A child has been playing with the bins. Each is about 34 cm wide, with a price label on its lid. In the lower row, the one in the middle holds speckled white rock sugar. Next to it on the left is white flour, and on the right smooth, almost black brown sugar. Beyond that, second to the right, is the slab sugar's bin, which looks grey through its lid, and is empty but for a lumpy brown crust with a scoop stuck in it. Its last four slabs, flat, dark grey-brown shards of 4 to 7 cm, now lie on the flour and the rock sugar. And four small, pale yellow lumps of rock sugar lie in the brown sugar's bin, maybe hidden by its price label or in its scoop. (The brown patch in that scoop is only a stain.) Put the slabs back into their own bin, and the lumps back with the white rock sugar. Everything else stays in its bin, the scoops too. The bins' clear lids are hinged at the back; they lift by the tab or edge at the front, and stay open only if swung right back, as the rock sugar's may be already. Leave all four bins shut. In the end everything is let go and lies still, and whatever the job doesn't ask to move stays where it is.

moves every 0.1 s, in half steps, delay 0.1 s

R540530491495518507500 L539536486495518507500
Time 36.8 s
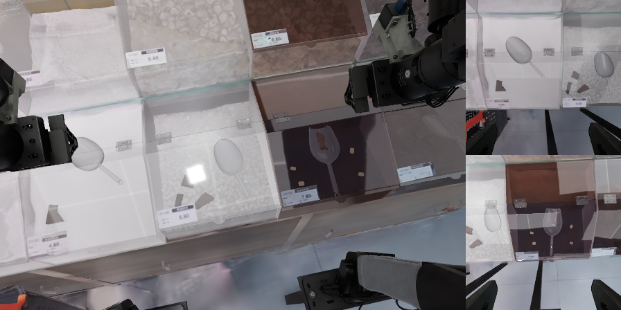C561 R555598334492588547599500515092 L419597309491587548598499520092

R579560479492534513500 L577570475490536512500
R609578482496548524500 L603592469491556529500
R610576488504550533500 L600588473499566540500
R607576494511550541500 L589586477504568549500
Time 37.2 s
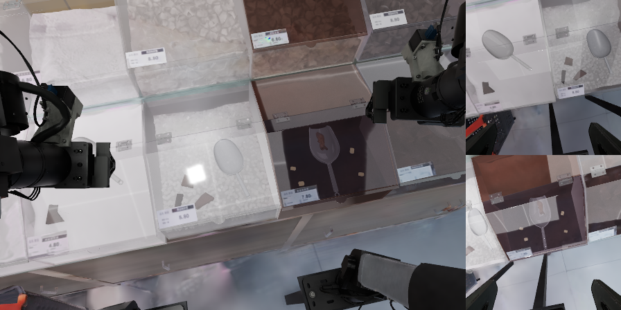C561 R573612331497591542599509487092 L436612305496589545599508492092

R604580500515550545500 L576586481505564554500
R603580505518548548500 L570588484507560554500
R604584512518546550500 L566588483511558555500
R604588512520546550500 L566588483515556553500
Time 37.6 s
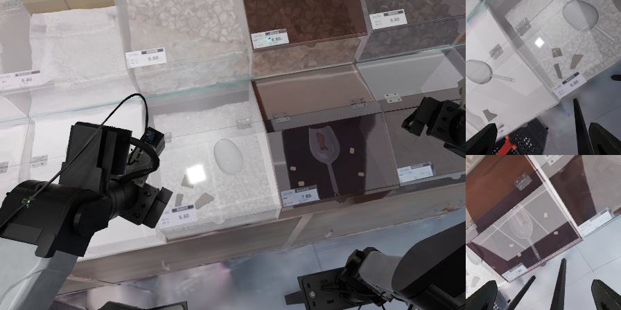C561 R595628330494587549586530458092 L453630302493587549583532454092

R605586512522546546500 L564588483517554554500
R609582513525548545500 L564594483521554552500
R613582515527548543500 L564598485525556553500
R614586511529550546500 L557602487527554555500
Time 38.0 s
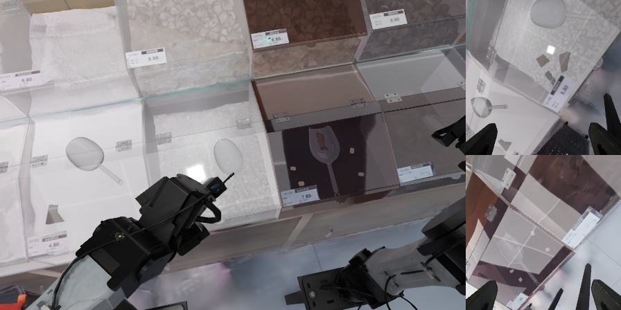C561 R617644331494580560563549440092 L469648299493579561551555434092

R610588507528552548500 L550600492529552556500
R608588508530554548500 L538584503532542550500
R609584513535556547500 L529568509531534546500
R602580518535546545500 L520558512528520539500
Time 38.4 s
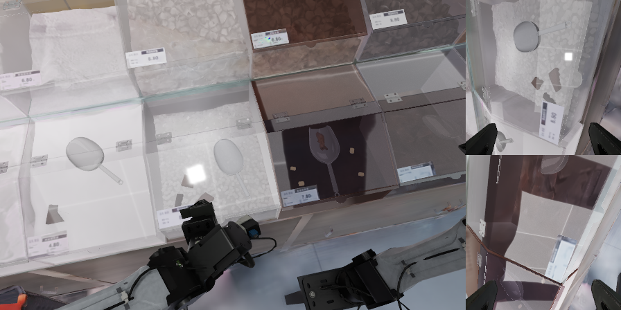C561 R639662332500570571534567434092 L480665298497567574519573434092

R596578519533536544500 L514556513524508535500
R577572525532514538500 L500558510522494528500
R562562531534498528500 L488558510523486522500
R532544540536484516500 L482548519524480514500
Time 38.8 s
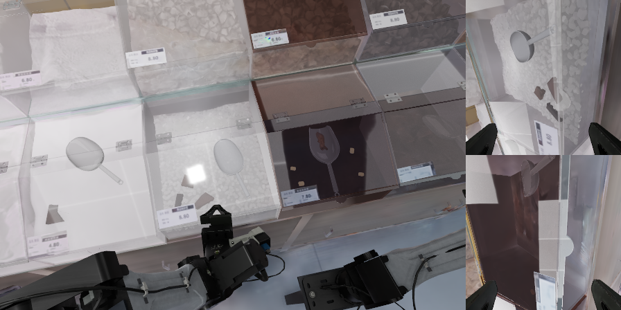C561 R650681333496562579507579439092 L483677300490559580504581441092

R507532544534476512500 L481536529525478506500
R492502547530476505500 L487508542525480496500
R489482553525480496500 L493486552522482490500
R498470548520488491500 L498476548517488493500
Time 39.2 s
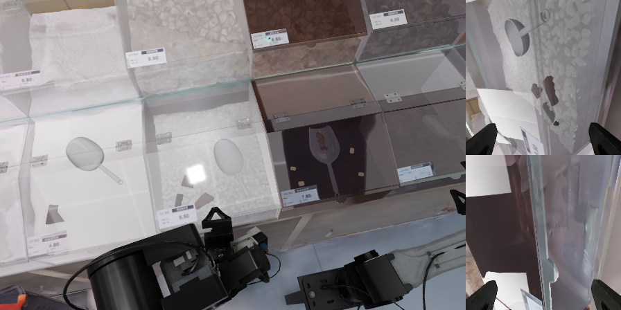C561 R649688336484553584503585447092 L481682304483551584509586450092

R504470549518492491500 L503482539511496498500
R507476540513496496500 L508486534506500501500
R509480532510498500500 L509488532504502501500
R508482526508498499500 L510492524
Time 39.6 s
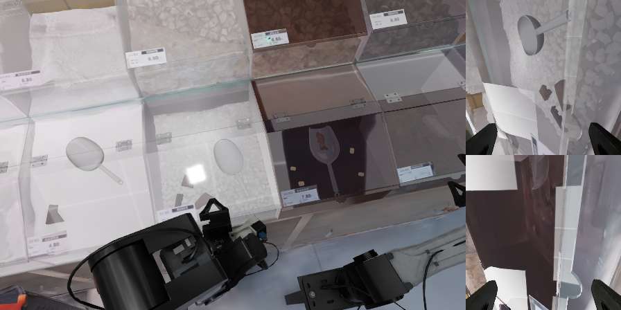C561 R648686341484550585507586450092 L480680308482547586510588454092

R508482522509498497500 L511496518
R511482518509498497500 L510498514
R509484518509498495500 L510496512
R509484518509496495500 L510496512
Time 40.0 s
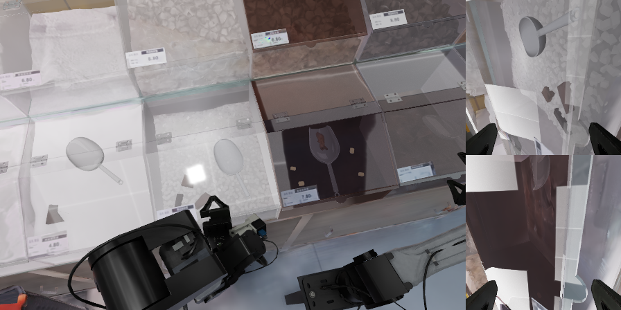C561 R649686342485550585506587451092 L480680309482547586508588453092

R507484515509496497500 L510496512
R506486513507496497500 L508496510
R505490509 L507498507
R501498504 L503498505
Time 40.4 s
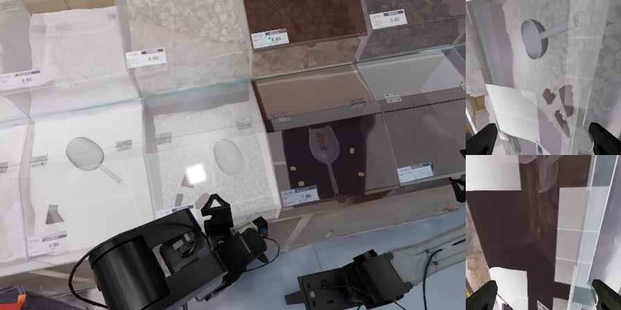C561 R650684344484547587508588453092 L482680310483547587510588454092

hold
hold
hold
hold
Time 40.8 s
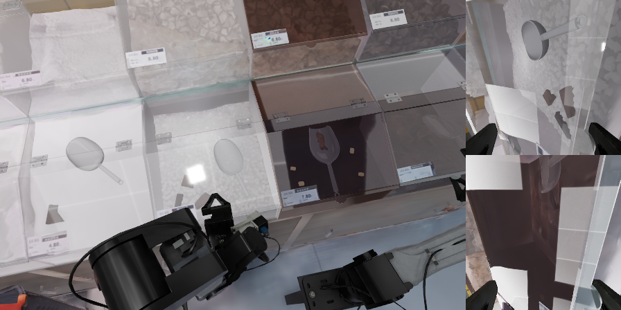C561 R650684344484547587509588454092 L482680310483547587510588454092

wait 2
R498490498 L500490500
R500478498498502500500 L500478502498502500500
R502462498495504495500 L502462502494504497500
R504446499491506492500 L507444505495506491500
R509424497488514486500 L513430506494510485500
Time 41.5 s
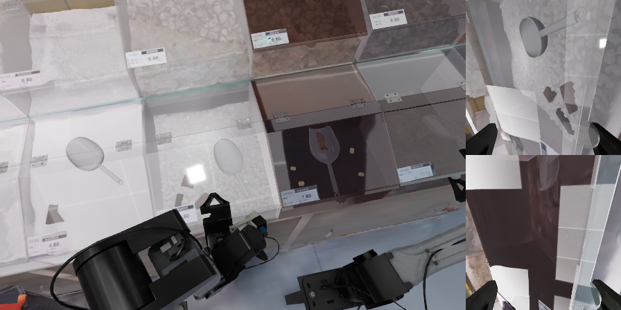C561 R649684344483548586507588452092 L481677310483551584507586449092

R513406496487520482500 L514420511493512481500
R509392495487526480494 L514402515494514479494
R507380497488528478494 L515392521496516477494
R496368501488530476488 L518376527498514475488
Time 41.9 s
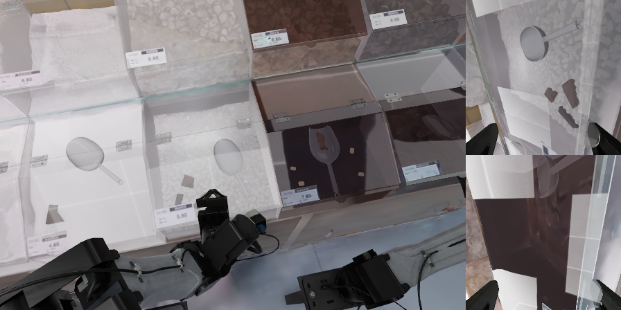C561 R650674342497558581508581442087 L481668308494562578508578438087

R483362505490530476489 L516364535500512476490
R461354512493528481488 L516344547504508476488
R440354516494526485488 L515330555504506478488
R419360523496528487488 L510324571504506478488
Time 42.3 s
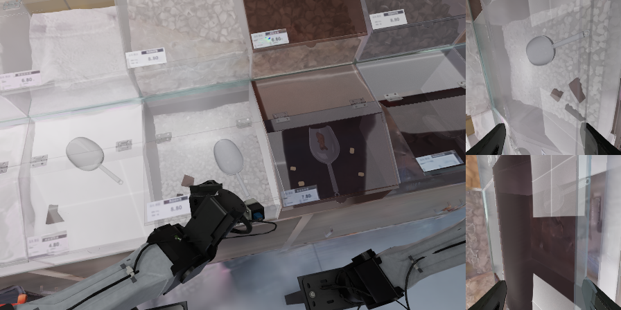C561 R648654342516563576510576435069 L481651312502570572510571430069

R409372521494530489488 L505324578504508478488
R406386524492534486488 L498346581501508484488
R410396525493536483488 L496368584495508491488
R411408531494536477488 L496394595491508494488
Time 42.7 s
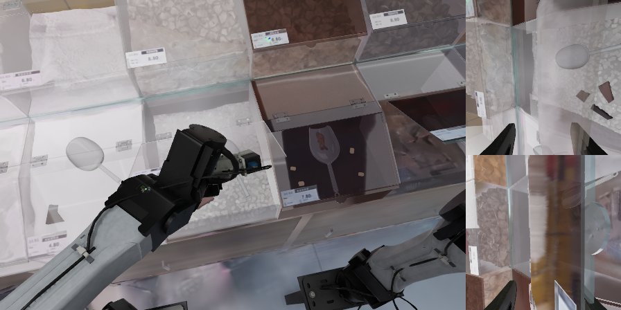C561 R631633351527563573512573433051 L479625327506570571517570430051

R417416532495536471488 L495406603490508496488
R426426538490536464488 L493422608492508488492
R440424544487536457488 L493436612491508480500
R462420556488532449489 L498464607487508467507
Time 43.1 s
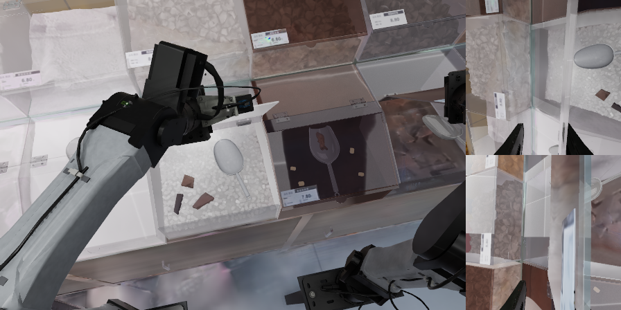C561 R611624362540564566519565426032 L475612346508574566520564426039

R483414564492528442494 L502484604485506457507
R499436567489522443500 L514502586486502451517
R509452566486516443500 L522510573489496445514
R517464566484510442508 L530510562490492441522
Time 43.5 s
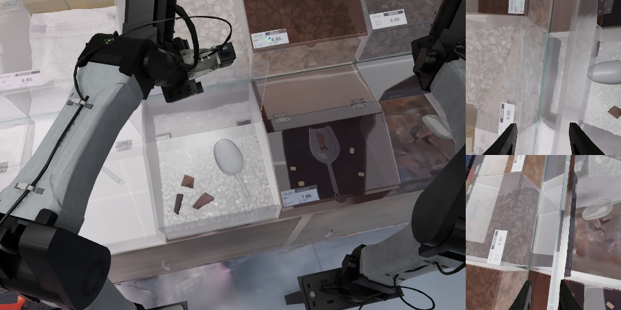C561 R604615378556555562533554423026 L472612364521575563534554423059

R519468564482504442508 L532504562492488440516
R521474556478502441508 L530508562490486439521
R521478554475500443505 L530512562488486439514
R519482552473498445506 L521524579489486443510
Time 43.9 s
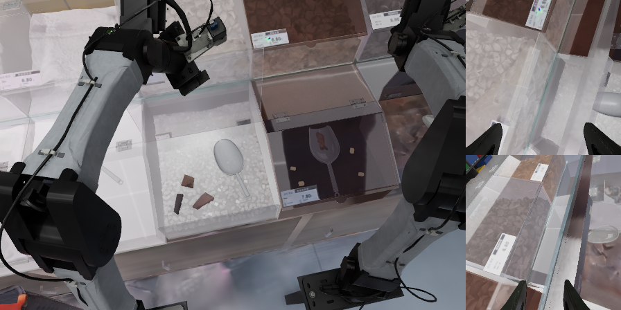C561 R604615392565545561550536421038 L474614376535568564553542426088

R517486552473498447500 L512534595490486450500
R513488553470496448500 L501550602495490459500
R511490557468496450500 L498568595496496467500
R509494556466498450500 L496570568498502475500
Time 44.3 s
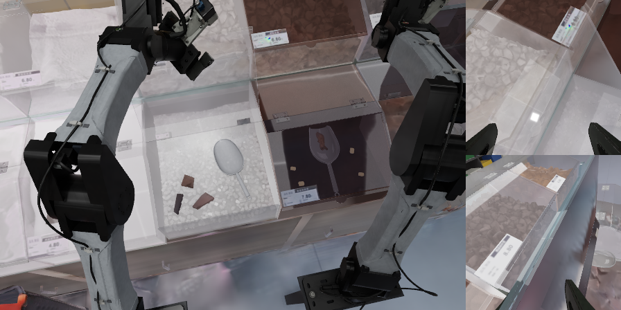C561 R603616404569538561562511423041 L472620395543559569566532432092

R509496552468500450500 L498564546499504484500
R510498548468500450500 L493548527496506487500
R512498547468500450500 L490536525495506491500
R512498547466500451500 L474510520495506491500
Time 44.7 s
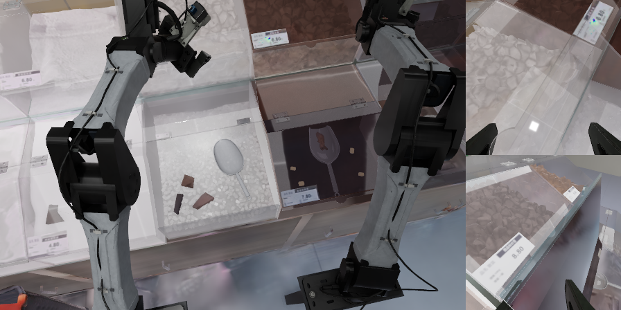C561 R601620417572533561568484429041 L469628403545555571568531433092

R511500544466500451500 L461482512495506493500
R507500544467500454500 L445450478501508496500
R505500541469500456500 L432432448505508497500
R504498537472502463500 L443458417493500493500
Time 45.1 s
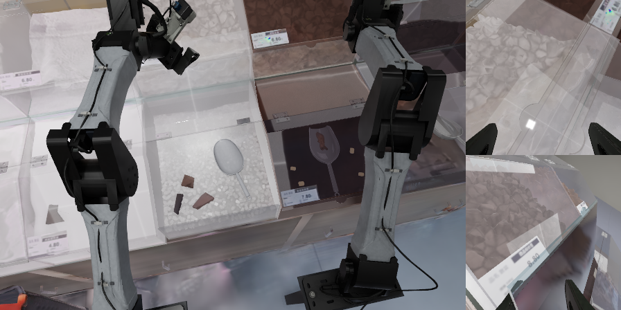C561 R598626428573529562568457441042 L458628403546557568569526432092

R503496529475504467500 L465462399488492486500
R492486511484508477500 L483470398489482480500
R478484498491510482500 L489486401486474473500
R454482482496510489500 L476506394481462466500
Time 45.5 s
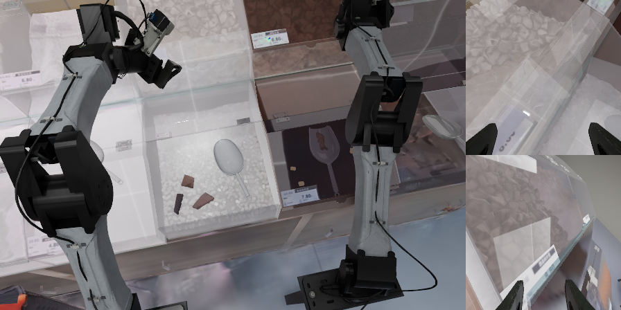C561 R595627433574527561563442449042 L451627389543558569575518437092

R440482471499510494500 L462518390478454462500
R437480440497510495500 L452522378473442457500
R440472411494510497500 L447522373471436454500
R463464376500506510506 L440526366472430451500
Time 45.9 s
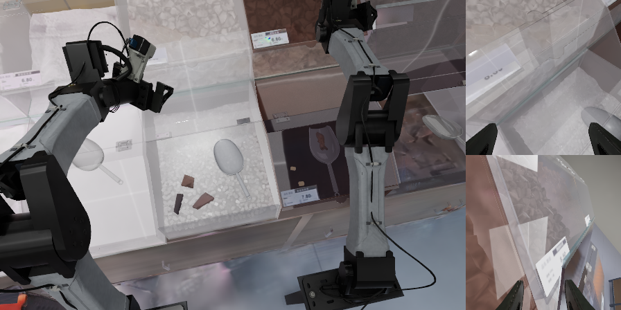C561 R583630428574530560562436455041 L443634370536560572591496458092

R483458353506508521506 L435534361474426449500
R503472328511510542510 L432542354475422445500
R507494319514508559508 L432546352478422441500
R501524316514508571510 L432548352482420438500
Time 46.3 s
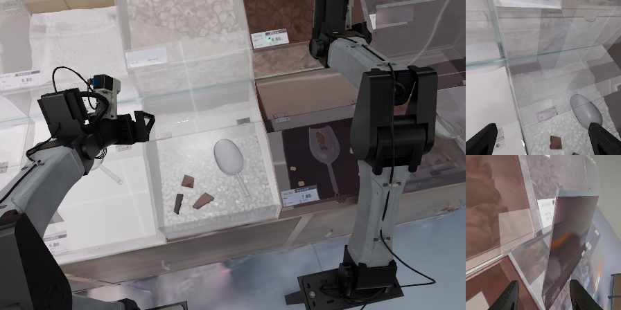C561 R577632403567545559572443461054 L431641347522562576595470497092

R497550319513508579507 L432550350485418436500
R494564322512512585510 L432552352489418437500
R488568323513514590508 L433548359494420438500
R482568320514520594510 L442548364501424437500
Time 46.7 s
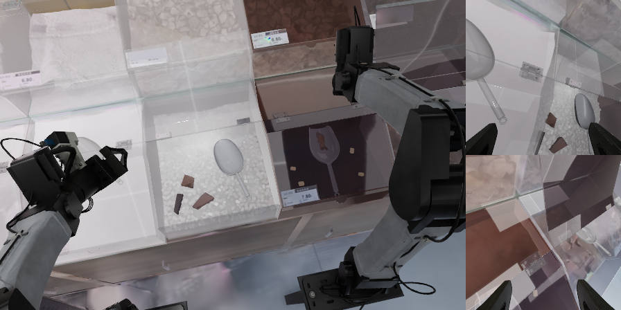C561 R576642373546568557588475459068 L416649323504563578574446540092

R476572319514522598507 L454550368505428436500
R474578319517530602510 L461548376507432436500
R474582321518534607508 L463544382511436437500
R468580334522538609510 L478548393511442437500
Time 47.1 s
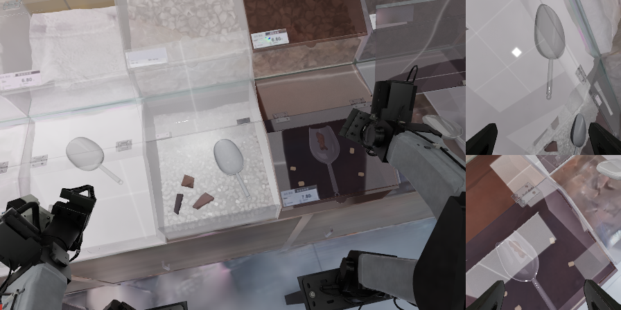C561 R575655341517581557582521446081 L402657300487562577531429563092

R461572349526538610507 L492554403513448437500
R445568381522528605507 L509564424513462437500
R431566405519516603500 L518576440515474438500
R422558436518494586500 L532574467517496450500
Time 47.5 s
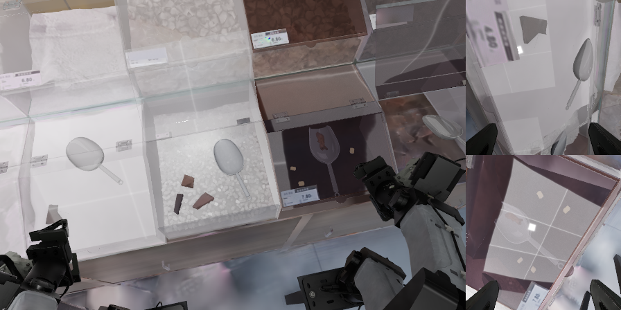C561 R573667319490576564545561434091 L397667284483565574487424564092

R424544457523480569500 L534560490522514469500
R437530479531468544500 L533548508527524486500
R455522492537466523500 L526542515527528495500
R468520499539468511500 L515536519529528499500
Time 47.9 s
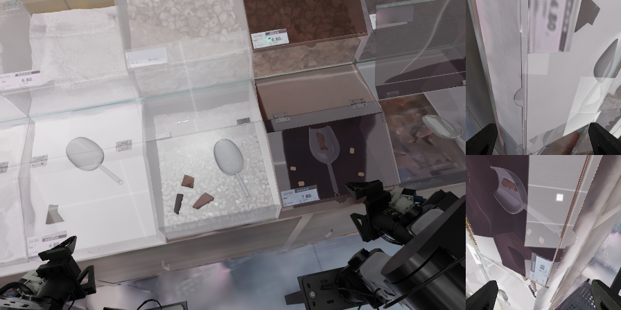C561 R565675314459563566526577442091 L401680282498560580476422558092

R480522501536472504500 L503534521530528503500
R495524507536476500500 L506514534527526511500
R508524514537478496500 L515496545524526516500
R505524519536476494500 L511484542518516511500
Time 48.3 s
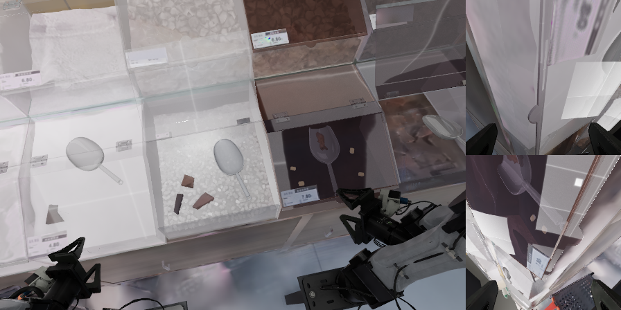C561 R561682313445551566526586456091 L399686285504552585486416552092

R499522520536476492500 L510486536514508502500
R488508524532478489500 L507490528509500493500
R477494527526482490500 L514492527506498487500
R483486529517492493500 L523496518505500483500
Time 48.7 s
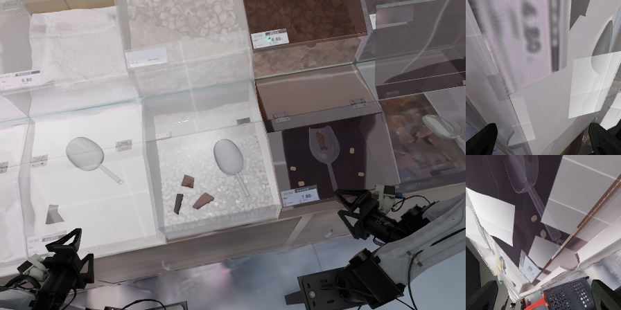C561 R561685318439543566535590474091 L395684290502549587495413549092

R492488525508502501500 L531500509503502482500
R493488517498508510500 L531500507502504486500
R490490512494510511500 L531498507502504488500
R487490504494508511500 L529498507502504488500
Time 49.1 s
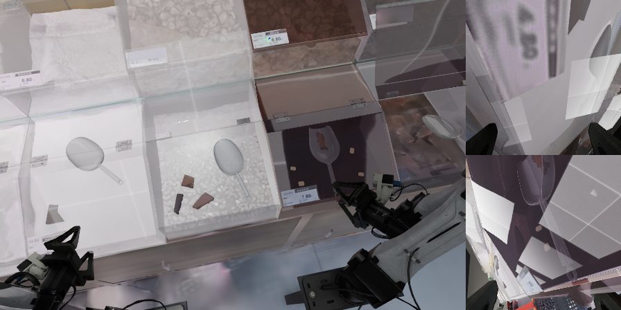C561 R562686323441542568538590478091 L395684290502549587492413549092

R487488502498504510500 L529498507502504490500
R490484500503502507500 L528498505504504490500
R490484498505500505500 L522496504503504492500
R490484498505500505500 L510496502
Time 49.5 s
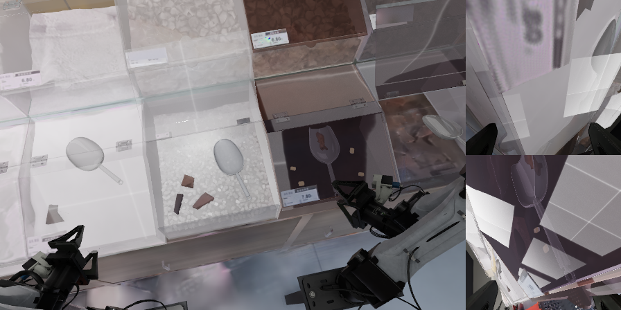C561 R562686323441543568536590474091 L398684291505548587489413549092

R490484498506500503500 L506496501
R490484498506500503500
R492486499
R498490502
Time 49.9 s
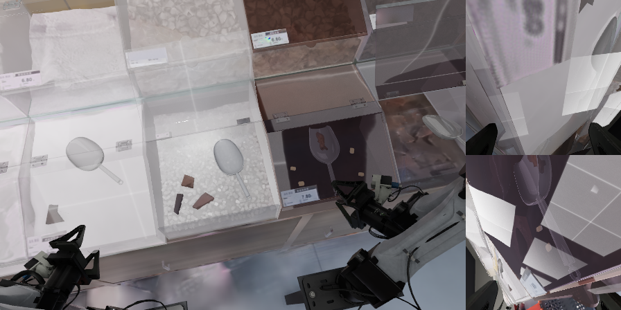C561 R561685323440542569535590475092 L399684291506548588488413548092

R500494502
R502496502
R502496502
hold
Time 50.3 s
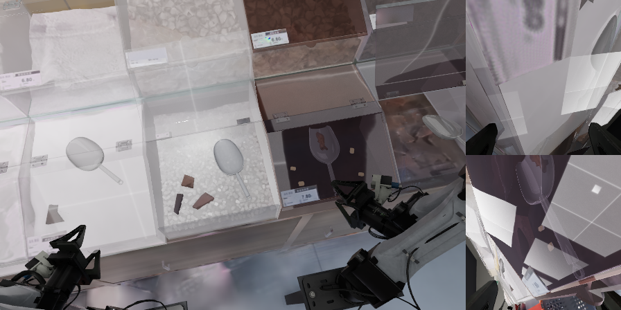C561 R561684323440541569534591475092 L399684291506548588488413548092

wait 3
R498490502 L499492506
R494480501 L500486512
R492470501496502497500 L498472510495498503500
R494462501494506497500 L497460508495494503500
R494454501488512498500 L493446505493490507500
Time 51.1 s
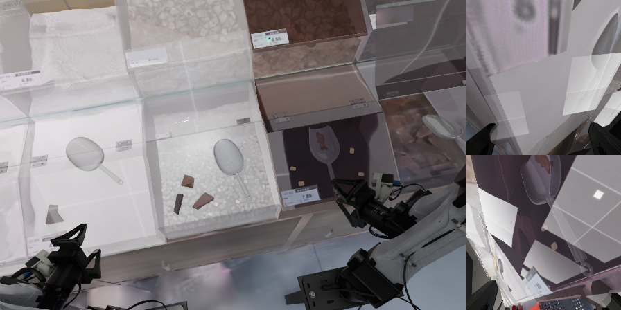C561 R560680323443544569538589475092 L400681291505551586488415551092

R494454501484518499500 L491438507493488507500
R495460503478524498500 L488428510492484509495
R499464506476528500500 L485424514494482511495
R503464509474532500494 L481414515493480515493
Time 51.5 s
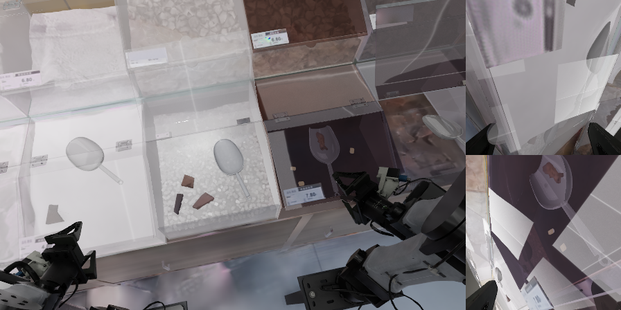C561 R560671324453551572541585467092 L401673290496560580486420559088

R508466510472536497494 L477408514491478515495
R517462509467540492492 L471394515489476516490
R527460509461548489495 L458384517485474518492
R542444517464554486490 L447362525486472522488
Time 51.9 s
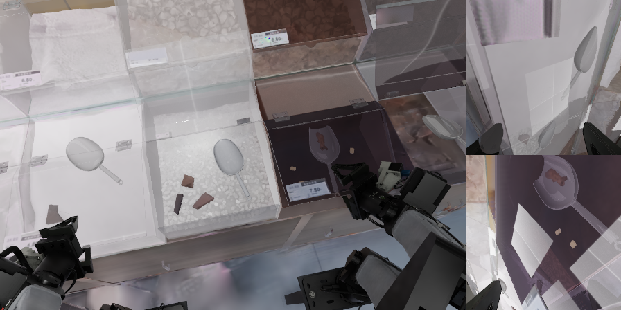C561 R556663323461561569538579452083 L403661291489566574484425565077

R556426526471558483492 L444344533489472527488
R559400535478562486488 L439332548491474529488
R562382541484564489488 L438332556489472527488
R560370553490568490488 L437346568490474521488
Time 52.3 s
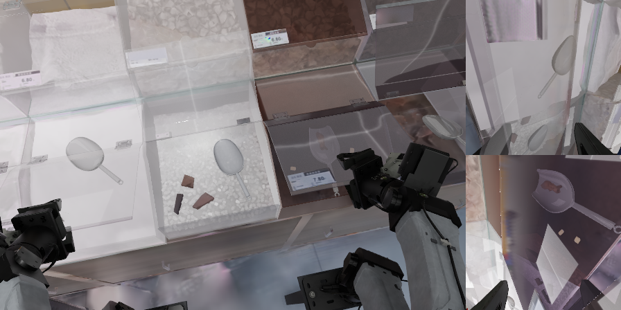C561 R558648327476570568530572437066 L401638298480570568487429569058

R559368561492570490488 L438362575490478512488
R550376574492558490488 L439380585490480508488
R545386583492546490488 L439386597492482509489
R538400596492536488488 L439400609491484515493
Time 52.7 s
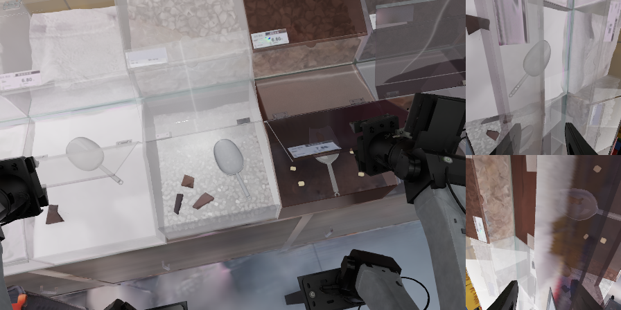C561 R557625338486570570519571432047 L397618313479574564486433573040

R533408605492530486491 L437414617489484518500
R529418615493526483494 L432442622482488531508
R528428622494526477500 L428464626474490542508
R529454627495524461506 L427488605473496548519
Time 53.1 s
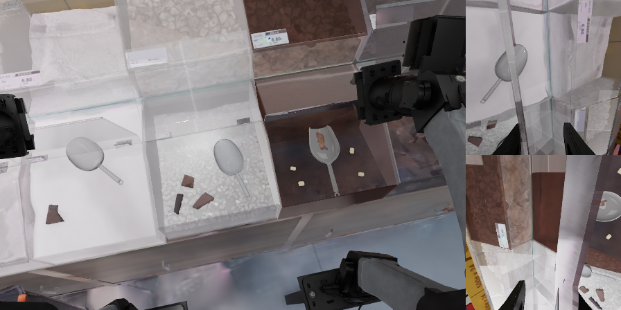C561 R555611355488573567518568429037 L393608334475577558492438578045

R533476627491524448507 L426498587474502554516
R541500615490520439517 L423502568474508556523
R549514606491514434513 L423498568476514559516
R557522591494506430521 L421502570474516558522
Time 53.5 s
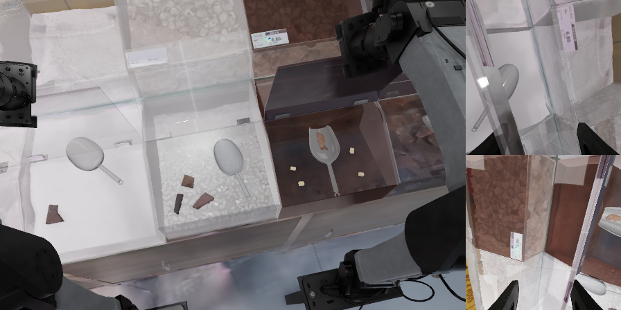C561 R551607375500575566531563429056 L386611348463577552511448585076

R560520585494500428515 L423508570472518558515
R563520582492498428522 L426520591477516553508
R563518584492496428515 L428530611483514550500
R556526597493496432513 L436546615491508543500
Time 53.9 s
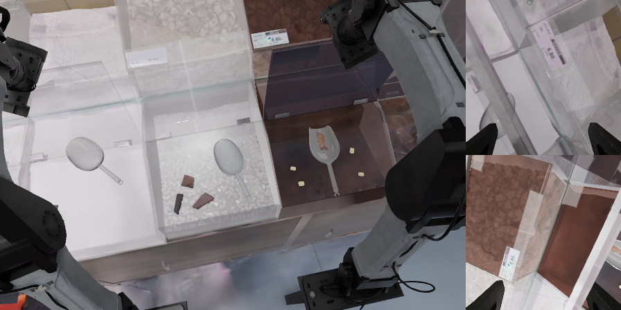C561 R553609387513574566552551432086 L378613363454572552532460585092

R548534610495496434506 L446556604494504535500
R538550620500498443500 L457558572493496527500
R532564623503500448500 L464558555496492522500
R527568600503508460500 L478544543495490517500
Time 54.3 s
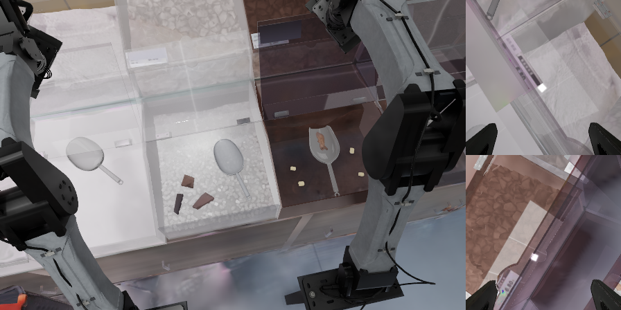C561 R552614407520568571569542441092 L375619380448564557541460582092

R531566576504516466500 L489532543491488515500
R527548555506520475500 L510504534492490513500
R522534546506522479500 L524470526498490512500
R511514541503522480500 L532438489500490512500
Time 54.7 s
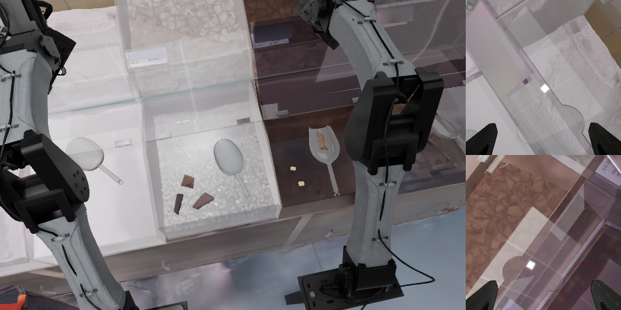C561 R549622417523564574572540443092 L380623385449567554543466583092

R502500537501522482500 L533422461504490511500
R488476498499522484500 L497446402490492508500
R478454464500524486500 L462448355483496507500
R493456426494518485500 L439464337475510506500
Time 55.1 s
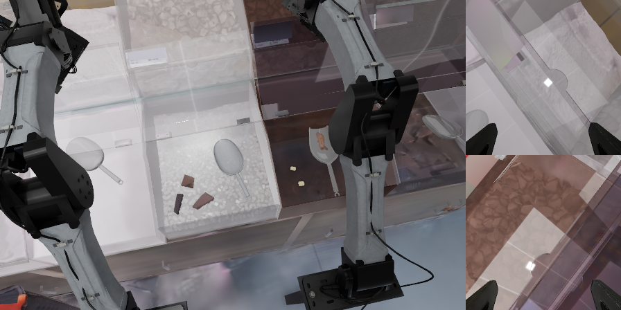C561 R541619418523565572574536443092 L388619375451571551545471584092

R513456401491512484500 L423488333467524504500
R542468373483504483500 L435534347455540502495
R554486363476498484500 L457566363445552501495
R549526356467486482500 L469588373439558502493
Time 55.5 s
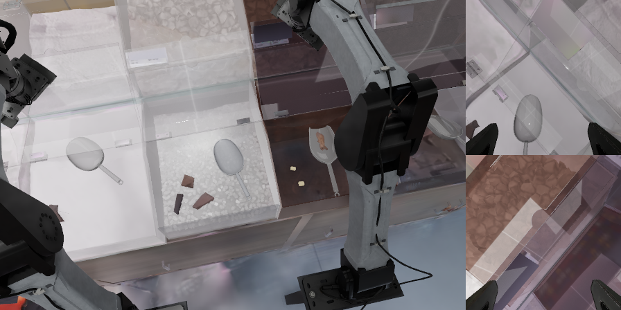C561 R537613399520570568578531445092 L378622348460582540556487582088

R541560357459476481500 L469594375438560504495
R536600362447468477494 L462592368441562502493
R535620370443462476494 L455590360443562498495
R538636373441460476488 L449588361448566493491
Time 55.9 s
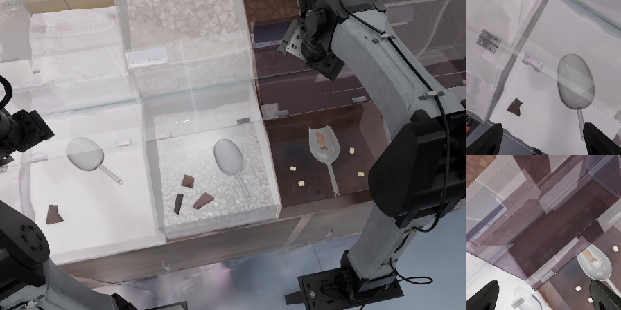C561 R537624375510585552589516457086 L375641326476595520578506563079

R540640371441458476488 L448590365453570488493
R540634371445458478488 L464598401464570488500
R540628371448456483488 L482618428469568489500
R540628375447456487488 L493596460479550492500
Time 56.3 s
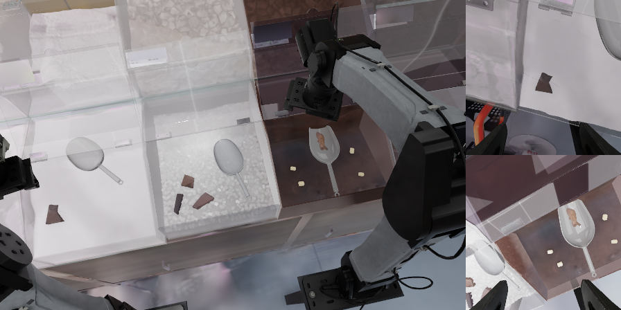C561 R538646353503597525598503478067 L370654309488599508594509534072

R539628381447454491488 L492560476487530496500
R529626412460458495488 L482526487494514501500
R520626441476462498488 L479518490495506503500
R522592465483476493489 L480518488493502503500
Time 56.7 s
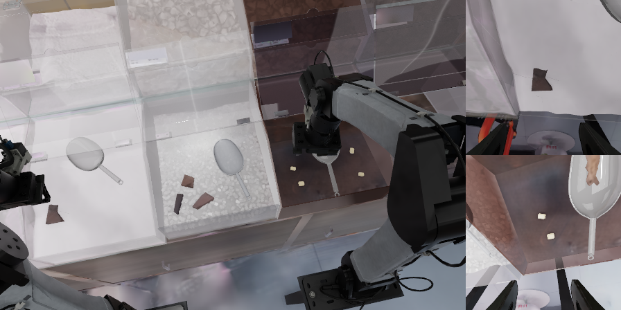C561 R538664339495600508600505501048 L372659307492600506598506520072

R532560469484488487494 L480518488493498503500
R535532486491496484500 L484516487493498503500
R536526490493500483500 L485510491495498503500
R538526490491504482500 L491504494
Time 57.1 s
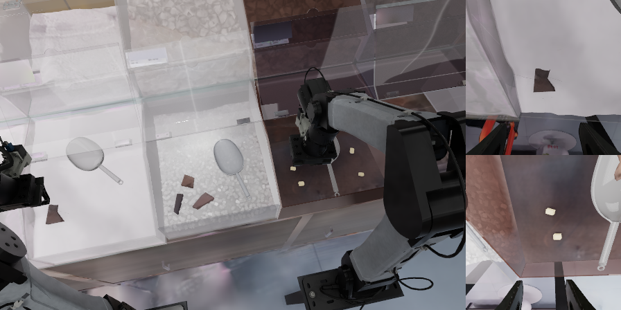C561 R537668336492600504599507508042 L371661306492600505598507520072

R539526488491504482500 L495502495
R536524490493504483500 L496502497
R530516493494502485500
R521508497498502487500
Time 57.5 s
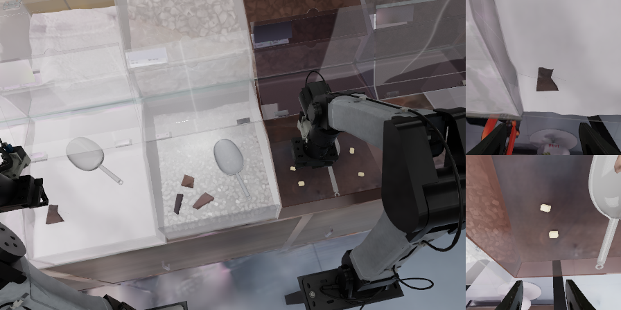C561 R540671335496600501600504507042 L370661306491600504598508520072

R514502500499502492500
R508500499
hold
hold
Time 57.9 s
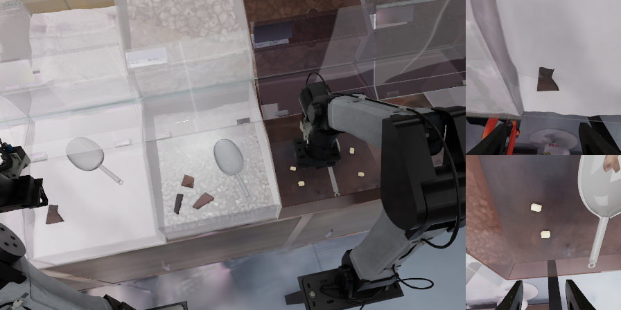C561 R542672335500600501600500507042 L370661306491600504598508520072

hold
hold
R500542500
R502584500
R503606494
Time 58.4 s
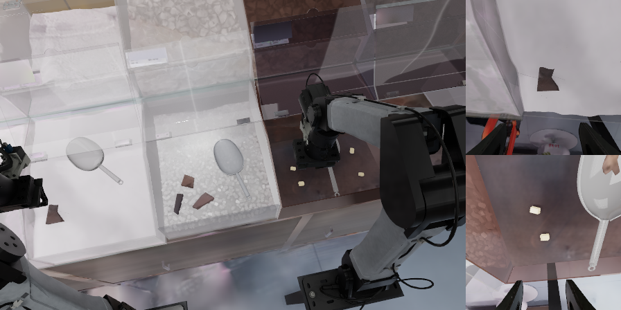C561 R542677336499600503600500506042 L370661306491600504598508520072

R504598489
R502576490496498499500
R500566488496498499500
R499552492
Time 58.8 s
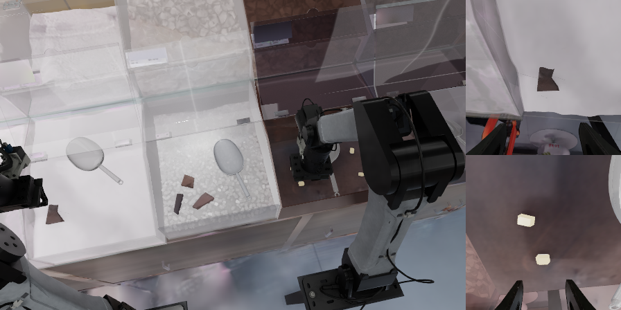C561 R543693334500600499600500506042 L370661306491600504598508520072

R499542496
R497526504
R497518508504498501500
R496510511
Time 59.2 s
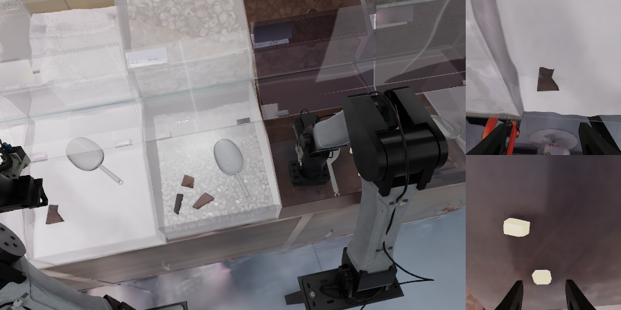C561 R543698333500600498600500506042 L370661306491600504598508520072

R496504511506498501500
R496500510
R496500510
R497500506
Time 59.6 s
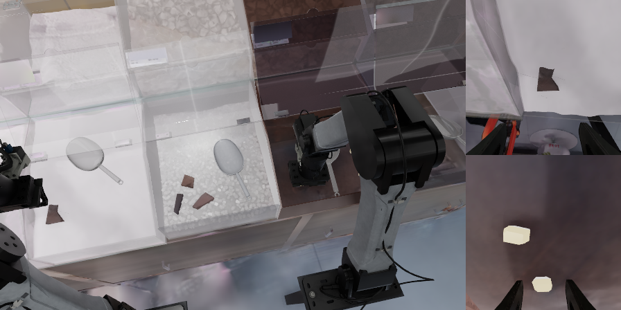C561 R543699334500600499600500506042 L370661306491600504598508520072

R497500506
R497500506504498501494
R497498504502498500494
R497498504502498500488
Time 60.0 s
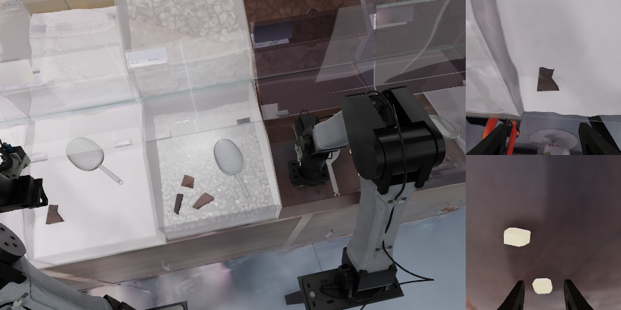C561 R542699334500600500600500506037 L370661306491600504598508520072

R497498504502498500488
R497498504502500500488
R498498502500500500488
R500498502500500500488
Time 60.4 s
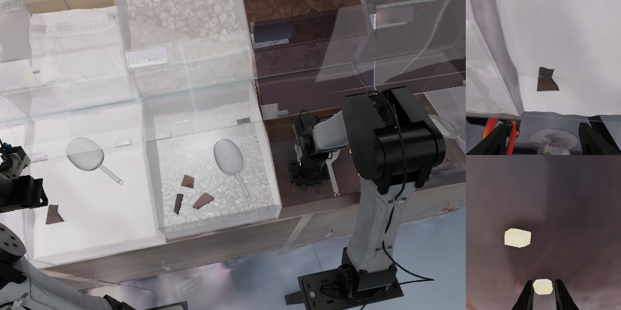C561 R542699335500600500600500506018 L370661306491600504598508520072

R500498502500500500490
R498484510504500501491
R497470520508500503494
R497434520508500503494
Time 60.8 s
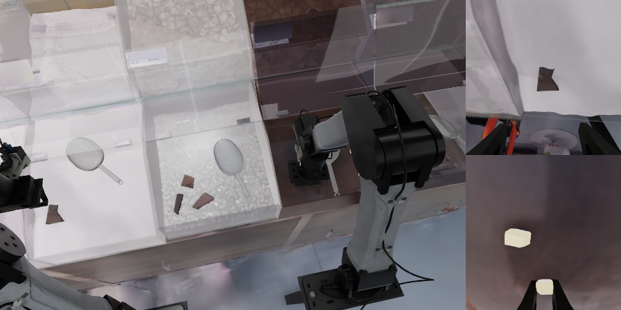C561 R542699335500600501600500506016 L370661306491600504598508520072

R495400519510500502504
R494372521510500502500
R494360521508500503500
R495398528510500504500
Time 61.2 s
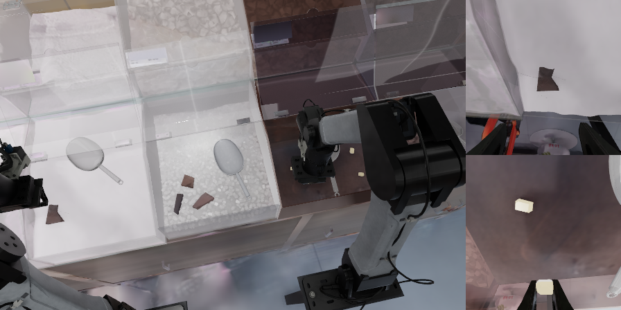C561 R543683331501600496600499506016 L370661306491600504598508520072

R492442533511500504500
R494474525508500503500
R495480517
R495482519506500503500
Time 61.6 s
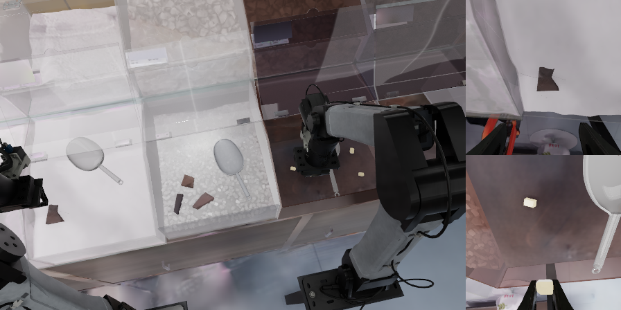C561 R543678333500600498600500507016 L370661306491600504598508520072

R494482521508500503500
R495484519506500501500
R496488511
R497490508
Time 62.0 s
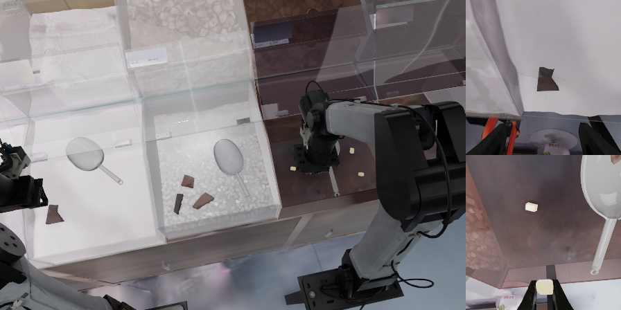C561 R542677335500600500600500507016 L370661306491600504598508520072

R498494502
R498496502
hold
hold
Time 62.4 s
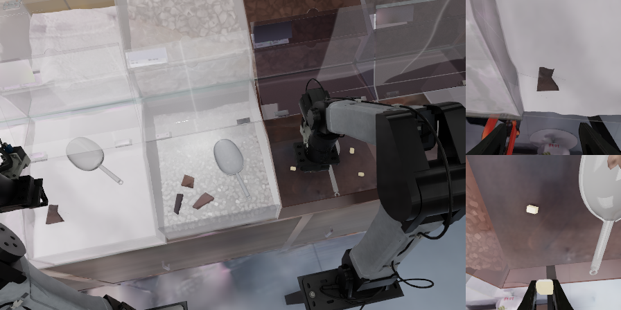C561 R542676335500600501600500507016 L370661306491600504598508520072

hold
R465480504504482501500
R429462510508460503500
R399452507510436504500
R392452500506422501500
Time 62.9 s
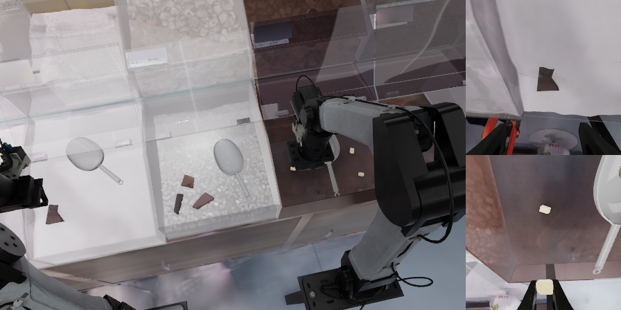C561 R534671336499600503598500522016 L370661306491600504598508520072

R392482479498412498500
R391510473492406497500
R392548469489404494500
R396578468487406492500
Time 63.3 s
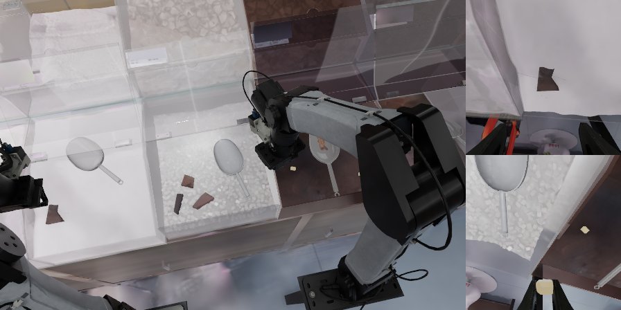C561 R514667334498600503577499564016 L370661306491600504598508520072

R397590472491406492500
R395586486497406495500
R396580492498406498500
R402580491498404498500
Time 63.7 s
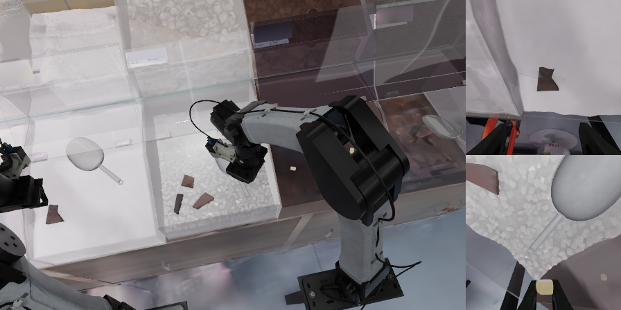C561 R496679331499600500538500593016 L370661306491600504598508520072

R427590487497416495500
R448600485495430493500
R476592486495452493500
R492580490497470495500
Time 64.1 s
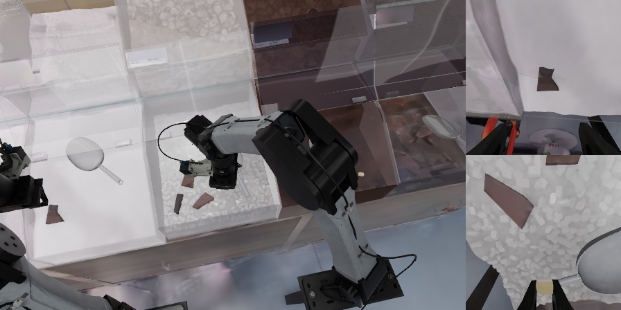C561 R485691330499600500502500600016 L370661306491600504598508520072

R499560496498482498500
R503554492499490496500
R508550489497494495500
R510548488495496493500
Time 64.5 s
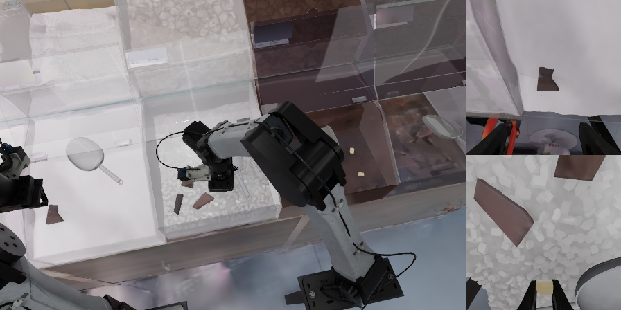C561 R483694332497600502496498600016 L370661306491600504598508520072

R511544484495496493522
R511542486495496493522
R510538488495496495512
R511536486495496493500
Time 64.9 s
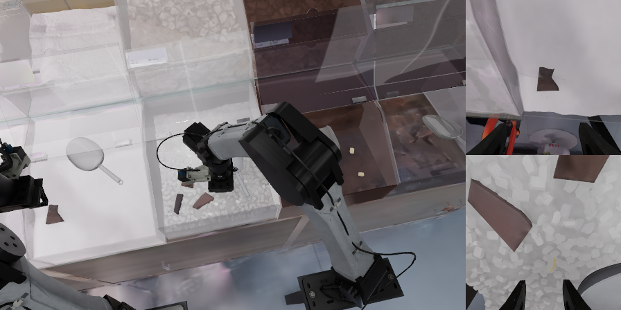C561 R483696332497600502496498600037 L370661306491600504598508520072

R511536486495496493500
R511536486495496493500
R511536486495496493500
R508528487497498495500
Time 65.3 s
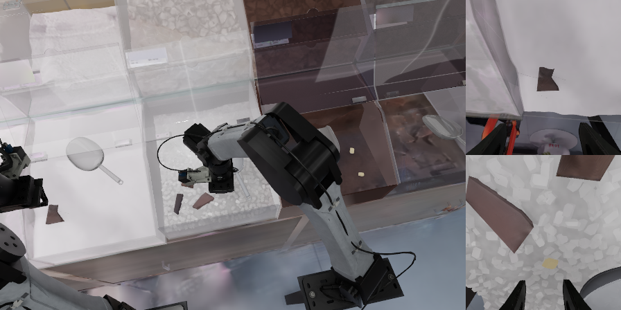C561 R483698331499600501495499600037 L370661306491600504598508520072

R506514491
R505506495
R507506493
R507506493
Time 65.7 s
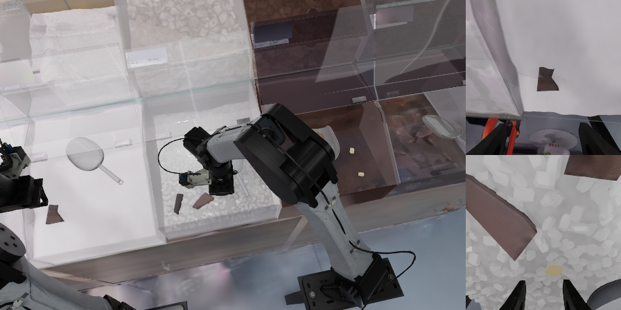C561 R483699331499600501495499600037 L370661306491600504598508520072

R507506493
R507506493
R505504495
R503502496
hold
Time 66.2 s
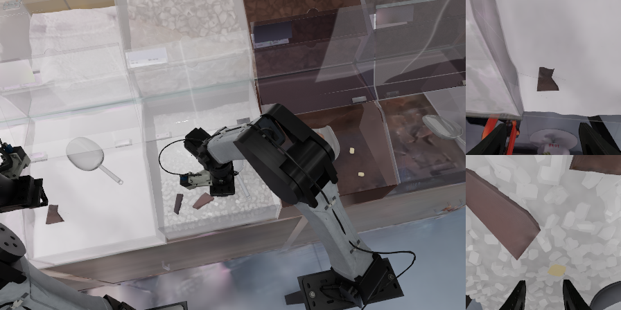C561 R484700330499600500494500600037 L370661306491600504598508520072

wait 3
R497488504502500502500
R493476507
R493452507
R492428509
R469416515504488515506
R445406527508476526506
R426416516500454536512
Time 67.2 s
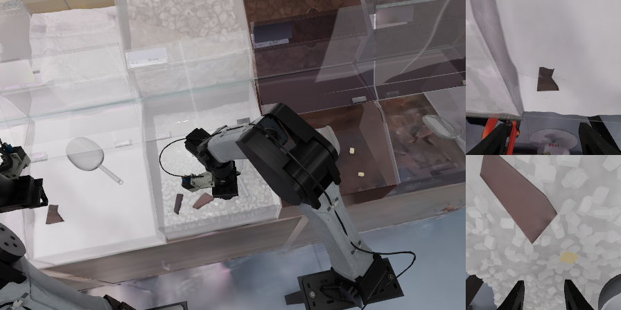C561 R485696328502600497491503600043 L370661306491600504598508520072

R417428498489436541509
R407434476483410554512
R397436462480390568508
R418446470487414555500
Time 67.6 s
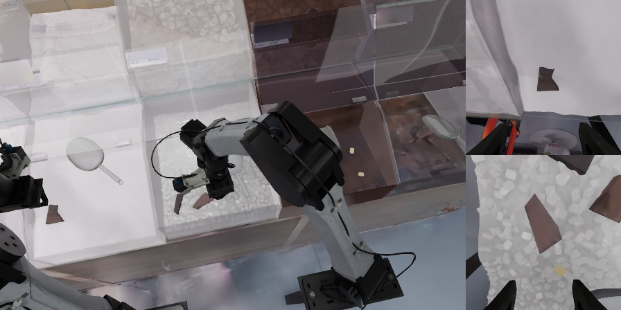C561 R476691325486598486455506589059 L370661306491600504598508520072

R440456484491446539500
R461466493496472524500
R469470501497486518500
R475474504498492514500
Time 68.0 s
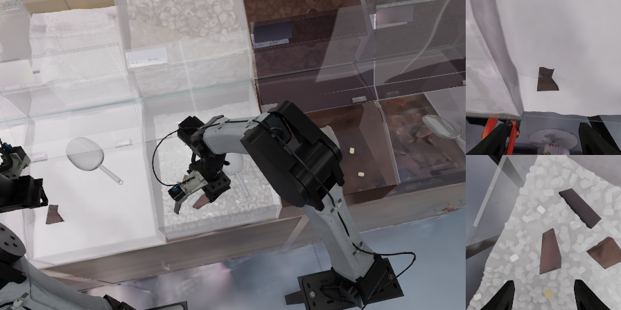C561 R472688322478595478436503577059 L370661306491600504598508520072

R477474506498496512500
R481480507499498508500
R489486504
R495492503
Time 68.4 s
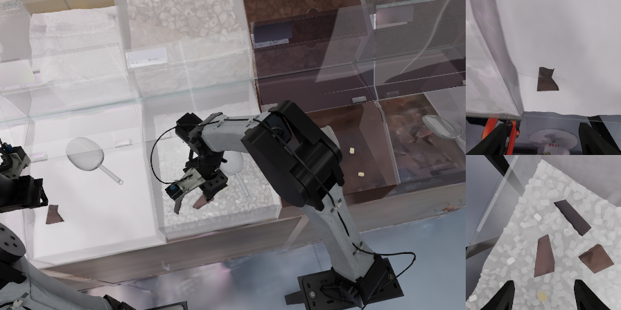C561 R469685323474594477434500575059 L370661306491600504598508520072

hold
hold
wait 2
R498528500502502502500 L499540504495500505500
R496560497499502506500 L498582510492498509500
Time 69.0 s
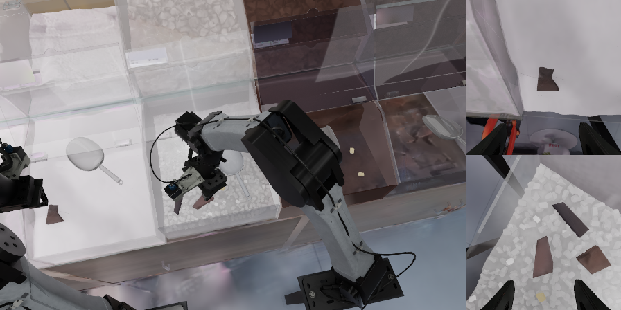C561 R468685323473594477434499575059 L369662306489599505597509520072

R506576489496502501500 L508604503489498506500
R530588469488500490500 L514604498488498500500
R532578469488500488500 L517576497490498498500
R524562480493502493500 L515558496492498497500
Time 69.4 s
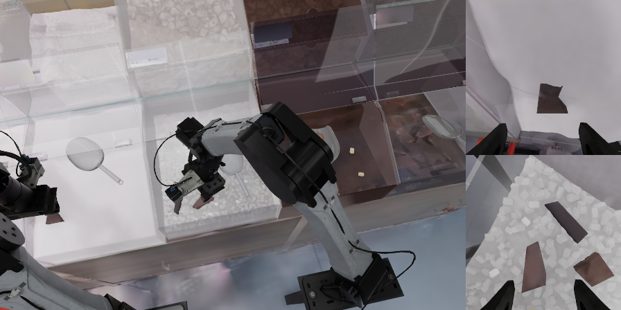C561 R467694323471593477434498575059 L368679306487599500597513521072

R519552483495502495500 L514544500
R521546481495502495500 L511538504
R521544481493500495500 L511530506
R521540481493500495500 L511526506
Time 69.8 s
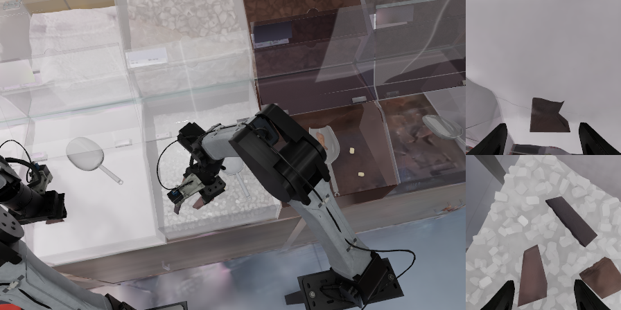C561 R466698324471593478434497575059 L369685305488599499597512521072

R520534481495500495500 L509520508
R517526485495502495500 L509518508500500500500
R519522483495502495494 L509512508
R519522483495502495494 L511506508
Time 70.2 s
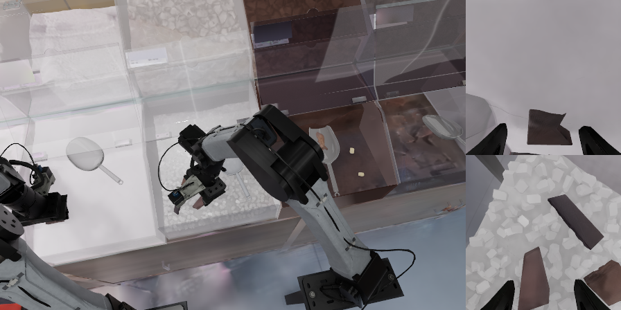C561 R466699324471593478434497575057 L369688305488599499597512521072

R519524483495500495488 L511504508500500500494
R517520485495500495488 L511504508500500500494
R512514490497500495488 L509504506500500500488
R509510493499500496488 L504502503500500500488
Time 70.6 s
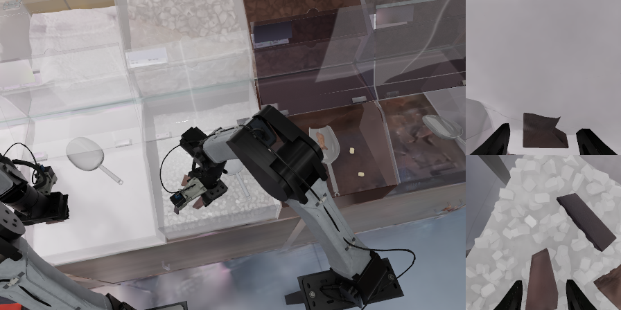C561 R468701322471593476434499575040 L370688306488599499597512521062

R509510495501500496488 L500502500500500500488
R510510500501500496488 L500500500500500500488
R503496507504502499488 L500500500500500500488
R496482511508500501488 L500500500500500500488
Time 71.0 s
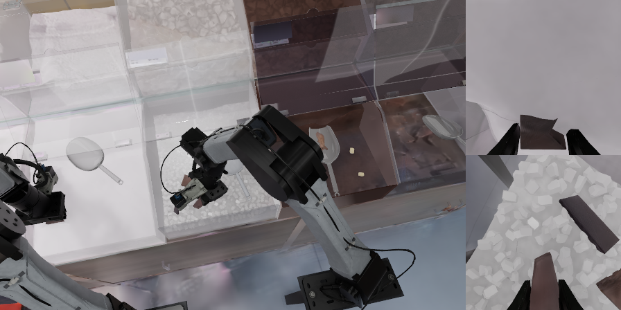C561 R468701321471592475434500575028 L370688306488599499597512521043

R496446511508500501488 L493486507503500505488
R498410512508502501494 L485470516507500507488
R498368510506502501494 L485434516507500507494
R491334515507500505494 L485398514507500507494
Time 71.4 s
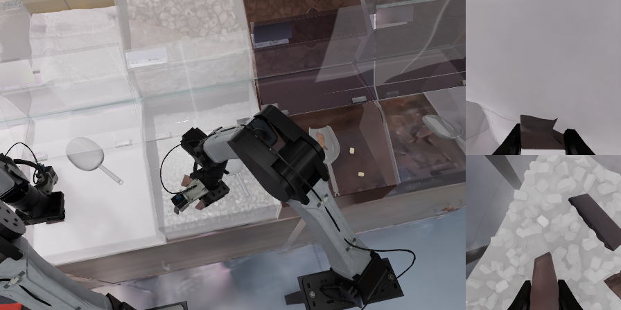C561 R471696319476593471434506575028 L370688305488599498597512521041

R478362525512500510504 L485358514507500507494
R466402535518500515500 L478326523510500512504
R471436529516500513500 L471356529516500515500
R478448525512500510500 L471404529515500517500
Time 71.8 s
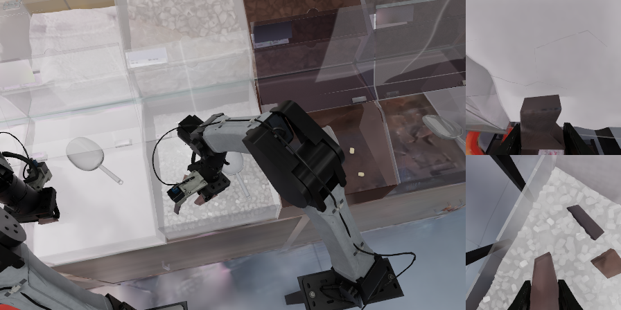C561 R471685319476593472434506575028 L372672304491600495597509521041

R478448525512500510500 L480446519510500512500
R478448525512500510500 L488458512507502507500
R478452525510500510500 L488460512509502508500
R482462519509500508500 L487460514509502508500
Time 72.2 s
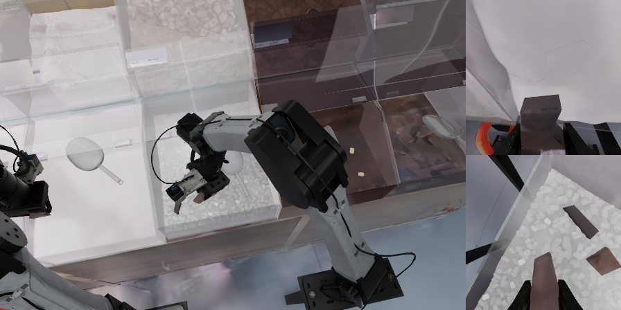C561 R469681321473593475434502575028 L371670305490599496597510521041

R492480509 L485460514509502508500
R500498500 L488464512507502507500
R502504498 L493478507505502505500
R502504498 L498494502
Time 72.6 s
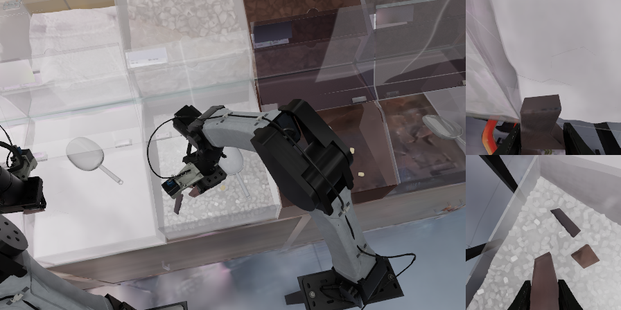C561 R468679322472593477434499575028 L369665306486599500597513521041

R500504500
R500504498 L502504498
L500504498
L500504498
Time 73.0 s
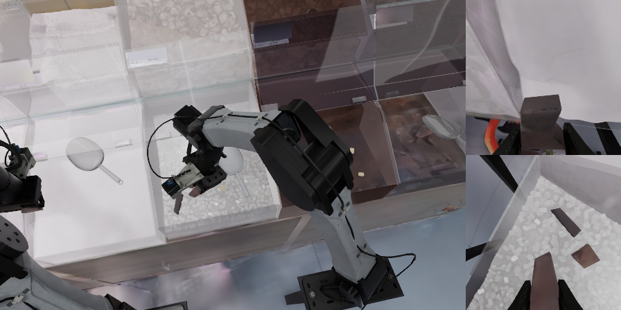C561 R468679322472593477434499575028 L369665307486599500597514521041

L500504498
L500504498
L500504498
L500504498
L502504498
L502504498
R539486509500514500500 L542504503499502496500
R578468518498526500500 L584506508497506493500
R621446527498542500500 L632508513498508489500
R641430543502552500500 L653504518498506487500
R651436542502556500500 L661502520500500488500
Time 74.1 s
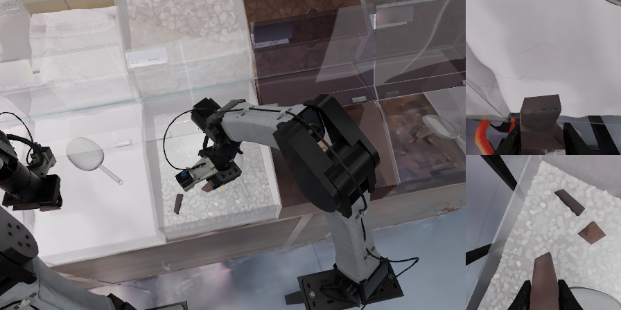C561 R483671327468593482449498586028 L386666309489599498599511512041

R656450535500556498500 L665504520500496486500
R664470524495560495500 L668504517499492484500
R667480519493562495500 L668504515497490483500
R667486519492566497500 L668504513493486485500
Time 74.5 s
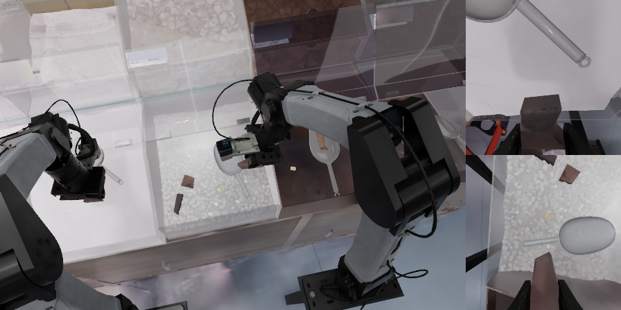C561 R509662336464593496480496598028 L412665314494600498600506507041

R665490522494570497500 L669504511491486484500
R663492522494568497500 L665510506488484486500
R661496518492566499500 L661518505486482489500
R659496517492564499500 L650548499481480493500
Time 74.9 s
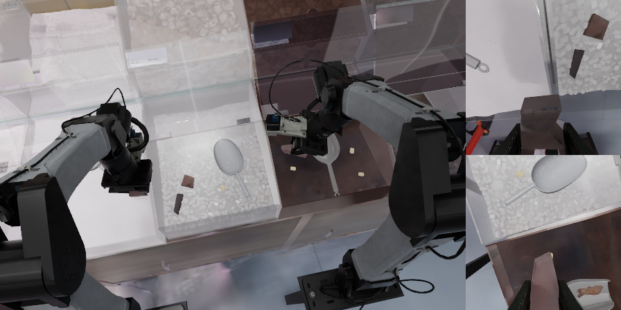C561 R537659343465593510520497598028 L440665317499600494600502505041

R657494519494562499500 L639578495474478496500
R655488529498560500500 L619610492474476498500
R658482539500560498500 L608624500478476500500
R657488541498560500500 L585622502484476499500
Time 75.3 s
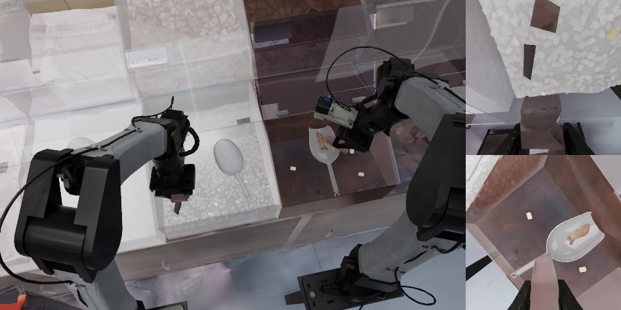C561 R565655349471593522553496585028 L461680316500599484600502509041

R656496537496560501500 L567620501488478500500
R656500535495560503500 L540594503492480499500
R657502533495562503500 L524572504496482499500
R649524528493568505500 L513550504498488498500
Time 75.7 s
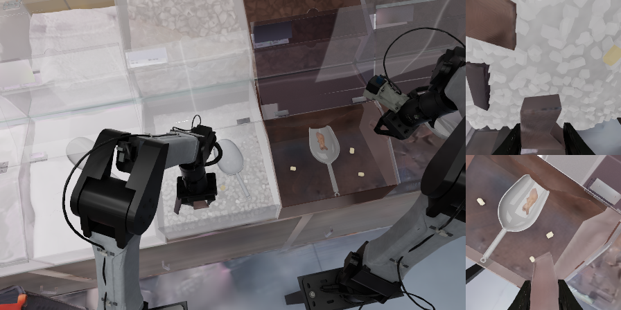C561 R592653356480593530577496563028 L469695318501598482599502516041

R640544524493574507500 L510540502498492498500
R623586517488566508500 L507536495494494499500
R611616515488558510500 L506534491494494499500
R576650505486540510500 L506530491494496499526
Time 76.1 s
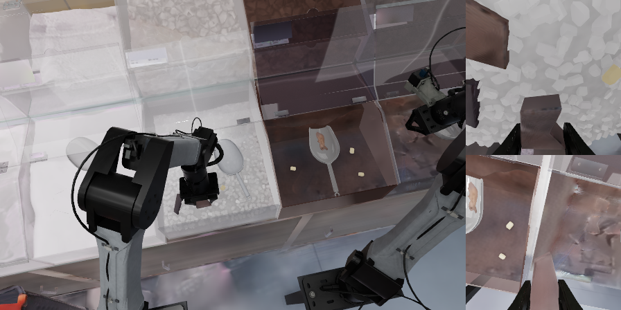C561 R613663360488594533594500534028 L470698320502599484598501518041

R546668494488526510500 L506524491494496499526
R524674492490516508500 L504524489492496499514
R513680486490514508500 L504524489492496501500
R504678478490512508500 L504524489492496501500
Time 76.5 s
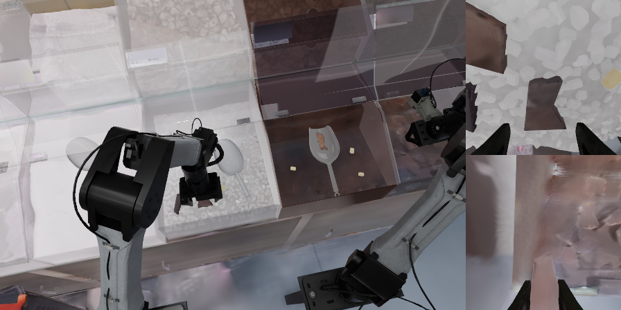C561 R622687365492593535597500524028 L470699320502599485598501518066

R502670476491510507500 L504522489494496499500
R500630476493508505500 L504516489
R499594480495504503500 L503508492
R501560484 L501506492
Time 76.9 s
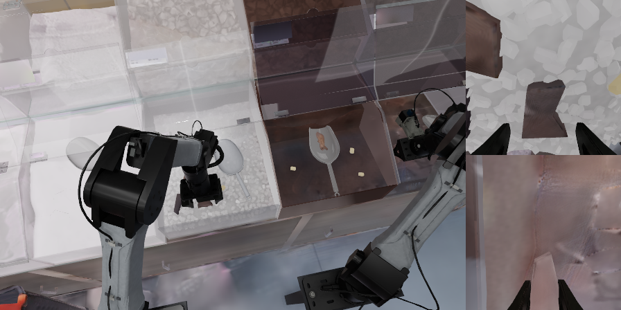C561 R624707365492594534598500521028 L470701320503599483598500520066

R500546486498504502500 L501506494
R500540486 L501504496
R498536486 L499502496
R499534484498502502526
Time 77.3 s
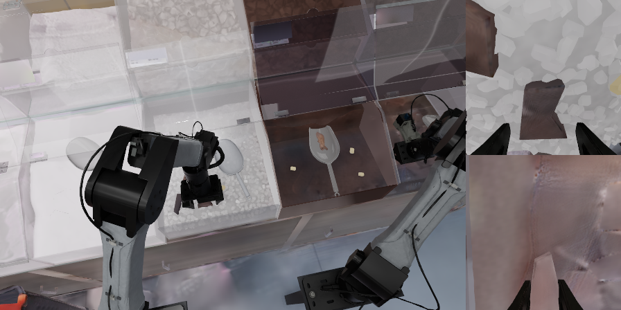C561 R624710365493593535598500521028 L470701319503598483598500520066

R498530486498502502526 L499502496
R497530483496502501515 L498502498
R495530481495502503500 L499502496
R495530481495502503500 L499502496
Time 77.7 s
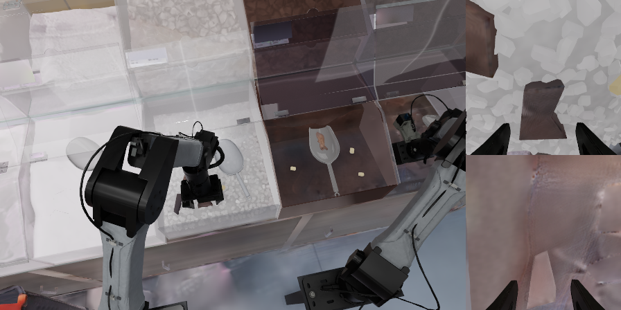C561 R625710366494593536598498521053 L471701319503598483598500520066

R496530479495502503500 L499502496
R496530479495502503500 L499502496
R494528479493502503500 L499502496
R493520483495502503500 L499502496
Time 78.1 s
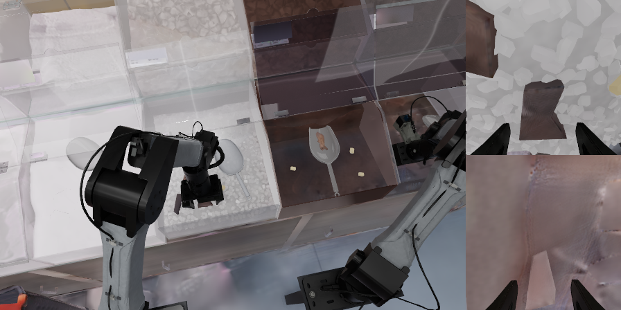C561 R625712365494593536598499520053 L471701319503598483598500520066

R492512488 L499502496
R493508491 L499502496
R495504493
R499502496 L499500496
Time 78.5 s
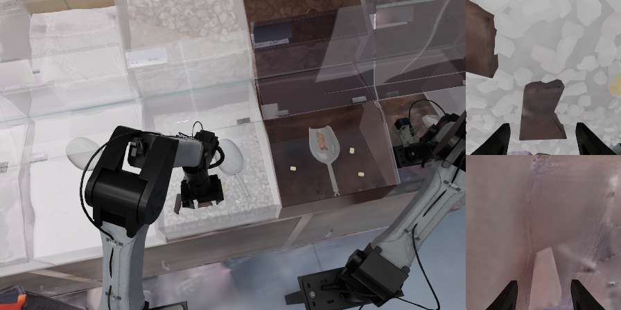C561 R624714363493594534598500520053 L471701319503598483598500520066

L499500496
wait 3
R501486504 L500490502
R505474507502500498500 L501478508504500501500
R505450507 L501454508
R505426507 L502432511
R509386495505498493500 L478398512513496498500
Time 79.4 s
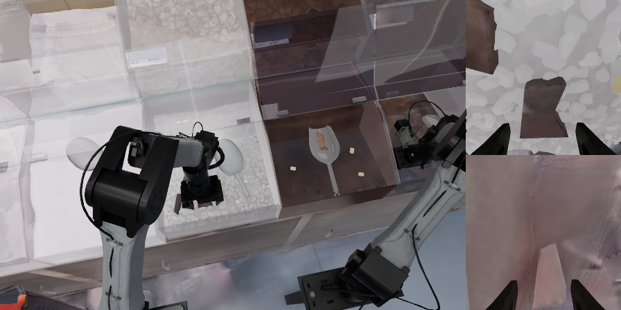C561 R622714361491594531598503519053 L470700317502598479598502520066

R518348489511496486500 L455372527525490494500
R518326467511488482500 L420358519533484496500
R513326447507478481500 L387360509535478498500
R492344430501466480500 L365376493532478501500
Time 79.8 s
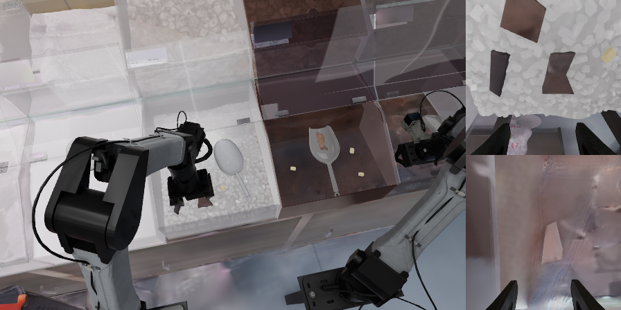C561 R623693354493594532598500521053 L461682317506599490596497528066

R475362421497456479500 L356390489532480505500
R444406423491438480494 L345414479529480511500
R425440430487424480494 L340432473526482515500
R411476438483410479494 L337450466525482519500
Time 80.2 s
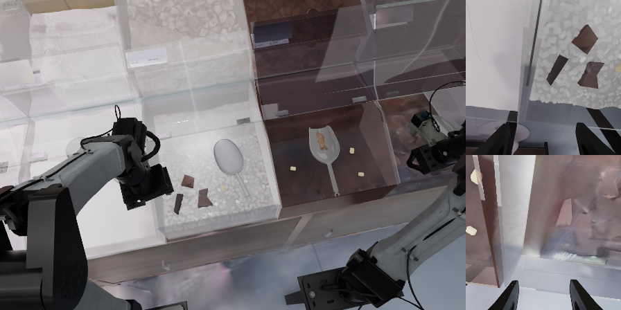C561 R616678340492596525590497543048 L437670312506600504590493544066

R404494443480402476500 L335458468525484522500
R407496453482398477495 L341460481527492529500
R416494457484398475500 L349462490527498533500
R426496491488404478500 L401466497518504527500
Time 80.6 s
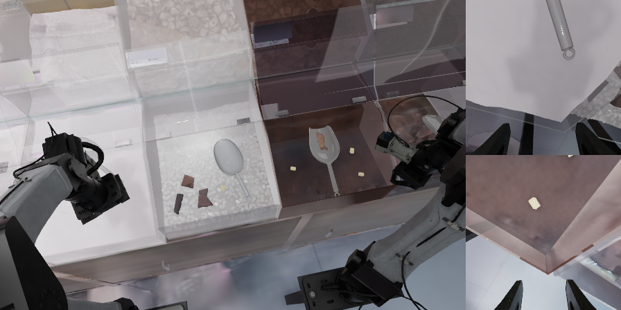C561 R599681330490599508560499580042 L412667309495598518585495553066

R431500525490408478500 L448470495509508520500
R448502564493432483500 L476470500506508513500
R465506585494454487500 L479470503506504511500
R492500572498476489500 L479468504508500512500
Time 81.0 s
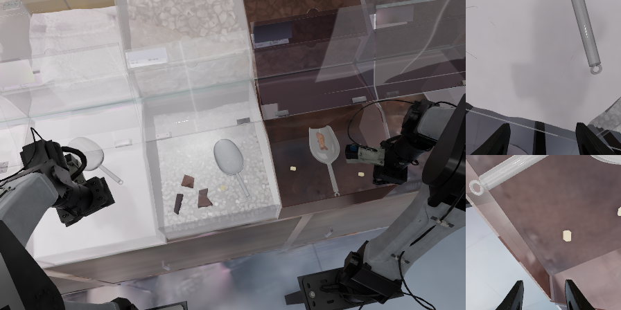C561 R588684336496600499526502597042 L408667308492598519587498550066

R500488545503488492500 L479468504508500510500
R504482523503494494500 L481474503507498507500
R503482519503494494500 L487484504503500505500
R503482521505494497500 L493492503
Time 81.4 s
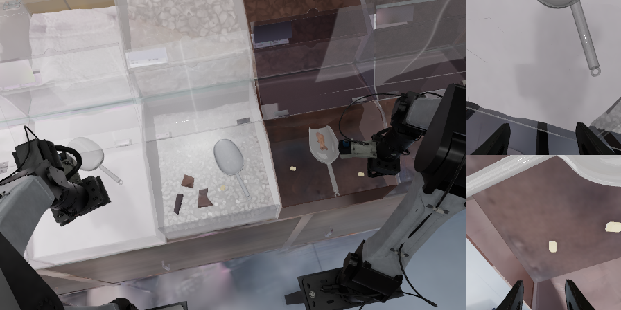C561 R588684339498600498523502597042 L406665308488597521587499550066

R503482521505494497500 L495492505
R501484518505494497500 L497492506
R500488512 L497492506
R499492506 L497492506
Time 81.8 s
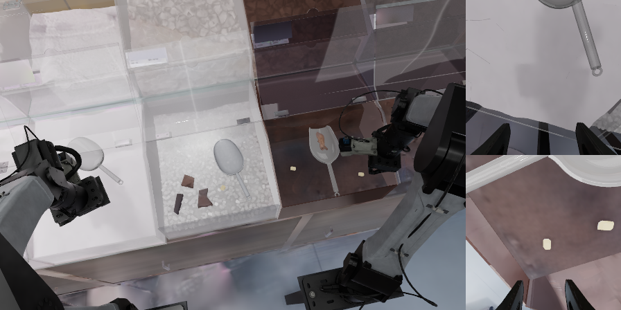C561 R588683341499600499521501598042 L405664308488597521587500550066

R501494504 L497492506
R502494502 L497496504
R502494502
R502494502
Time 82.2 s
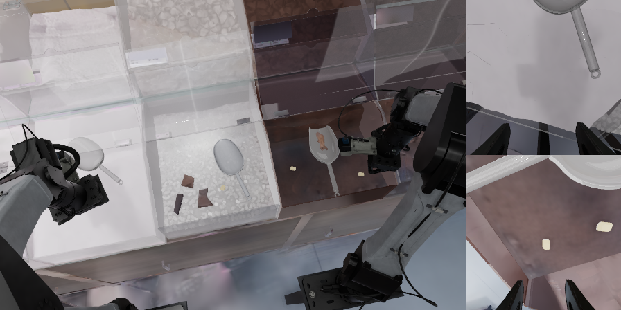C561 R588683341500600499520501598042 L405664308488597522587500550066

R502494502
R502494502
R502496502
R502496502
R502496502
R502496502
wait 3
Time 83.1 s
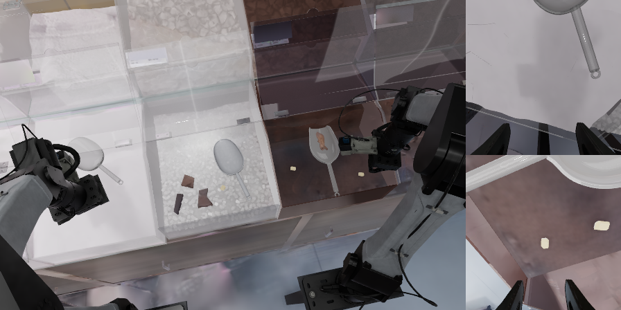C561 R589682342500600500520500598042 L405664308488597522587500550066

hold
R493530503500500500495
R489560506500500500495
R485582493495500503500
R477602466483502507500
R478598454480502509500
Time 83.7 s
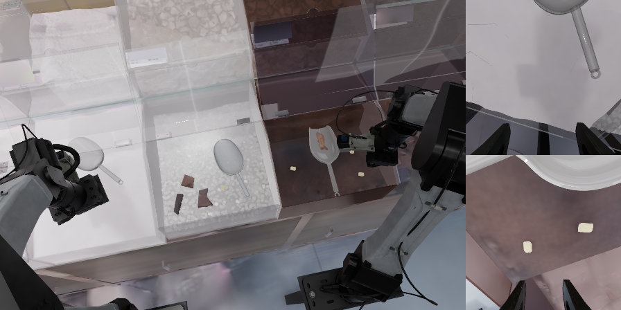C561 R589688346502600505519495598037 L405664308488597522587500550066

R481584458483502507500
R484566465487502506500
R483558467489502504500
R483548467489502504500
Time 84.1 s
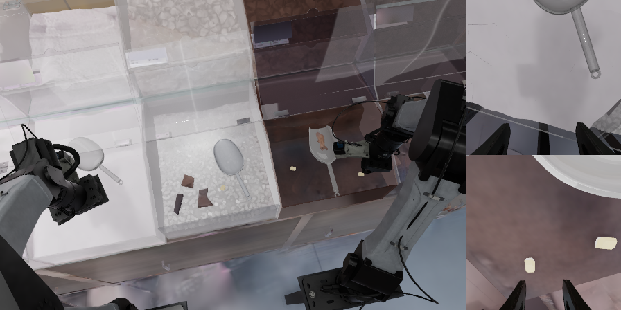C561 R589694346502600504519495598037 L405664308488597522587500550066

R483544467489502504500
R484542465487502506500
R482542462487502506500
R482542462487502506500
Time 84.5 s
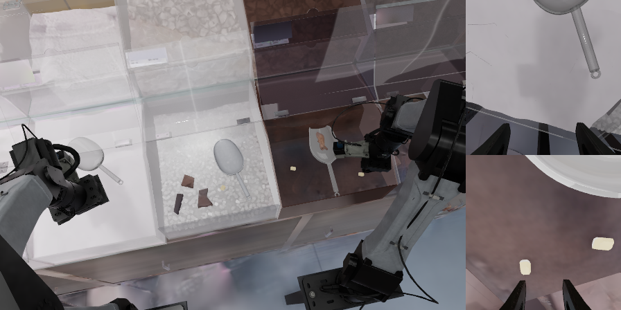C561 R589694347502600505519495598037 L405664308488597522587500550066

R482542462487502506500
R482542462487502506494
R485534469489502504494
R491518484493502503488
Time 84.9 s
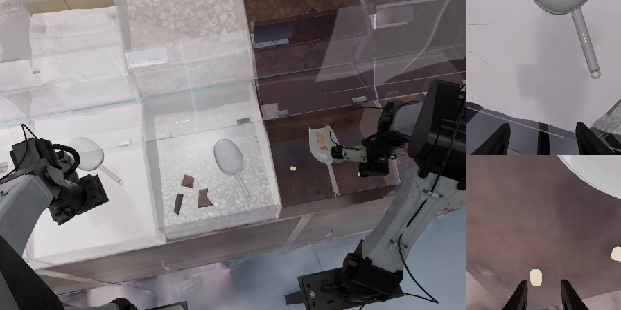C561 R587698342500600500519500598031 L405664308488597522587500550066

R497506495498502502488
R498502500500502500488
R500500500500500500489
R500500500500500500491
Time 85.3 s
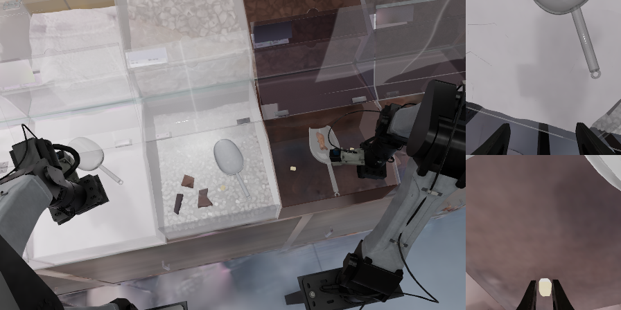C561 R587699342500600499520501598012 L405664308488597522587500550066

R500500498500500500493
R503486507504500499494
R506472513507500497495
R506436513507500497495
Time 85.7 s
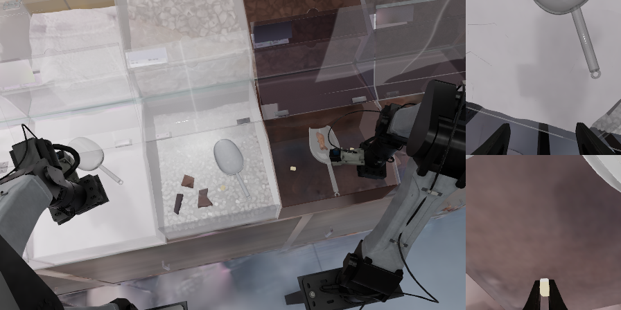C561 R587699342500600499520501598010 L405664308488597522587500550066

R506400513507500497504
R506364515509500497500
R508346522511500496500
R513382533513500494500
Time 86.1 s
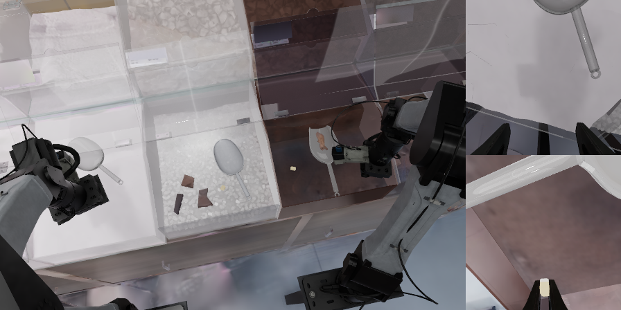C561 R585685337497600493520507598010 L405664308488597522587500550066

R514426537515500494500
R511460528513500496500
R509470520509500497500
R509470520509500497500
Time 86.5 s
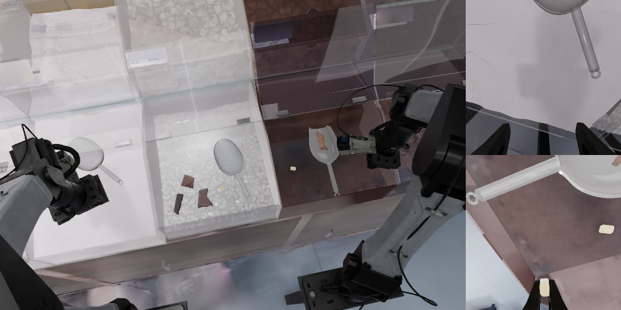C561 R586680340498600496520504598010 L405664308488597522587500550066

R509470520509500497500
R509472520509500497500
R507476517509500497500
R504486511
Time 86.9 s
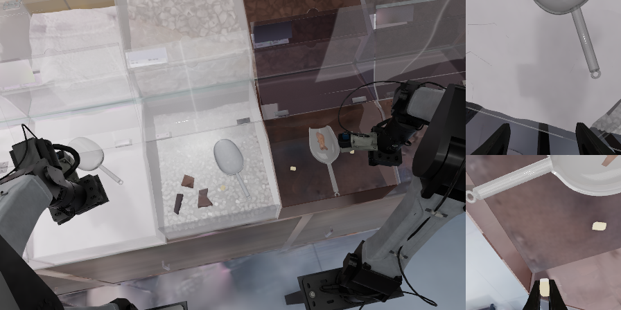C561 R587677342499600499521501598010 L405664308488597522587500550066

R502494502
hold
hold
R453496492500496500500
R406492482500492500500
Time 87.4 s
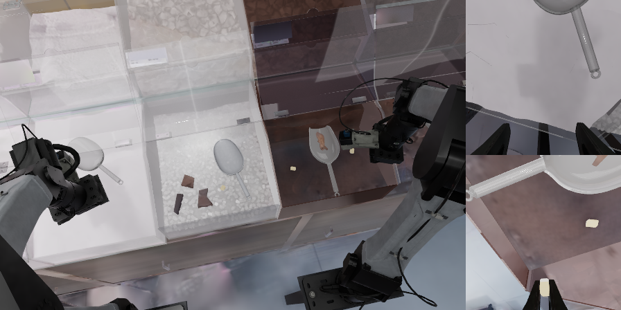C561 R587675343500600501520499598010 L405664308488597522587500550066

R357490471
R335498459495504503500
R331500457495514503500
R333496455495522503500
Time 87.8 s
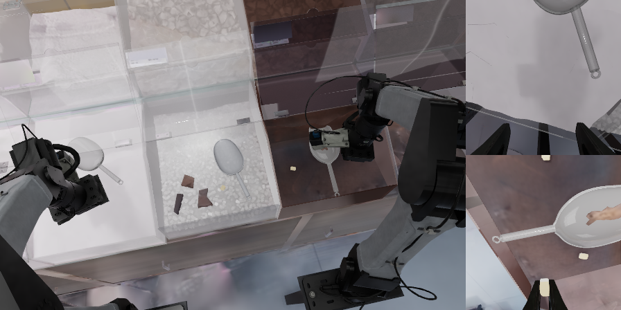C561 R560671341500600504511497599010 L405664308488597522587500550066

R335488455495528503500
R337484454495532503500
R342498450492534501500
R345506455492534501500
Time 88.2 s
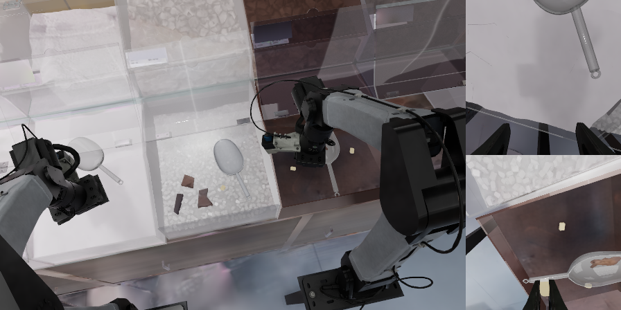C561 R531667334499600502516498599010 L405664308488597522587500550066

R357540461492536497500
R368580455487538494500
R377612459485538491500
R375620470491538492500
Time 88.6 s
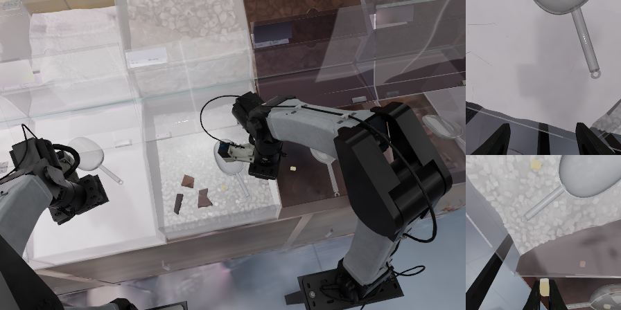C561 R506674328500600499526501597010 L405664308488597522587500550066

R394620482497536495500
R416620483497532495500
R457600491498528498500
R480580499500524500500
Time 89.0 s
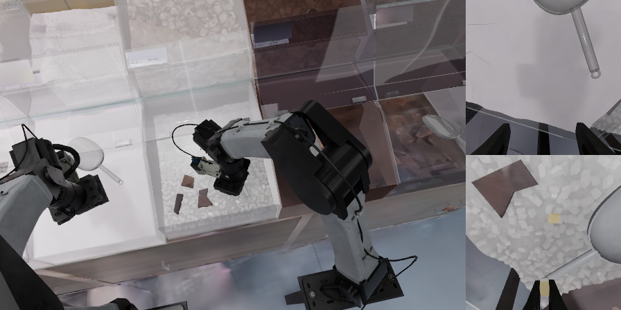C561 R490691326500600500538500592010 L405664308488597522587500550066

R496558499500516500500
R503554494496510497500
R508550489495506495500
R510546488495504495500
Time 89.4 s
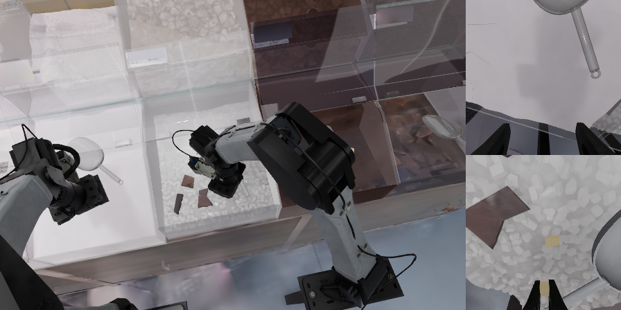C561 R487695328498600502544499590010 L405664308488597522587500550066

R508540491497502495522
R508538489497502495522
R510536488495502495513
R510534488495502495500
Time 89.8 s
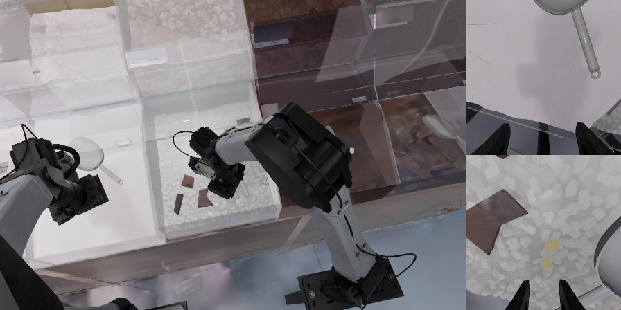C561 R487696329497600503544499590031 L405664308488597522587500550066

R513534486495502495500
R513534486495500495500
R513534486495500493500
R513530484493500493500
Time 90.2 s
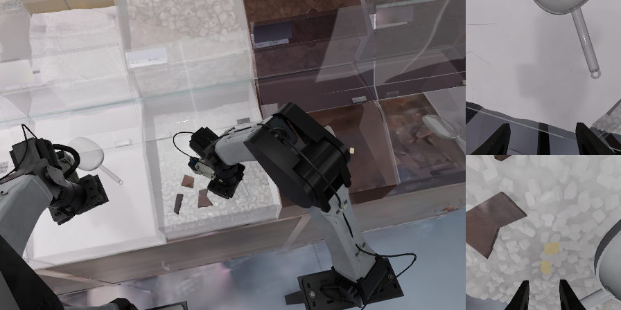C561 R487698328498600502545499590031 L405664308488597522587500550066

R510518490
R505508493
R501502496
R503502496
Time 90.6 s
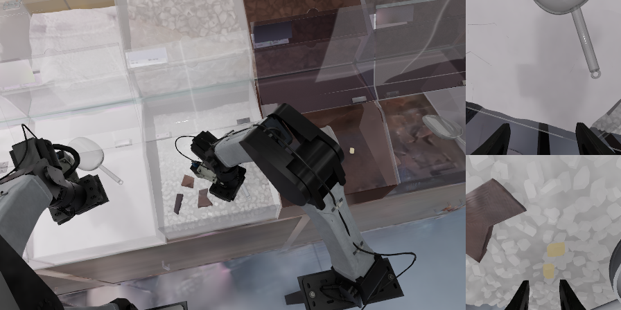C561 R488700327500600500545500590031 L405664308488597522587500550066

R503502496
R503502496
R503502496
R503502496
R503502496
hold
R503502496
hold
R500490502502500502500
R495476505504500503500
R493452507
R490428508505500505500
R464416520508512510507
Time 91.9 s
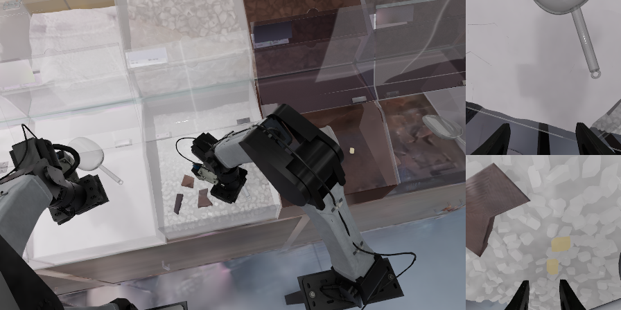C561 R490699325503600497544501590031 L405664308488597522587500550066

R438412532513522517507
R420426531512546514513
R415436522506564513510
R414446516502582511515
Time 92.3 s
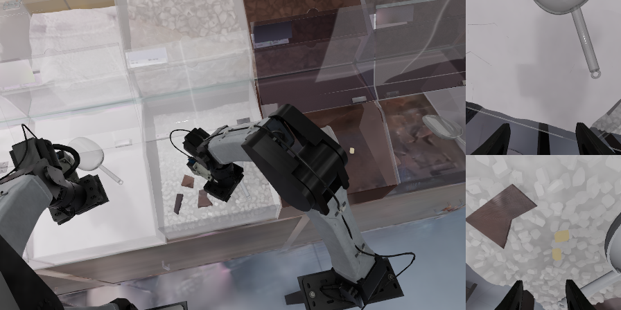C561 R483691326502600499558500582047 L405664308488597522587500550066

R417462510499592508510
R431476498494612499515
R441480492491628492510
R454480498496598497505
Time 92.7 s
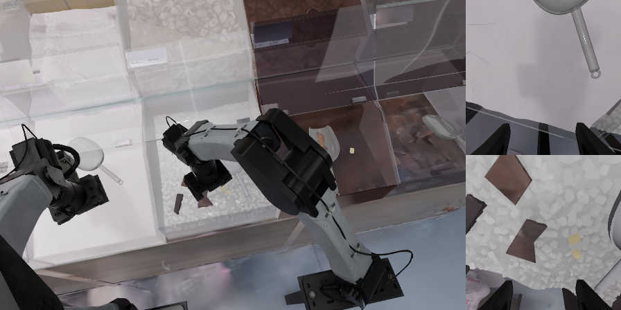C561 R475688323504600494589499545067 L405664308488597522587500550066

R464482510502564502500
R477482514503534505500
R481482517505518505500
R481484517505510505500
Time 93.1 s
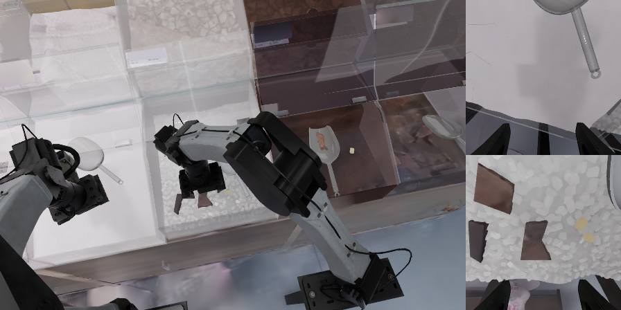C561 R472688323504600493598498521067 L405664308488597522587500550066

R483484517505504505500
R485486514503502505500
R495492507
R497496504
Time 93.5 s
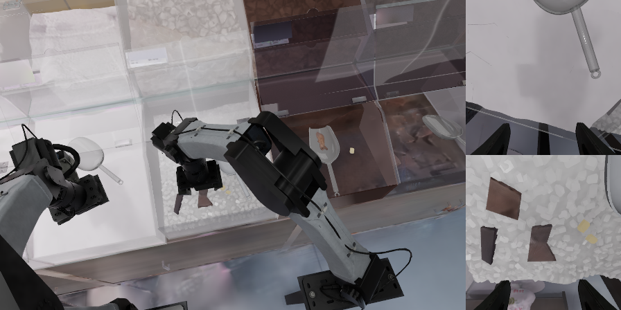C561 R470686324502600494598499519067 L405664308488597522587500550066

hold
R499498504
hold
hold
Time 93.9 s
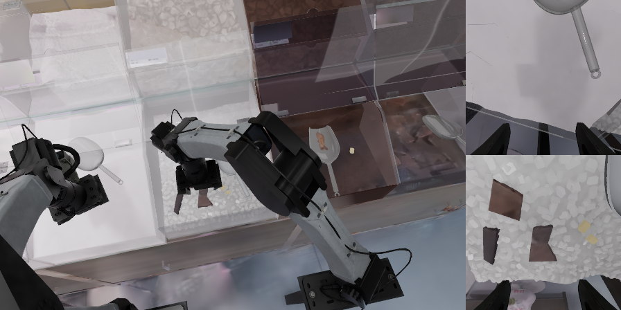C561 R470686324502600494598499519067 L405664308488597522587500550066

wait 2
R500530500
R498560502504500501500
R505574497503500496500
R521574485497500491500
R528564480494500489500
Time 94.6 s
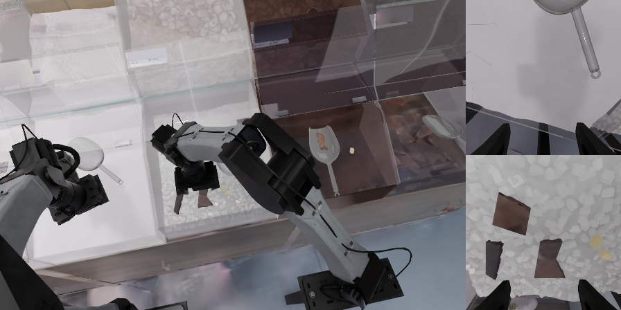C561 R468693326500600496598501519067 L405664308488597522587500550066

R523554484497500491500
R518544487
R516538489
R518534487
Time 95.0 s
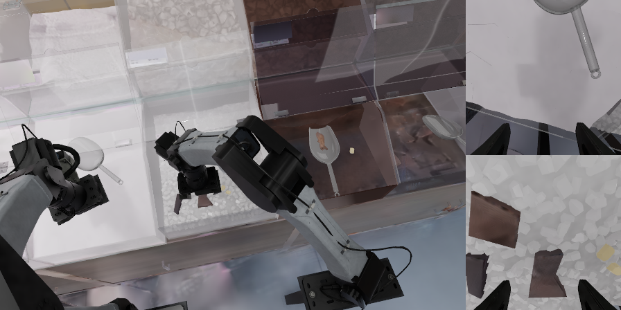C561 R468699326500600495598500519067 L405664308488597522587500550066

R518532487
R517526487
R517520487
R516518489499500496494
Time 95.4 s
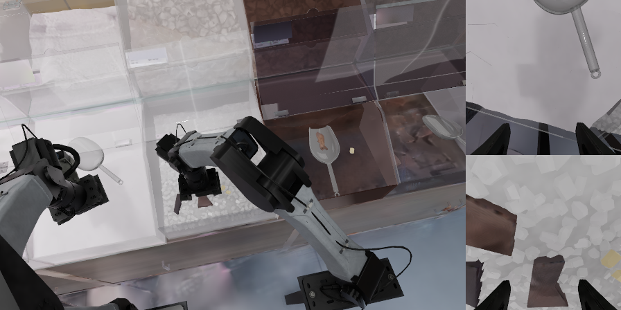C561 R468700325501600495598500519067 L405664308488597522587500550066

R516516489499500496494
R516518489499500496488
R517518487499500496488
R516514489499500496488
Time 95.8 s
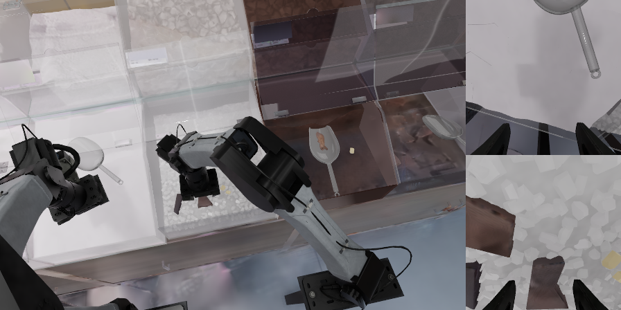C561 R469702325501600495598500519051 L405664308488597522587500550066

R509508493501500496488
R509506495501500496488
R513506496499500496488
R508492501502500498488
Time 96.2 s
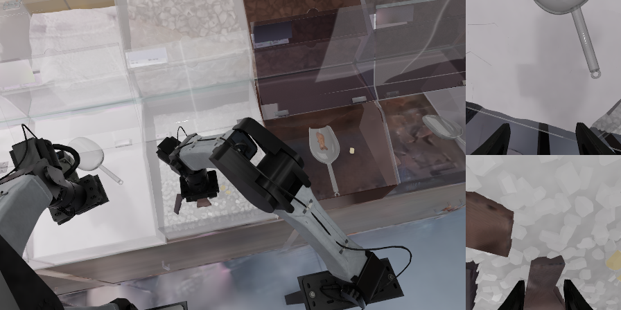C561 R469702324500600495598501519038 L405664308488597522587500550066

R501478506504500501488
R499442508504500503494
R496408510506500503494
R496366510506500503494
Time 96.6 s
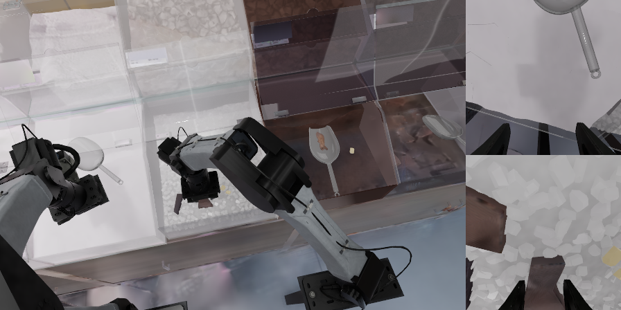C561 R472701322506599492598496519038 L405664308488597522587500550066

R481332517508500510504
R467358527511500516500
R451398536514500523500
R458432531513500518500
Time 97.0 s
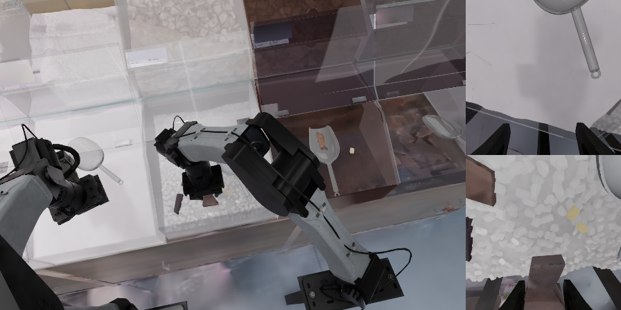C561 R474686321508599491598494519038 L405664308488597522587500550066

R467446525510500514500
R467446525509500516500
R465446526511500516500
R470452523510500514500
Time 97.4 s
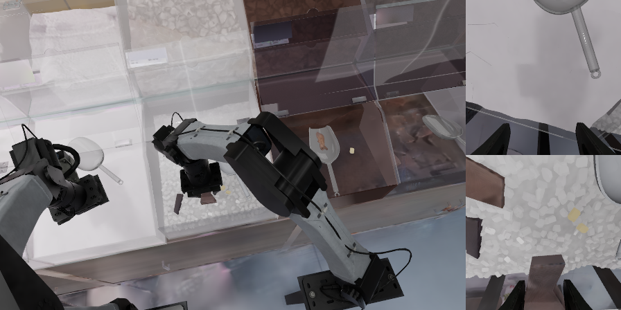C561 R473685322507599492598495519038 L405664308488597522587500550066

R477460518508500512500
R488478508503500507500
R498496500
R500504498
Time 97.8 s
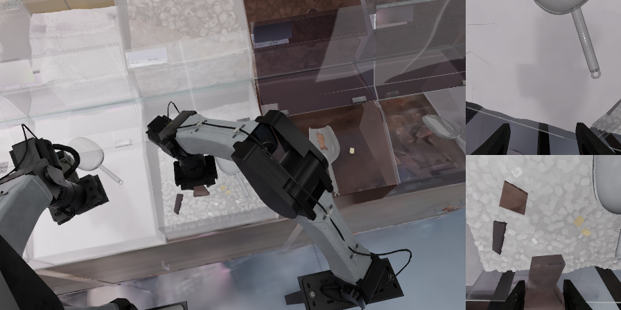C561 R469679325501600496598500519038 L405664308488597522587500550066

R500504498
R500504498
R500506498
R500506498
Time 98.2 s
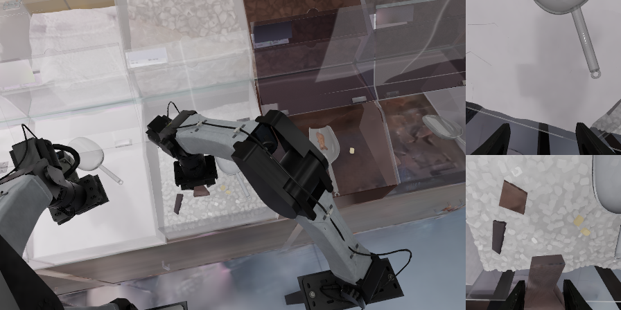C561 R470679324501600496598499519038 L405664308488597522587500550066

R500506498
R500506498
R501506496
R501504496
R540484505500502500500
R579462512500504500500
R622436521
R640416536505502505500
R654422535505496505500
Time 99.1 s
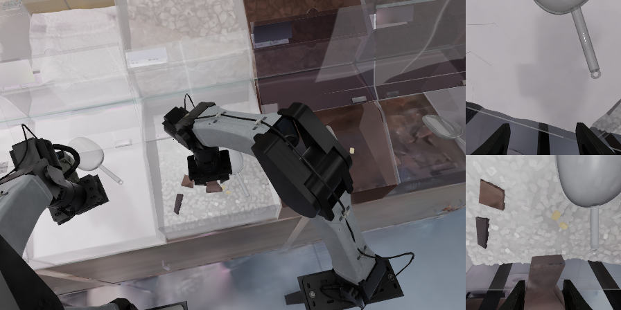C561 R484671328499600496599501515038 L405664308488597522587500550066

R666438525502492500500
R674462516499488496500
R676478514499486496500
R676490514499484496500
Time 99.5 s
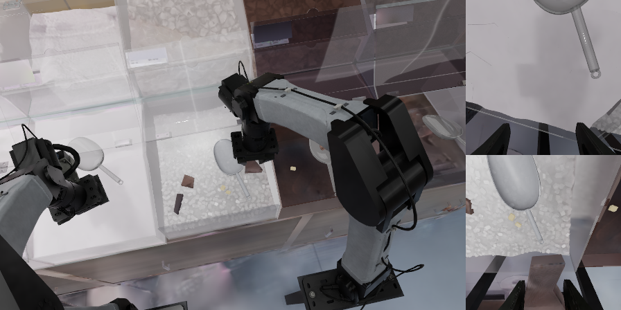C561 R511660335497600498599503513038 L405664308488597522587500550066

R677496512499482496500
R677502512499478496500
R675506512497476495500
R673508511497474495500
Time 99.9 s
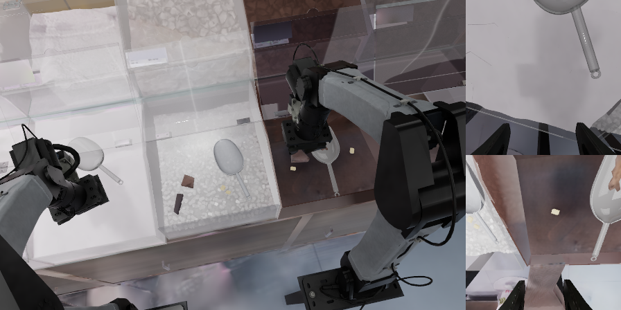C561 R540658341496600500599504513038 L405664308488597522587500550066

R671508511499474496500
R670508517499472494500
R668508527501472494500
R669508533499470494500
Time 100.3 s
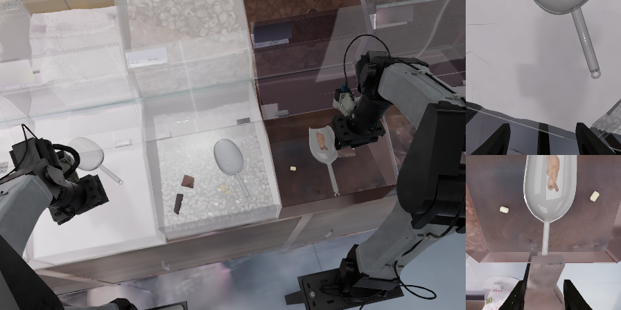C561 R569658345497600502598503518038 L405664308488597522587500550066

R669510531499472494500
R669512531499472494500
R669516531499472494500
R666530527497472495500
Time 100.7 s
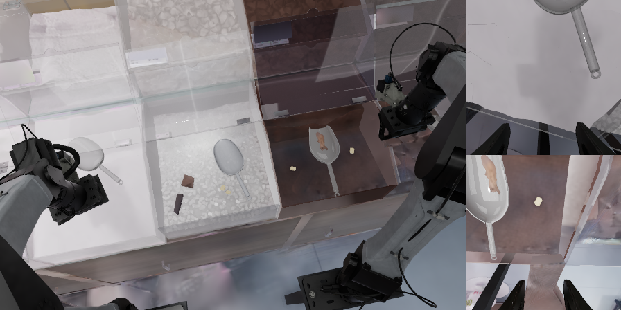C561 R598657351499600504597500525038 L405664308488597522587500550066

R663546522494474497500
R648576515492474499500
R636598513492476501500
R603628504489478504500
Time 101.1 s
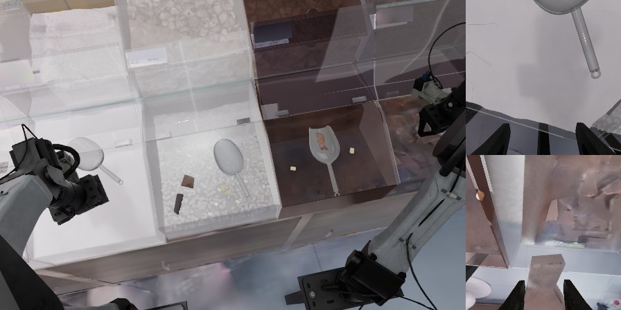C561 R625666356501600504594498533038 L405664308488597522587500550066

R580650497487480506500
R563664497489484504500
R564672505496486501500
R554662503496490499500
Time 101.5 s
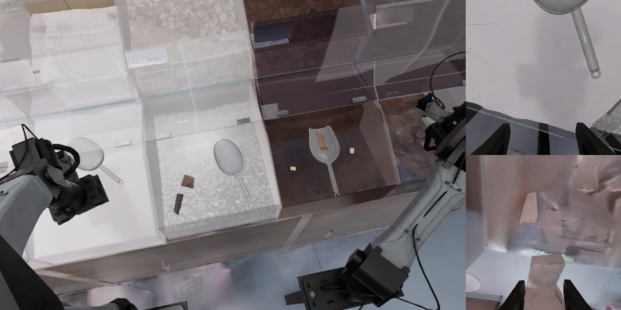C561 R638690358498600500592502540038 L405664308488597522587500550066

R546650502498492498500
R529612499498494498500
R515580496498494498500
R511552496
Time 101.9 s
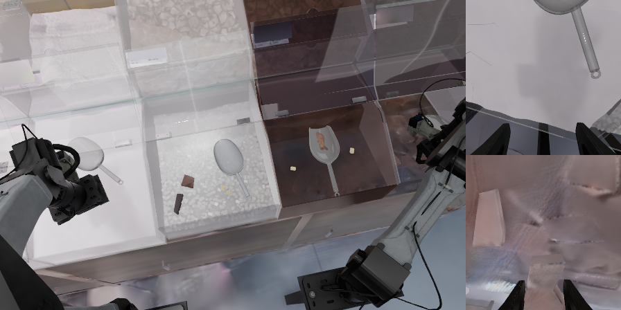C561 R642709358498600500590502543038 L405664308488597522587500550066

R511540498
R507538495
R504538490
R504536489496500499526
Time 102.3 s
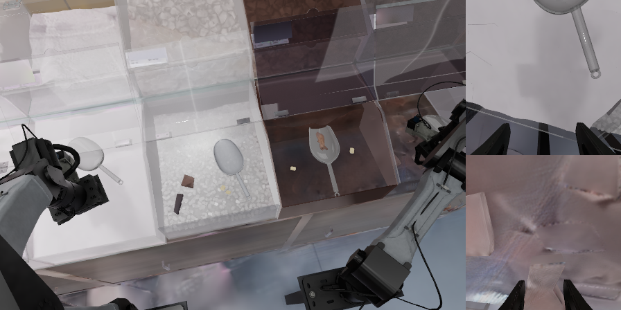C561 R643711360499600501590500544038 L405664308488597522587500550066

R504534490496500499526
R504530490496500499514
R500532488
R498532486
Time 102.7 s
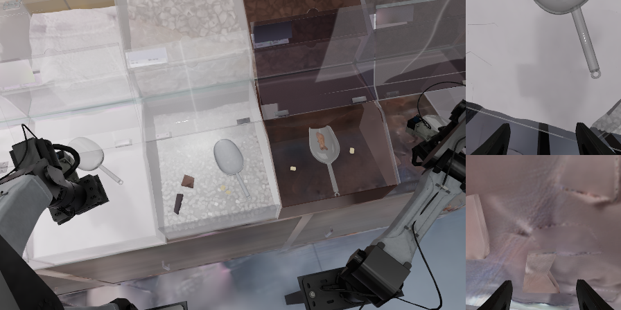C561 R644711360500600502590499544063 L405664308488597522587500550066

R499532484
R498532486
R498532486
R498528486
R500518490
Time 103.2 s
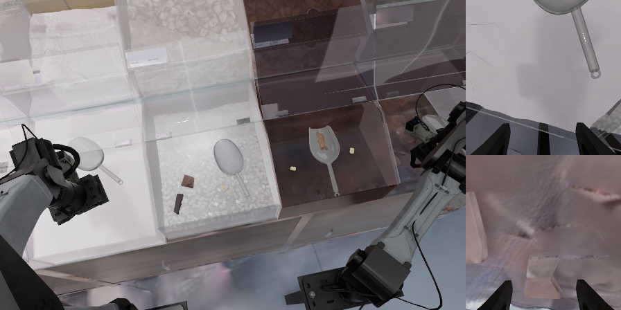C561 R644714359499600500590500544063 L405664308488597522587500550066

R503506494
R501502496
R499502496
R496502497
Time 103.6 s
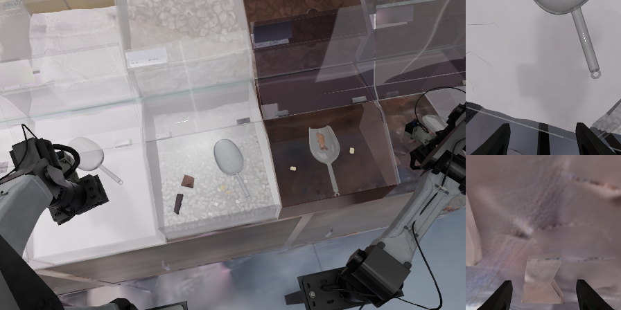C561 R644715359500600500590500544063 L405664308488597522587500550066

R496502497
R496502497
R496502497
R496502497
R496502497
R496502497
R496502497
R498490500502500500500
R502476502
R503450505
R505426507
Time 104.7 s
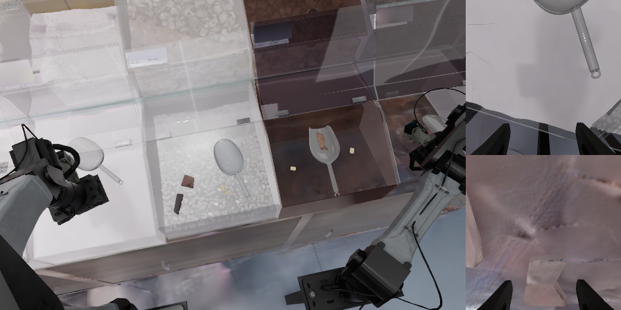C561 R644715358500600500590501544063 L405664308488597522587500550066

R489386502505496497500
R481348507509492493500
R470312511512482490500
R464300518517474487500
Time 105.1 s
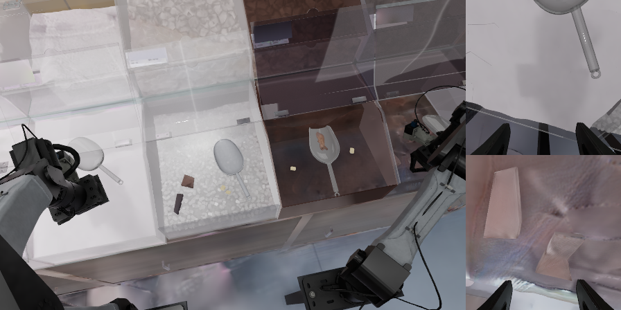C561 R639702353497600496589505545063 L405664308488597522587500550066

R443312513514464490495
R423328509510456492495
R394354502505448497493
R376372501502442498500
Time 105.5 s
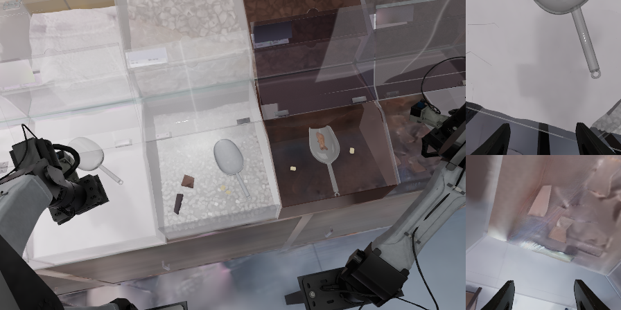C561 R629677353500600500579500562056 L405664308488597522587500550066

R355404503502434500494
R341430505500428500500
R336452510502424500493
R339462517504422499495
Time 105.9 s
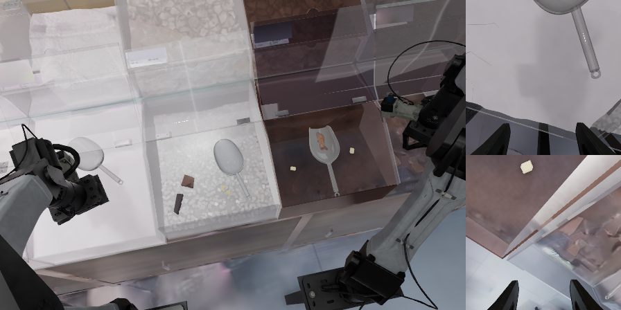C561 R603668352498600496552505586048 L405664308488597522587500550066

R370504524504436501500
R398542529502448502500
R442574541504470501500
R473596552506484499500
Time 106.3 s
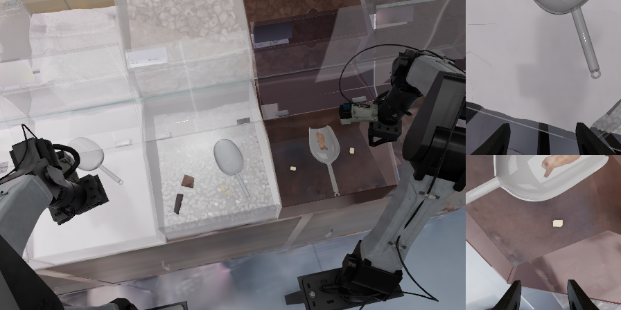C561 R586673358500600499523501597046 L405664308488597522587500550066

R486574532502494500500
R486536508
R487500506
R488492508
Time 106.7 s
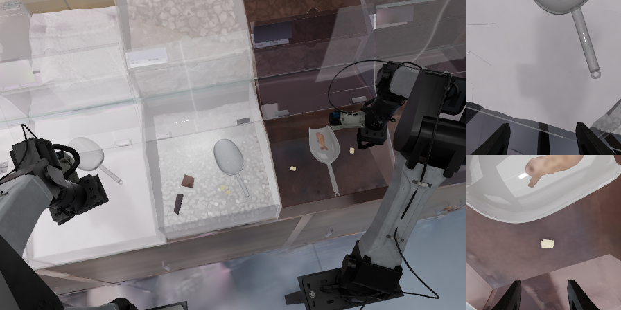C561 R586683361500600498522502598046 L405664308488597522587500550066

R488492508
R490492508
R495492507
R499494506
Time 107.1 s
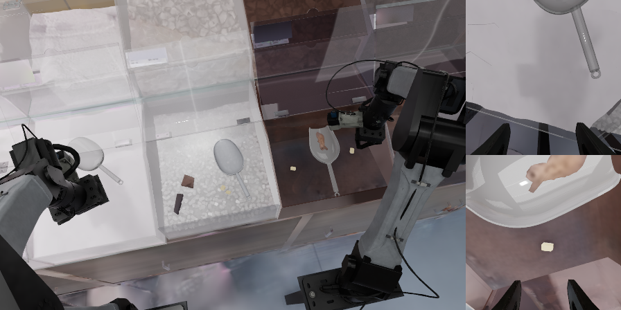C561 R584683362500600498521502598046 L405664308488597522587500550066

R499494506
R499492506
R499494504
R501494504
R499494504
R499494504
R499494504
R499494504
R499494504
R499524506
R501554508
R497576493
R491596468485500506500
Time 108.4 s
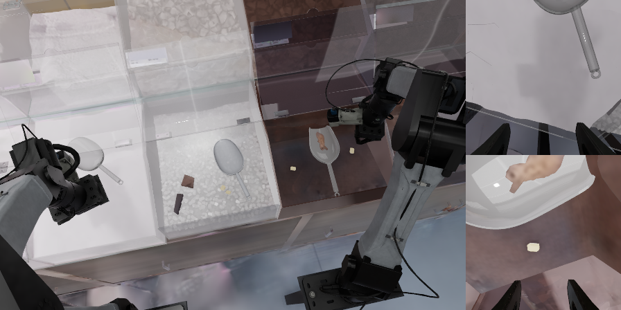C561 R586684368502600508520492598046 L405664308488597522587500550066

R487600455479500506500
R488590461481500505500
R491570470487500504500
R493558472487500504500
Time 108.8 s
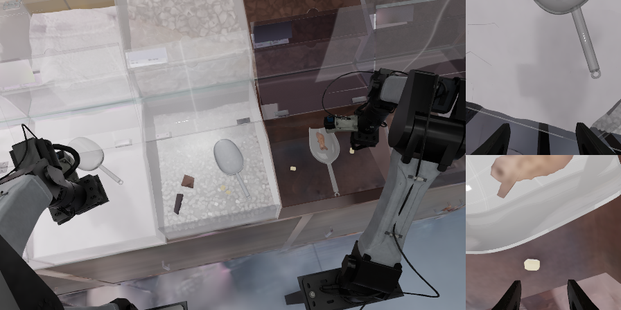C561 R585693366501600505520495598046 L405664308488597522587500550066

R493550470487500504500
R493546472489500502500
R492542474489500502500
R493540470487500504500
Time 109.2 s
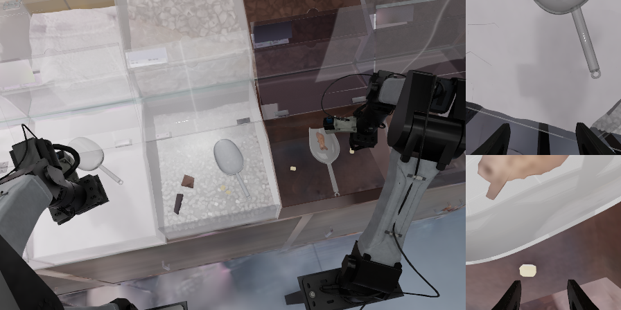C561 R585694367501600506520494598046 L405664308488597522587500550066

R491540468485500504500
R493540468487500504500
R493540468487500504494
R491540468485500504494
R493536470487500504488
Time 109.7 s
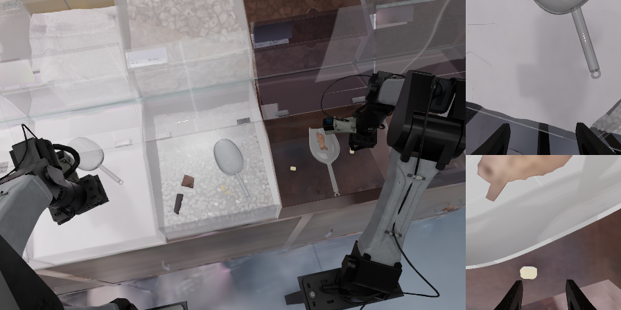C561 R585696366501600504520496598041 L405664308488597522587500550066

R496522479491500503488
R498508489496500501488
R500500498500500500488
R500500498500500500488
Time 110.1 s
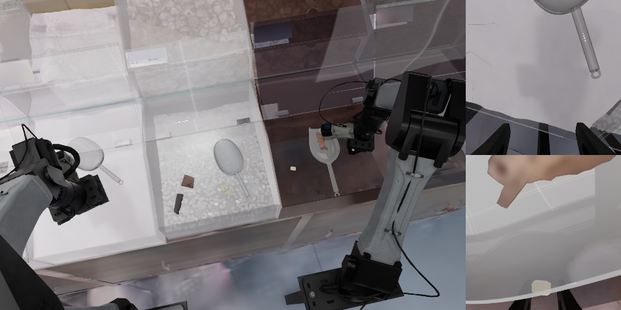C561 R584699363500600500520500598021 L405664308488597522587500550066

R500500498500500500489
R503486507502500498491
R504472513506500499491
R504436513507500497494
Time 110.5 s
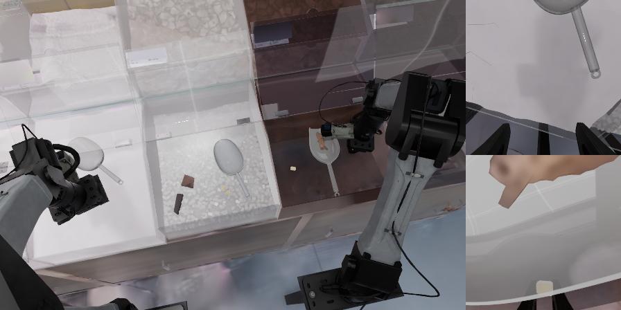C561 R584699363500600500520500598016 L405664308488597522587500550066

R504400513507500497494
R507360517509500497504
R509332530513500496500
R513366543519500493500
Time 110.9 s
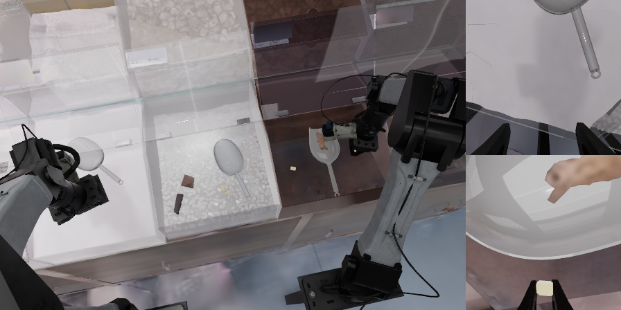C561 R582687357497599490520510597016 L405664308488597522587500550066

R514410547523500494500
R510448534517500495500
R509462528513500496500
R509462528513500496500
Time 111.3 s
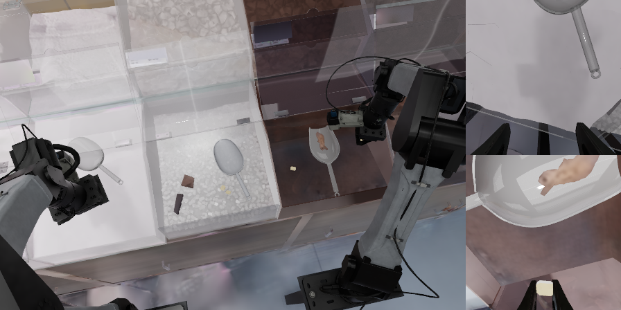C561 R583681360498600494520506598016 L405664308488597522587500550066

R509462528513500496500
R508464524513500496500
R507470519511500498500
R504478513507500497500
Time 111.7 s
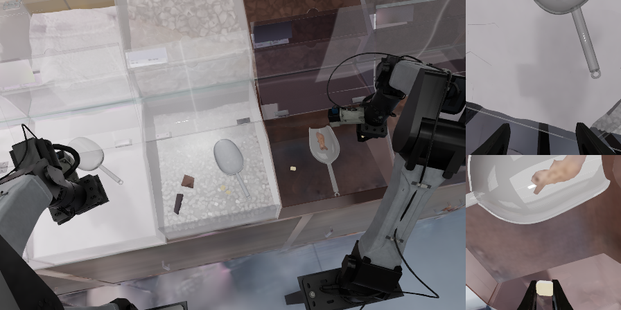C561 R584677362499600499520501598016 L405664308488597522587500550066

R503490507
hold
hold
hold
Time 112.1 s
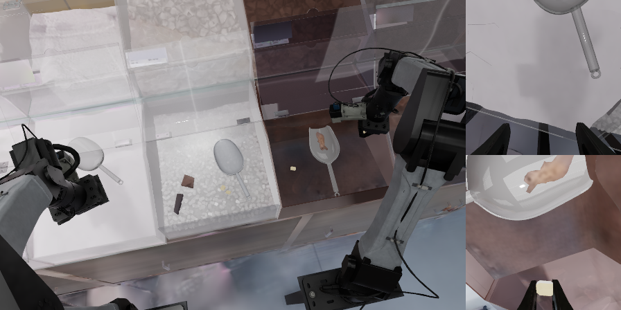C561 R584676363500600500520500598016 L405664308488597522587500550066

hold
R464486488500496500500
R427472477500494500500
R382456464500492500500
R360454454498494502500
R353462444
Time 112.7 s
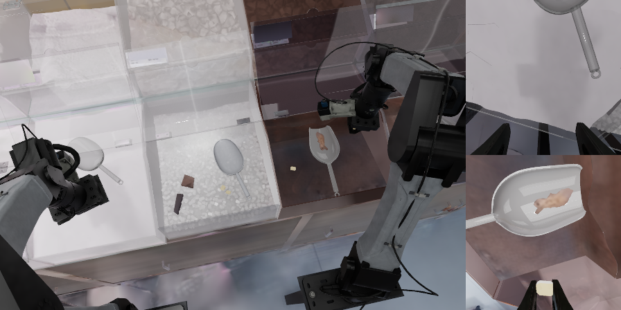C561 R568667362500600504513496599016 L405664308488597522587500550066

R354470440494504501500
R355486434492508501500
R356498431490510500500
R358518427488512500500
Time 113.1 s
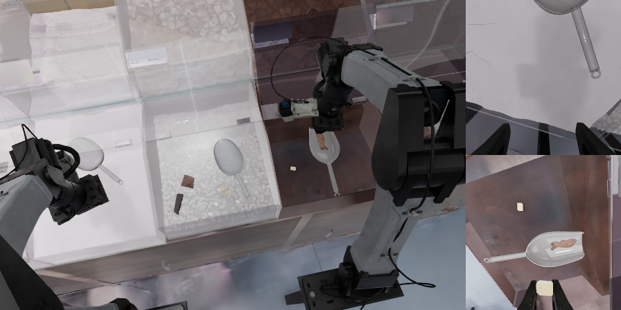C561 R542659355499600505508495600016 L405664308488597522587500550066

R361532425486514498500
R364544428488516498500
R365550434490516496500
R373572434489518494500
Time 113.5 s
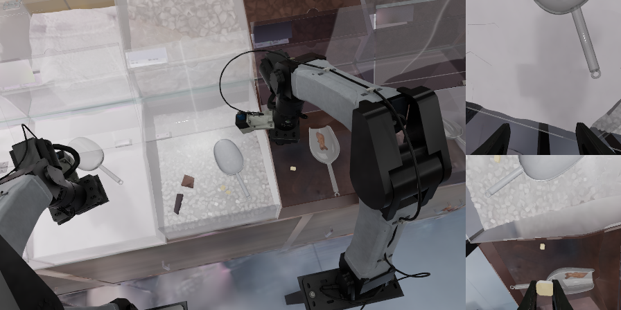C561 R516659345498600504508496600016 L405664308488597522587500550066

R377594438487518494500
R382612445487518492500
R382612453489518492500
R376608464495516495500
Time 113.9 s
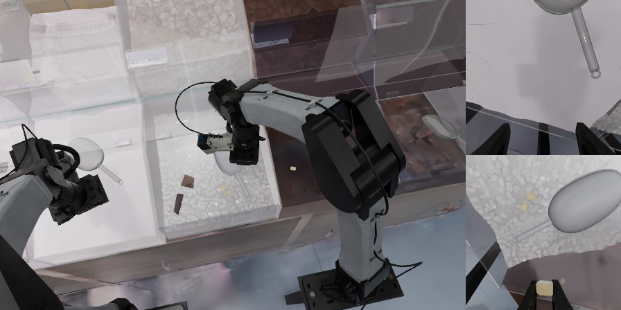C561 R494672336500600500510500600016 L405664308488597522587500550066

R374608468498516498500
R400614471498516498500
R427618473497518495500
R466604484495518493500
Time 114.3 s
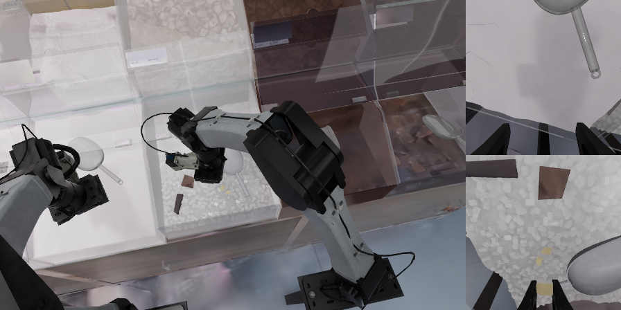C561 R474686331499600501513499599016 L405664308488597522587500550066

R489586494497516495500
R498566500498512498500
R500556500498508498500
R505554495497504495500
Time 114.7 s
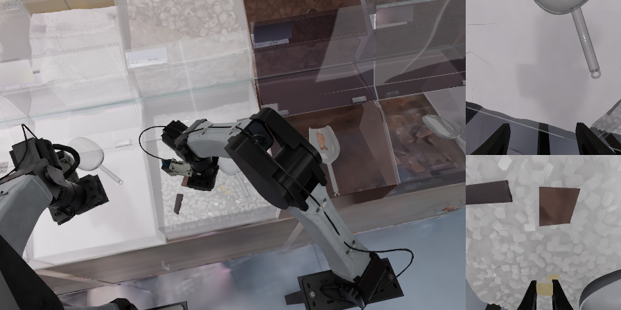C561 R471693332498600502519499598016 L405664308488597522587500550066

R507552493497504495500
R507546495497502495522
R507544493497502495522
R510544492497502493513
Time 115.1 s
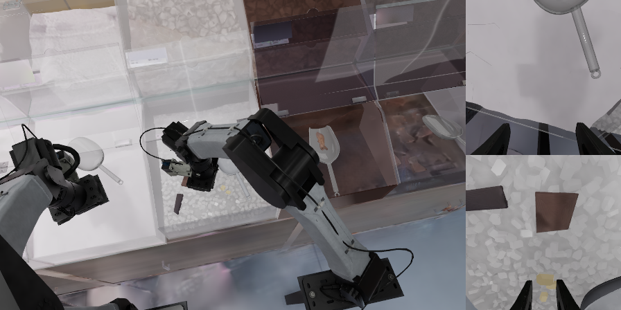C561 R471695332497600502519499598037 L405664308488597522587500550066

R510542492495502493500
R512542492495502493500
R510540492495502493500
R510538492497502493500
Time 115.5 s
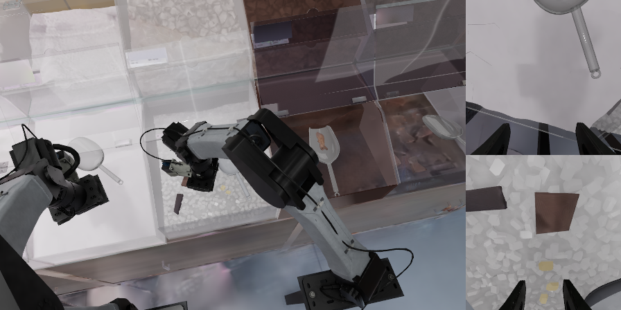C561 R471696332498600502519499598038 L405664308488597522587500550066

R509532493
R505518497
R503508496
R503504496
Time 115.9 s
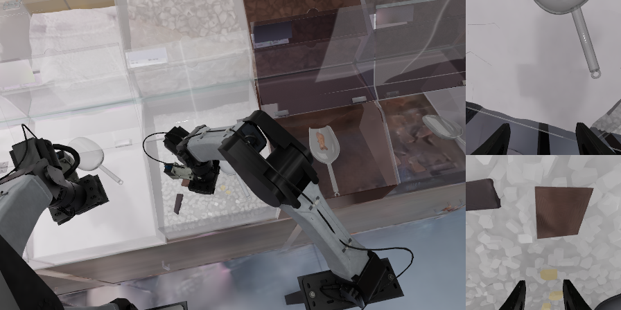C561 R472699332499600500520500598038 L405664308488597522587500550066

R503504496
R503504496
R505504497
R505504497
R505502497
R505504497
R505504497
R505502497
R505502497
R504502499
R504502499
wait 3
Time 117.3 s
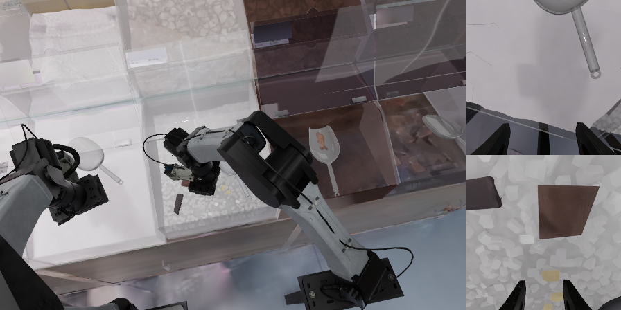C561 R472700331500600500520500598038 L405664308488597522587500550066

hold
R495488503500500502500
R493474507501500504500
R493452507
R493428507
R482406511507504517500
R465384524515508533500
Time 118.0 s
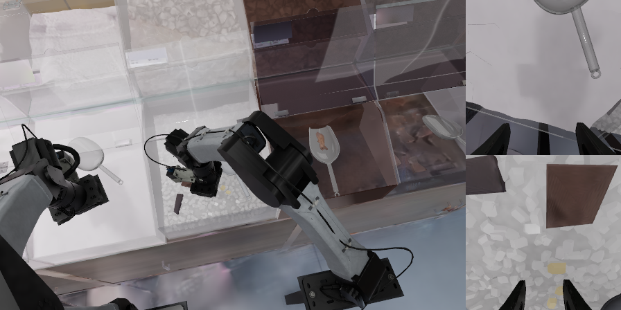C561 R474698329503600498520502598038 L405664308488597522587500550066

R455408525517512545508
R453448516512516551508
R427466522510516569508
R403458534514518586505
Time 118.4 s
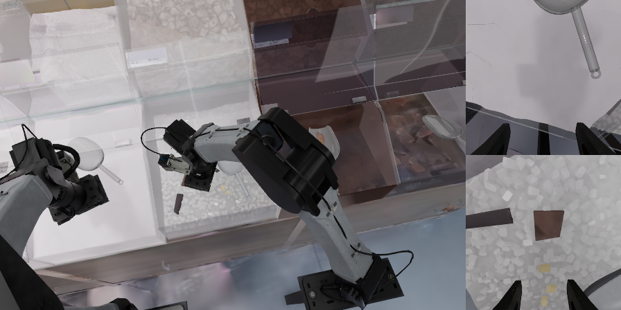C561 R465692334476596512525494597047 L405664308488597522587500550066

R426444530507514564500
R466442508496508534500
R483446505495504519500
R484448511499502516500
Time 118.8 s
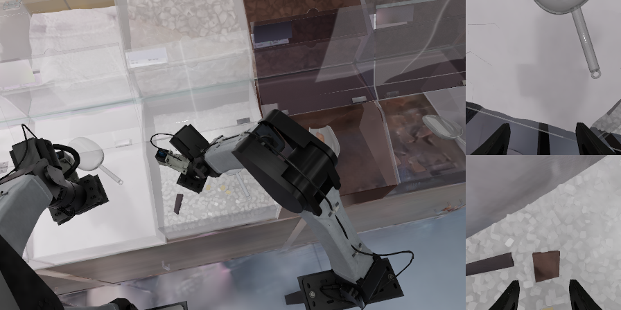C561 R457692336456588516531498595050 L405664308488597522587500550066

R485448514502502514500
R487448514502502514500
R487454514502500513500
R493474507501500508500
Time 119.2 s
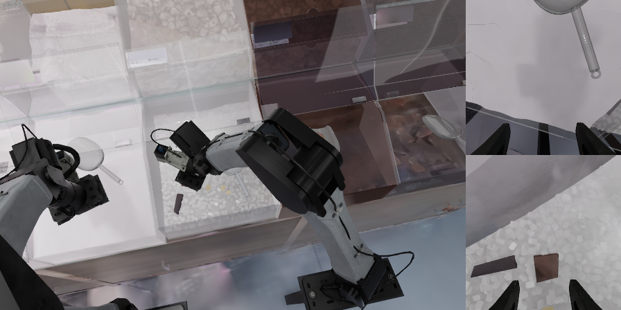C561 R456686337452586517532499595050 L405664308488597522587500550066

R496492501
hold
hold
hold
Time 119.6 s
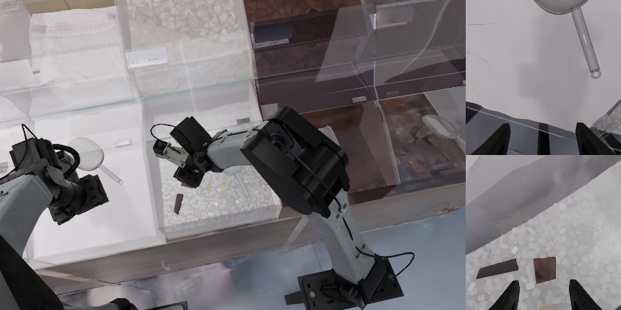C561 R455685337450585517532500595050 L405664308488597522587500550066

R500532500
R500562502
R509584495
R524610480490500486500
R528604476489500484500
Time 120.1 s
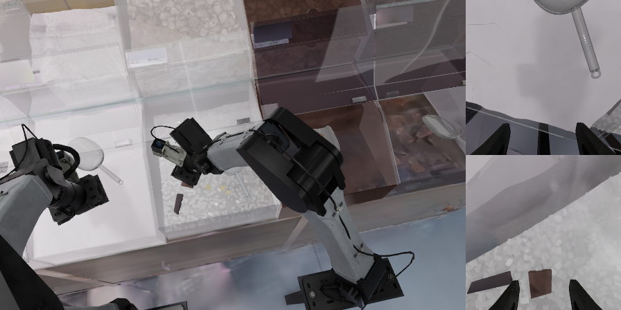C561 R453689339447583519532498595050 L405664308488597522587500550066

R521586485492500488500
R514568490495500491500
R514564488495500491500
R514558490495500493500
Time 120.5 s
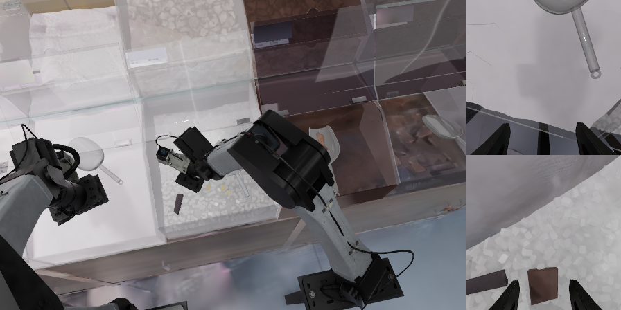C561 R454696339448584518532499595050 L405664308488597522587500550066

R514552490497500493500
R514548488495500491500
R517546487495500491500
R517546487493500491494
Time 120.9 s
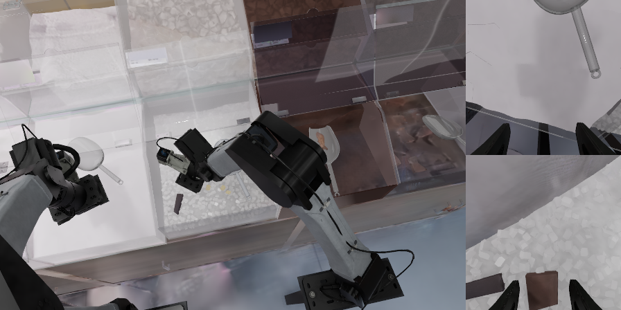C561 R453696339448583519532499595050 L405664308488597522587500550066

R517546487493500491494
R517546487495500491488
R514536490495500493488
R509518495499500496488
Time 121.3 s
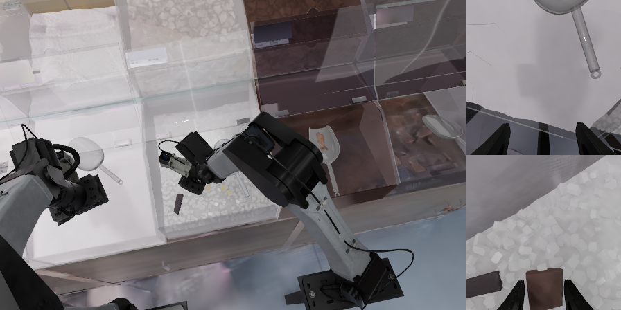C561 R455700338449584518532500595035 L405664308488597522587500550066

R507514495499500496488
R502496500502500498494
R495478505504500503494
R497442506504500503494
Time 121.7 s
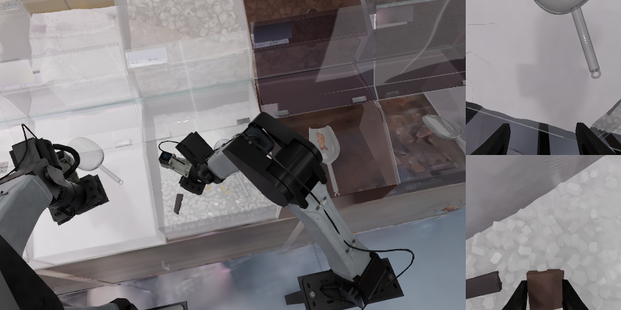C561 R455700338449584518532500595034 L405664308488597522587500550066

R497406504504500503504
R497366504504500501500
R490332510507500505500
R476350520512500512500
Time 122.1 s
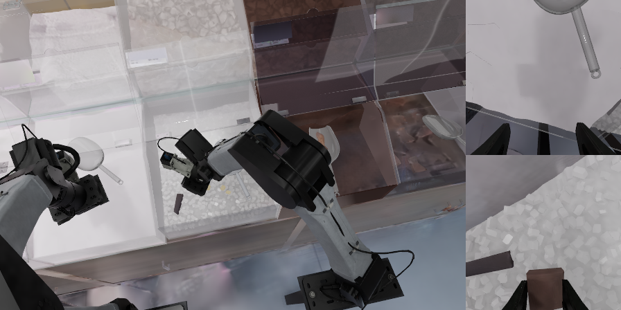C561 R460693334457590511532504595034 L405664308488597522587500550066

R466384531517500517500
R467420529516500515500
R474434524512500512500
R474434524512500512500
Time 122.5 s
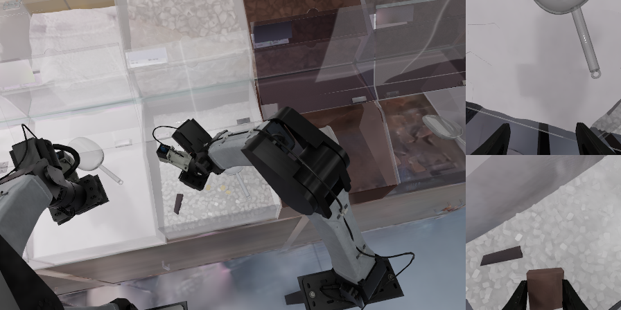C561 R459687335455588513532503595034 L405664308488597522587500550066

R474434524512500512500
R474438522512500512500
R479450519510500510500
R490472510505500505500
R497496504
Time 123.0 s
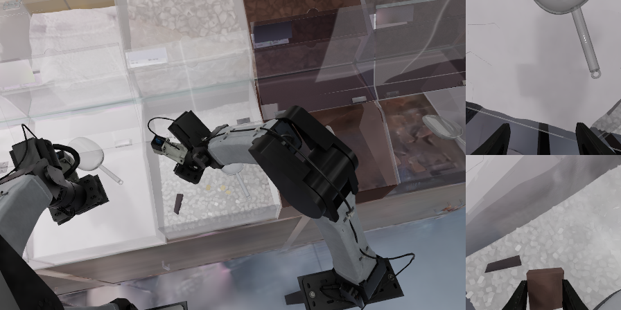C561 R455678338450585518533499595034 L405664308488597522587500550066

R502506500
R502506498
R502506498
R500506498
R500506498
R502506498
R502506500
R502506500
R500504498
R538488503498510498500
R576472505498522498500
R622450513498538500500
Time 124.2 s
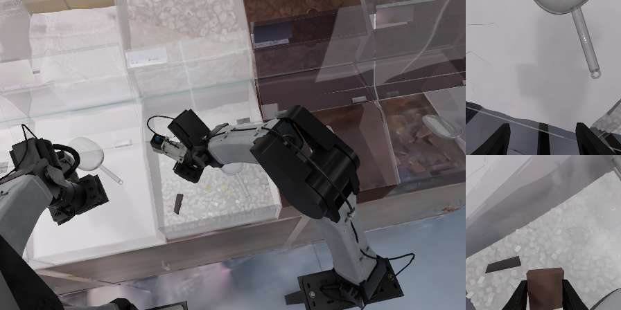C561 R458677338451585518535500594034 L405664308488597522587500550066

R649436522500552502500
R658434525498560502500
R661442522496562499500
R663452518494564499500
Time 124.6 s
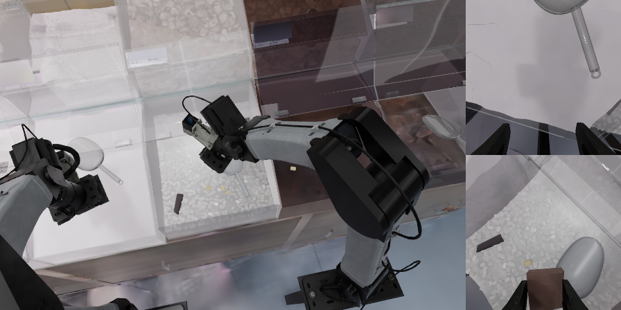C561 R481663343456584532559500581034 L405664308488597522587500550066

R666458516494566499500
R668466513492568499500
R671472511492570497500
R676484506490570496500
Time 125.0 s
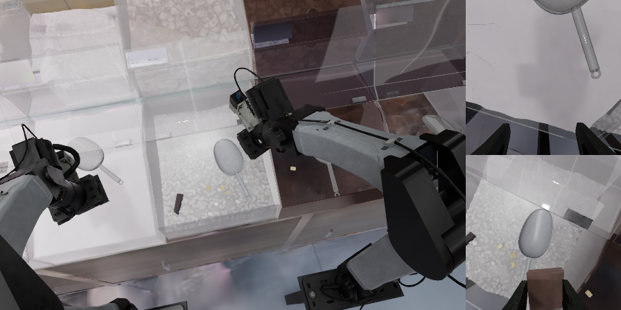C561 R508653348470585544584501555034 L405664308488597522587500550066

R680494505490570496500
R681510499489568496500
R678522494488564498500
R672536489488562498500
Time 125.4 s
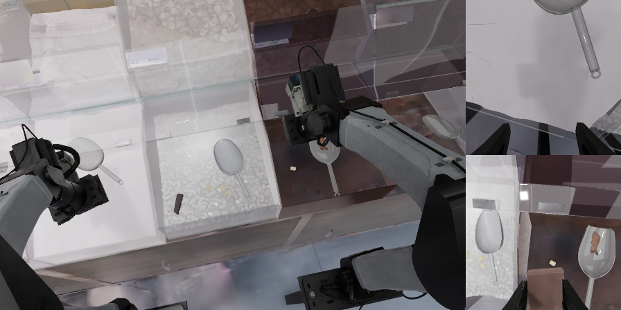C561 R537650352489586550598502520034 L405664308488597522587500550066

R666542488488560498500
R662544489488560498500
R660546493490560500500
R660550499490560500500
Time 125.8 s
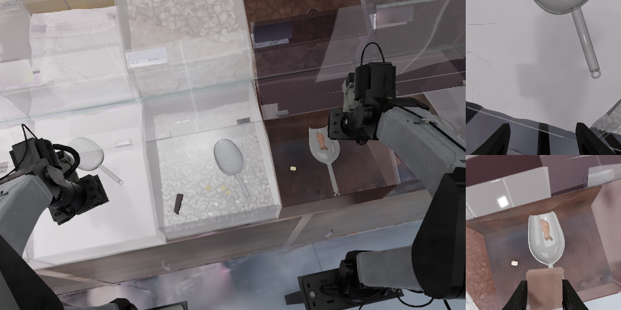C561 R566653352506588548599501485034 L405664308488597522587500550066

R659542507494560501500
R661530520498560498500
R664520526503562496500
R663532522502562498500
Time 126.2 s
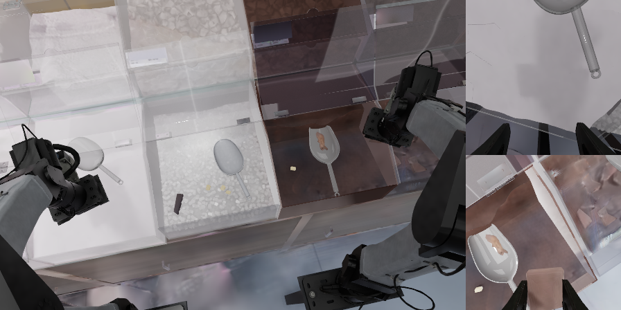C561 R592658355521589541589501454034 L405664308488597522587500550066

R659546517500562498500
R654568510498562500500
R649580509498560500500
R641594506498558498500
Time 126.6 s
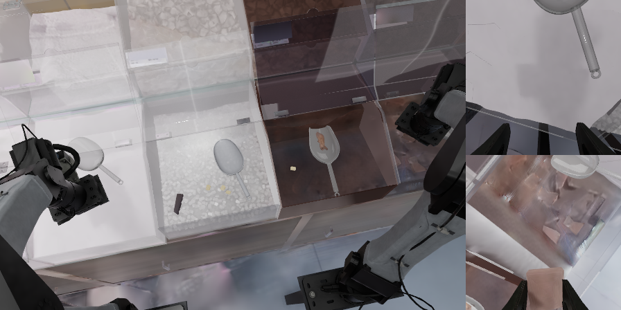C561 R618666358533589533570501429034 L405664308488597522587500550066

R637600507501556496500
R631610506501554496500
R627616506501554496500
R625620507503556494500
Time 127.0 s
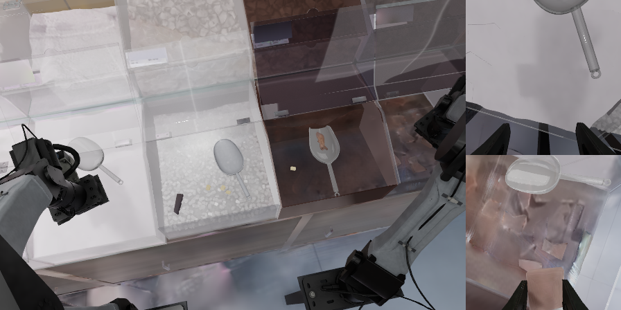C561 R640683362541588523549500413034 L405664308488597522587500550066

R624618511505558493500
R602618497503550494500
R579620479499542496500
R545600473496528499500
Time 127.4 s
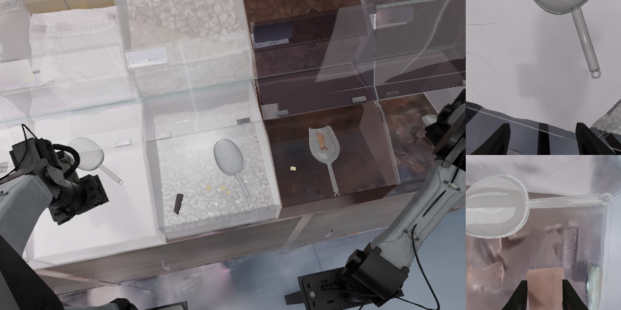C561 R657701365548587515526502404034 L405664308488597522587500550066

R522580477496516499500
R510554488498508498500
R509538493501506496500
R510532492499506496500
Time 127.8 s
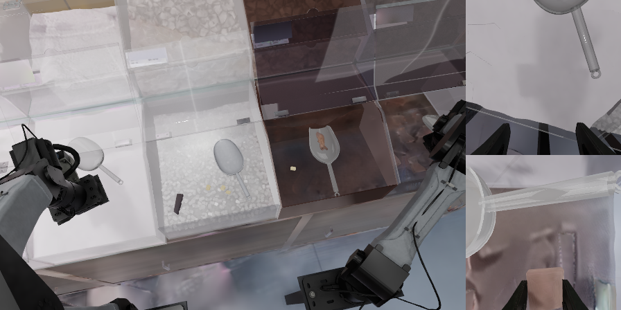C561 R659709363548587513522502402034 L405664308488597522587500550066

R506532489498506498500
R504532487496504499526
R502530486496504499526
R502528486496504499514
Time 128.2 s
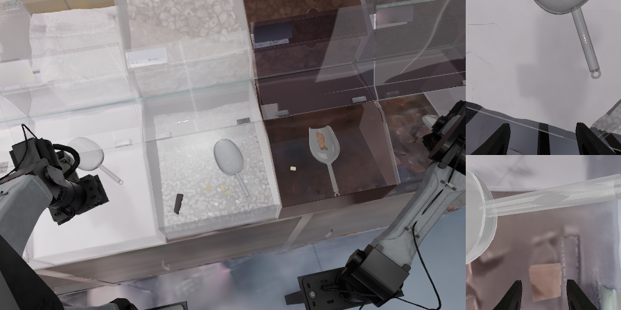C561 R660709364549586513521503402059 L405664308488597522587500550066

R501532484496504499500
R501532484496504499500
R499532484496504499500
R497530481494504501500
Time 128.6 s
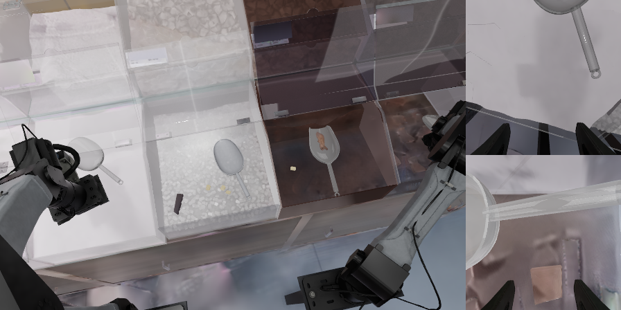C561 R660711364550586513521502402059 L405664308488597522587500550066

R498518486
R501508492
R501500496
hold
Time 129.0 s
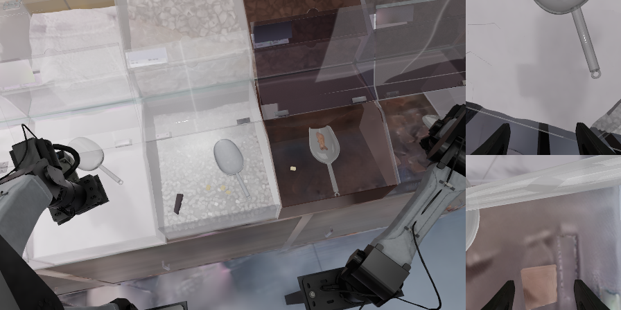C561 R660713362550586511520501402059 L405664308488597522587500550066

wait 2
R502488500
R504474503502500498500
R504450503
R503426505
R473388503504498499500
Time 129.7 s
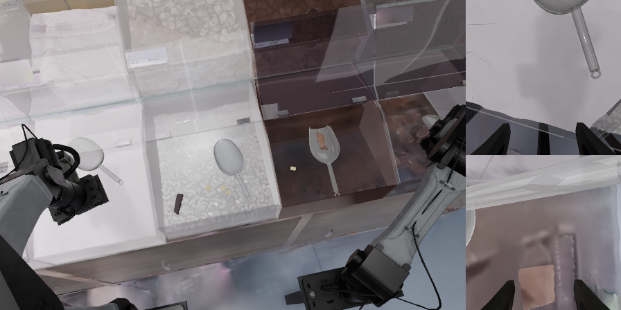C561 R660713361549587509519499402059 L405664308488597522587500550066

R448350507511496498500
R419326510514498502500
R396326515517498507500
R369344516520498516500
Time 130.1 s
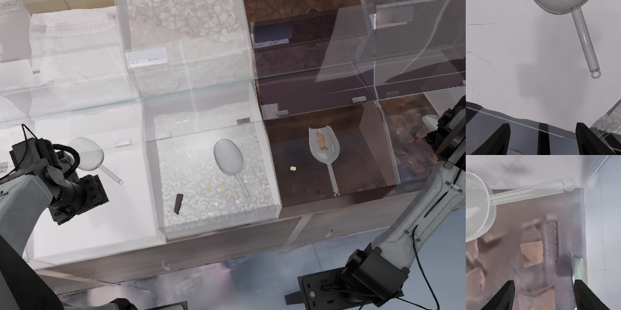C561 R651692359548587510518501402059 L405664308488597522587500550066

R354362509521498522500
R345378502522498526494
R340386501522500528494
R324412496517500529495
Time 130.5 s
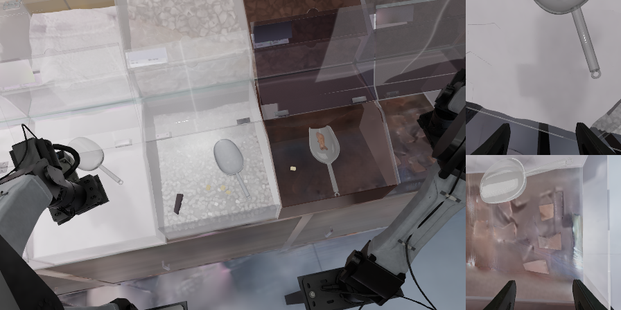C561 R629672358538591515518509402053 L405664308488597522587500550066

R311436492513500533500
R302464484506502534500
R301480480502506535500
R304496472500510533495
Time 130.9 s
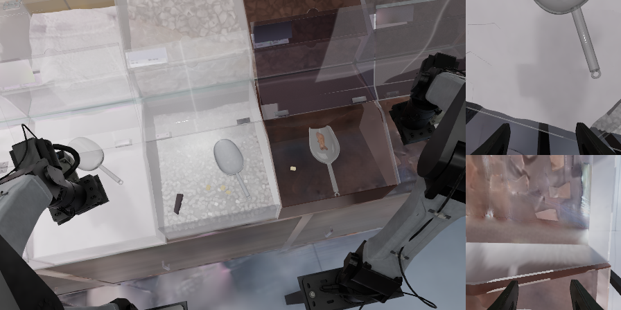C561 R600665356525596516517512402052 L405664308488597522587500550066

R305508466499512530495
R311526463493516529500
R317538464487518526500
R324552462486522524500
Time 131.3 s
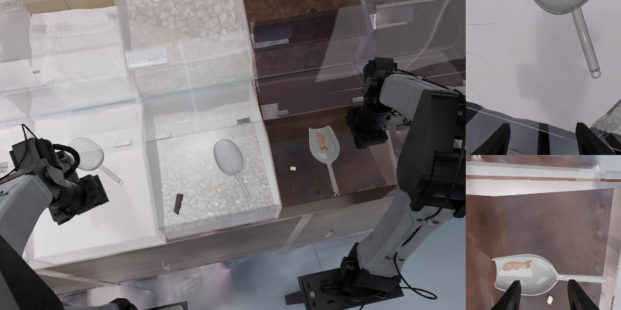C561 R570669354514598512513510401047 L405664308488597522587500550066

R329568454482524523500
R340580450479530525494
R349574460482538523494
R400546471489532518500
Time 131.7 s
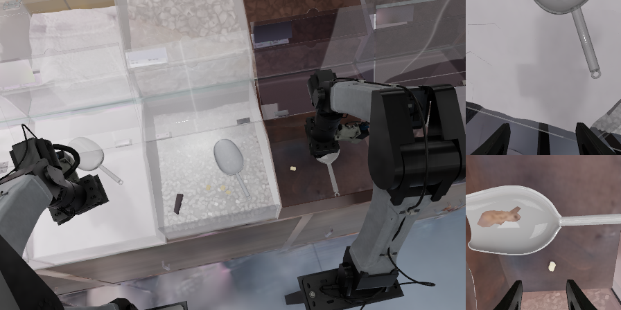C561 R545679350506600503503503400041 L405664308488597522587500550066

R445522478494522513500
R475502490498514510500
R488500490497506508500
R488500488497502506500
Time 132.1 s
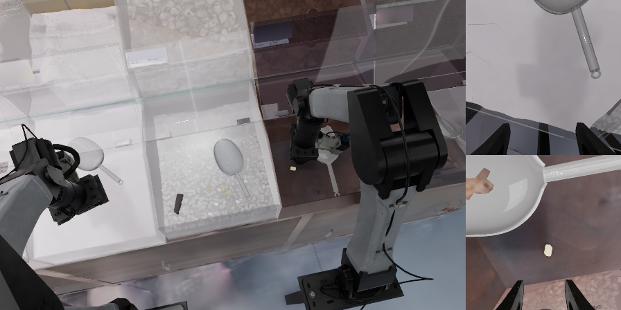C561 R539682348503600501494501400041 L405664308488597522587500550066

R488500490497500506500
R490500490
R493500491
R497500491
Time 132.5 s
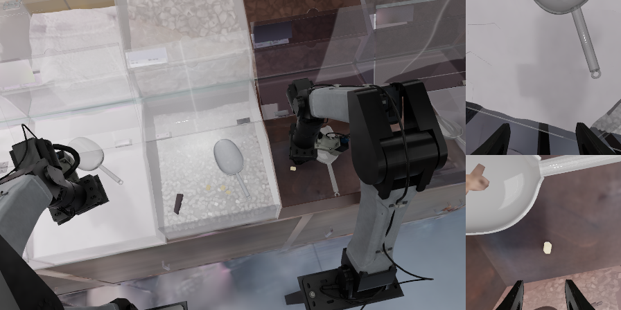C561 R538682348501600500493501400041 L405664308488597522587500550066

R499500492
R501500492
R501498496
hold
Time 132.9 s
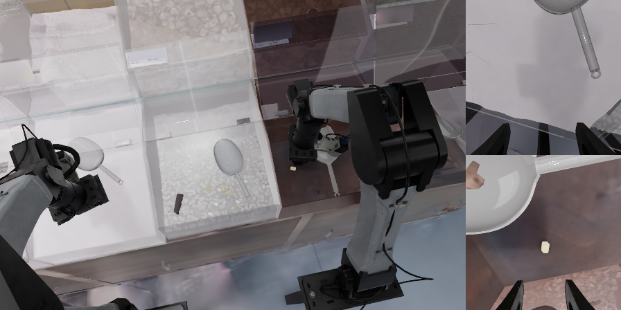C561 R538683347501600500493500400041 L405664308488597522587500550066

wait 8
R500528502
R500558502
R503578492
R506590479489500496500
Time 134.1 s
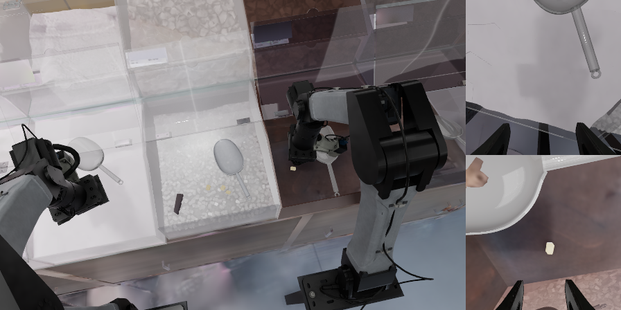C561 R537686349500600504492504400041 L405664308488597522587500550066

R506582475487500496500
R504568487490500496500
R503550494
R503544494496500499500
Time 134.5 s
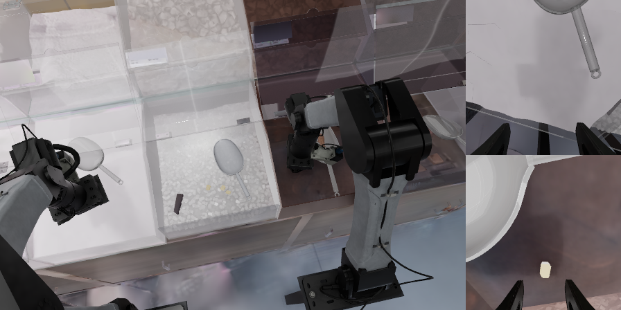C561 R538695347500600500493500400041 L405664308488597522587500550066

R500534498
R501528496
R503526494
R503526494
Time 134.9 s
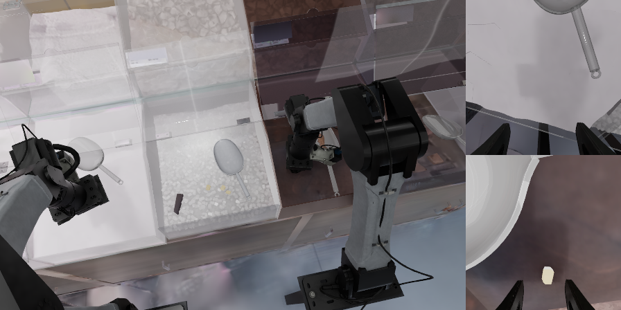C561 R538696348500600502493502400041 L405664308488597522587500550066

R501526494
R501526496
R501524496496500499494
R500518500498500500494
R499506504502500500488
R499502504502500500488
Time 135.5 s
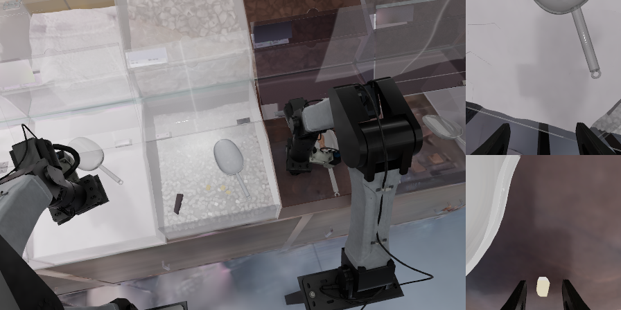C561 R538699347501600500493500400031 L405664308488597522587500550066

R500502502500500500488
R500502500500500500488
R500500502500500500488
R500498502500500500491
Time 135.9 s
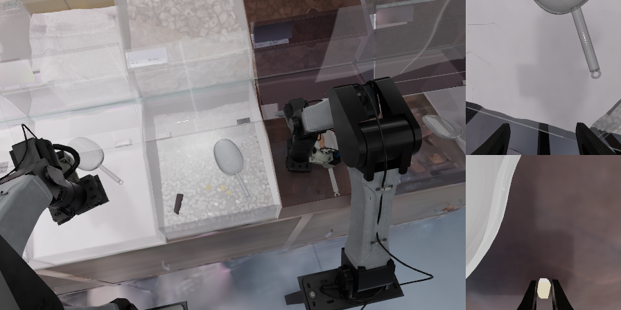C561 R538699347501600499493500400012 L405664308488597522587500550066

R498484510504500501493
R497470518508500501494
R497436518508500501495
R495400517510500502495
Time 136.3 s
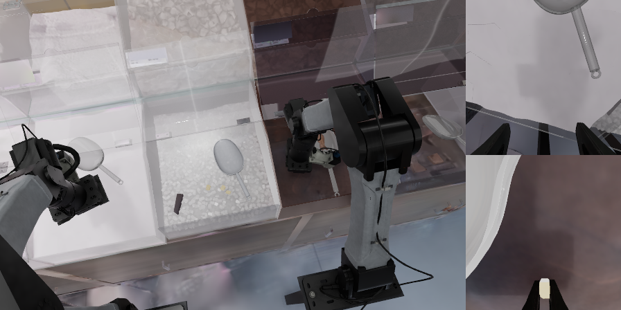C561 R538699346501600498493498400011 L405664308488597522587500550066

R495362519510500502504
R496342524510500502500
R496384524512500502500
R496434526514500502500
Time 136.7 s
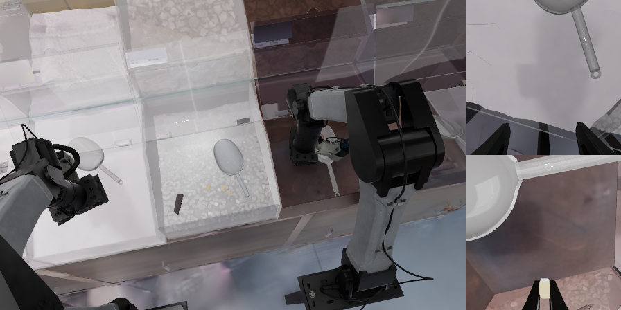C561 R538680346501600497493497400011 L405664308488597522587500550066

R498470514508500501500
R499478508
R499478508
R499478508
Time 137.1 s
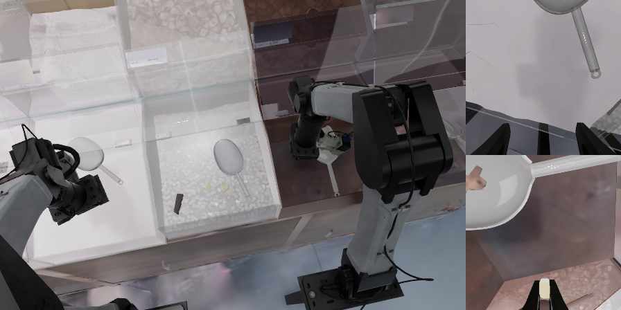C561 R538679346501600498493498400011 L405664308488597522587500550066

R498478512506500501500
R498478512506500501500
R498484510
R499492504
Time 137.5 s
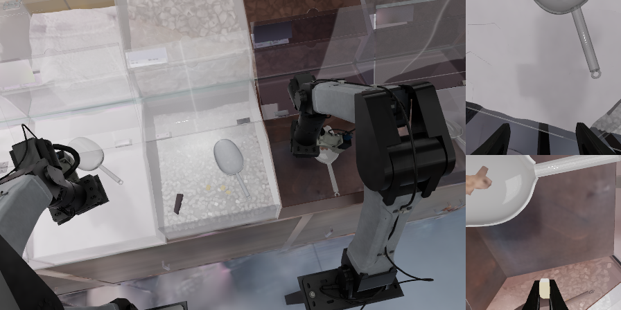C561 R538676347501600500493500400011 L405664308488597522587500550066

hold
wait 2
R468474499504482501500
R436448497510464502500
R401436483510438502500
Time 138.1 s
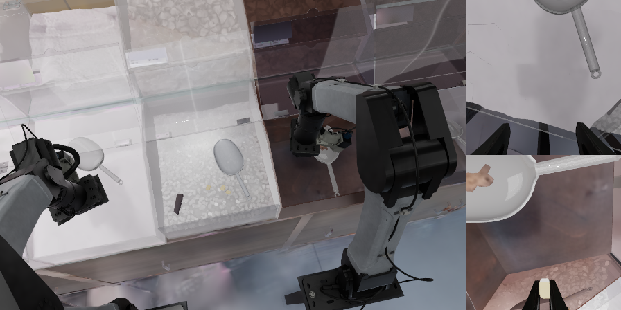C561 R534673346500600500499500400011 L405664308488597522587500550066

R388440468506422501500
R390476453498414498500
R397506448495408495500
R399526450495406495500
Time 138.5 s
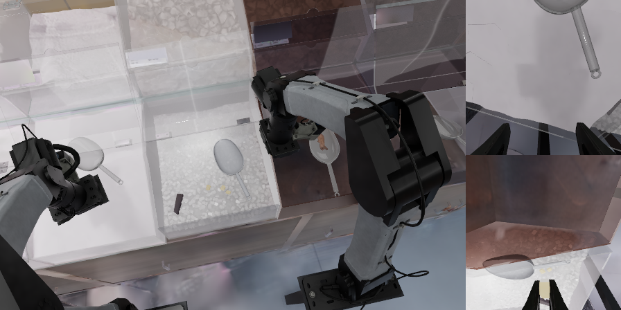C561 R515665340499600503541503409011 L405664308488597522587500550066

R396538454495404495500
R394552457495402493500
R394558457495402493500
R395562462497402495500
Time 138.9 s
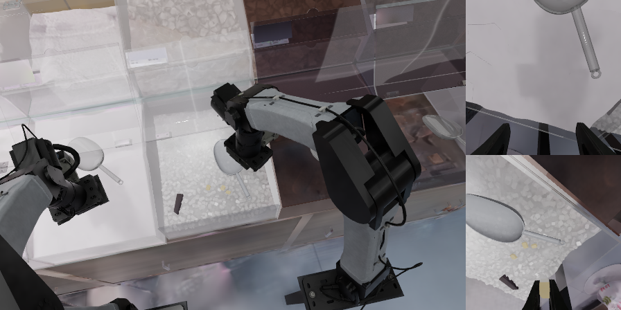C561 R496668332500600501580501440010 L405664308488597522587500550066

R397566464499402496500
R398590458497402493500
R400610454495402493500
R426624461495416491500
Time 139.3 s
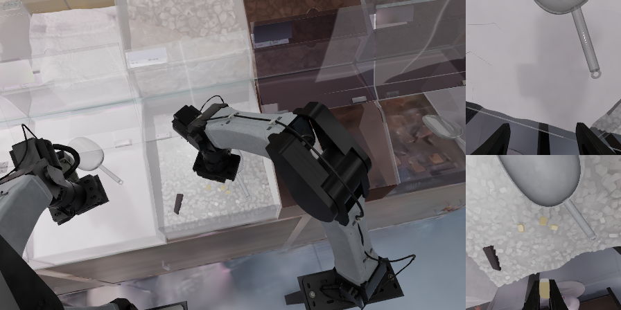C561 R477678326499600501599501486010 L405664308488597522587500550066

R452626471495430491500
R476602488497454495500
R488582498498470498500
R494562501500484498500
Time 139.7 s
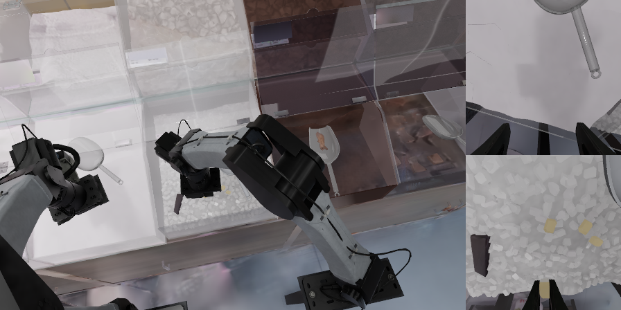C561 R471692323500600500599500514010 L405664308488597522587500550066

R498554500500490498500
R501548496498494498500
R503546494499496496500
R505542493497496495522
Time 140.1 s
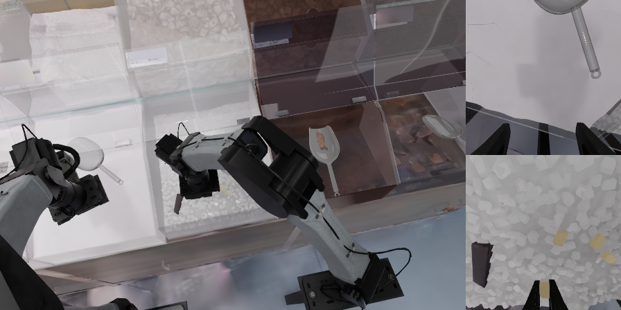C561 R469695324497600502598502517010 L405664308488597522587500550066

R508542491497496495522
R508538491497496495513
R508538491497498495500
R510538490497498493500
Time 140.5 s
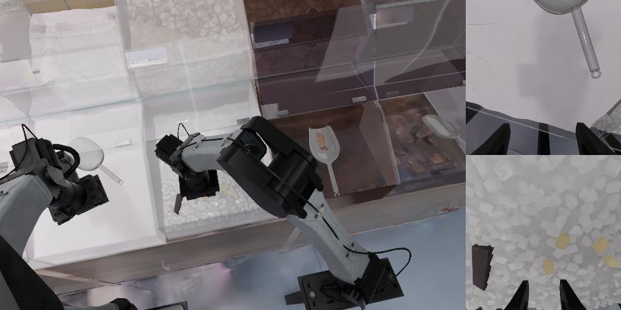C561 R469695325497600502598502518032 L405664308488597522587500550066

R510538490497498493500
R510530490497498493500
R505518493
R503506496
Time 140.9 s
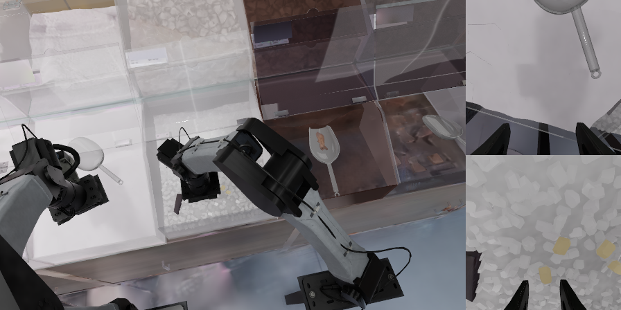C561 R470700324499600500598500518032 L405664308488597522587500550066

hold
R504502499
R504502499
R502502498
R502502498
R502502498
hold
R502502498
R502502498
hold
R498490502500500502500
R493478503501500504500
R493454503
R493430503
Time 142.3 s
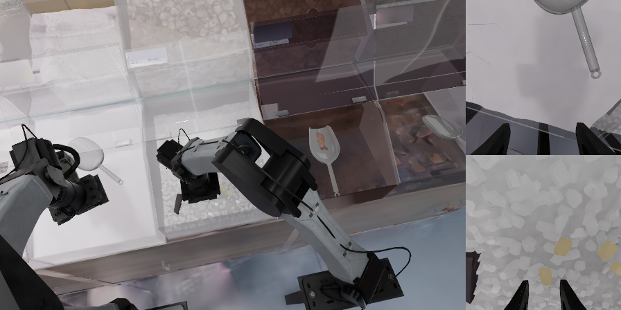C561 R470700323500600501598500519032 L405664308488597522587500550066

R453414512499512516510
R404400526501524531510
R364404509481554539515
R355418479459580540511
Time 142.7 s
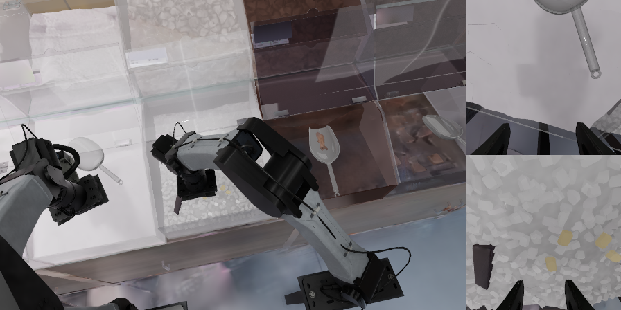C561 R462690326495600500599505510047 L405664308488597522587500550066

R402456469458566529505
R451488467467544515500
R481494479479524506500
R483486491487512506500
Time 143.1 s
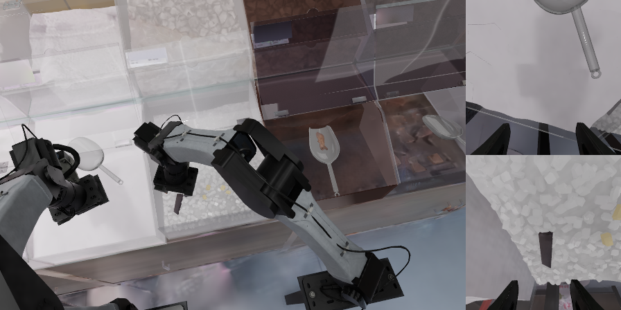C561 R452688322484598489598514484052 L405664308488597522587500550066

R485482495491508507500
R484482499495506507500
R488486500497504506500
R494488501
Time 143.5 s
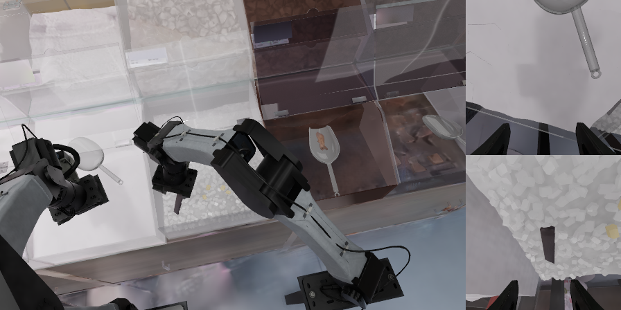C561 R451686321482597486597515480052 L405664308488597522587500550066

R495490503
R497494504
R499496504
R502498502
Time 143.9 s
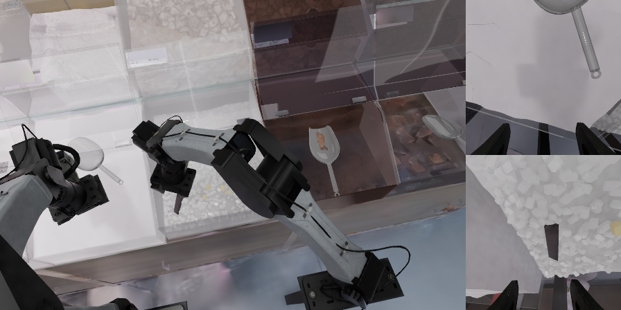C561 R450686321481597485597516479052 L405664308488597522587500550066

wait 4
R500528500500500502500
R498558498
R505574493
R526592480492500490500
R532588477490500488500
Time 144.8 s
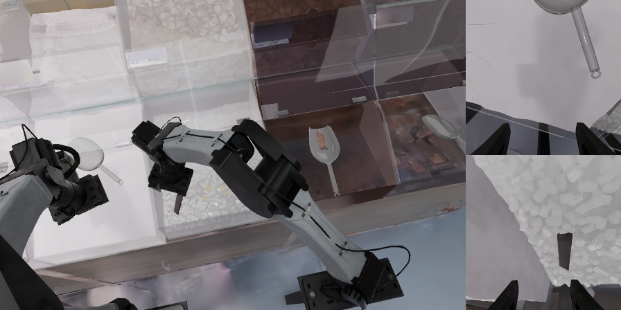C561 R447691323477597488596521480052 L405664308488597522587500550066

R523574482492500490500
R519558485493500493500
R517552487495500495500
R514546488495500495500
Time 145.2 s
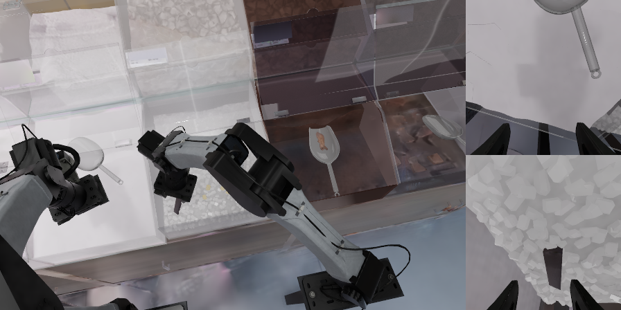C561 R448697322478597487596519480052 L405664308488597522587500550066

R518544487495500493500
R519540485493500493500
R518534487495500495500
R516528489495500495494
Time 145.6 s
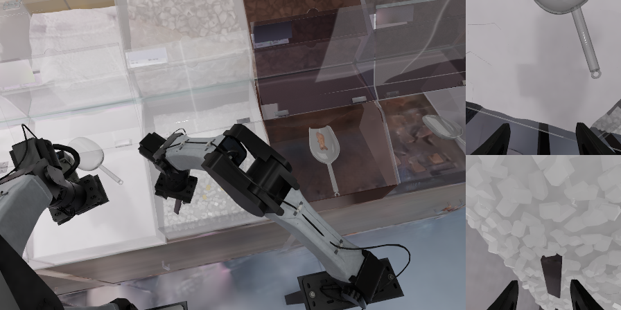C561 R449699322479597486596518480052 L405664308488597522587500550066

R516528489495500495494
R517528487495500495488
R517528487495498495488
R514526488497498495488
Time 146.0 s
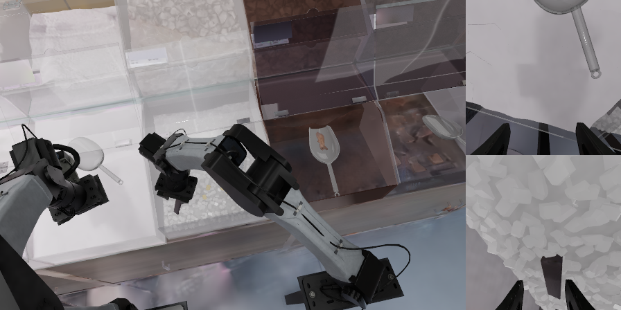C561 R449700321479597485596517479036 L405664308488597522587500550066

R512520492497500495488
R507512495498500498488
R507512495498500498488
R498496500502500502488
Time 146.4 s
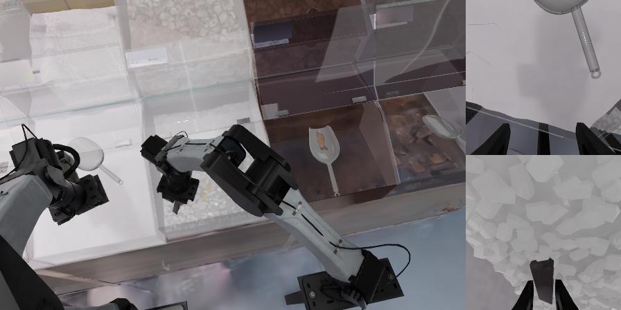C561 R450701321480597484596516479018 L405664308488597522587500550066

R489480506503500505490
R491444507503500505491
R490408508505500505494
R493368505503500505494
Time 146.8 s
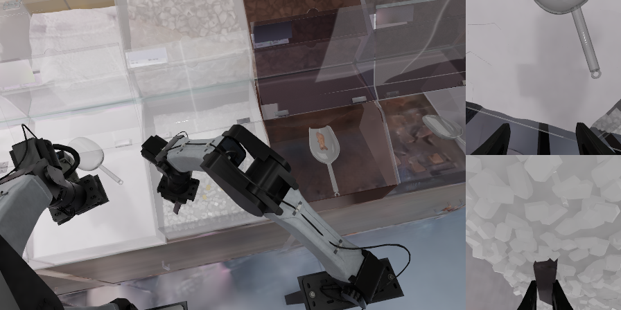C561 R452701320483597482597514479016 L405664308488597522587500550066

R486328510507500507504
R468342523511500516500
R453374535516500523500
R460410530515500521500
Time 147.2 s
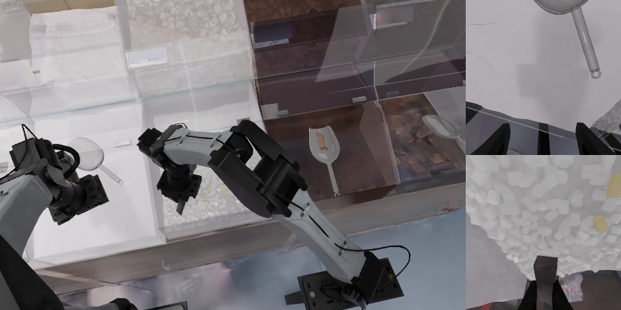C561 R453688318485597481597511479016 L405664308488597522587500550066

R472432520510500514500
R473434518510500514500
R472434520510500514500
R475438518510500514500
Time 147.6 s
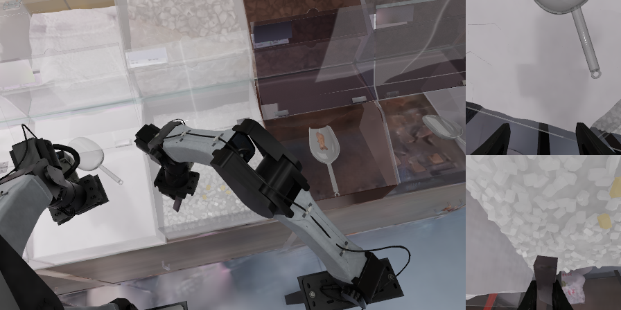C561 R452686319484597482597512479016 L405664308488597522587500550066

R479448515508500512500
R488470508505500505500
R498494502
R504510499
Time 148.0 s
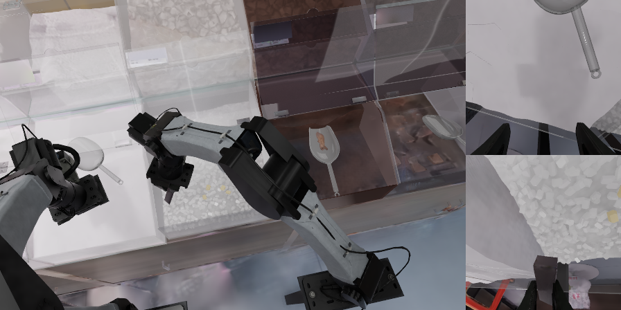C561 R449678321478596486596519479016 L405664308488597522587500550066

R504512499
R504510499
R504510499
R504510499
R502510498
R502510498
R502510498
R502510498
R548498502499502496500
R594486508497504493500
R640470514501502494500
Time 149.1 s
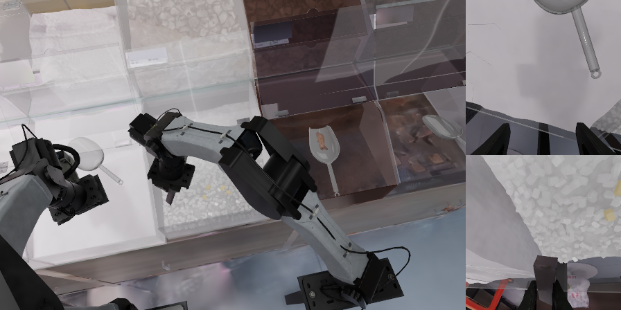C561 R455680319483597483597513479016 L405664308488597522587500550066

R652442536510500502500
R655432543515496505500
R658444539518492503500
R662464536514488500500
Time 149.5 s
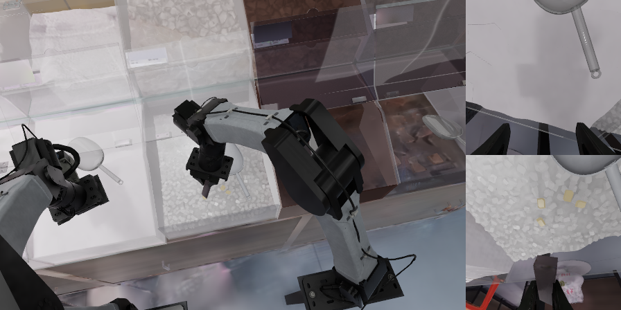C561 R481671325482597486596514475016 L405664308488597522587500550066

R667476535513486498500
R669482531511484496500
R672484524509482495500
R675486520507482493500
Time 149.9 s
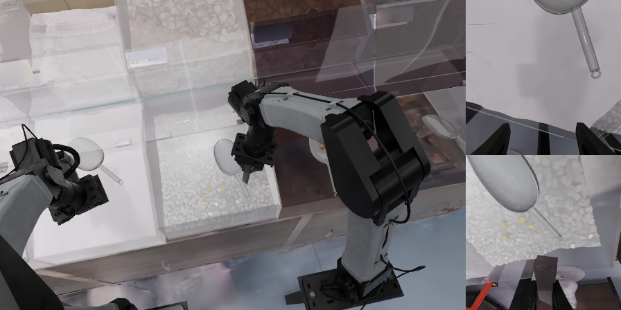C561 R508667333482598490596515476016 L405664308488597522587500550066

R675488518507480493500
R674488518505478493500
R672488515505476493500
R672488517505474495500
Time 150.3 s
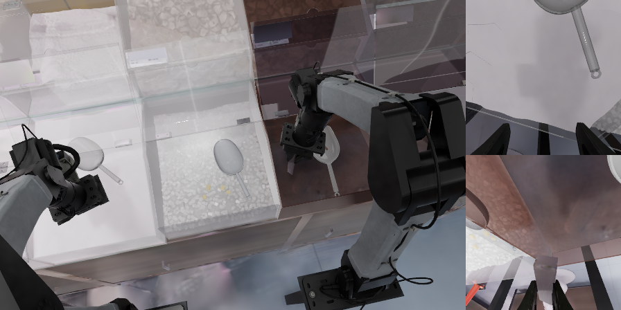C561 R537666338485598490597512477016 L405664308488597522587500550066

R671484523507474495500
R671482533509472497500
R670488539507472497500
R671496533502470498500
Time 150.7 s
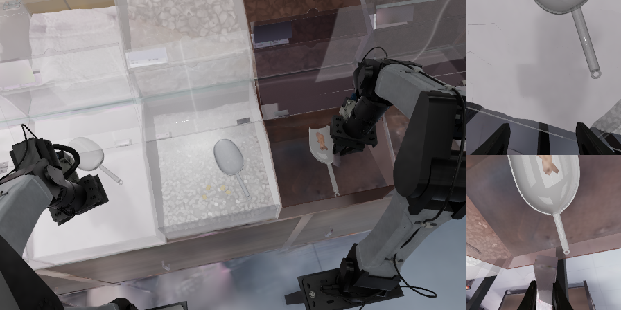C561 R566662342486599492598512482016 L405664308488597522587500550066

R670498529500470500500
R670504529500470500500
R670512529500470500500
R659540521495470503500
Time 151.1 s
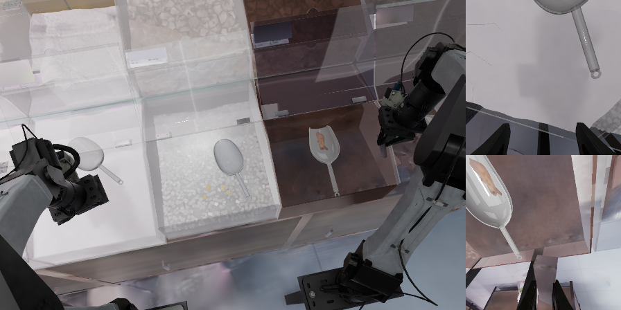C561 R595662348486598490599513489016 L405664308488597522587500550066

R648564513493472505500
R608604496488474508500
R574628484486474510500
R542650483488478510500
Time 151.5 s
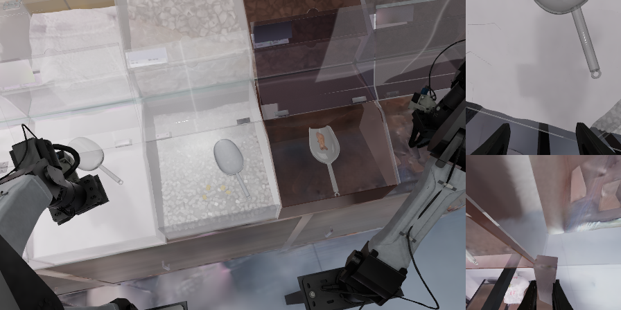C561 R616676348483597482599517498016 L405664308488597522587500550066

R532660493495482507500
R526654500499488504500
R524642502500492502500
R519604505502494498500
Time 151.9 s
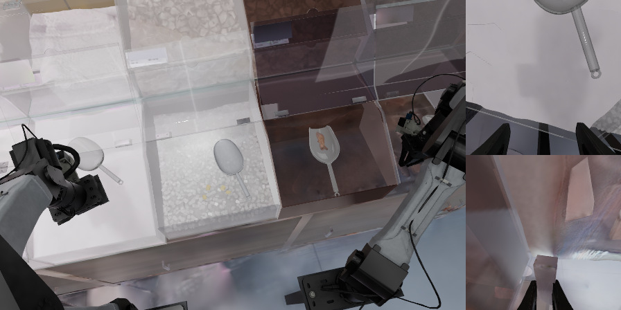C561 R619702349481596479598520504016 L405664308488597522587500550066

R517574507505496497500
R515544507505498497500
R515532505505498497500
R510526500
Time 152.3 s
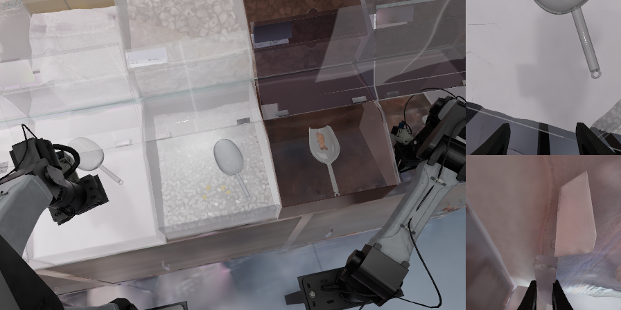C561 R621710350483597481598519505016 L405664308488597522587500550066

R507526497
R507522495500500500526
R507520495500500498526
R507518497500500498515
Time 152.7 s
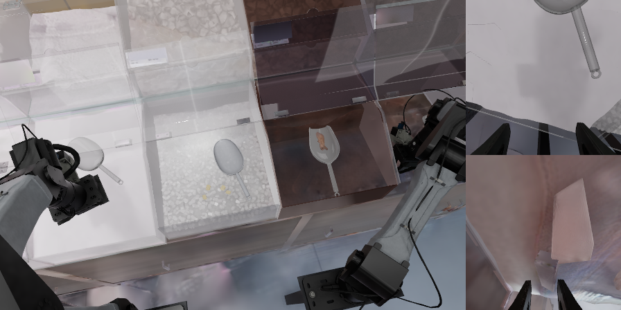C561 R621712351483597482598518506041 L405664308488597522587500550066

R505516495
R503516492
R503516492
R503514492
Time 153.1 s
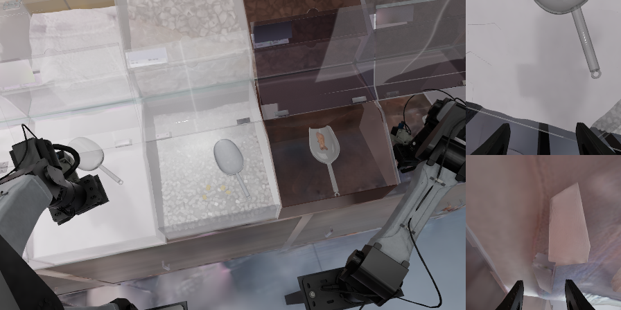C561 R622713351484597482598517506042 L405664308488597522587500550066

R501510494
R501504496
hold
hold
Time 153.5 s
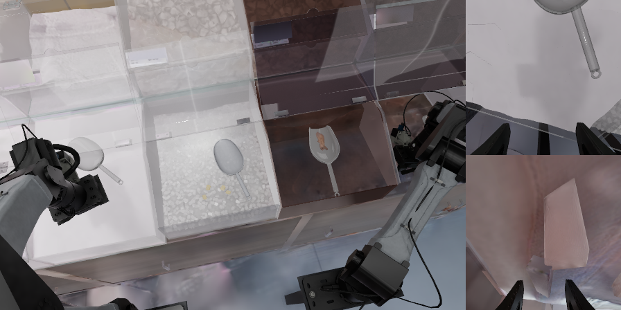C561 R622714350484597482598517506042 L405664308488597522587500550066

hold
R498502498
R498502498
R498502498
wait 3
R500490500 L493474539507496505500
R502478502502500498500 L487448577516492511500
R503454505 L475416622526480517508
R502432502 L472404641529470519508
R505384517509500493500 L463400644531458518508
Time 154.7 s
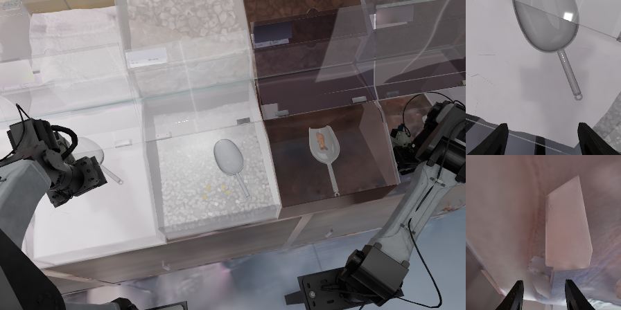C561 R621713349483597481598519505042 L402653324480592532584500554074

R513340533514500488500 L456400639532450516500
R511302544519500483500 L455400634534448514506
R500290549519500483500 L455400634536448512505
R469300548518504481505 L457402631541450509507
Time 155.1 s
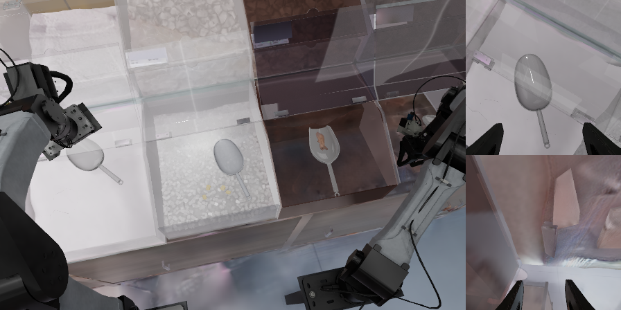C561 R622691350485597483599516506042 L396636348464583543571494570082

R442310555518504479505 L455402630545450508500
R400330560521510473509 L458406625546450504506
R372350557522516469507 L461408623548452502500
R366372572528528464509 L455438610542456501500
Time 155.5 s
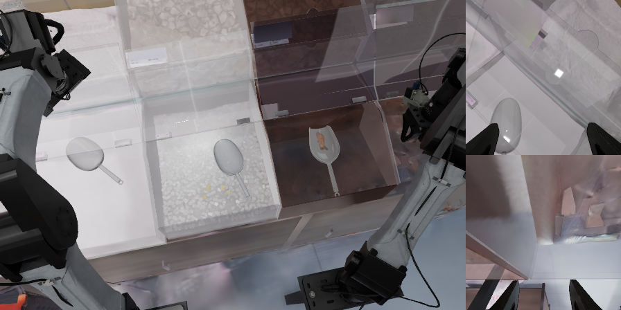C561 R609667359497600491600504507053 L388619371451569553555477580090

R373388590536538457507 L447466594536462500500
R384396586543548463510 L442514563519470497500
R390398570548556470507 L442548541507478495500
R392390571557558477509 L451552526501486496500
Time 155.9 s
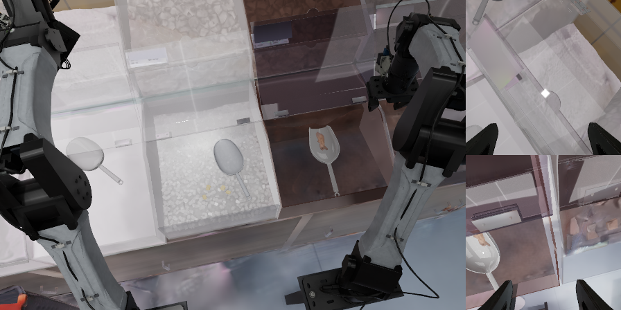C561 R588655375516598510599485492065 L382618385444562555544466583090

R391384577564558485506 L450542518500490500500
R389380580568556491509 L462520508502494500500
R391374581571554498507 L479506504
R396358584578554507510 L489496506
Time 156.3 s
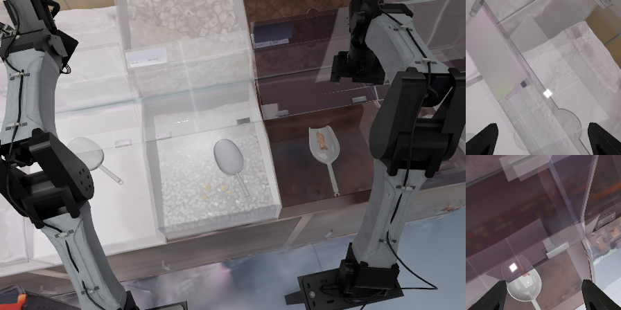C561 R568645389527591532593484467077 L377623386443563552541466585090

R400344586582554516507 L493498507
R401348580583552524509 L493498505
R397356578580548530506 L493498507
R426396579568544530505 L493502505
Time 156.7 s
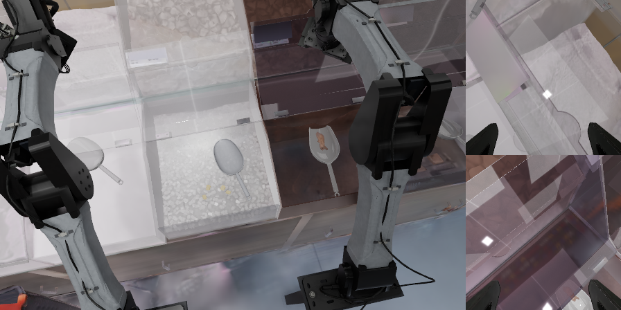C561 R551625404530574560584510446089 L376623386442562553541466585090

R457432584556542526500 L493502503
R500488571533534518500 L494506501
R527520557518528511500 L498506502
R533516542513516506500
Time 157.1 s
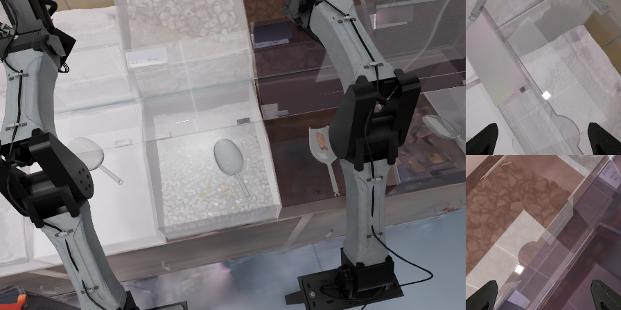C561 R545623417533564569573529439091 L376623387442562553540465585090

R536500537515510505500
R525492519510506502500
R511492506
R498494502
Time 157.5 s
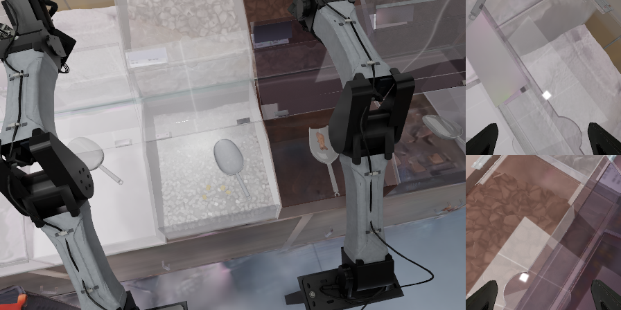C561 R550624421535561571570534437092 L376624387442562553540465585090

R494494501
R494494501
R494492501
R496490501
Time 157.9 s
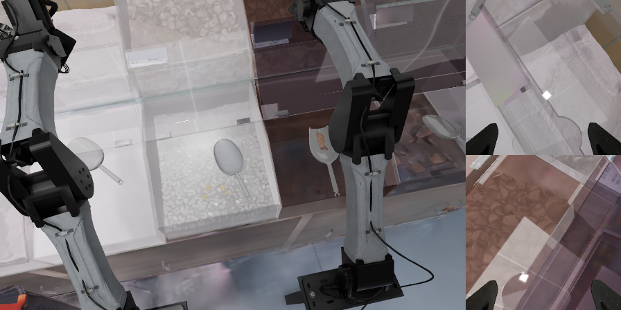C561 R550624421535561571570534437092 L376624387442562553540465585090

R496492501
R498492502
R498492502
R500492500
R502492500
R502492500
R509498495 L495504491
R518504491 L489510484
R521514483 L486520473
R525510474 L486508465
R527498472 L484500461494500501500
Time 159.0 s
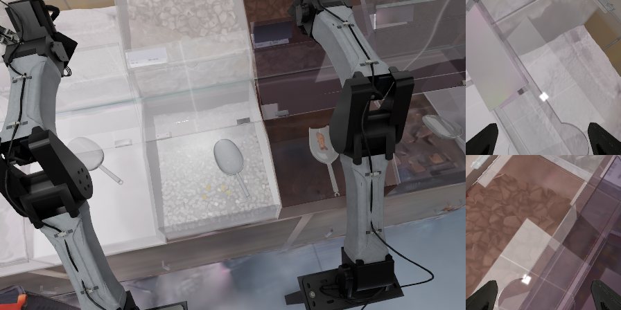C561 R550626423534559573569537438092 L375626388442560555540462583090

R533504471494500499500 L480504460492500501500
R531504475492500497500 L482506462492498501500
R526506478492500497500 L482506464489498502500
R528496468489500496500 L482496452486498502500
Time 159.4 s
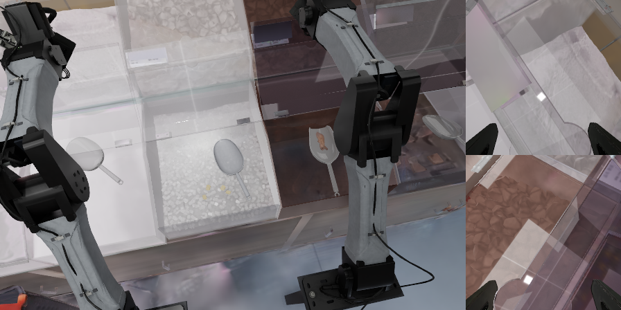C561 R551626422534558574569538439092 L374626387443559557541460582091

R534486457486498498500 L482484440482500499500
R540466434482496497500 L486464414478500496500
R543450414478496498500 L489446397478502496500
R546444384479504504500 L500438372483496491500
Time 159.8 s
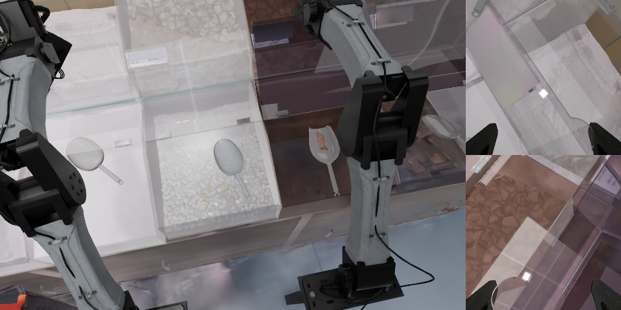C561 R553621417531562572571535439092 L375621381446564555541463583091

R547446366483510513500 L507442351487488483500
R542462361488518522494 L516456349496480475494
R537478366491522531494 L520474359503474470494
R529496381494526537488 L523494378508470465488
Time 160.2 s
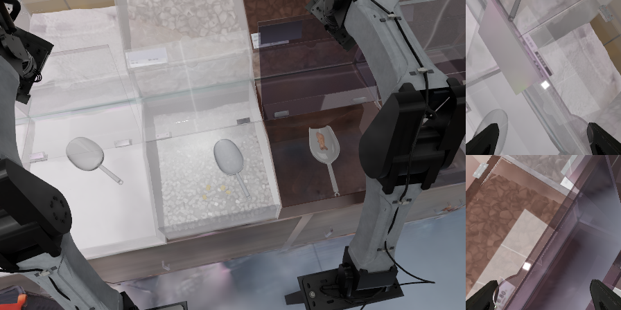C561 R555610398527568569565539435087 L379610362451569553534459585086

R520506394496528544488 L527502391511468459488
R515510399496530546488 L528508395514466456488
R515512401495530550488 L528512397514466454488
R514512397497528552488 L530512385516470454488
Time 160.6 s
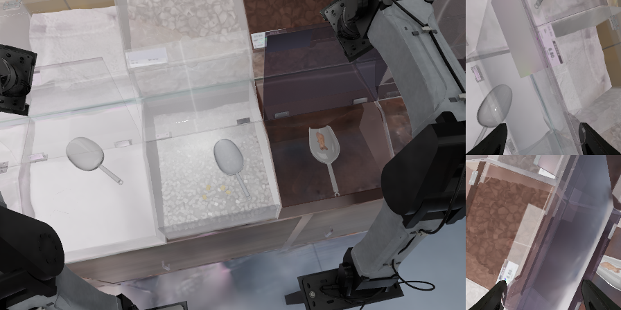C561 R557607384520572567547553429068 L384607348458573554512446583067

R508508392499524555488 L534510376522474453488
R505508377503516555488 L543512365526482458488
R503510367506508558488 L550514363531490461488
R505532365506502546488 L549540368527496474489
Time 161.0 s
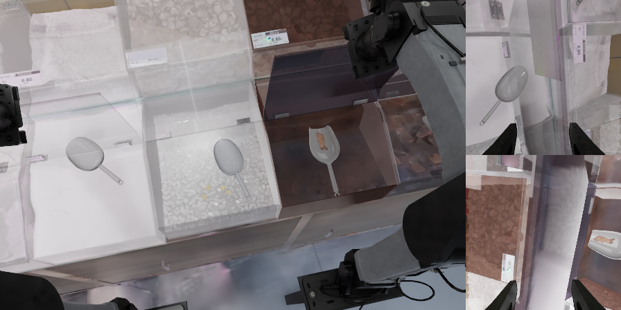C561 R561608367510575566523563426049 L387609327464575556489437577048

R500552368506496536489 L547566378519502485494
R497582374500494522500 L547588392514506492504
R498594384502492514504 L546600400511508498505
R498606394501490508512 L544614412511514498513
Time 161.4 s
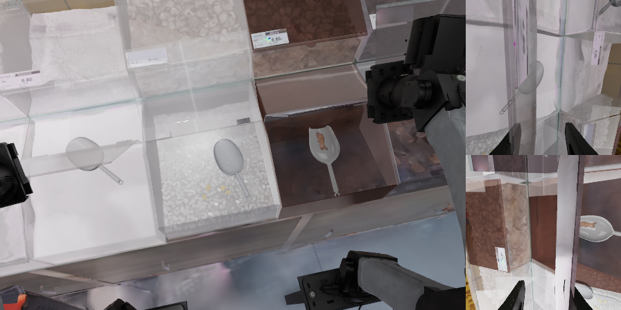C561 R565618346505573568513568427041 L390622306465571561482431570047

R499616402501488506509 L542622422511518496511
R490626415499474504516 L541630440512524492518
R482634426499462504513 L540632454514528490513
R474636441500452502517 L539624472516530491516
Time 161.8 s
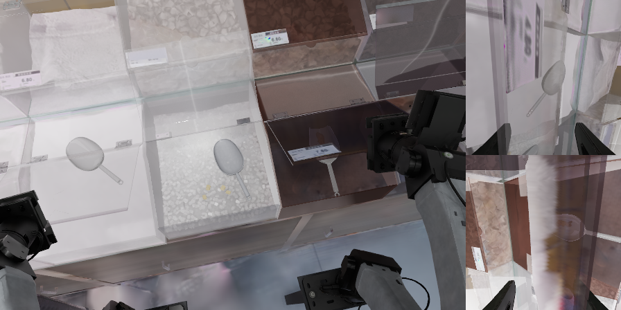C561 R568637332501573569515568428063 L393643294469569566481428566070

R464632451502446502511 L541614485516530491510
R460616463508446503513 L542604491520534487509
R457602468511446506508 L544596489525538486505
R456586470520446514507 L544582489527540484506
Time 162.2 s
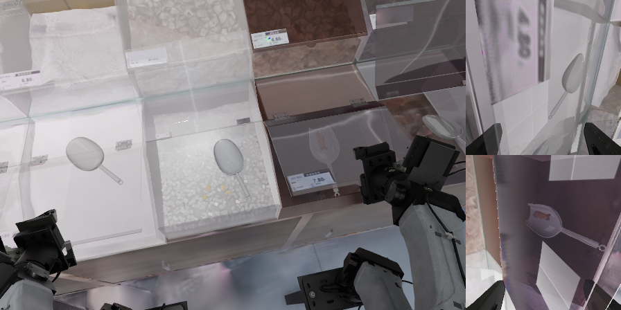C561 R567657327488572568528569433081 L393662291479564574482423562085

R457572468528446517500 L548570492527542486500
R455558468531446520505 L545554498528540491505
R449546467533444522500 L540544501530538493500
R451534469533446522500 L532532505529532499500
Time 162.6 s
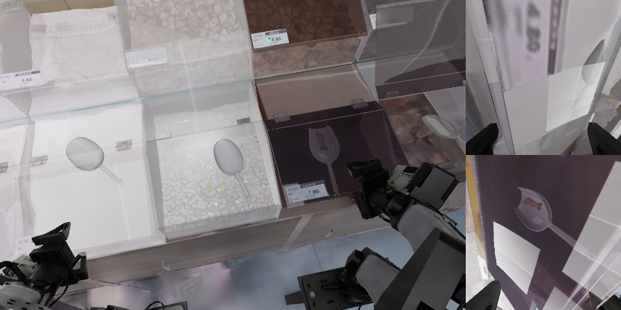C561 R567670324470565570534576444088 L397676288498560580481421559091

R452522471537450519500 L517520509530526505500
R461512481542454515500 L507512505527520509500
R473502493545460512500 L511516498521514506500
R485502504543468509500 L517506474517510507500
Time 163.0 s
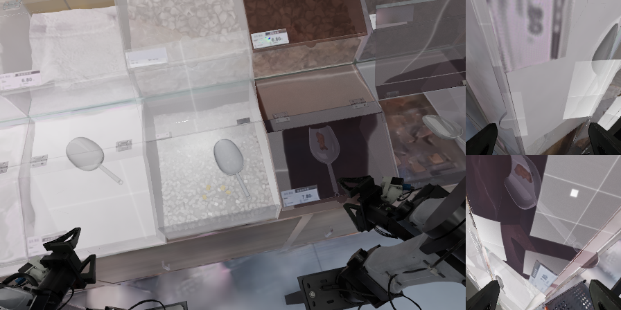C561 R563678320449555566534583457088 L398683288505552585484416553091

R489506502539476507500 L522498453513508506500
R492508497534484506500 L516488464512508512500
R493508493528488505500 L506486487513510520500
R495498469522492504500 L506486503511510518500
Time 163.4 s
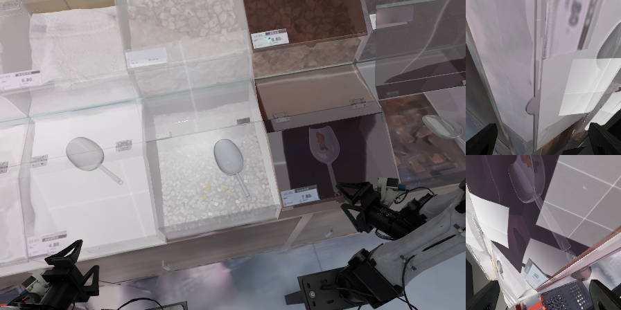C561 R563684319442547566535588468088 L399684281506551586485415551091

R501490449520496501500 L510488504511506508500
R502484464521496496500 L513488504510502502500
R500488486523494486500 L511488504508502499500
R496488499518494489500 L511490504506500499500
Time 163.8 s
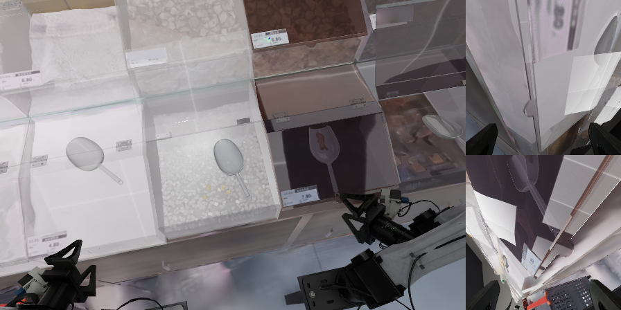C561 R564684313440543567533590472088 L399683282506549587490414549091

R490488498511498498500 L510492502
R490488498508500501500 L508496501
R490488498508502503500 L506496499
R490488498505502505500
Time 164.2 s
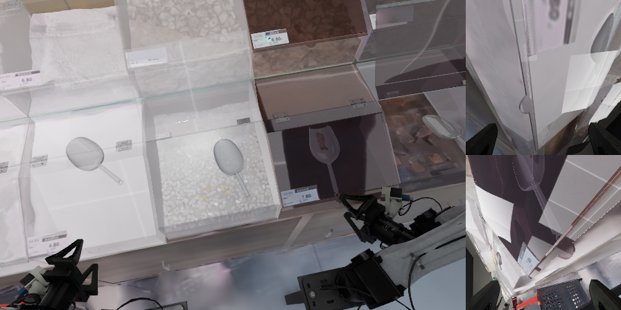C561 R564684313440543567537590476088 L401682282507547588488413548091

R490488498503502505500
R490490498503502505500
R492492499
R496494499
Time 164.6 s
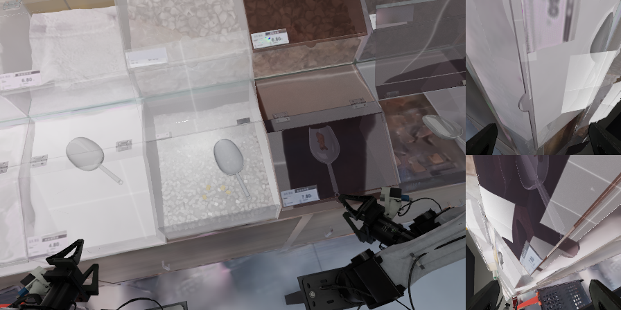C561 R563683313439541568535591477088 L401682282507547588488413548091

hold
hold
hold
hold
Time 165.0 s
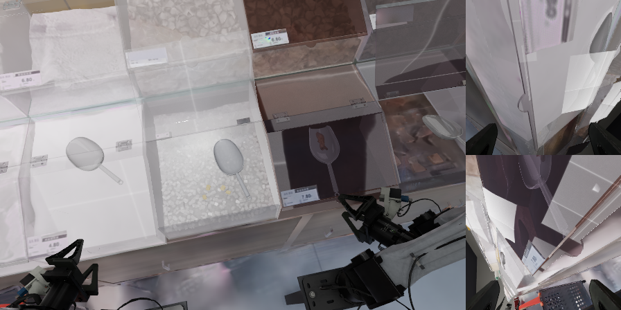C561 R563682313439540569534591477088 L401682282506547588489413548091

R508474514503498492500 L498472512500506510500
R512446524509496485500 L496440522500512522500
R506430546506486475500 L519422542501518520500
R490428557500478474500 L549426559498522512500
R488430581490474464500 L564438576496530510500
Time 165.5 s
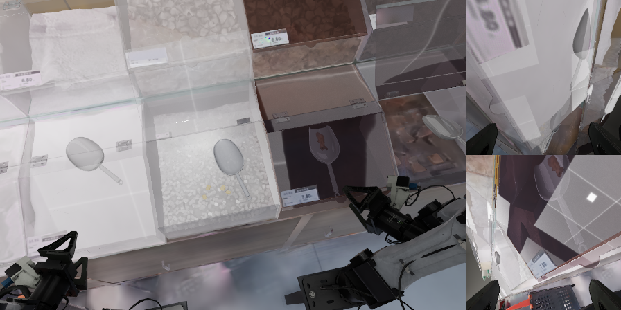C561 R564671319440544567549586487088 L402669288506547588509412546091

R501434600482474454500 L560446585494536513500
R519438625474478441494 L557454595494542523500
R528444633469484432494 L554458601494546534500
R531456627466490425490 L543448615496546544500
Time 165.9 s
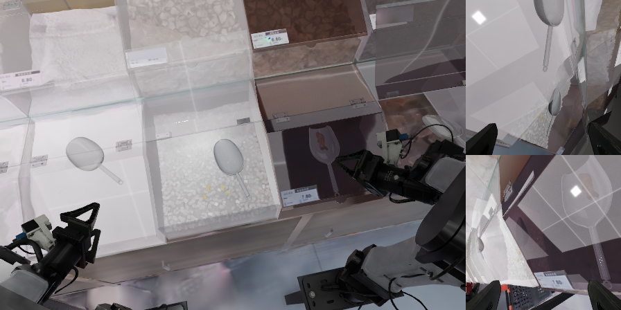C561 R561659336442563551572570495083 L415661303525548584533414540091

R538462622469492422493 L537440626499544553500
R537468618476496417492 L537436636504542558500
R533466615485498410494 L539440641506542562500
R537456628498506404492 L540446643511542563500
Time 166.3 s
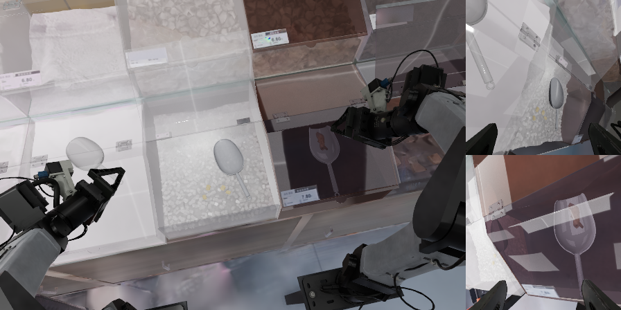C561 R561650354465586536593538499071 L425649324535553577565427521091

R545446642509512402494 L540454643513542565500
R554444647513518399492 L542454645517544566500
R560444648516522397494 L545446652523548569500
R565446643523528400491 L547446652527550568500
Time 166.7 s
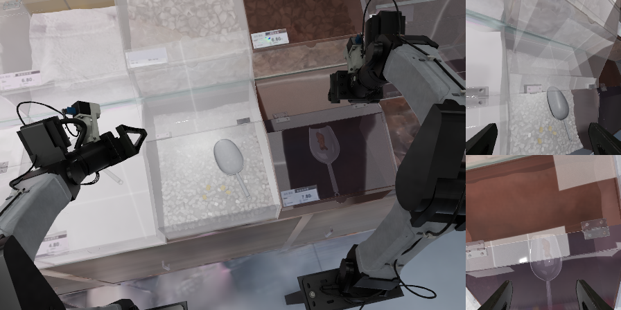C561 R562642377505590543600494502060 L435639347539556573586449494091

R570446636529534403493 L552450647531550568500
R569442642542540412491 L554454643534550565500
R563436651553542418494 L556456644538550563500
R557440638556544424492 L553456639540548560500
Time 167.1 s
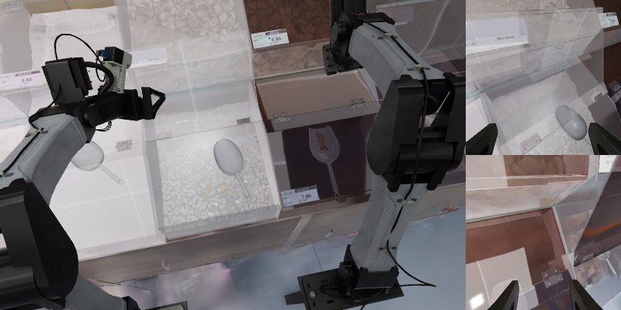C561 R569635402545569557589457483048 L444628370542555572590480462091

R553446619555546430494 L553458631539548557500
R563442596546544443500 L551468616538546553500
R571434583540542454500 L550474608538544551500
R576450564526532468500 L557500595529538542500
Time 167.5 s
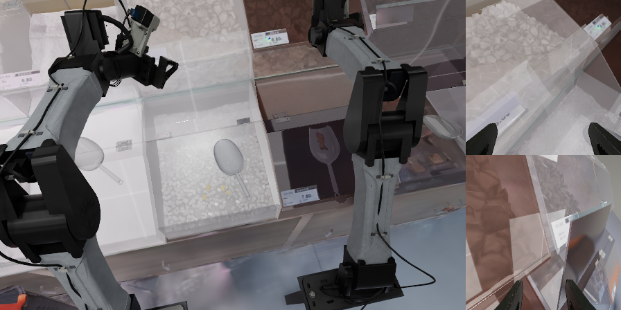C561 R576628423569535564570444456043 L452619389546551572579513440091

R579474548516526476500 L564520588521532534500
R580496528505520485500 L567550572508522524500
R572508520502514490500 L563570560499514516500
R556508514501510492500 L551572545496504510500
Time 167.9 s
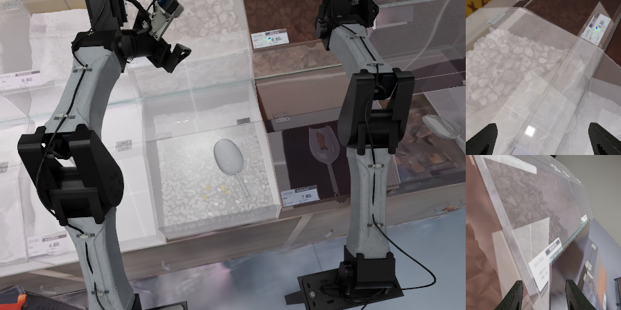C561 R588625430576527560562441448043 L461621401550551569567527431091

R546504514503506494500 L540562539497498506500
R542504517 L525542529497496504500
R541504519504502499500 L517526521
R528506515 L511518516
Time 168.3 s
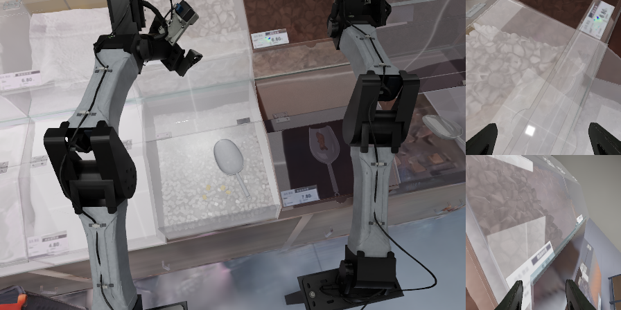C561 R595625431576526559560439448043 L465627404550553568566528430091

R514508511 L512518514
R503508509 L512518514
R499508508 L512520514
R499508508 L512522510
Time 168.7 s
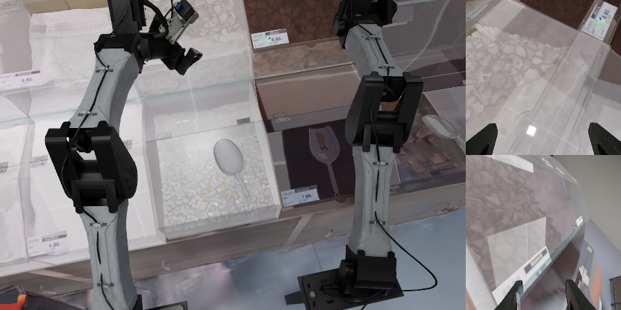C561 R597625432576526560561439449043 L465627405549553569567529431091

R499510506 L509520506
R499510504 L504510503
R500506500
R502498498 L498494500
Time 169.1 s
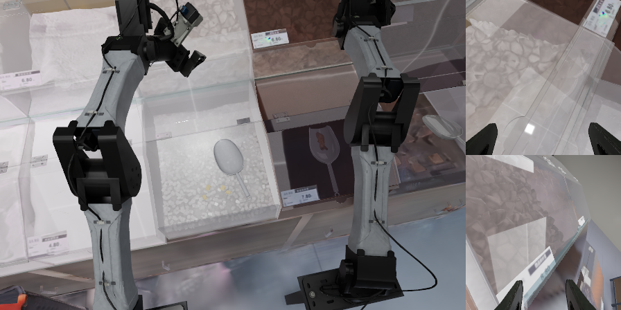C561 R597627433576526559561439449043 L466630405549554569567527431091

R503492496
R502492498
R502496498
hold
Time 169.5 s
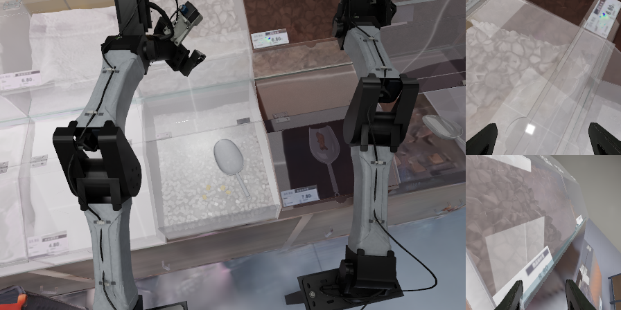C561 R598626432577525558559440447043 L466629406548554569567528431091

hold
hold
R500500498 L507504495
R502498498 L516508489
L521514483
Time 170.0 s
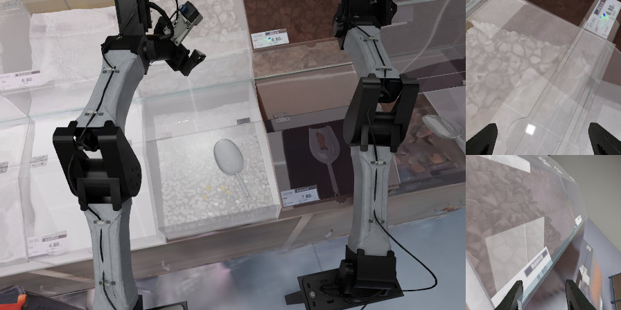C561 R598626432578524558559440446043 L466630406548553569567528431091

L524508478
R505492485505502505500 L527502472
R509484471512504510500 L533506471494502499500
R515470448521506520500 L531506475492502497500
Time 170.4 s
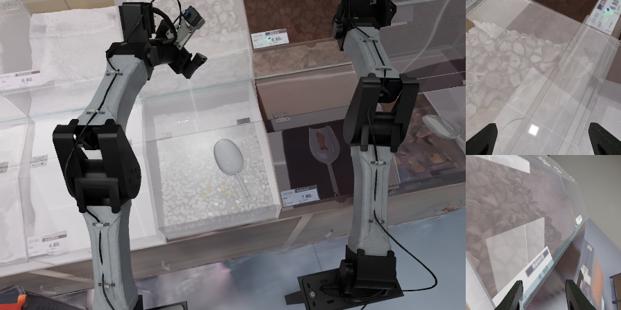C561 R598629432578525558560442445043 L467631406546552572568531433092

R522442433532508526500 L531506475492504497500
R527426427543510534500 L534494467489504496500
R527418424546514536500 L536484455487504496500
R530420420548516539500 L543460436482502497500
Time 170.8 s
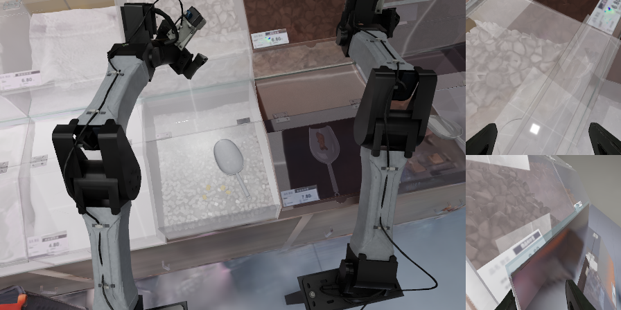C561 R599626422576529558564458436043 L467631405545554571568531434092

R530424418548518541500 L550442423480502497500
R531430414547518543500 L553428395483506503500
R531434412547520543500 L559426372486512510500
R532440408545520542500 L557440360490520521494
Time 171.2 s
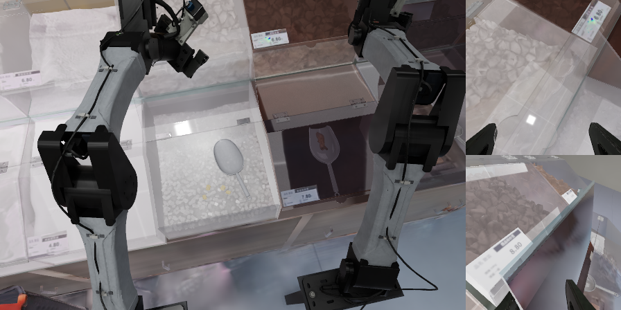C561 R600620411574533558565485426043 L469620394541560569569529434092

R530446406545520542500 L550460361495524530494
R526454405543520544500 L541486379497528538488
R523460404541520546500 L532500394498530544488
R518466408539518547494 L529508403498534548488
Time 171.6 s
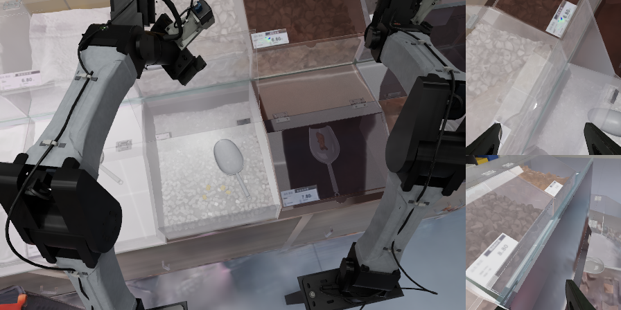C561 R604615398573537557557513419043 L471610376533567567559541431077

R511472413537518547494 L526512405497534550488
R509478410536516549491 L525510401499532551488
R506486408534516549493 L518502398505528552488
R505498399530514550492 L505488391515520553488
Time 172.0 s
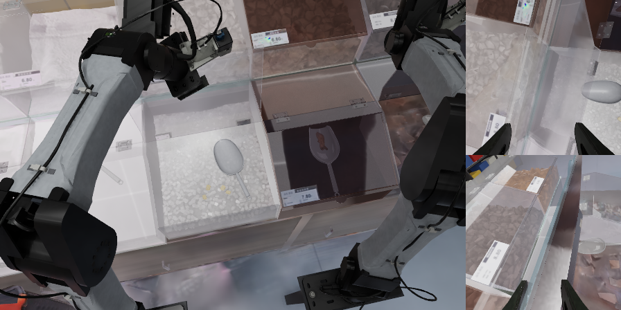C561 R607612384570544556542538418031 L476613362525576560536550421059

R505508397528512551495 L498480384521512554488
R508524394527508553495 L501498378523506543488
R508536394529504554500 L502522381521500530490
R506554395532498552500 L498558382517496519500
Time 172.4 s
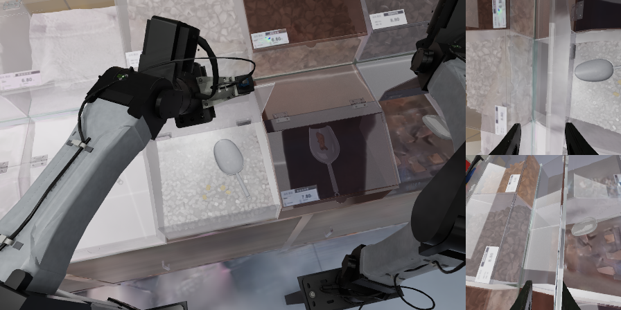C561 R611616366563554556522556420024 L481614342516574565517563424041

R505566401532494552500 L497572390516494513504
R503582409530490552511 L496588396515492509513
R500594417528486551511 L494598404513490506511
R494606426526480549513 L490608419515486507518
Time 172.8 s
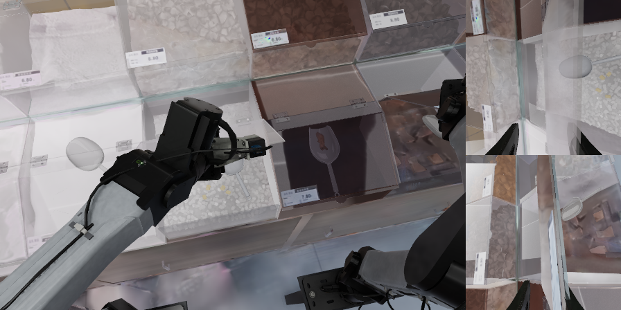C561 R617630348552560561502570429034 L484629324515569571512569429053

R491612436526476547508 L486616431517482509515
R484612451525472543512 L481616448516480511518
R480616464523468541509 L477610459516480511511
R473618479518466536509 L473600471516476513511
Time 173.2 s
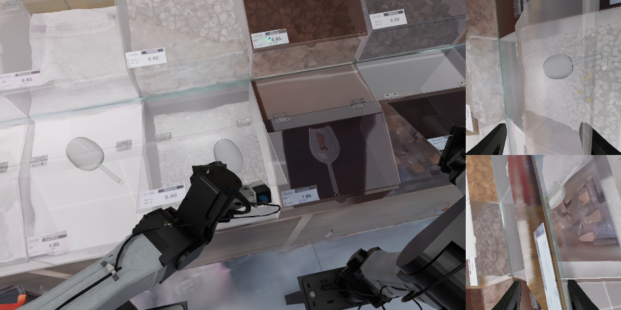C561 R623649337538561570488578438050 L486648314511563577513576436078

R468610486517464531505 L468600472515476519506
R466592494520466524500 L466590474517472521508
R468584497523466520500 L464582474517470521505
R466574494521468518500 L463568477517470519505
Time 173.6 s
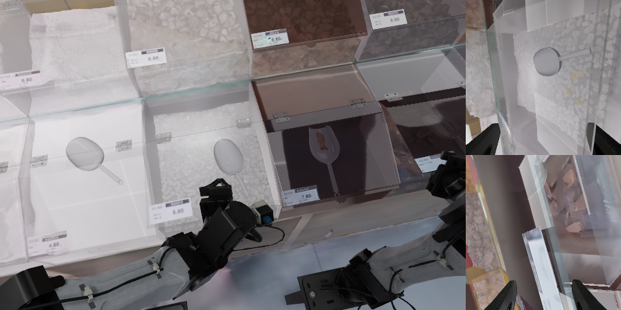C561 R623668335522559577483580443055 L487664310500559581511581442089

R465566492520470516500 L461556481519472518500
R463552494520472512494 L462544485520476514500
R460544495519474509494 L464538488518480511500
R462538497519476509493 L466534484516482511500
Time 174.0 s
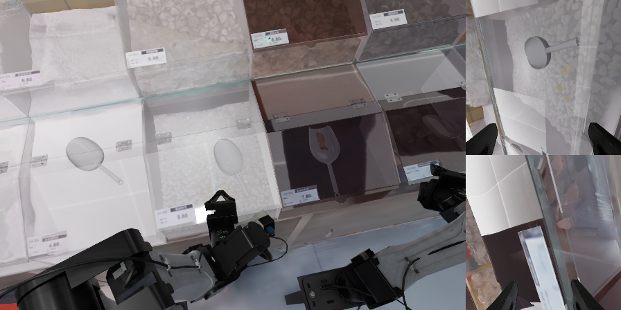C561 R623680333513555582482583447050 L486674309490553584511585448091

R464532500519478507500 L469532480514484511500
R468528497517480507500 L475518459511488508500
R473526491515484507500 L484506440509490506500
R487516467512488502500 L487496455508492499500
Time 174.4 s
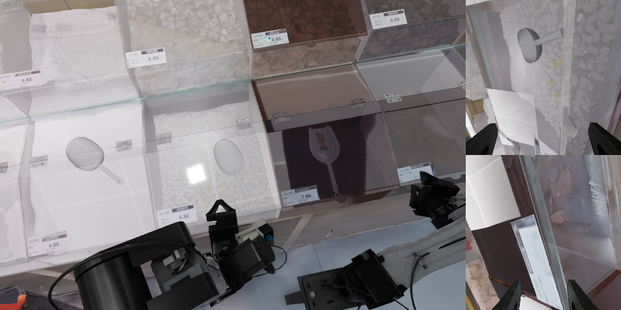C561 R620687332506551586481585451046 L484680302484551584504586449091

R497504449510490500500 L493486485514490490500
R497492461509490497500 L492484501512490490500
R493486485509488493500 L489486502509492495500
R489484502509486493500 L492488501509496497500
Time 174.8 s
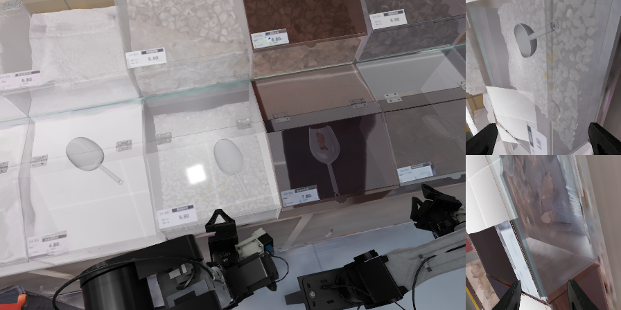C561 R621689325505550586479585452046 L484680300483549585509587451091

R487484506509488495500 L492488501506496499500
R491484507507490495500 L494490501506498501500
R493484505507492495500 L494492499
R493486505507494497500 L496494499
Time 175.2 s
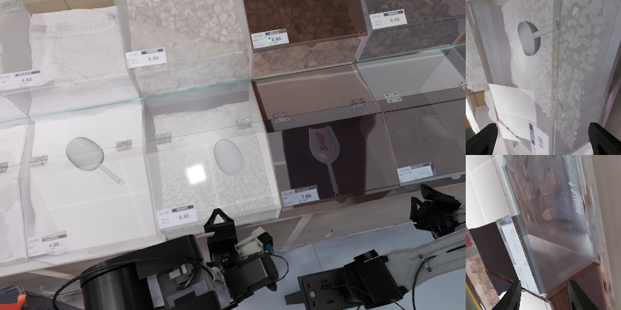C561 R620689325503549587481586452046 L484679300482547586510588454091

R497488504504496499500 L496496499
R498492502 L496498499
R502494500 L496500497
R504494501
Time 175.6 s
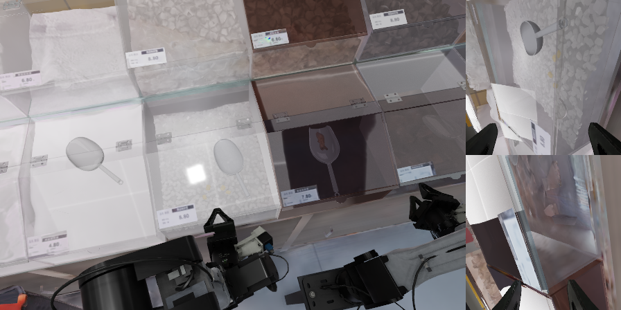C561 R619688326501547588482587454046 L484678300482546587510589455091

R504494501
R504496501
hold
hold
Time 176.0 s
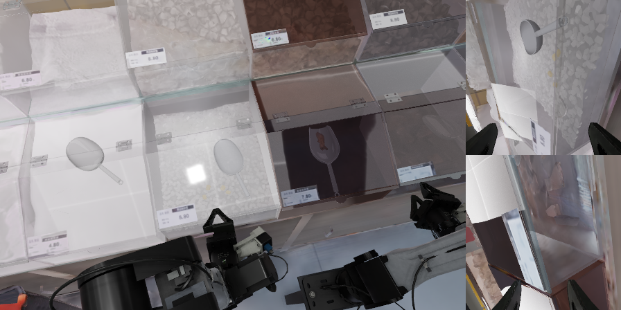C561 R619688326502547588483587454046 L483678300482546587510589455091

hold
R501474494500500500514 L501460492
R502448490500500500514 L502420486
R508424487501500494523 L517386487504498490500
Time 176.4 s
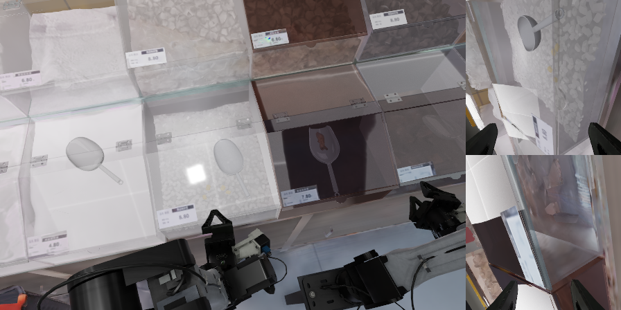C561 R619684325500548588480586453059 L480674297480548585503587452091

R509420485503500492517 L528376491507498483500
R505424485503498494524 L533414500508496479500
R503426484503498496517 L527454507507496481500
R508448491503498494508 L517484507504496490500
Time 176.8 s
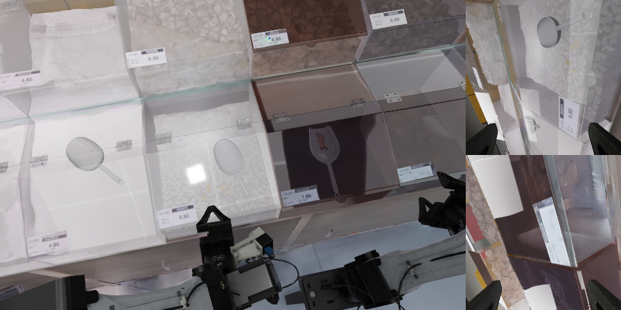C561 R618671322500548588479586453092 L483659296482547586508588454091

R514470498504498490500 L511492504
R508492501501498494500 L513492504
L515492507
L511492506
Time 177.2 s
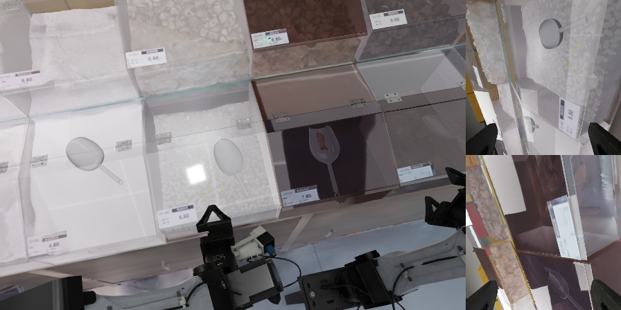C561 R620668322502547588483587454092 L483658296482547586510588454091

L506498503
hold
hold
hold
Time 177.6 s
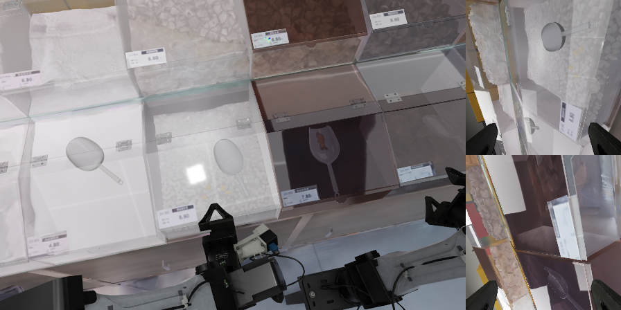C561 R620667322502547588483587454092 L484658296482547587510588454091

hold
hold
hold
hold
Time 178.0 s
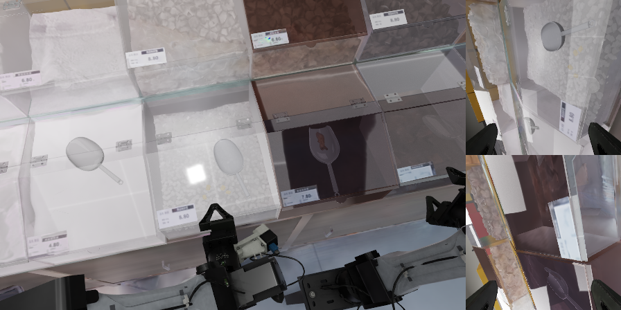C561 R620667322502547588484587454092 L484658296482547587510588454091

hold
hold
hold
hold
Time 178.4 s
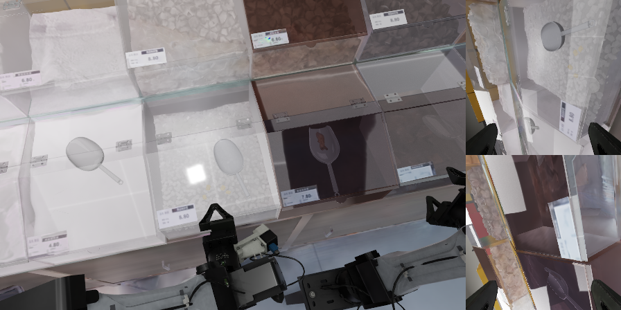C561 R620667322502547588484587454092 L484658296482547587510588454091

hold
hold
hold
hold
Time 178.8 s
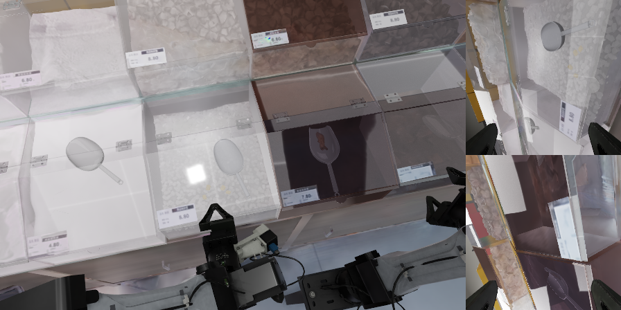C561 R620667322502547588484587454092 L484658296482547587510588454091

done
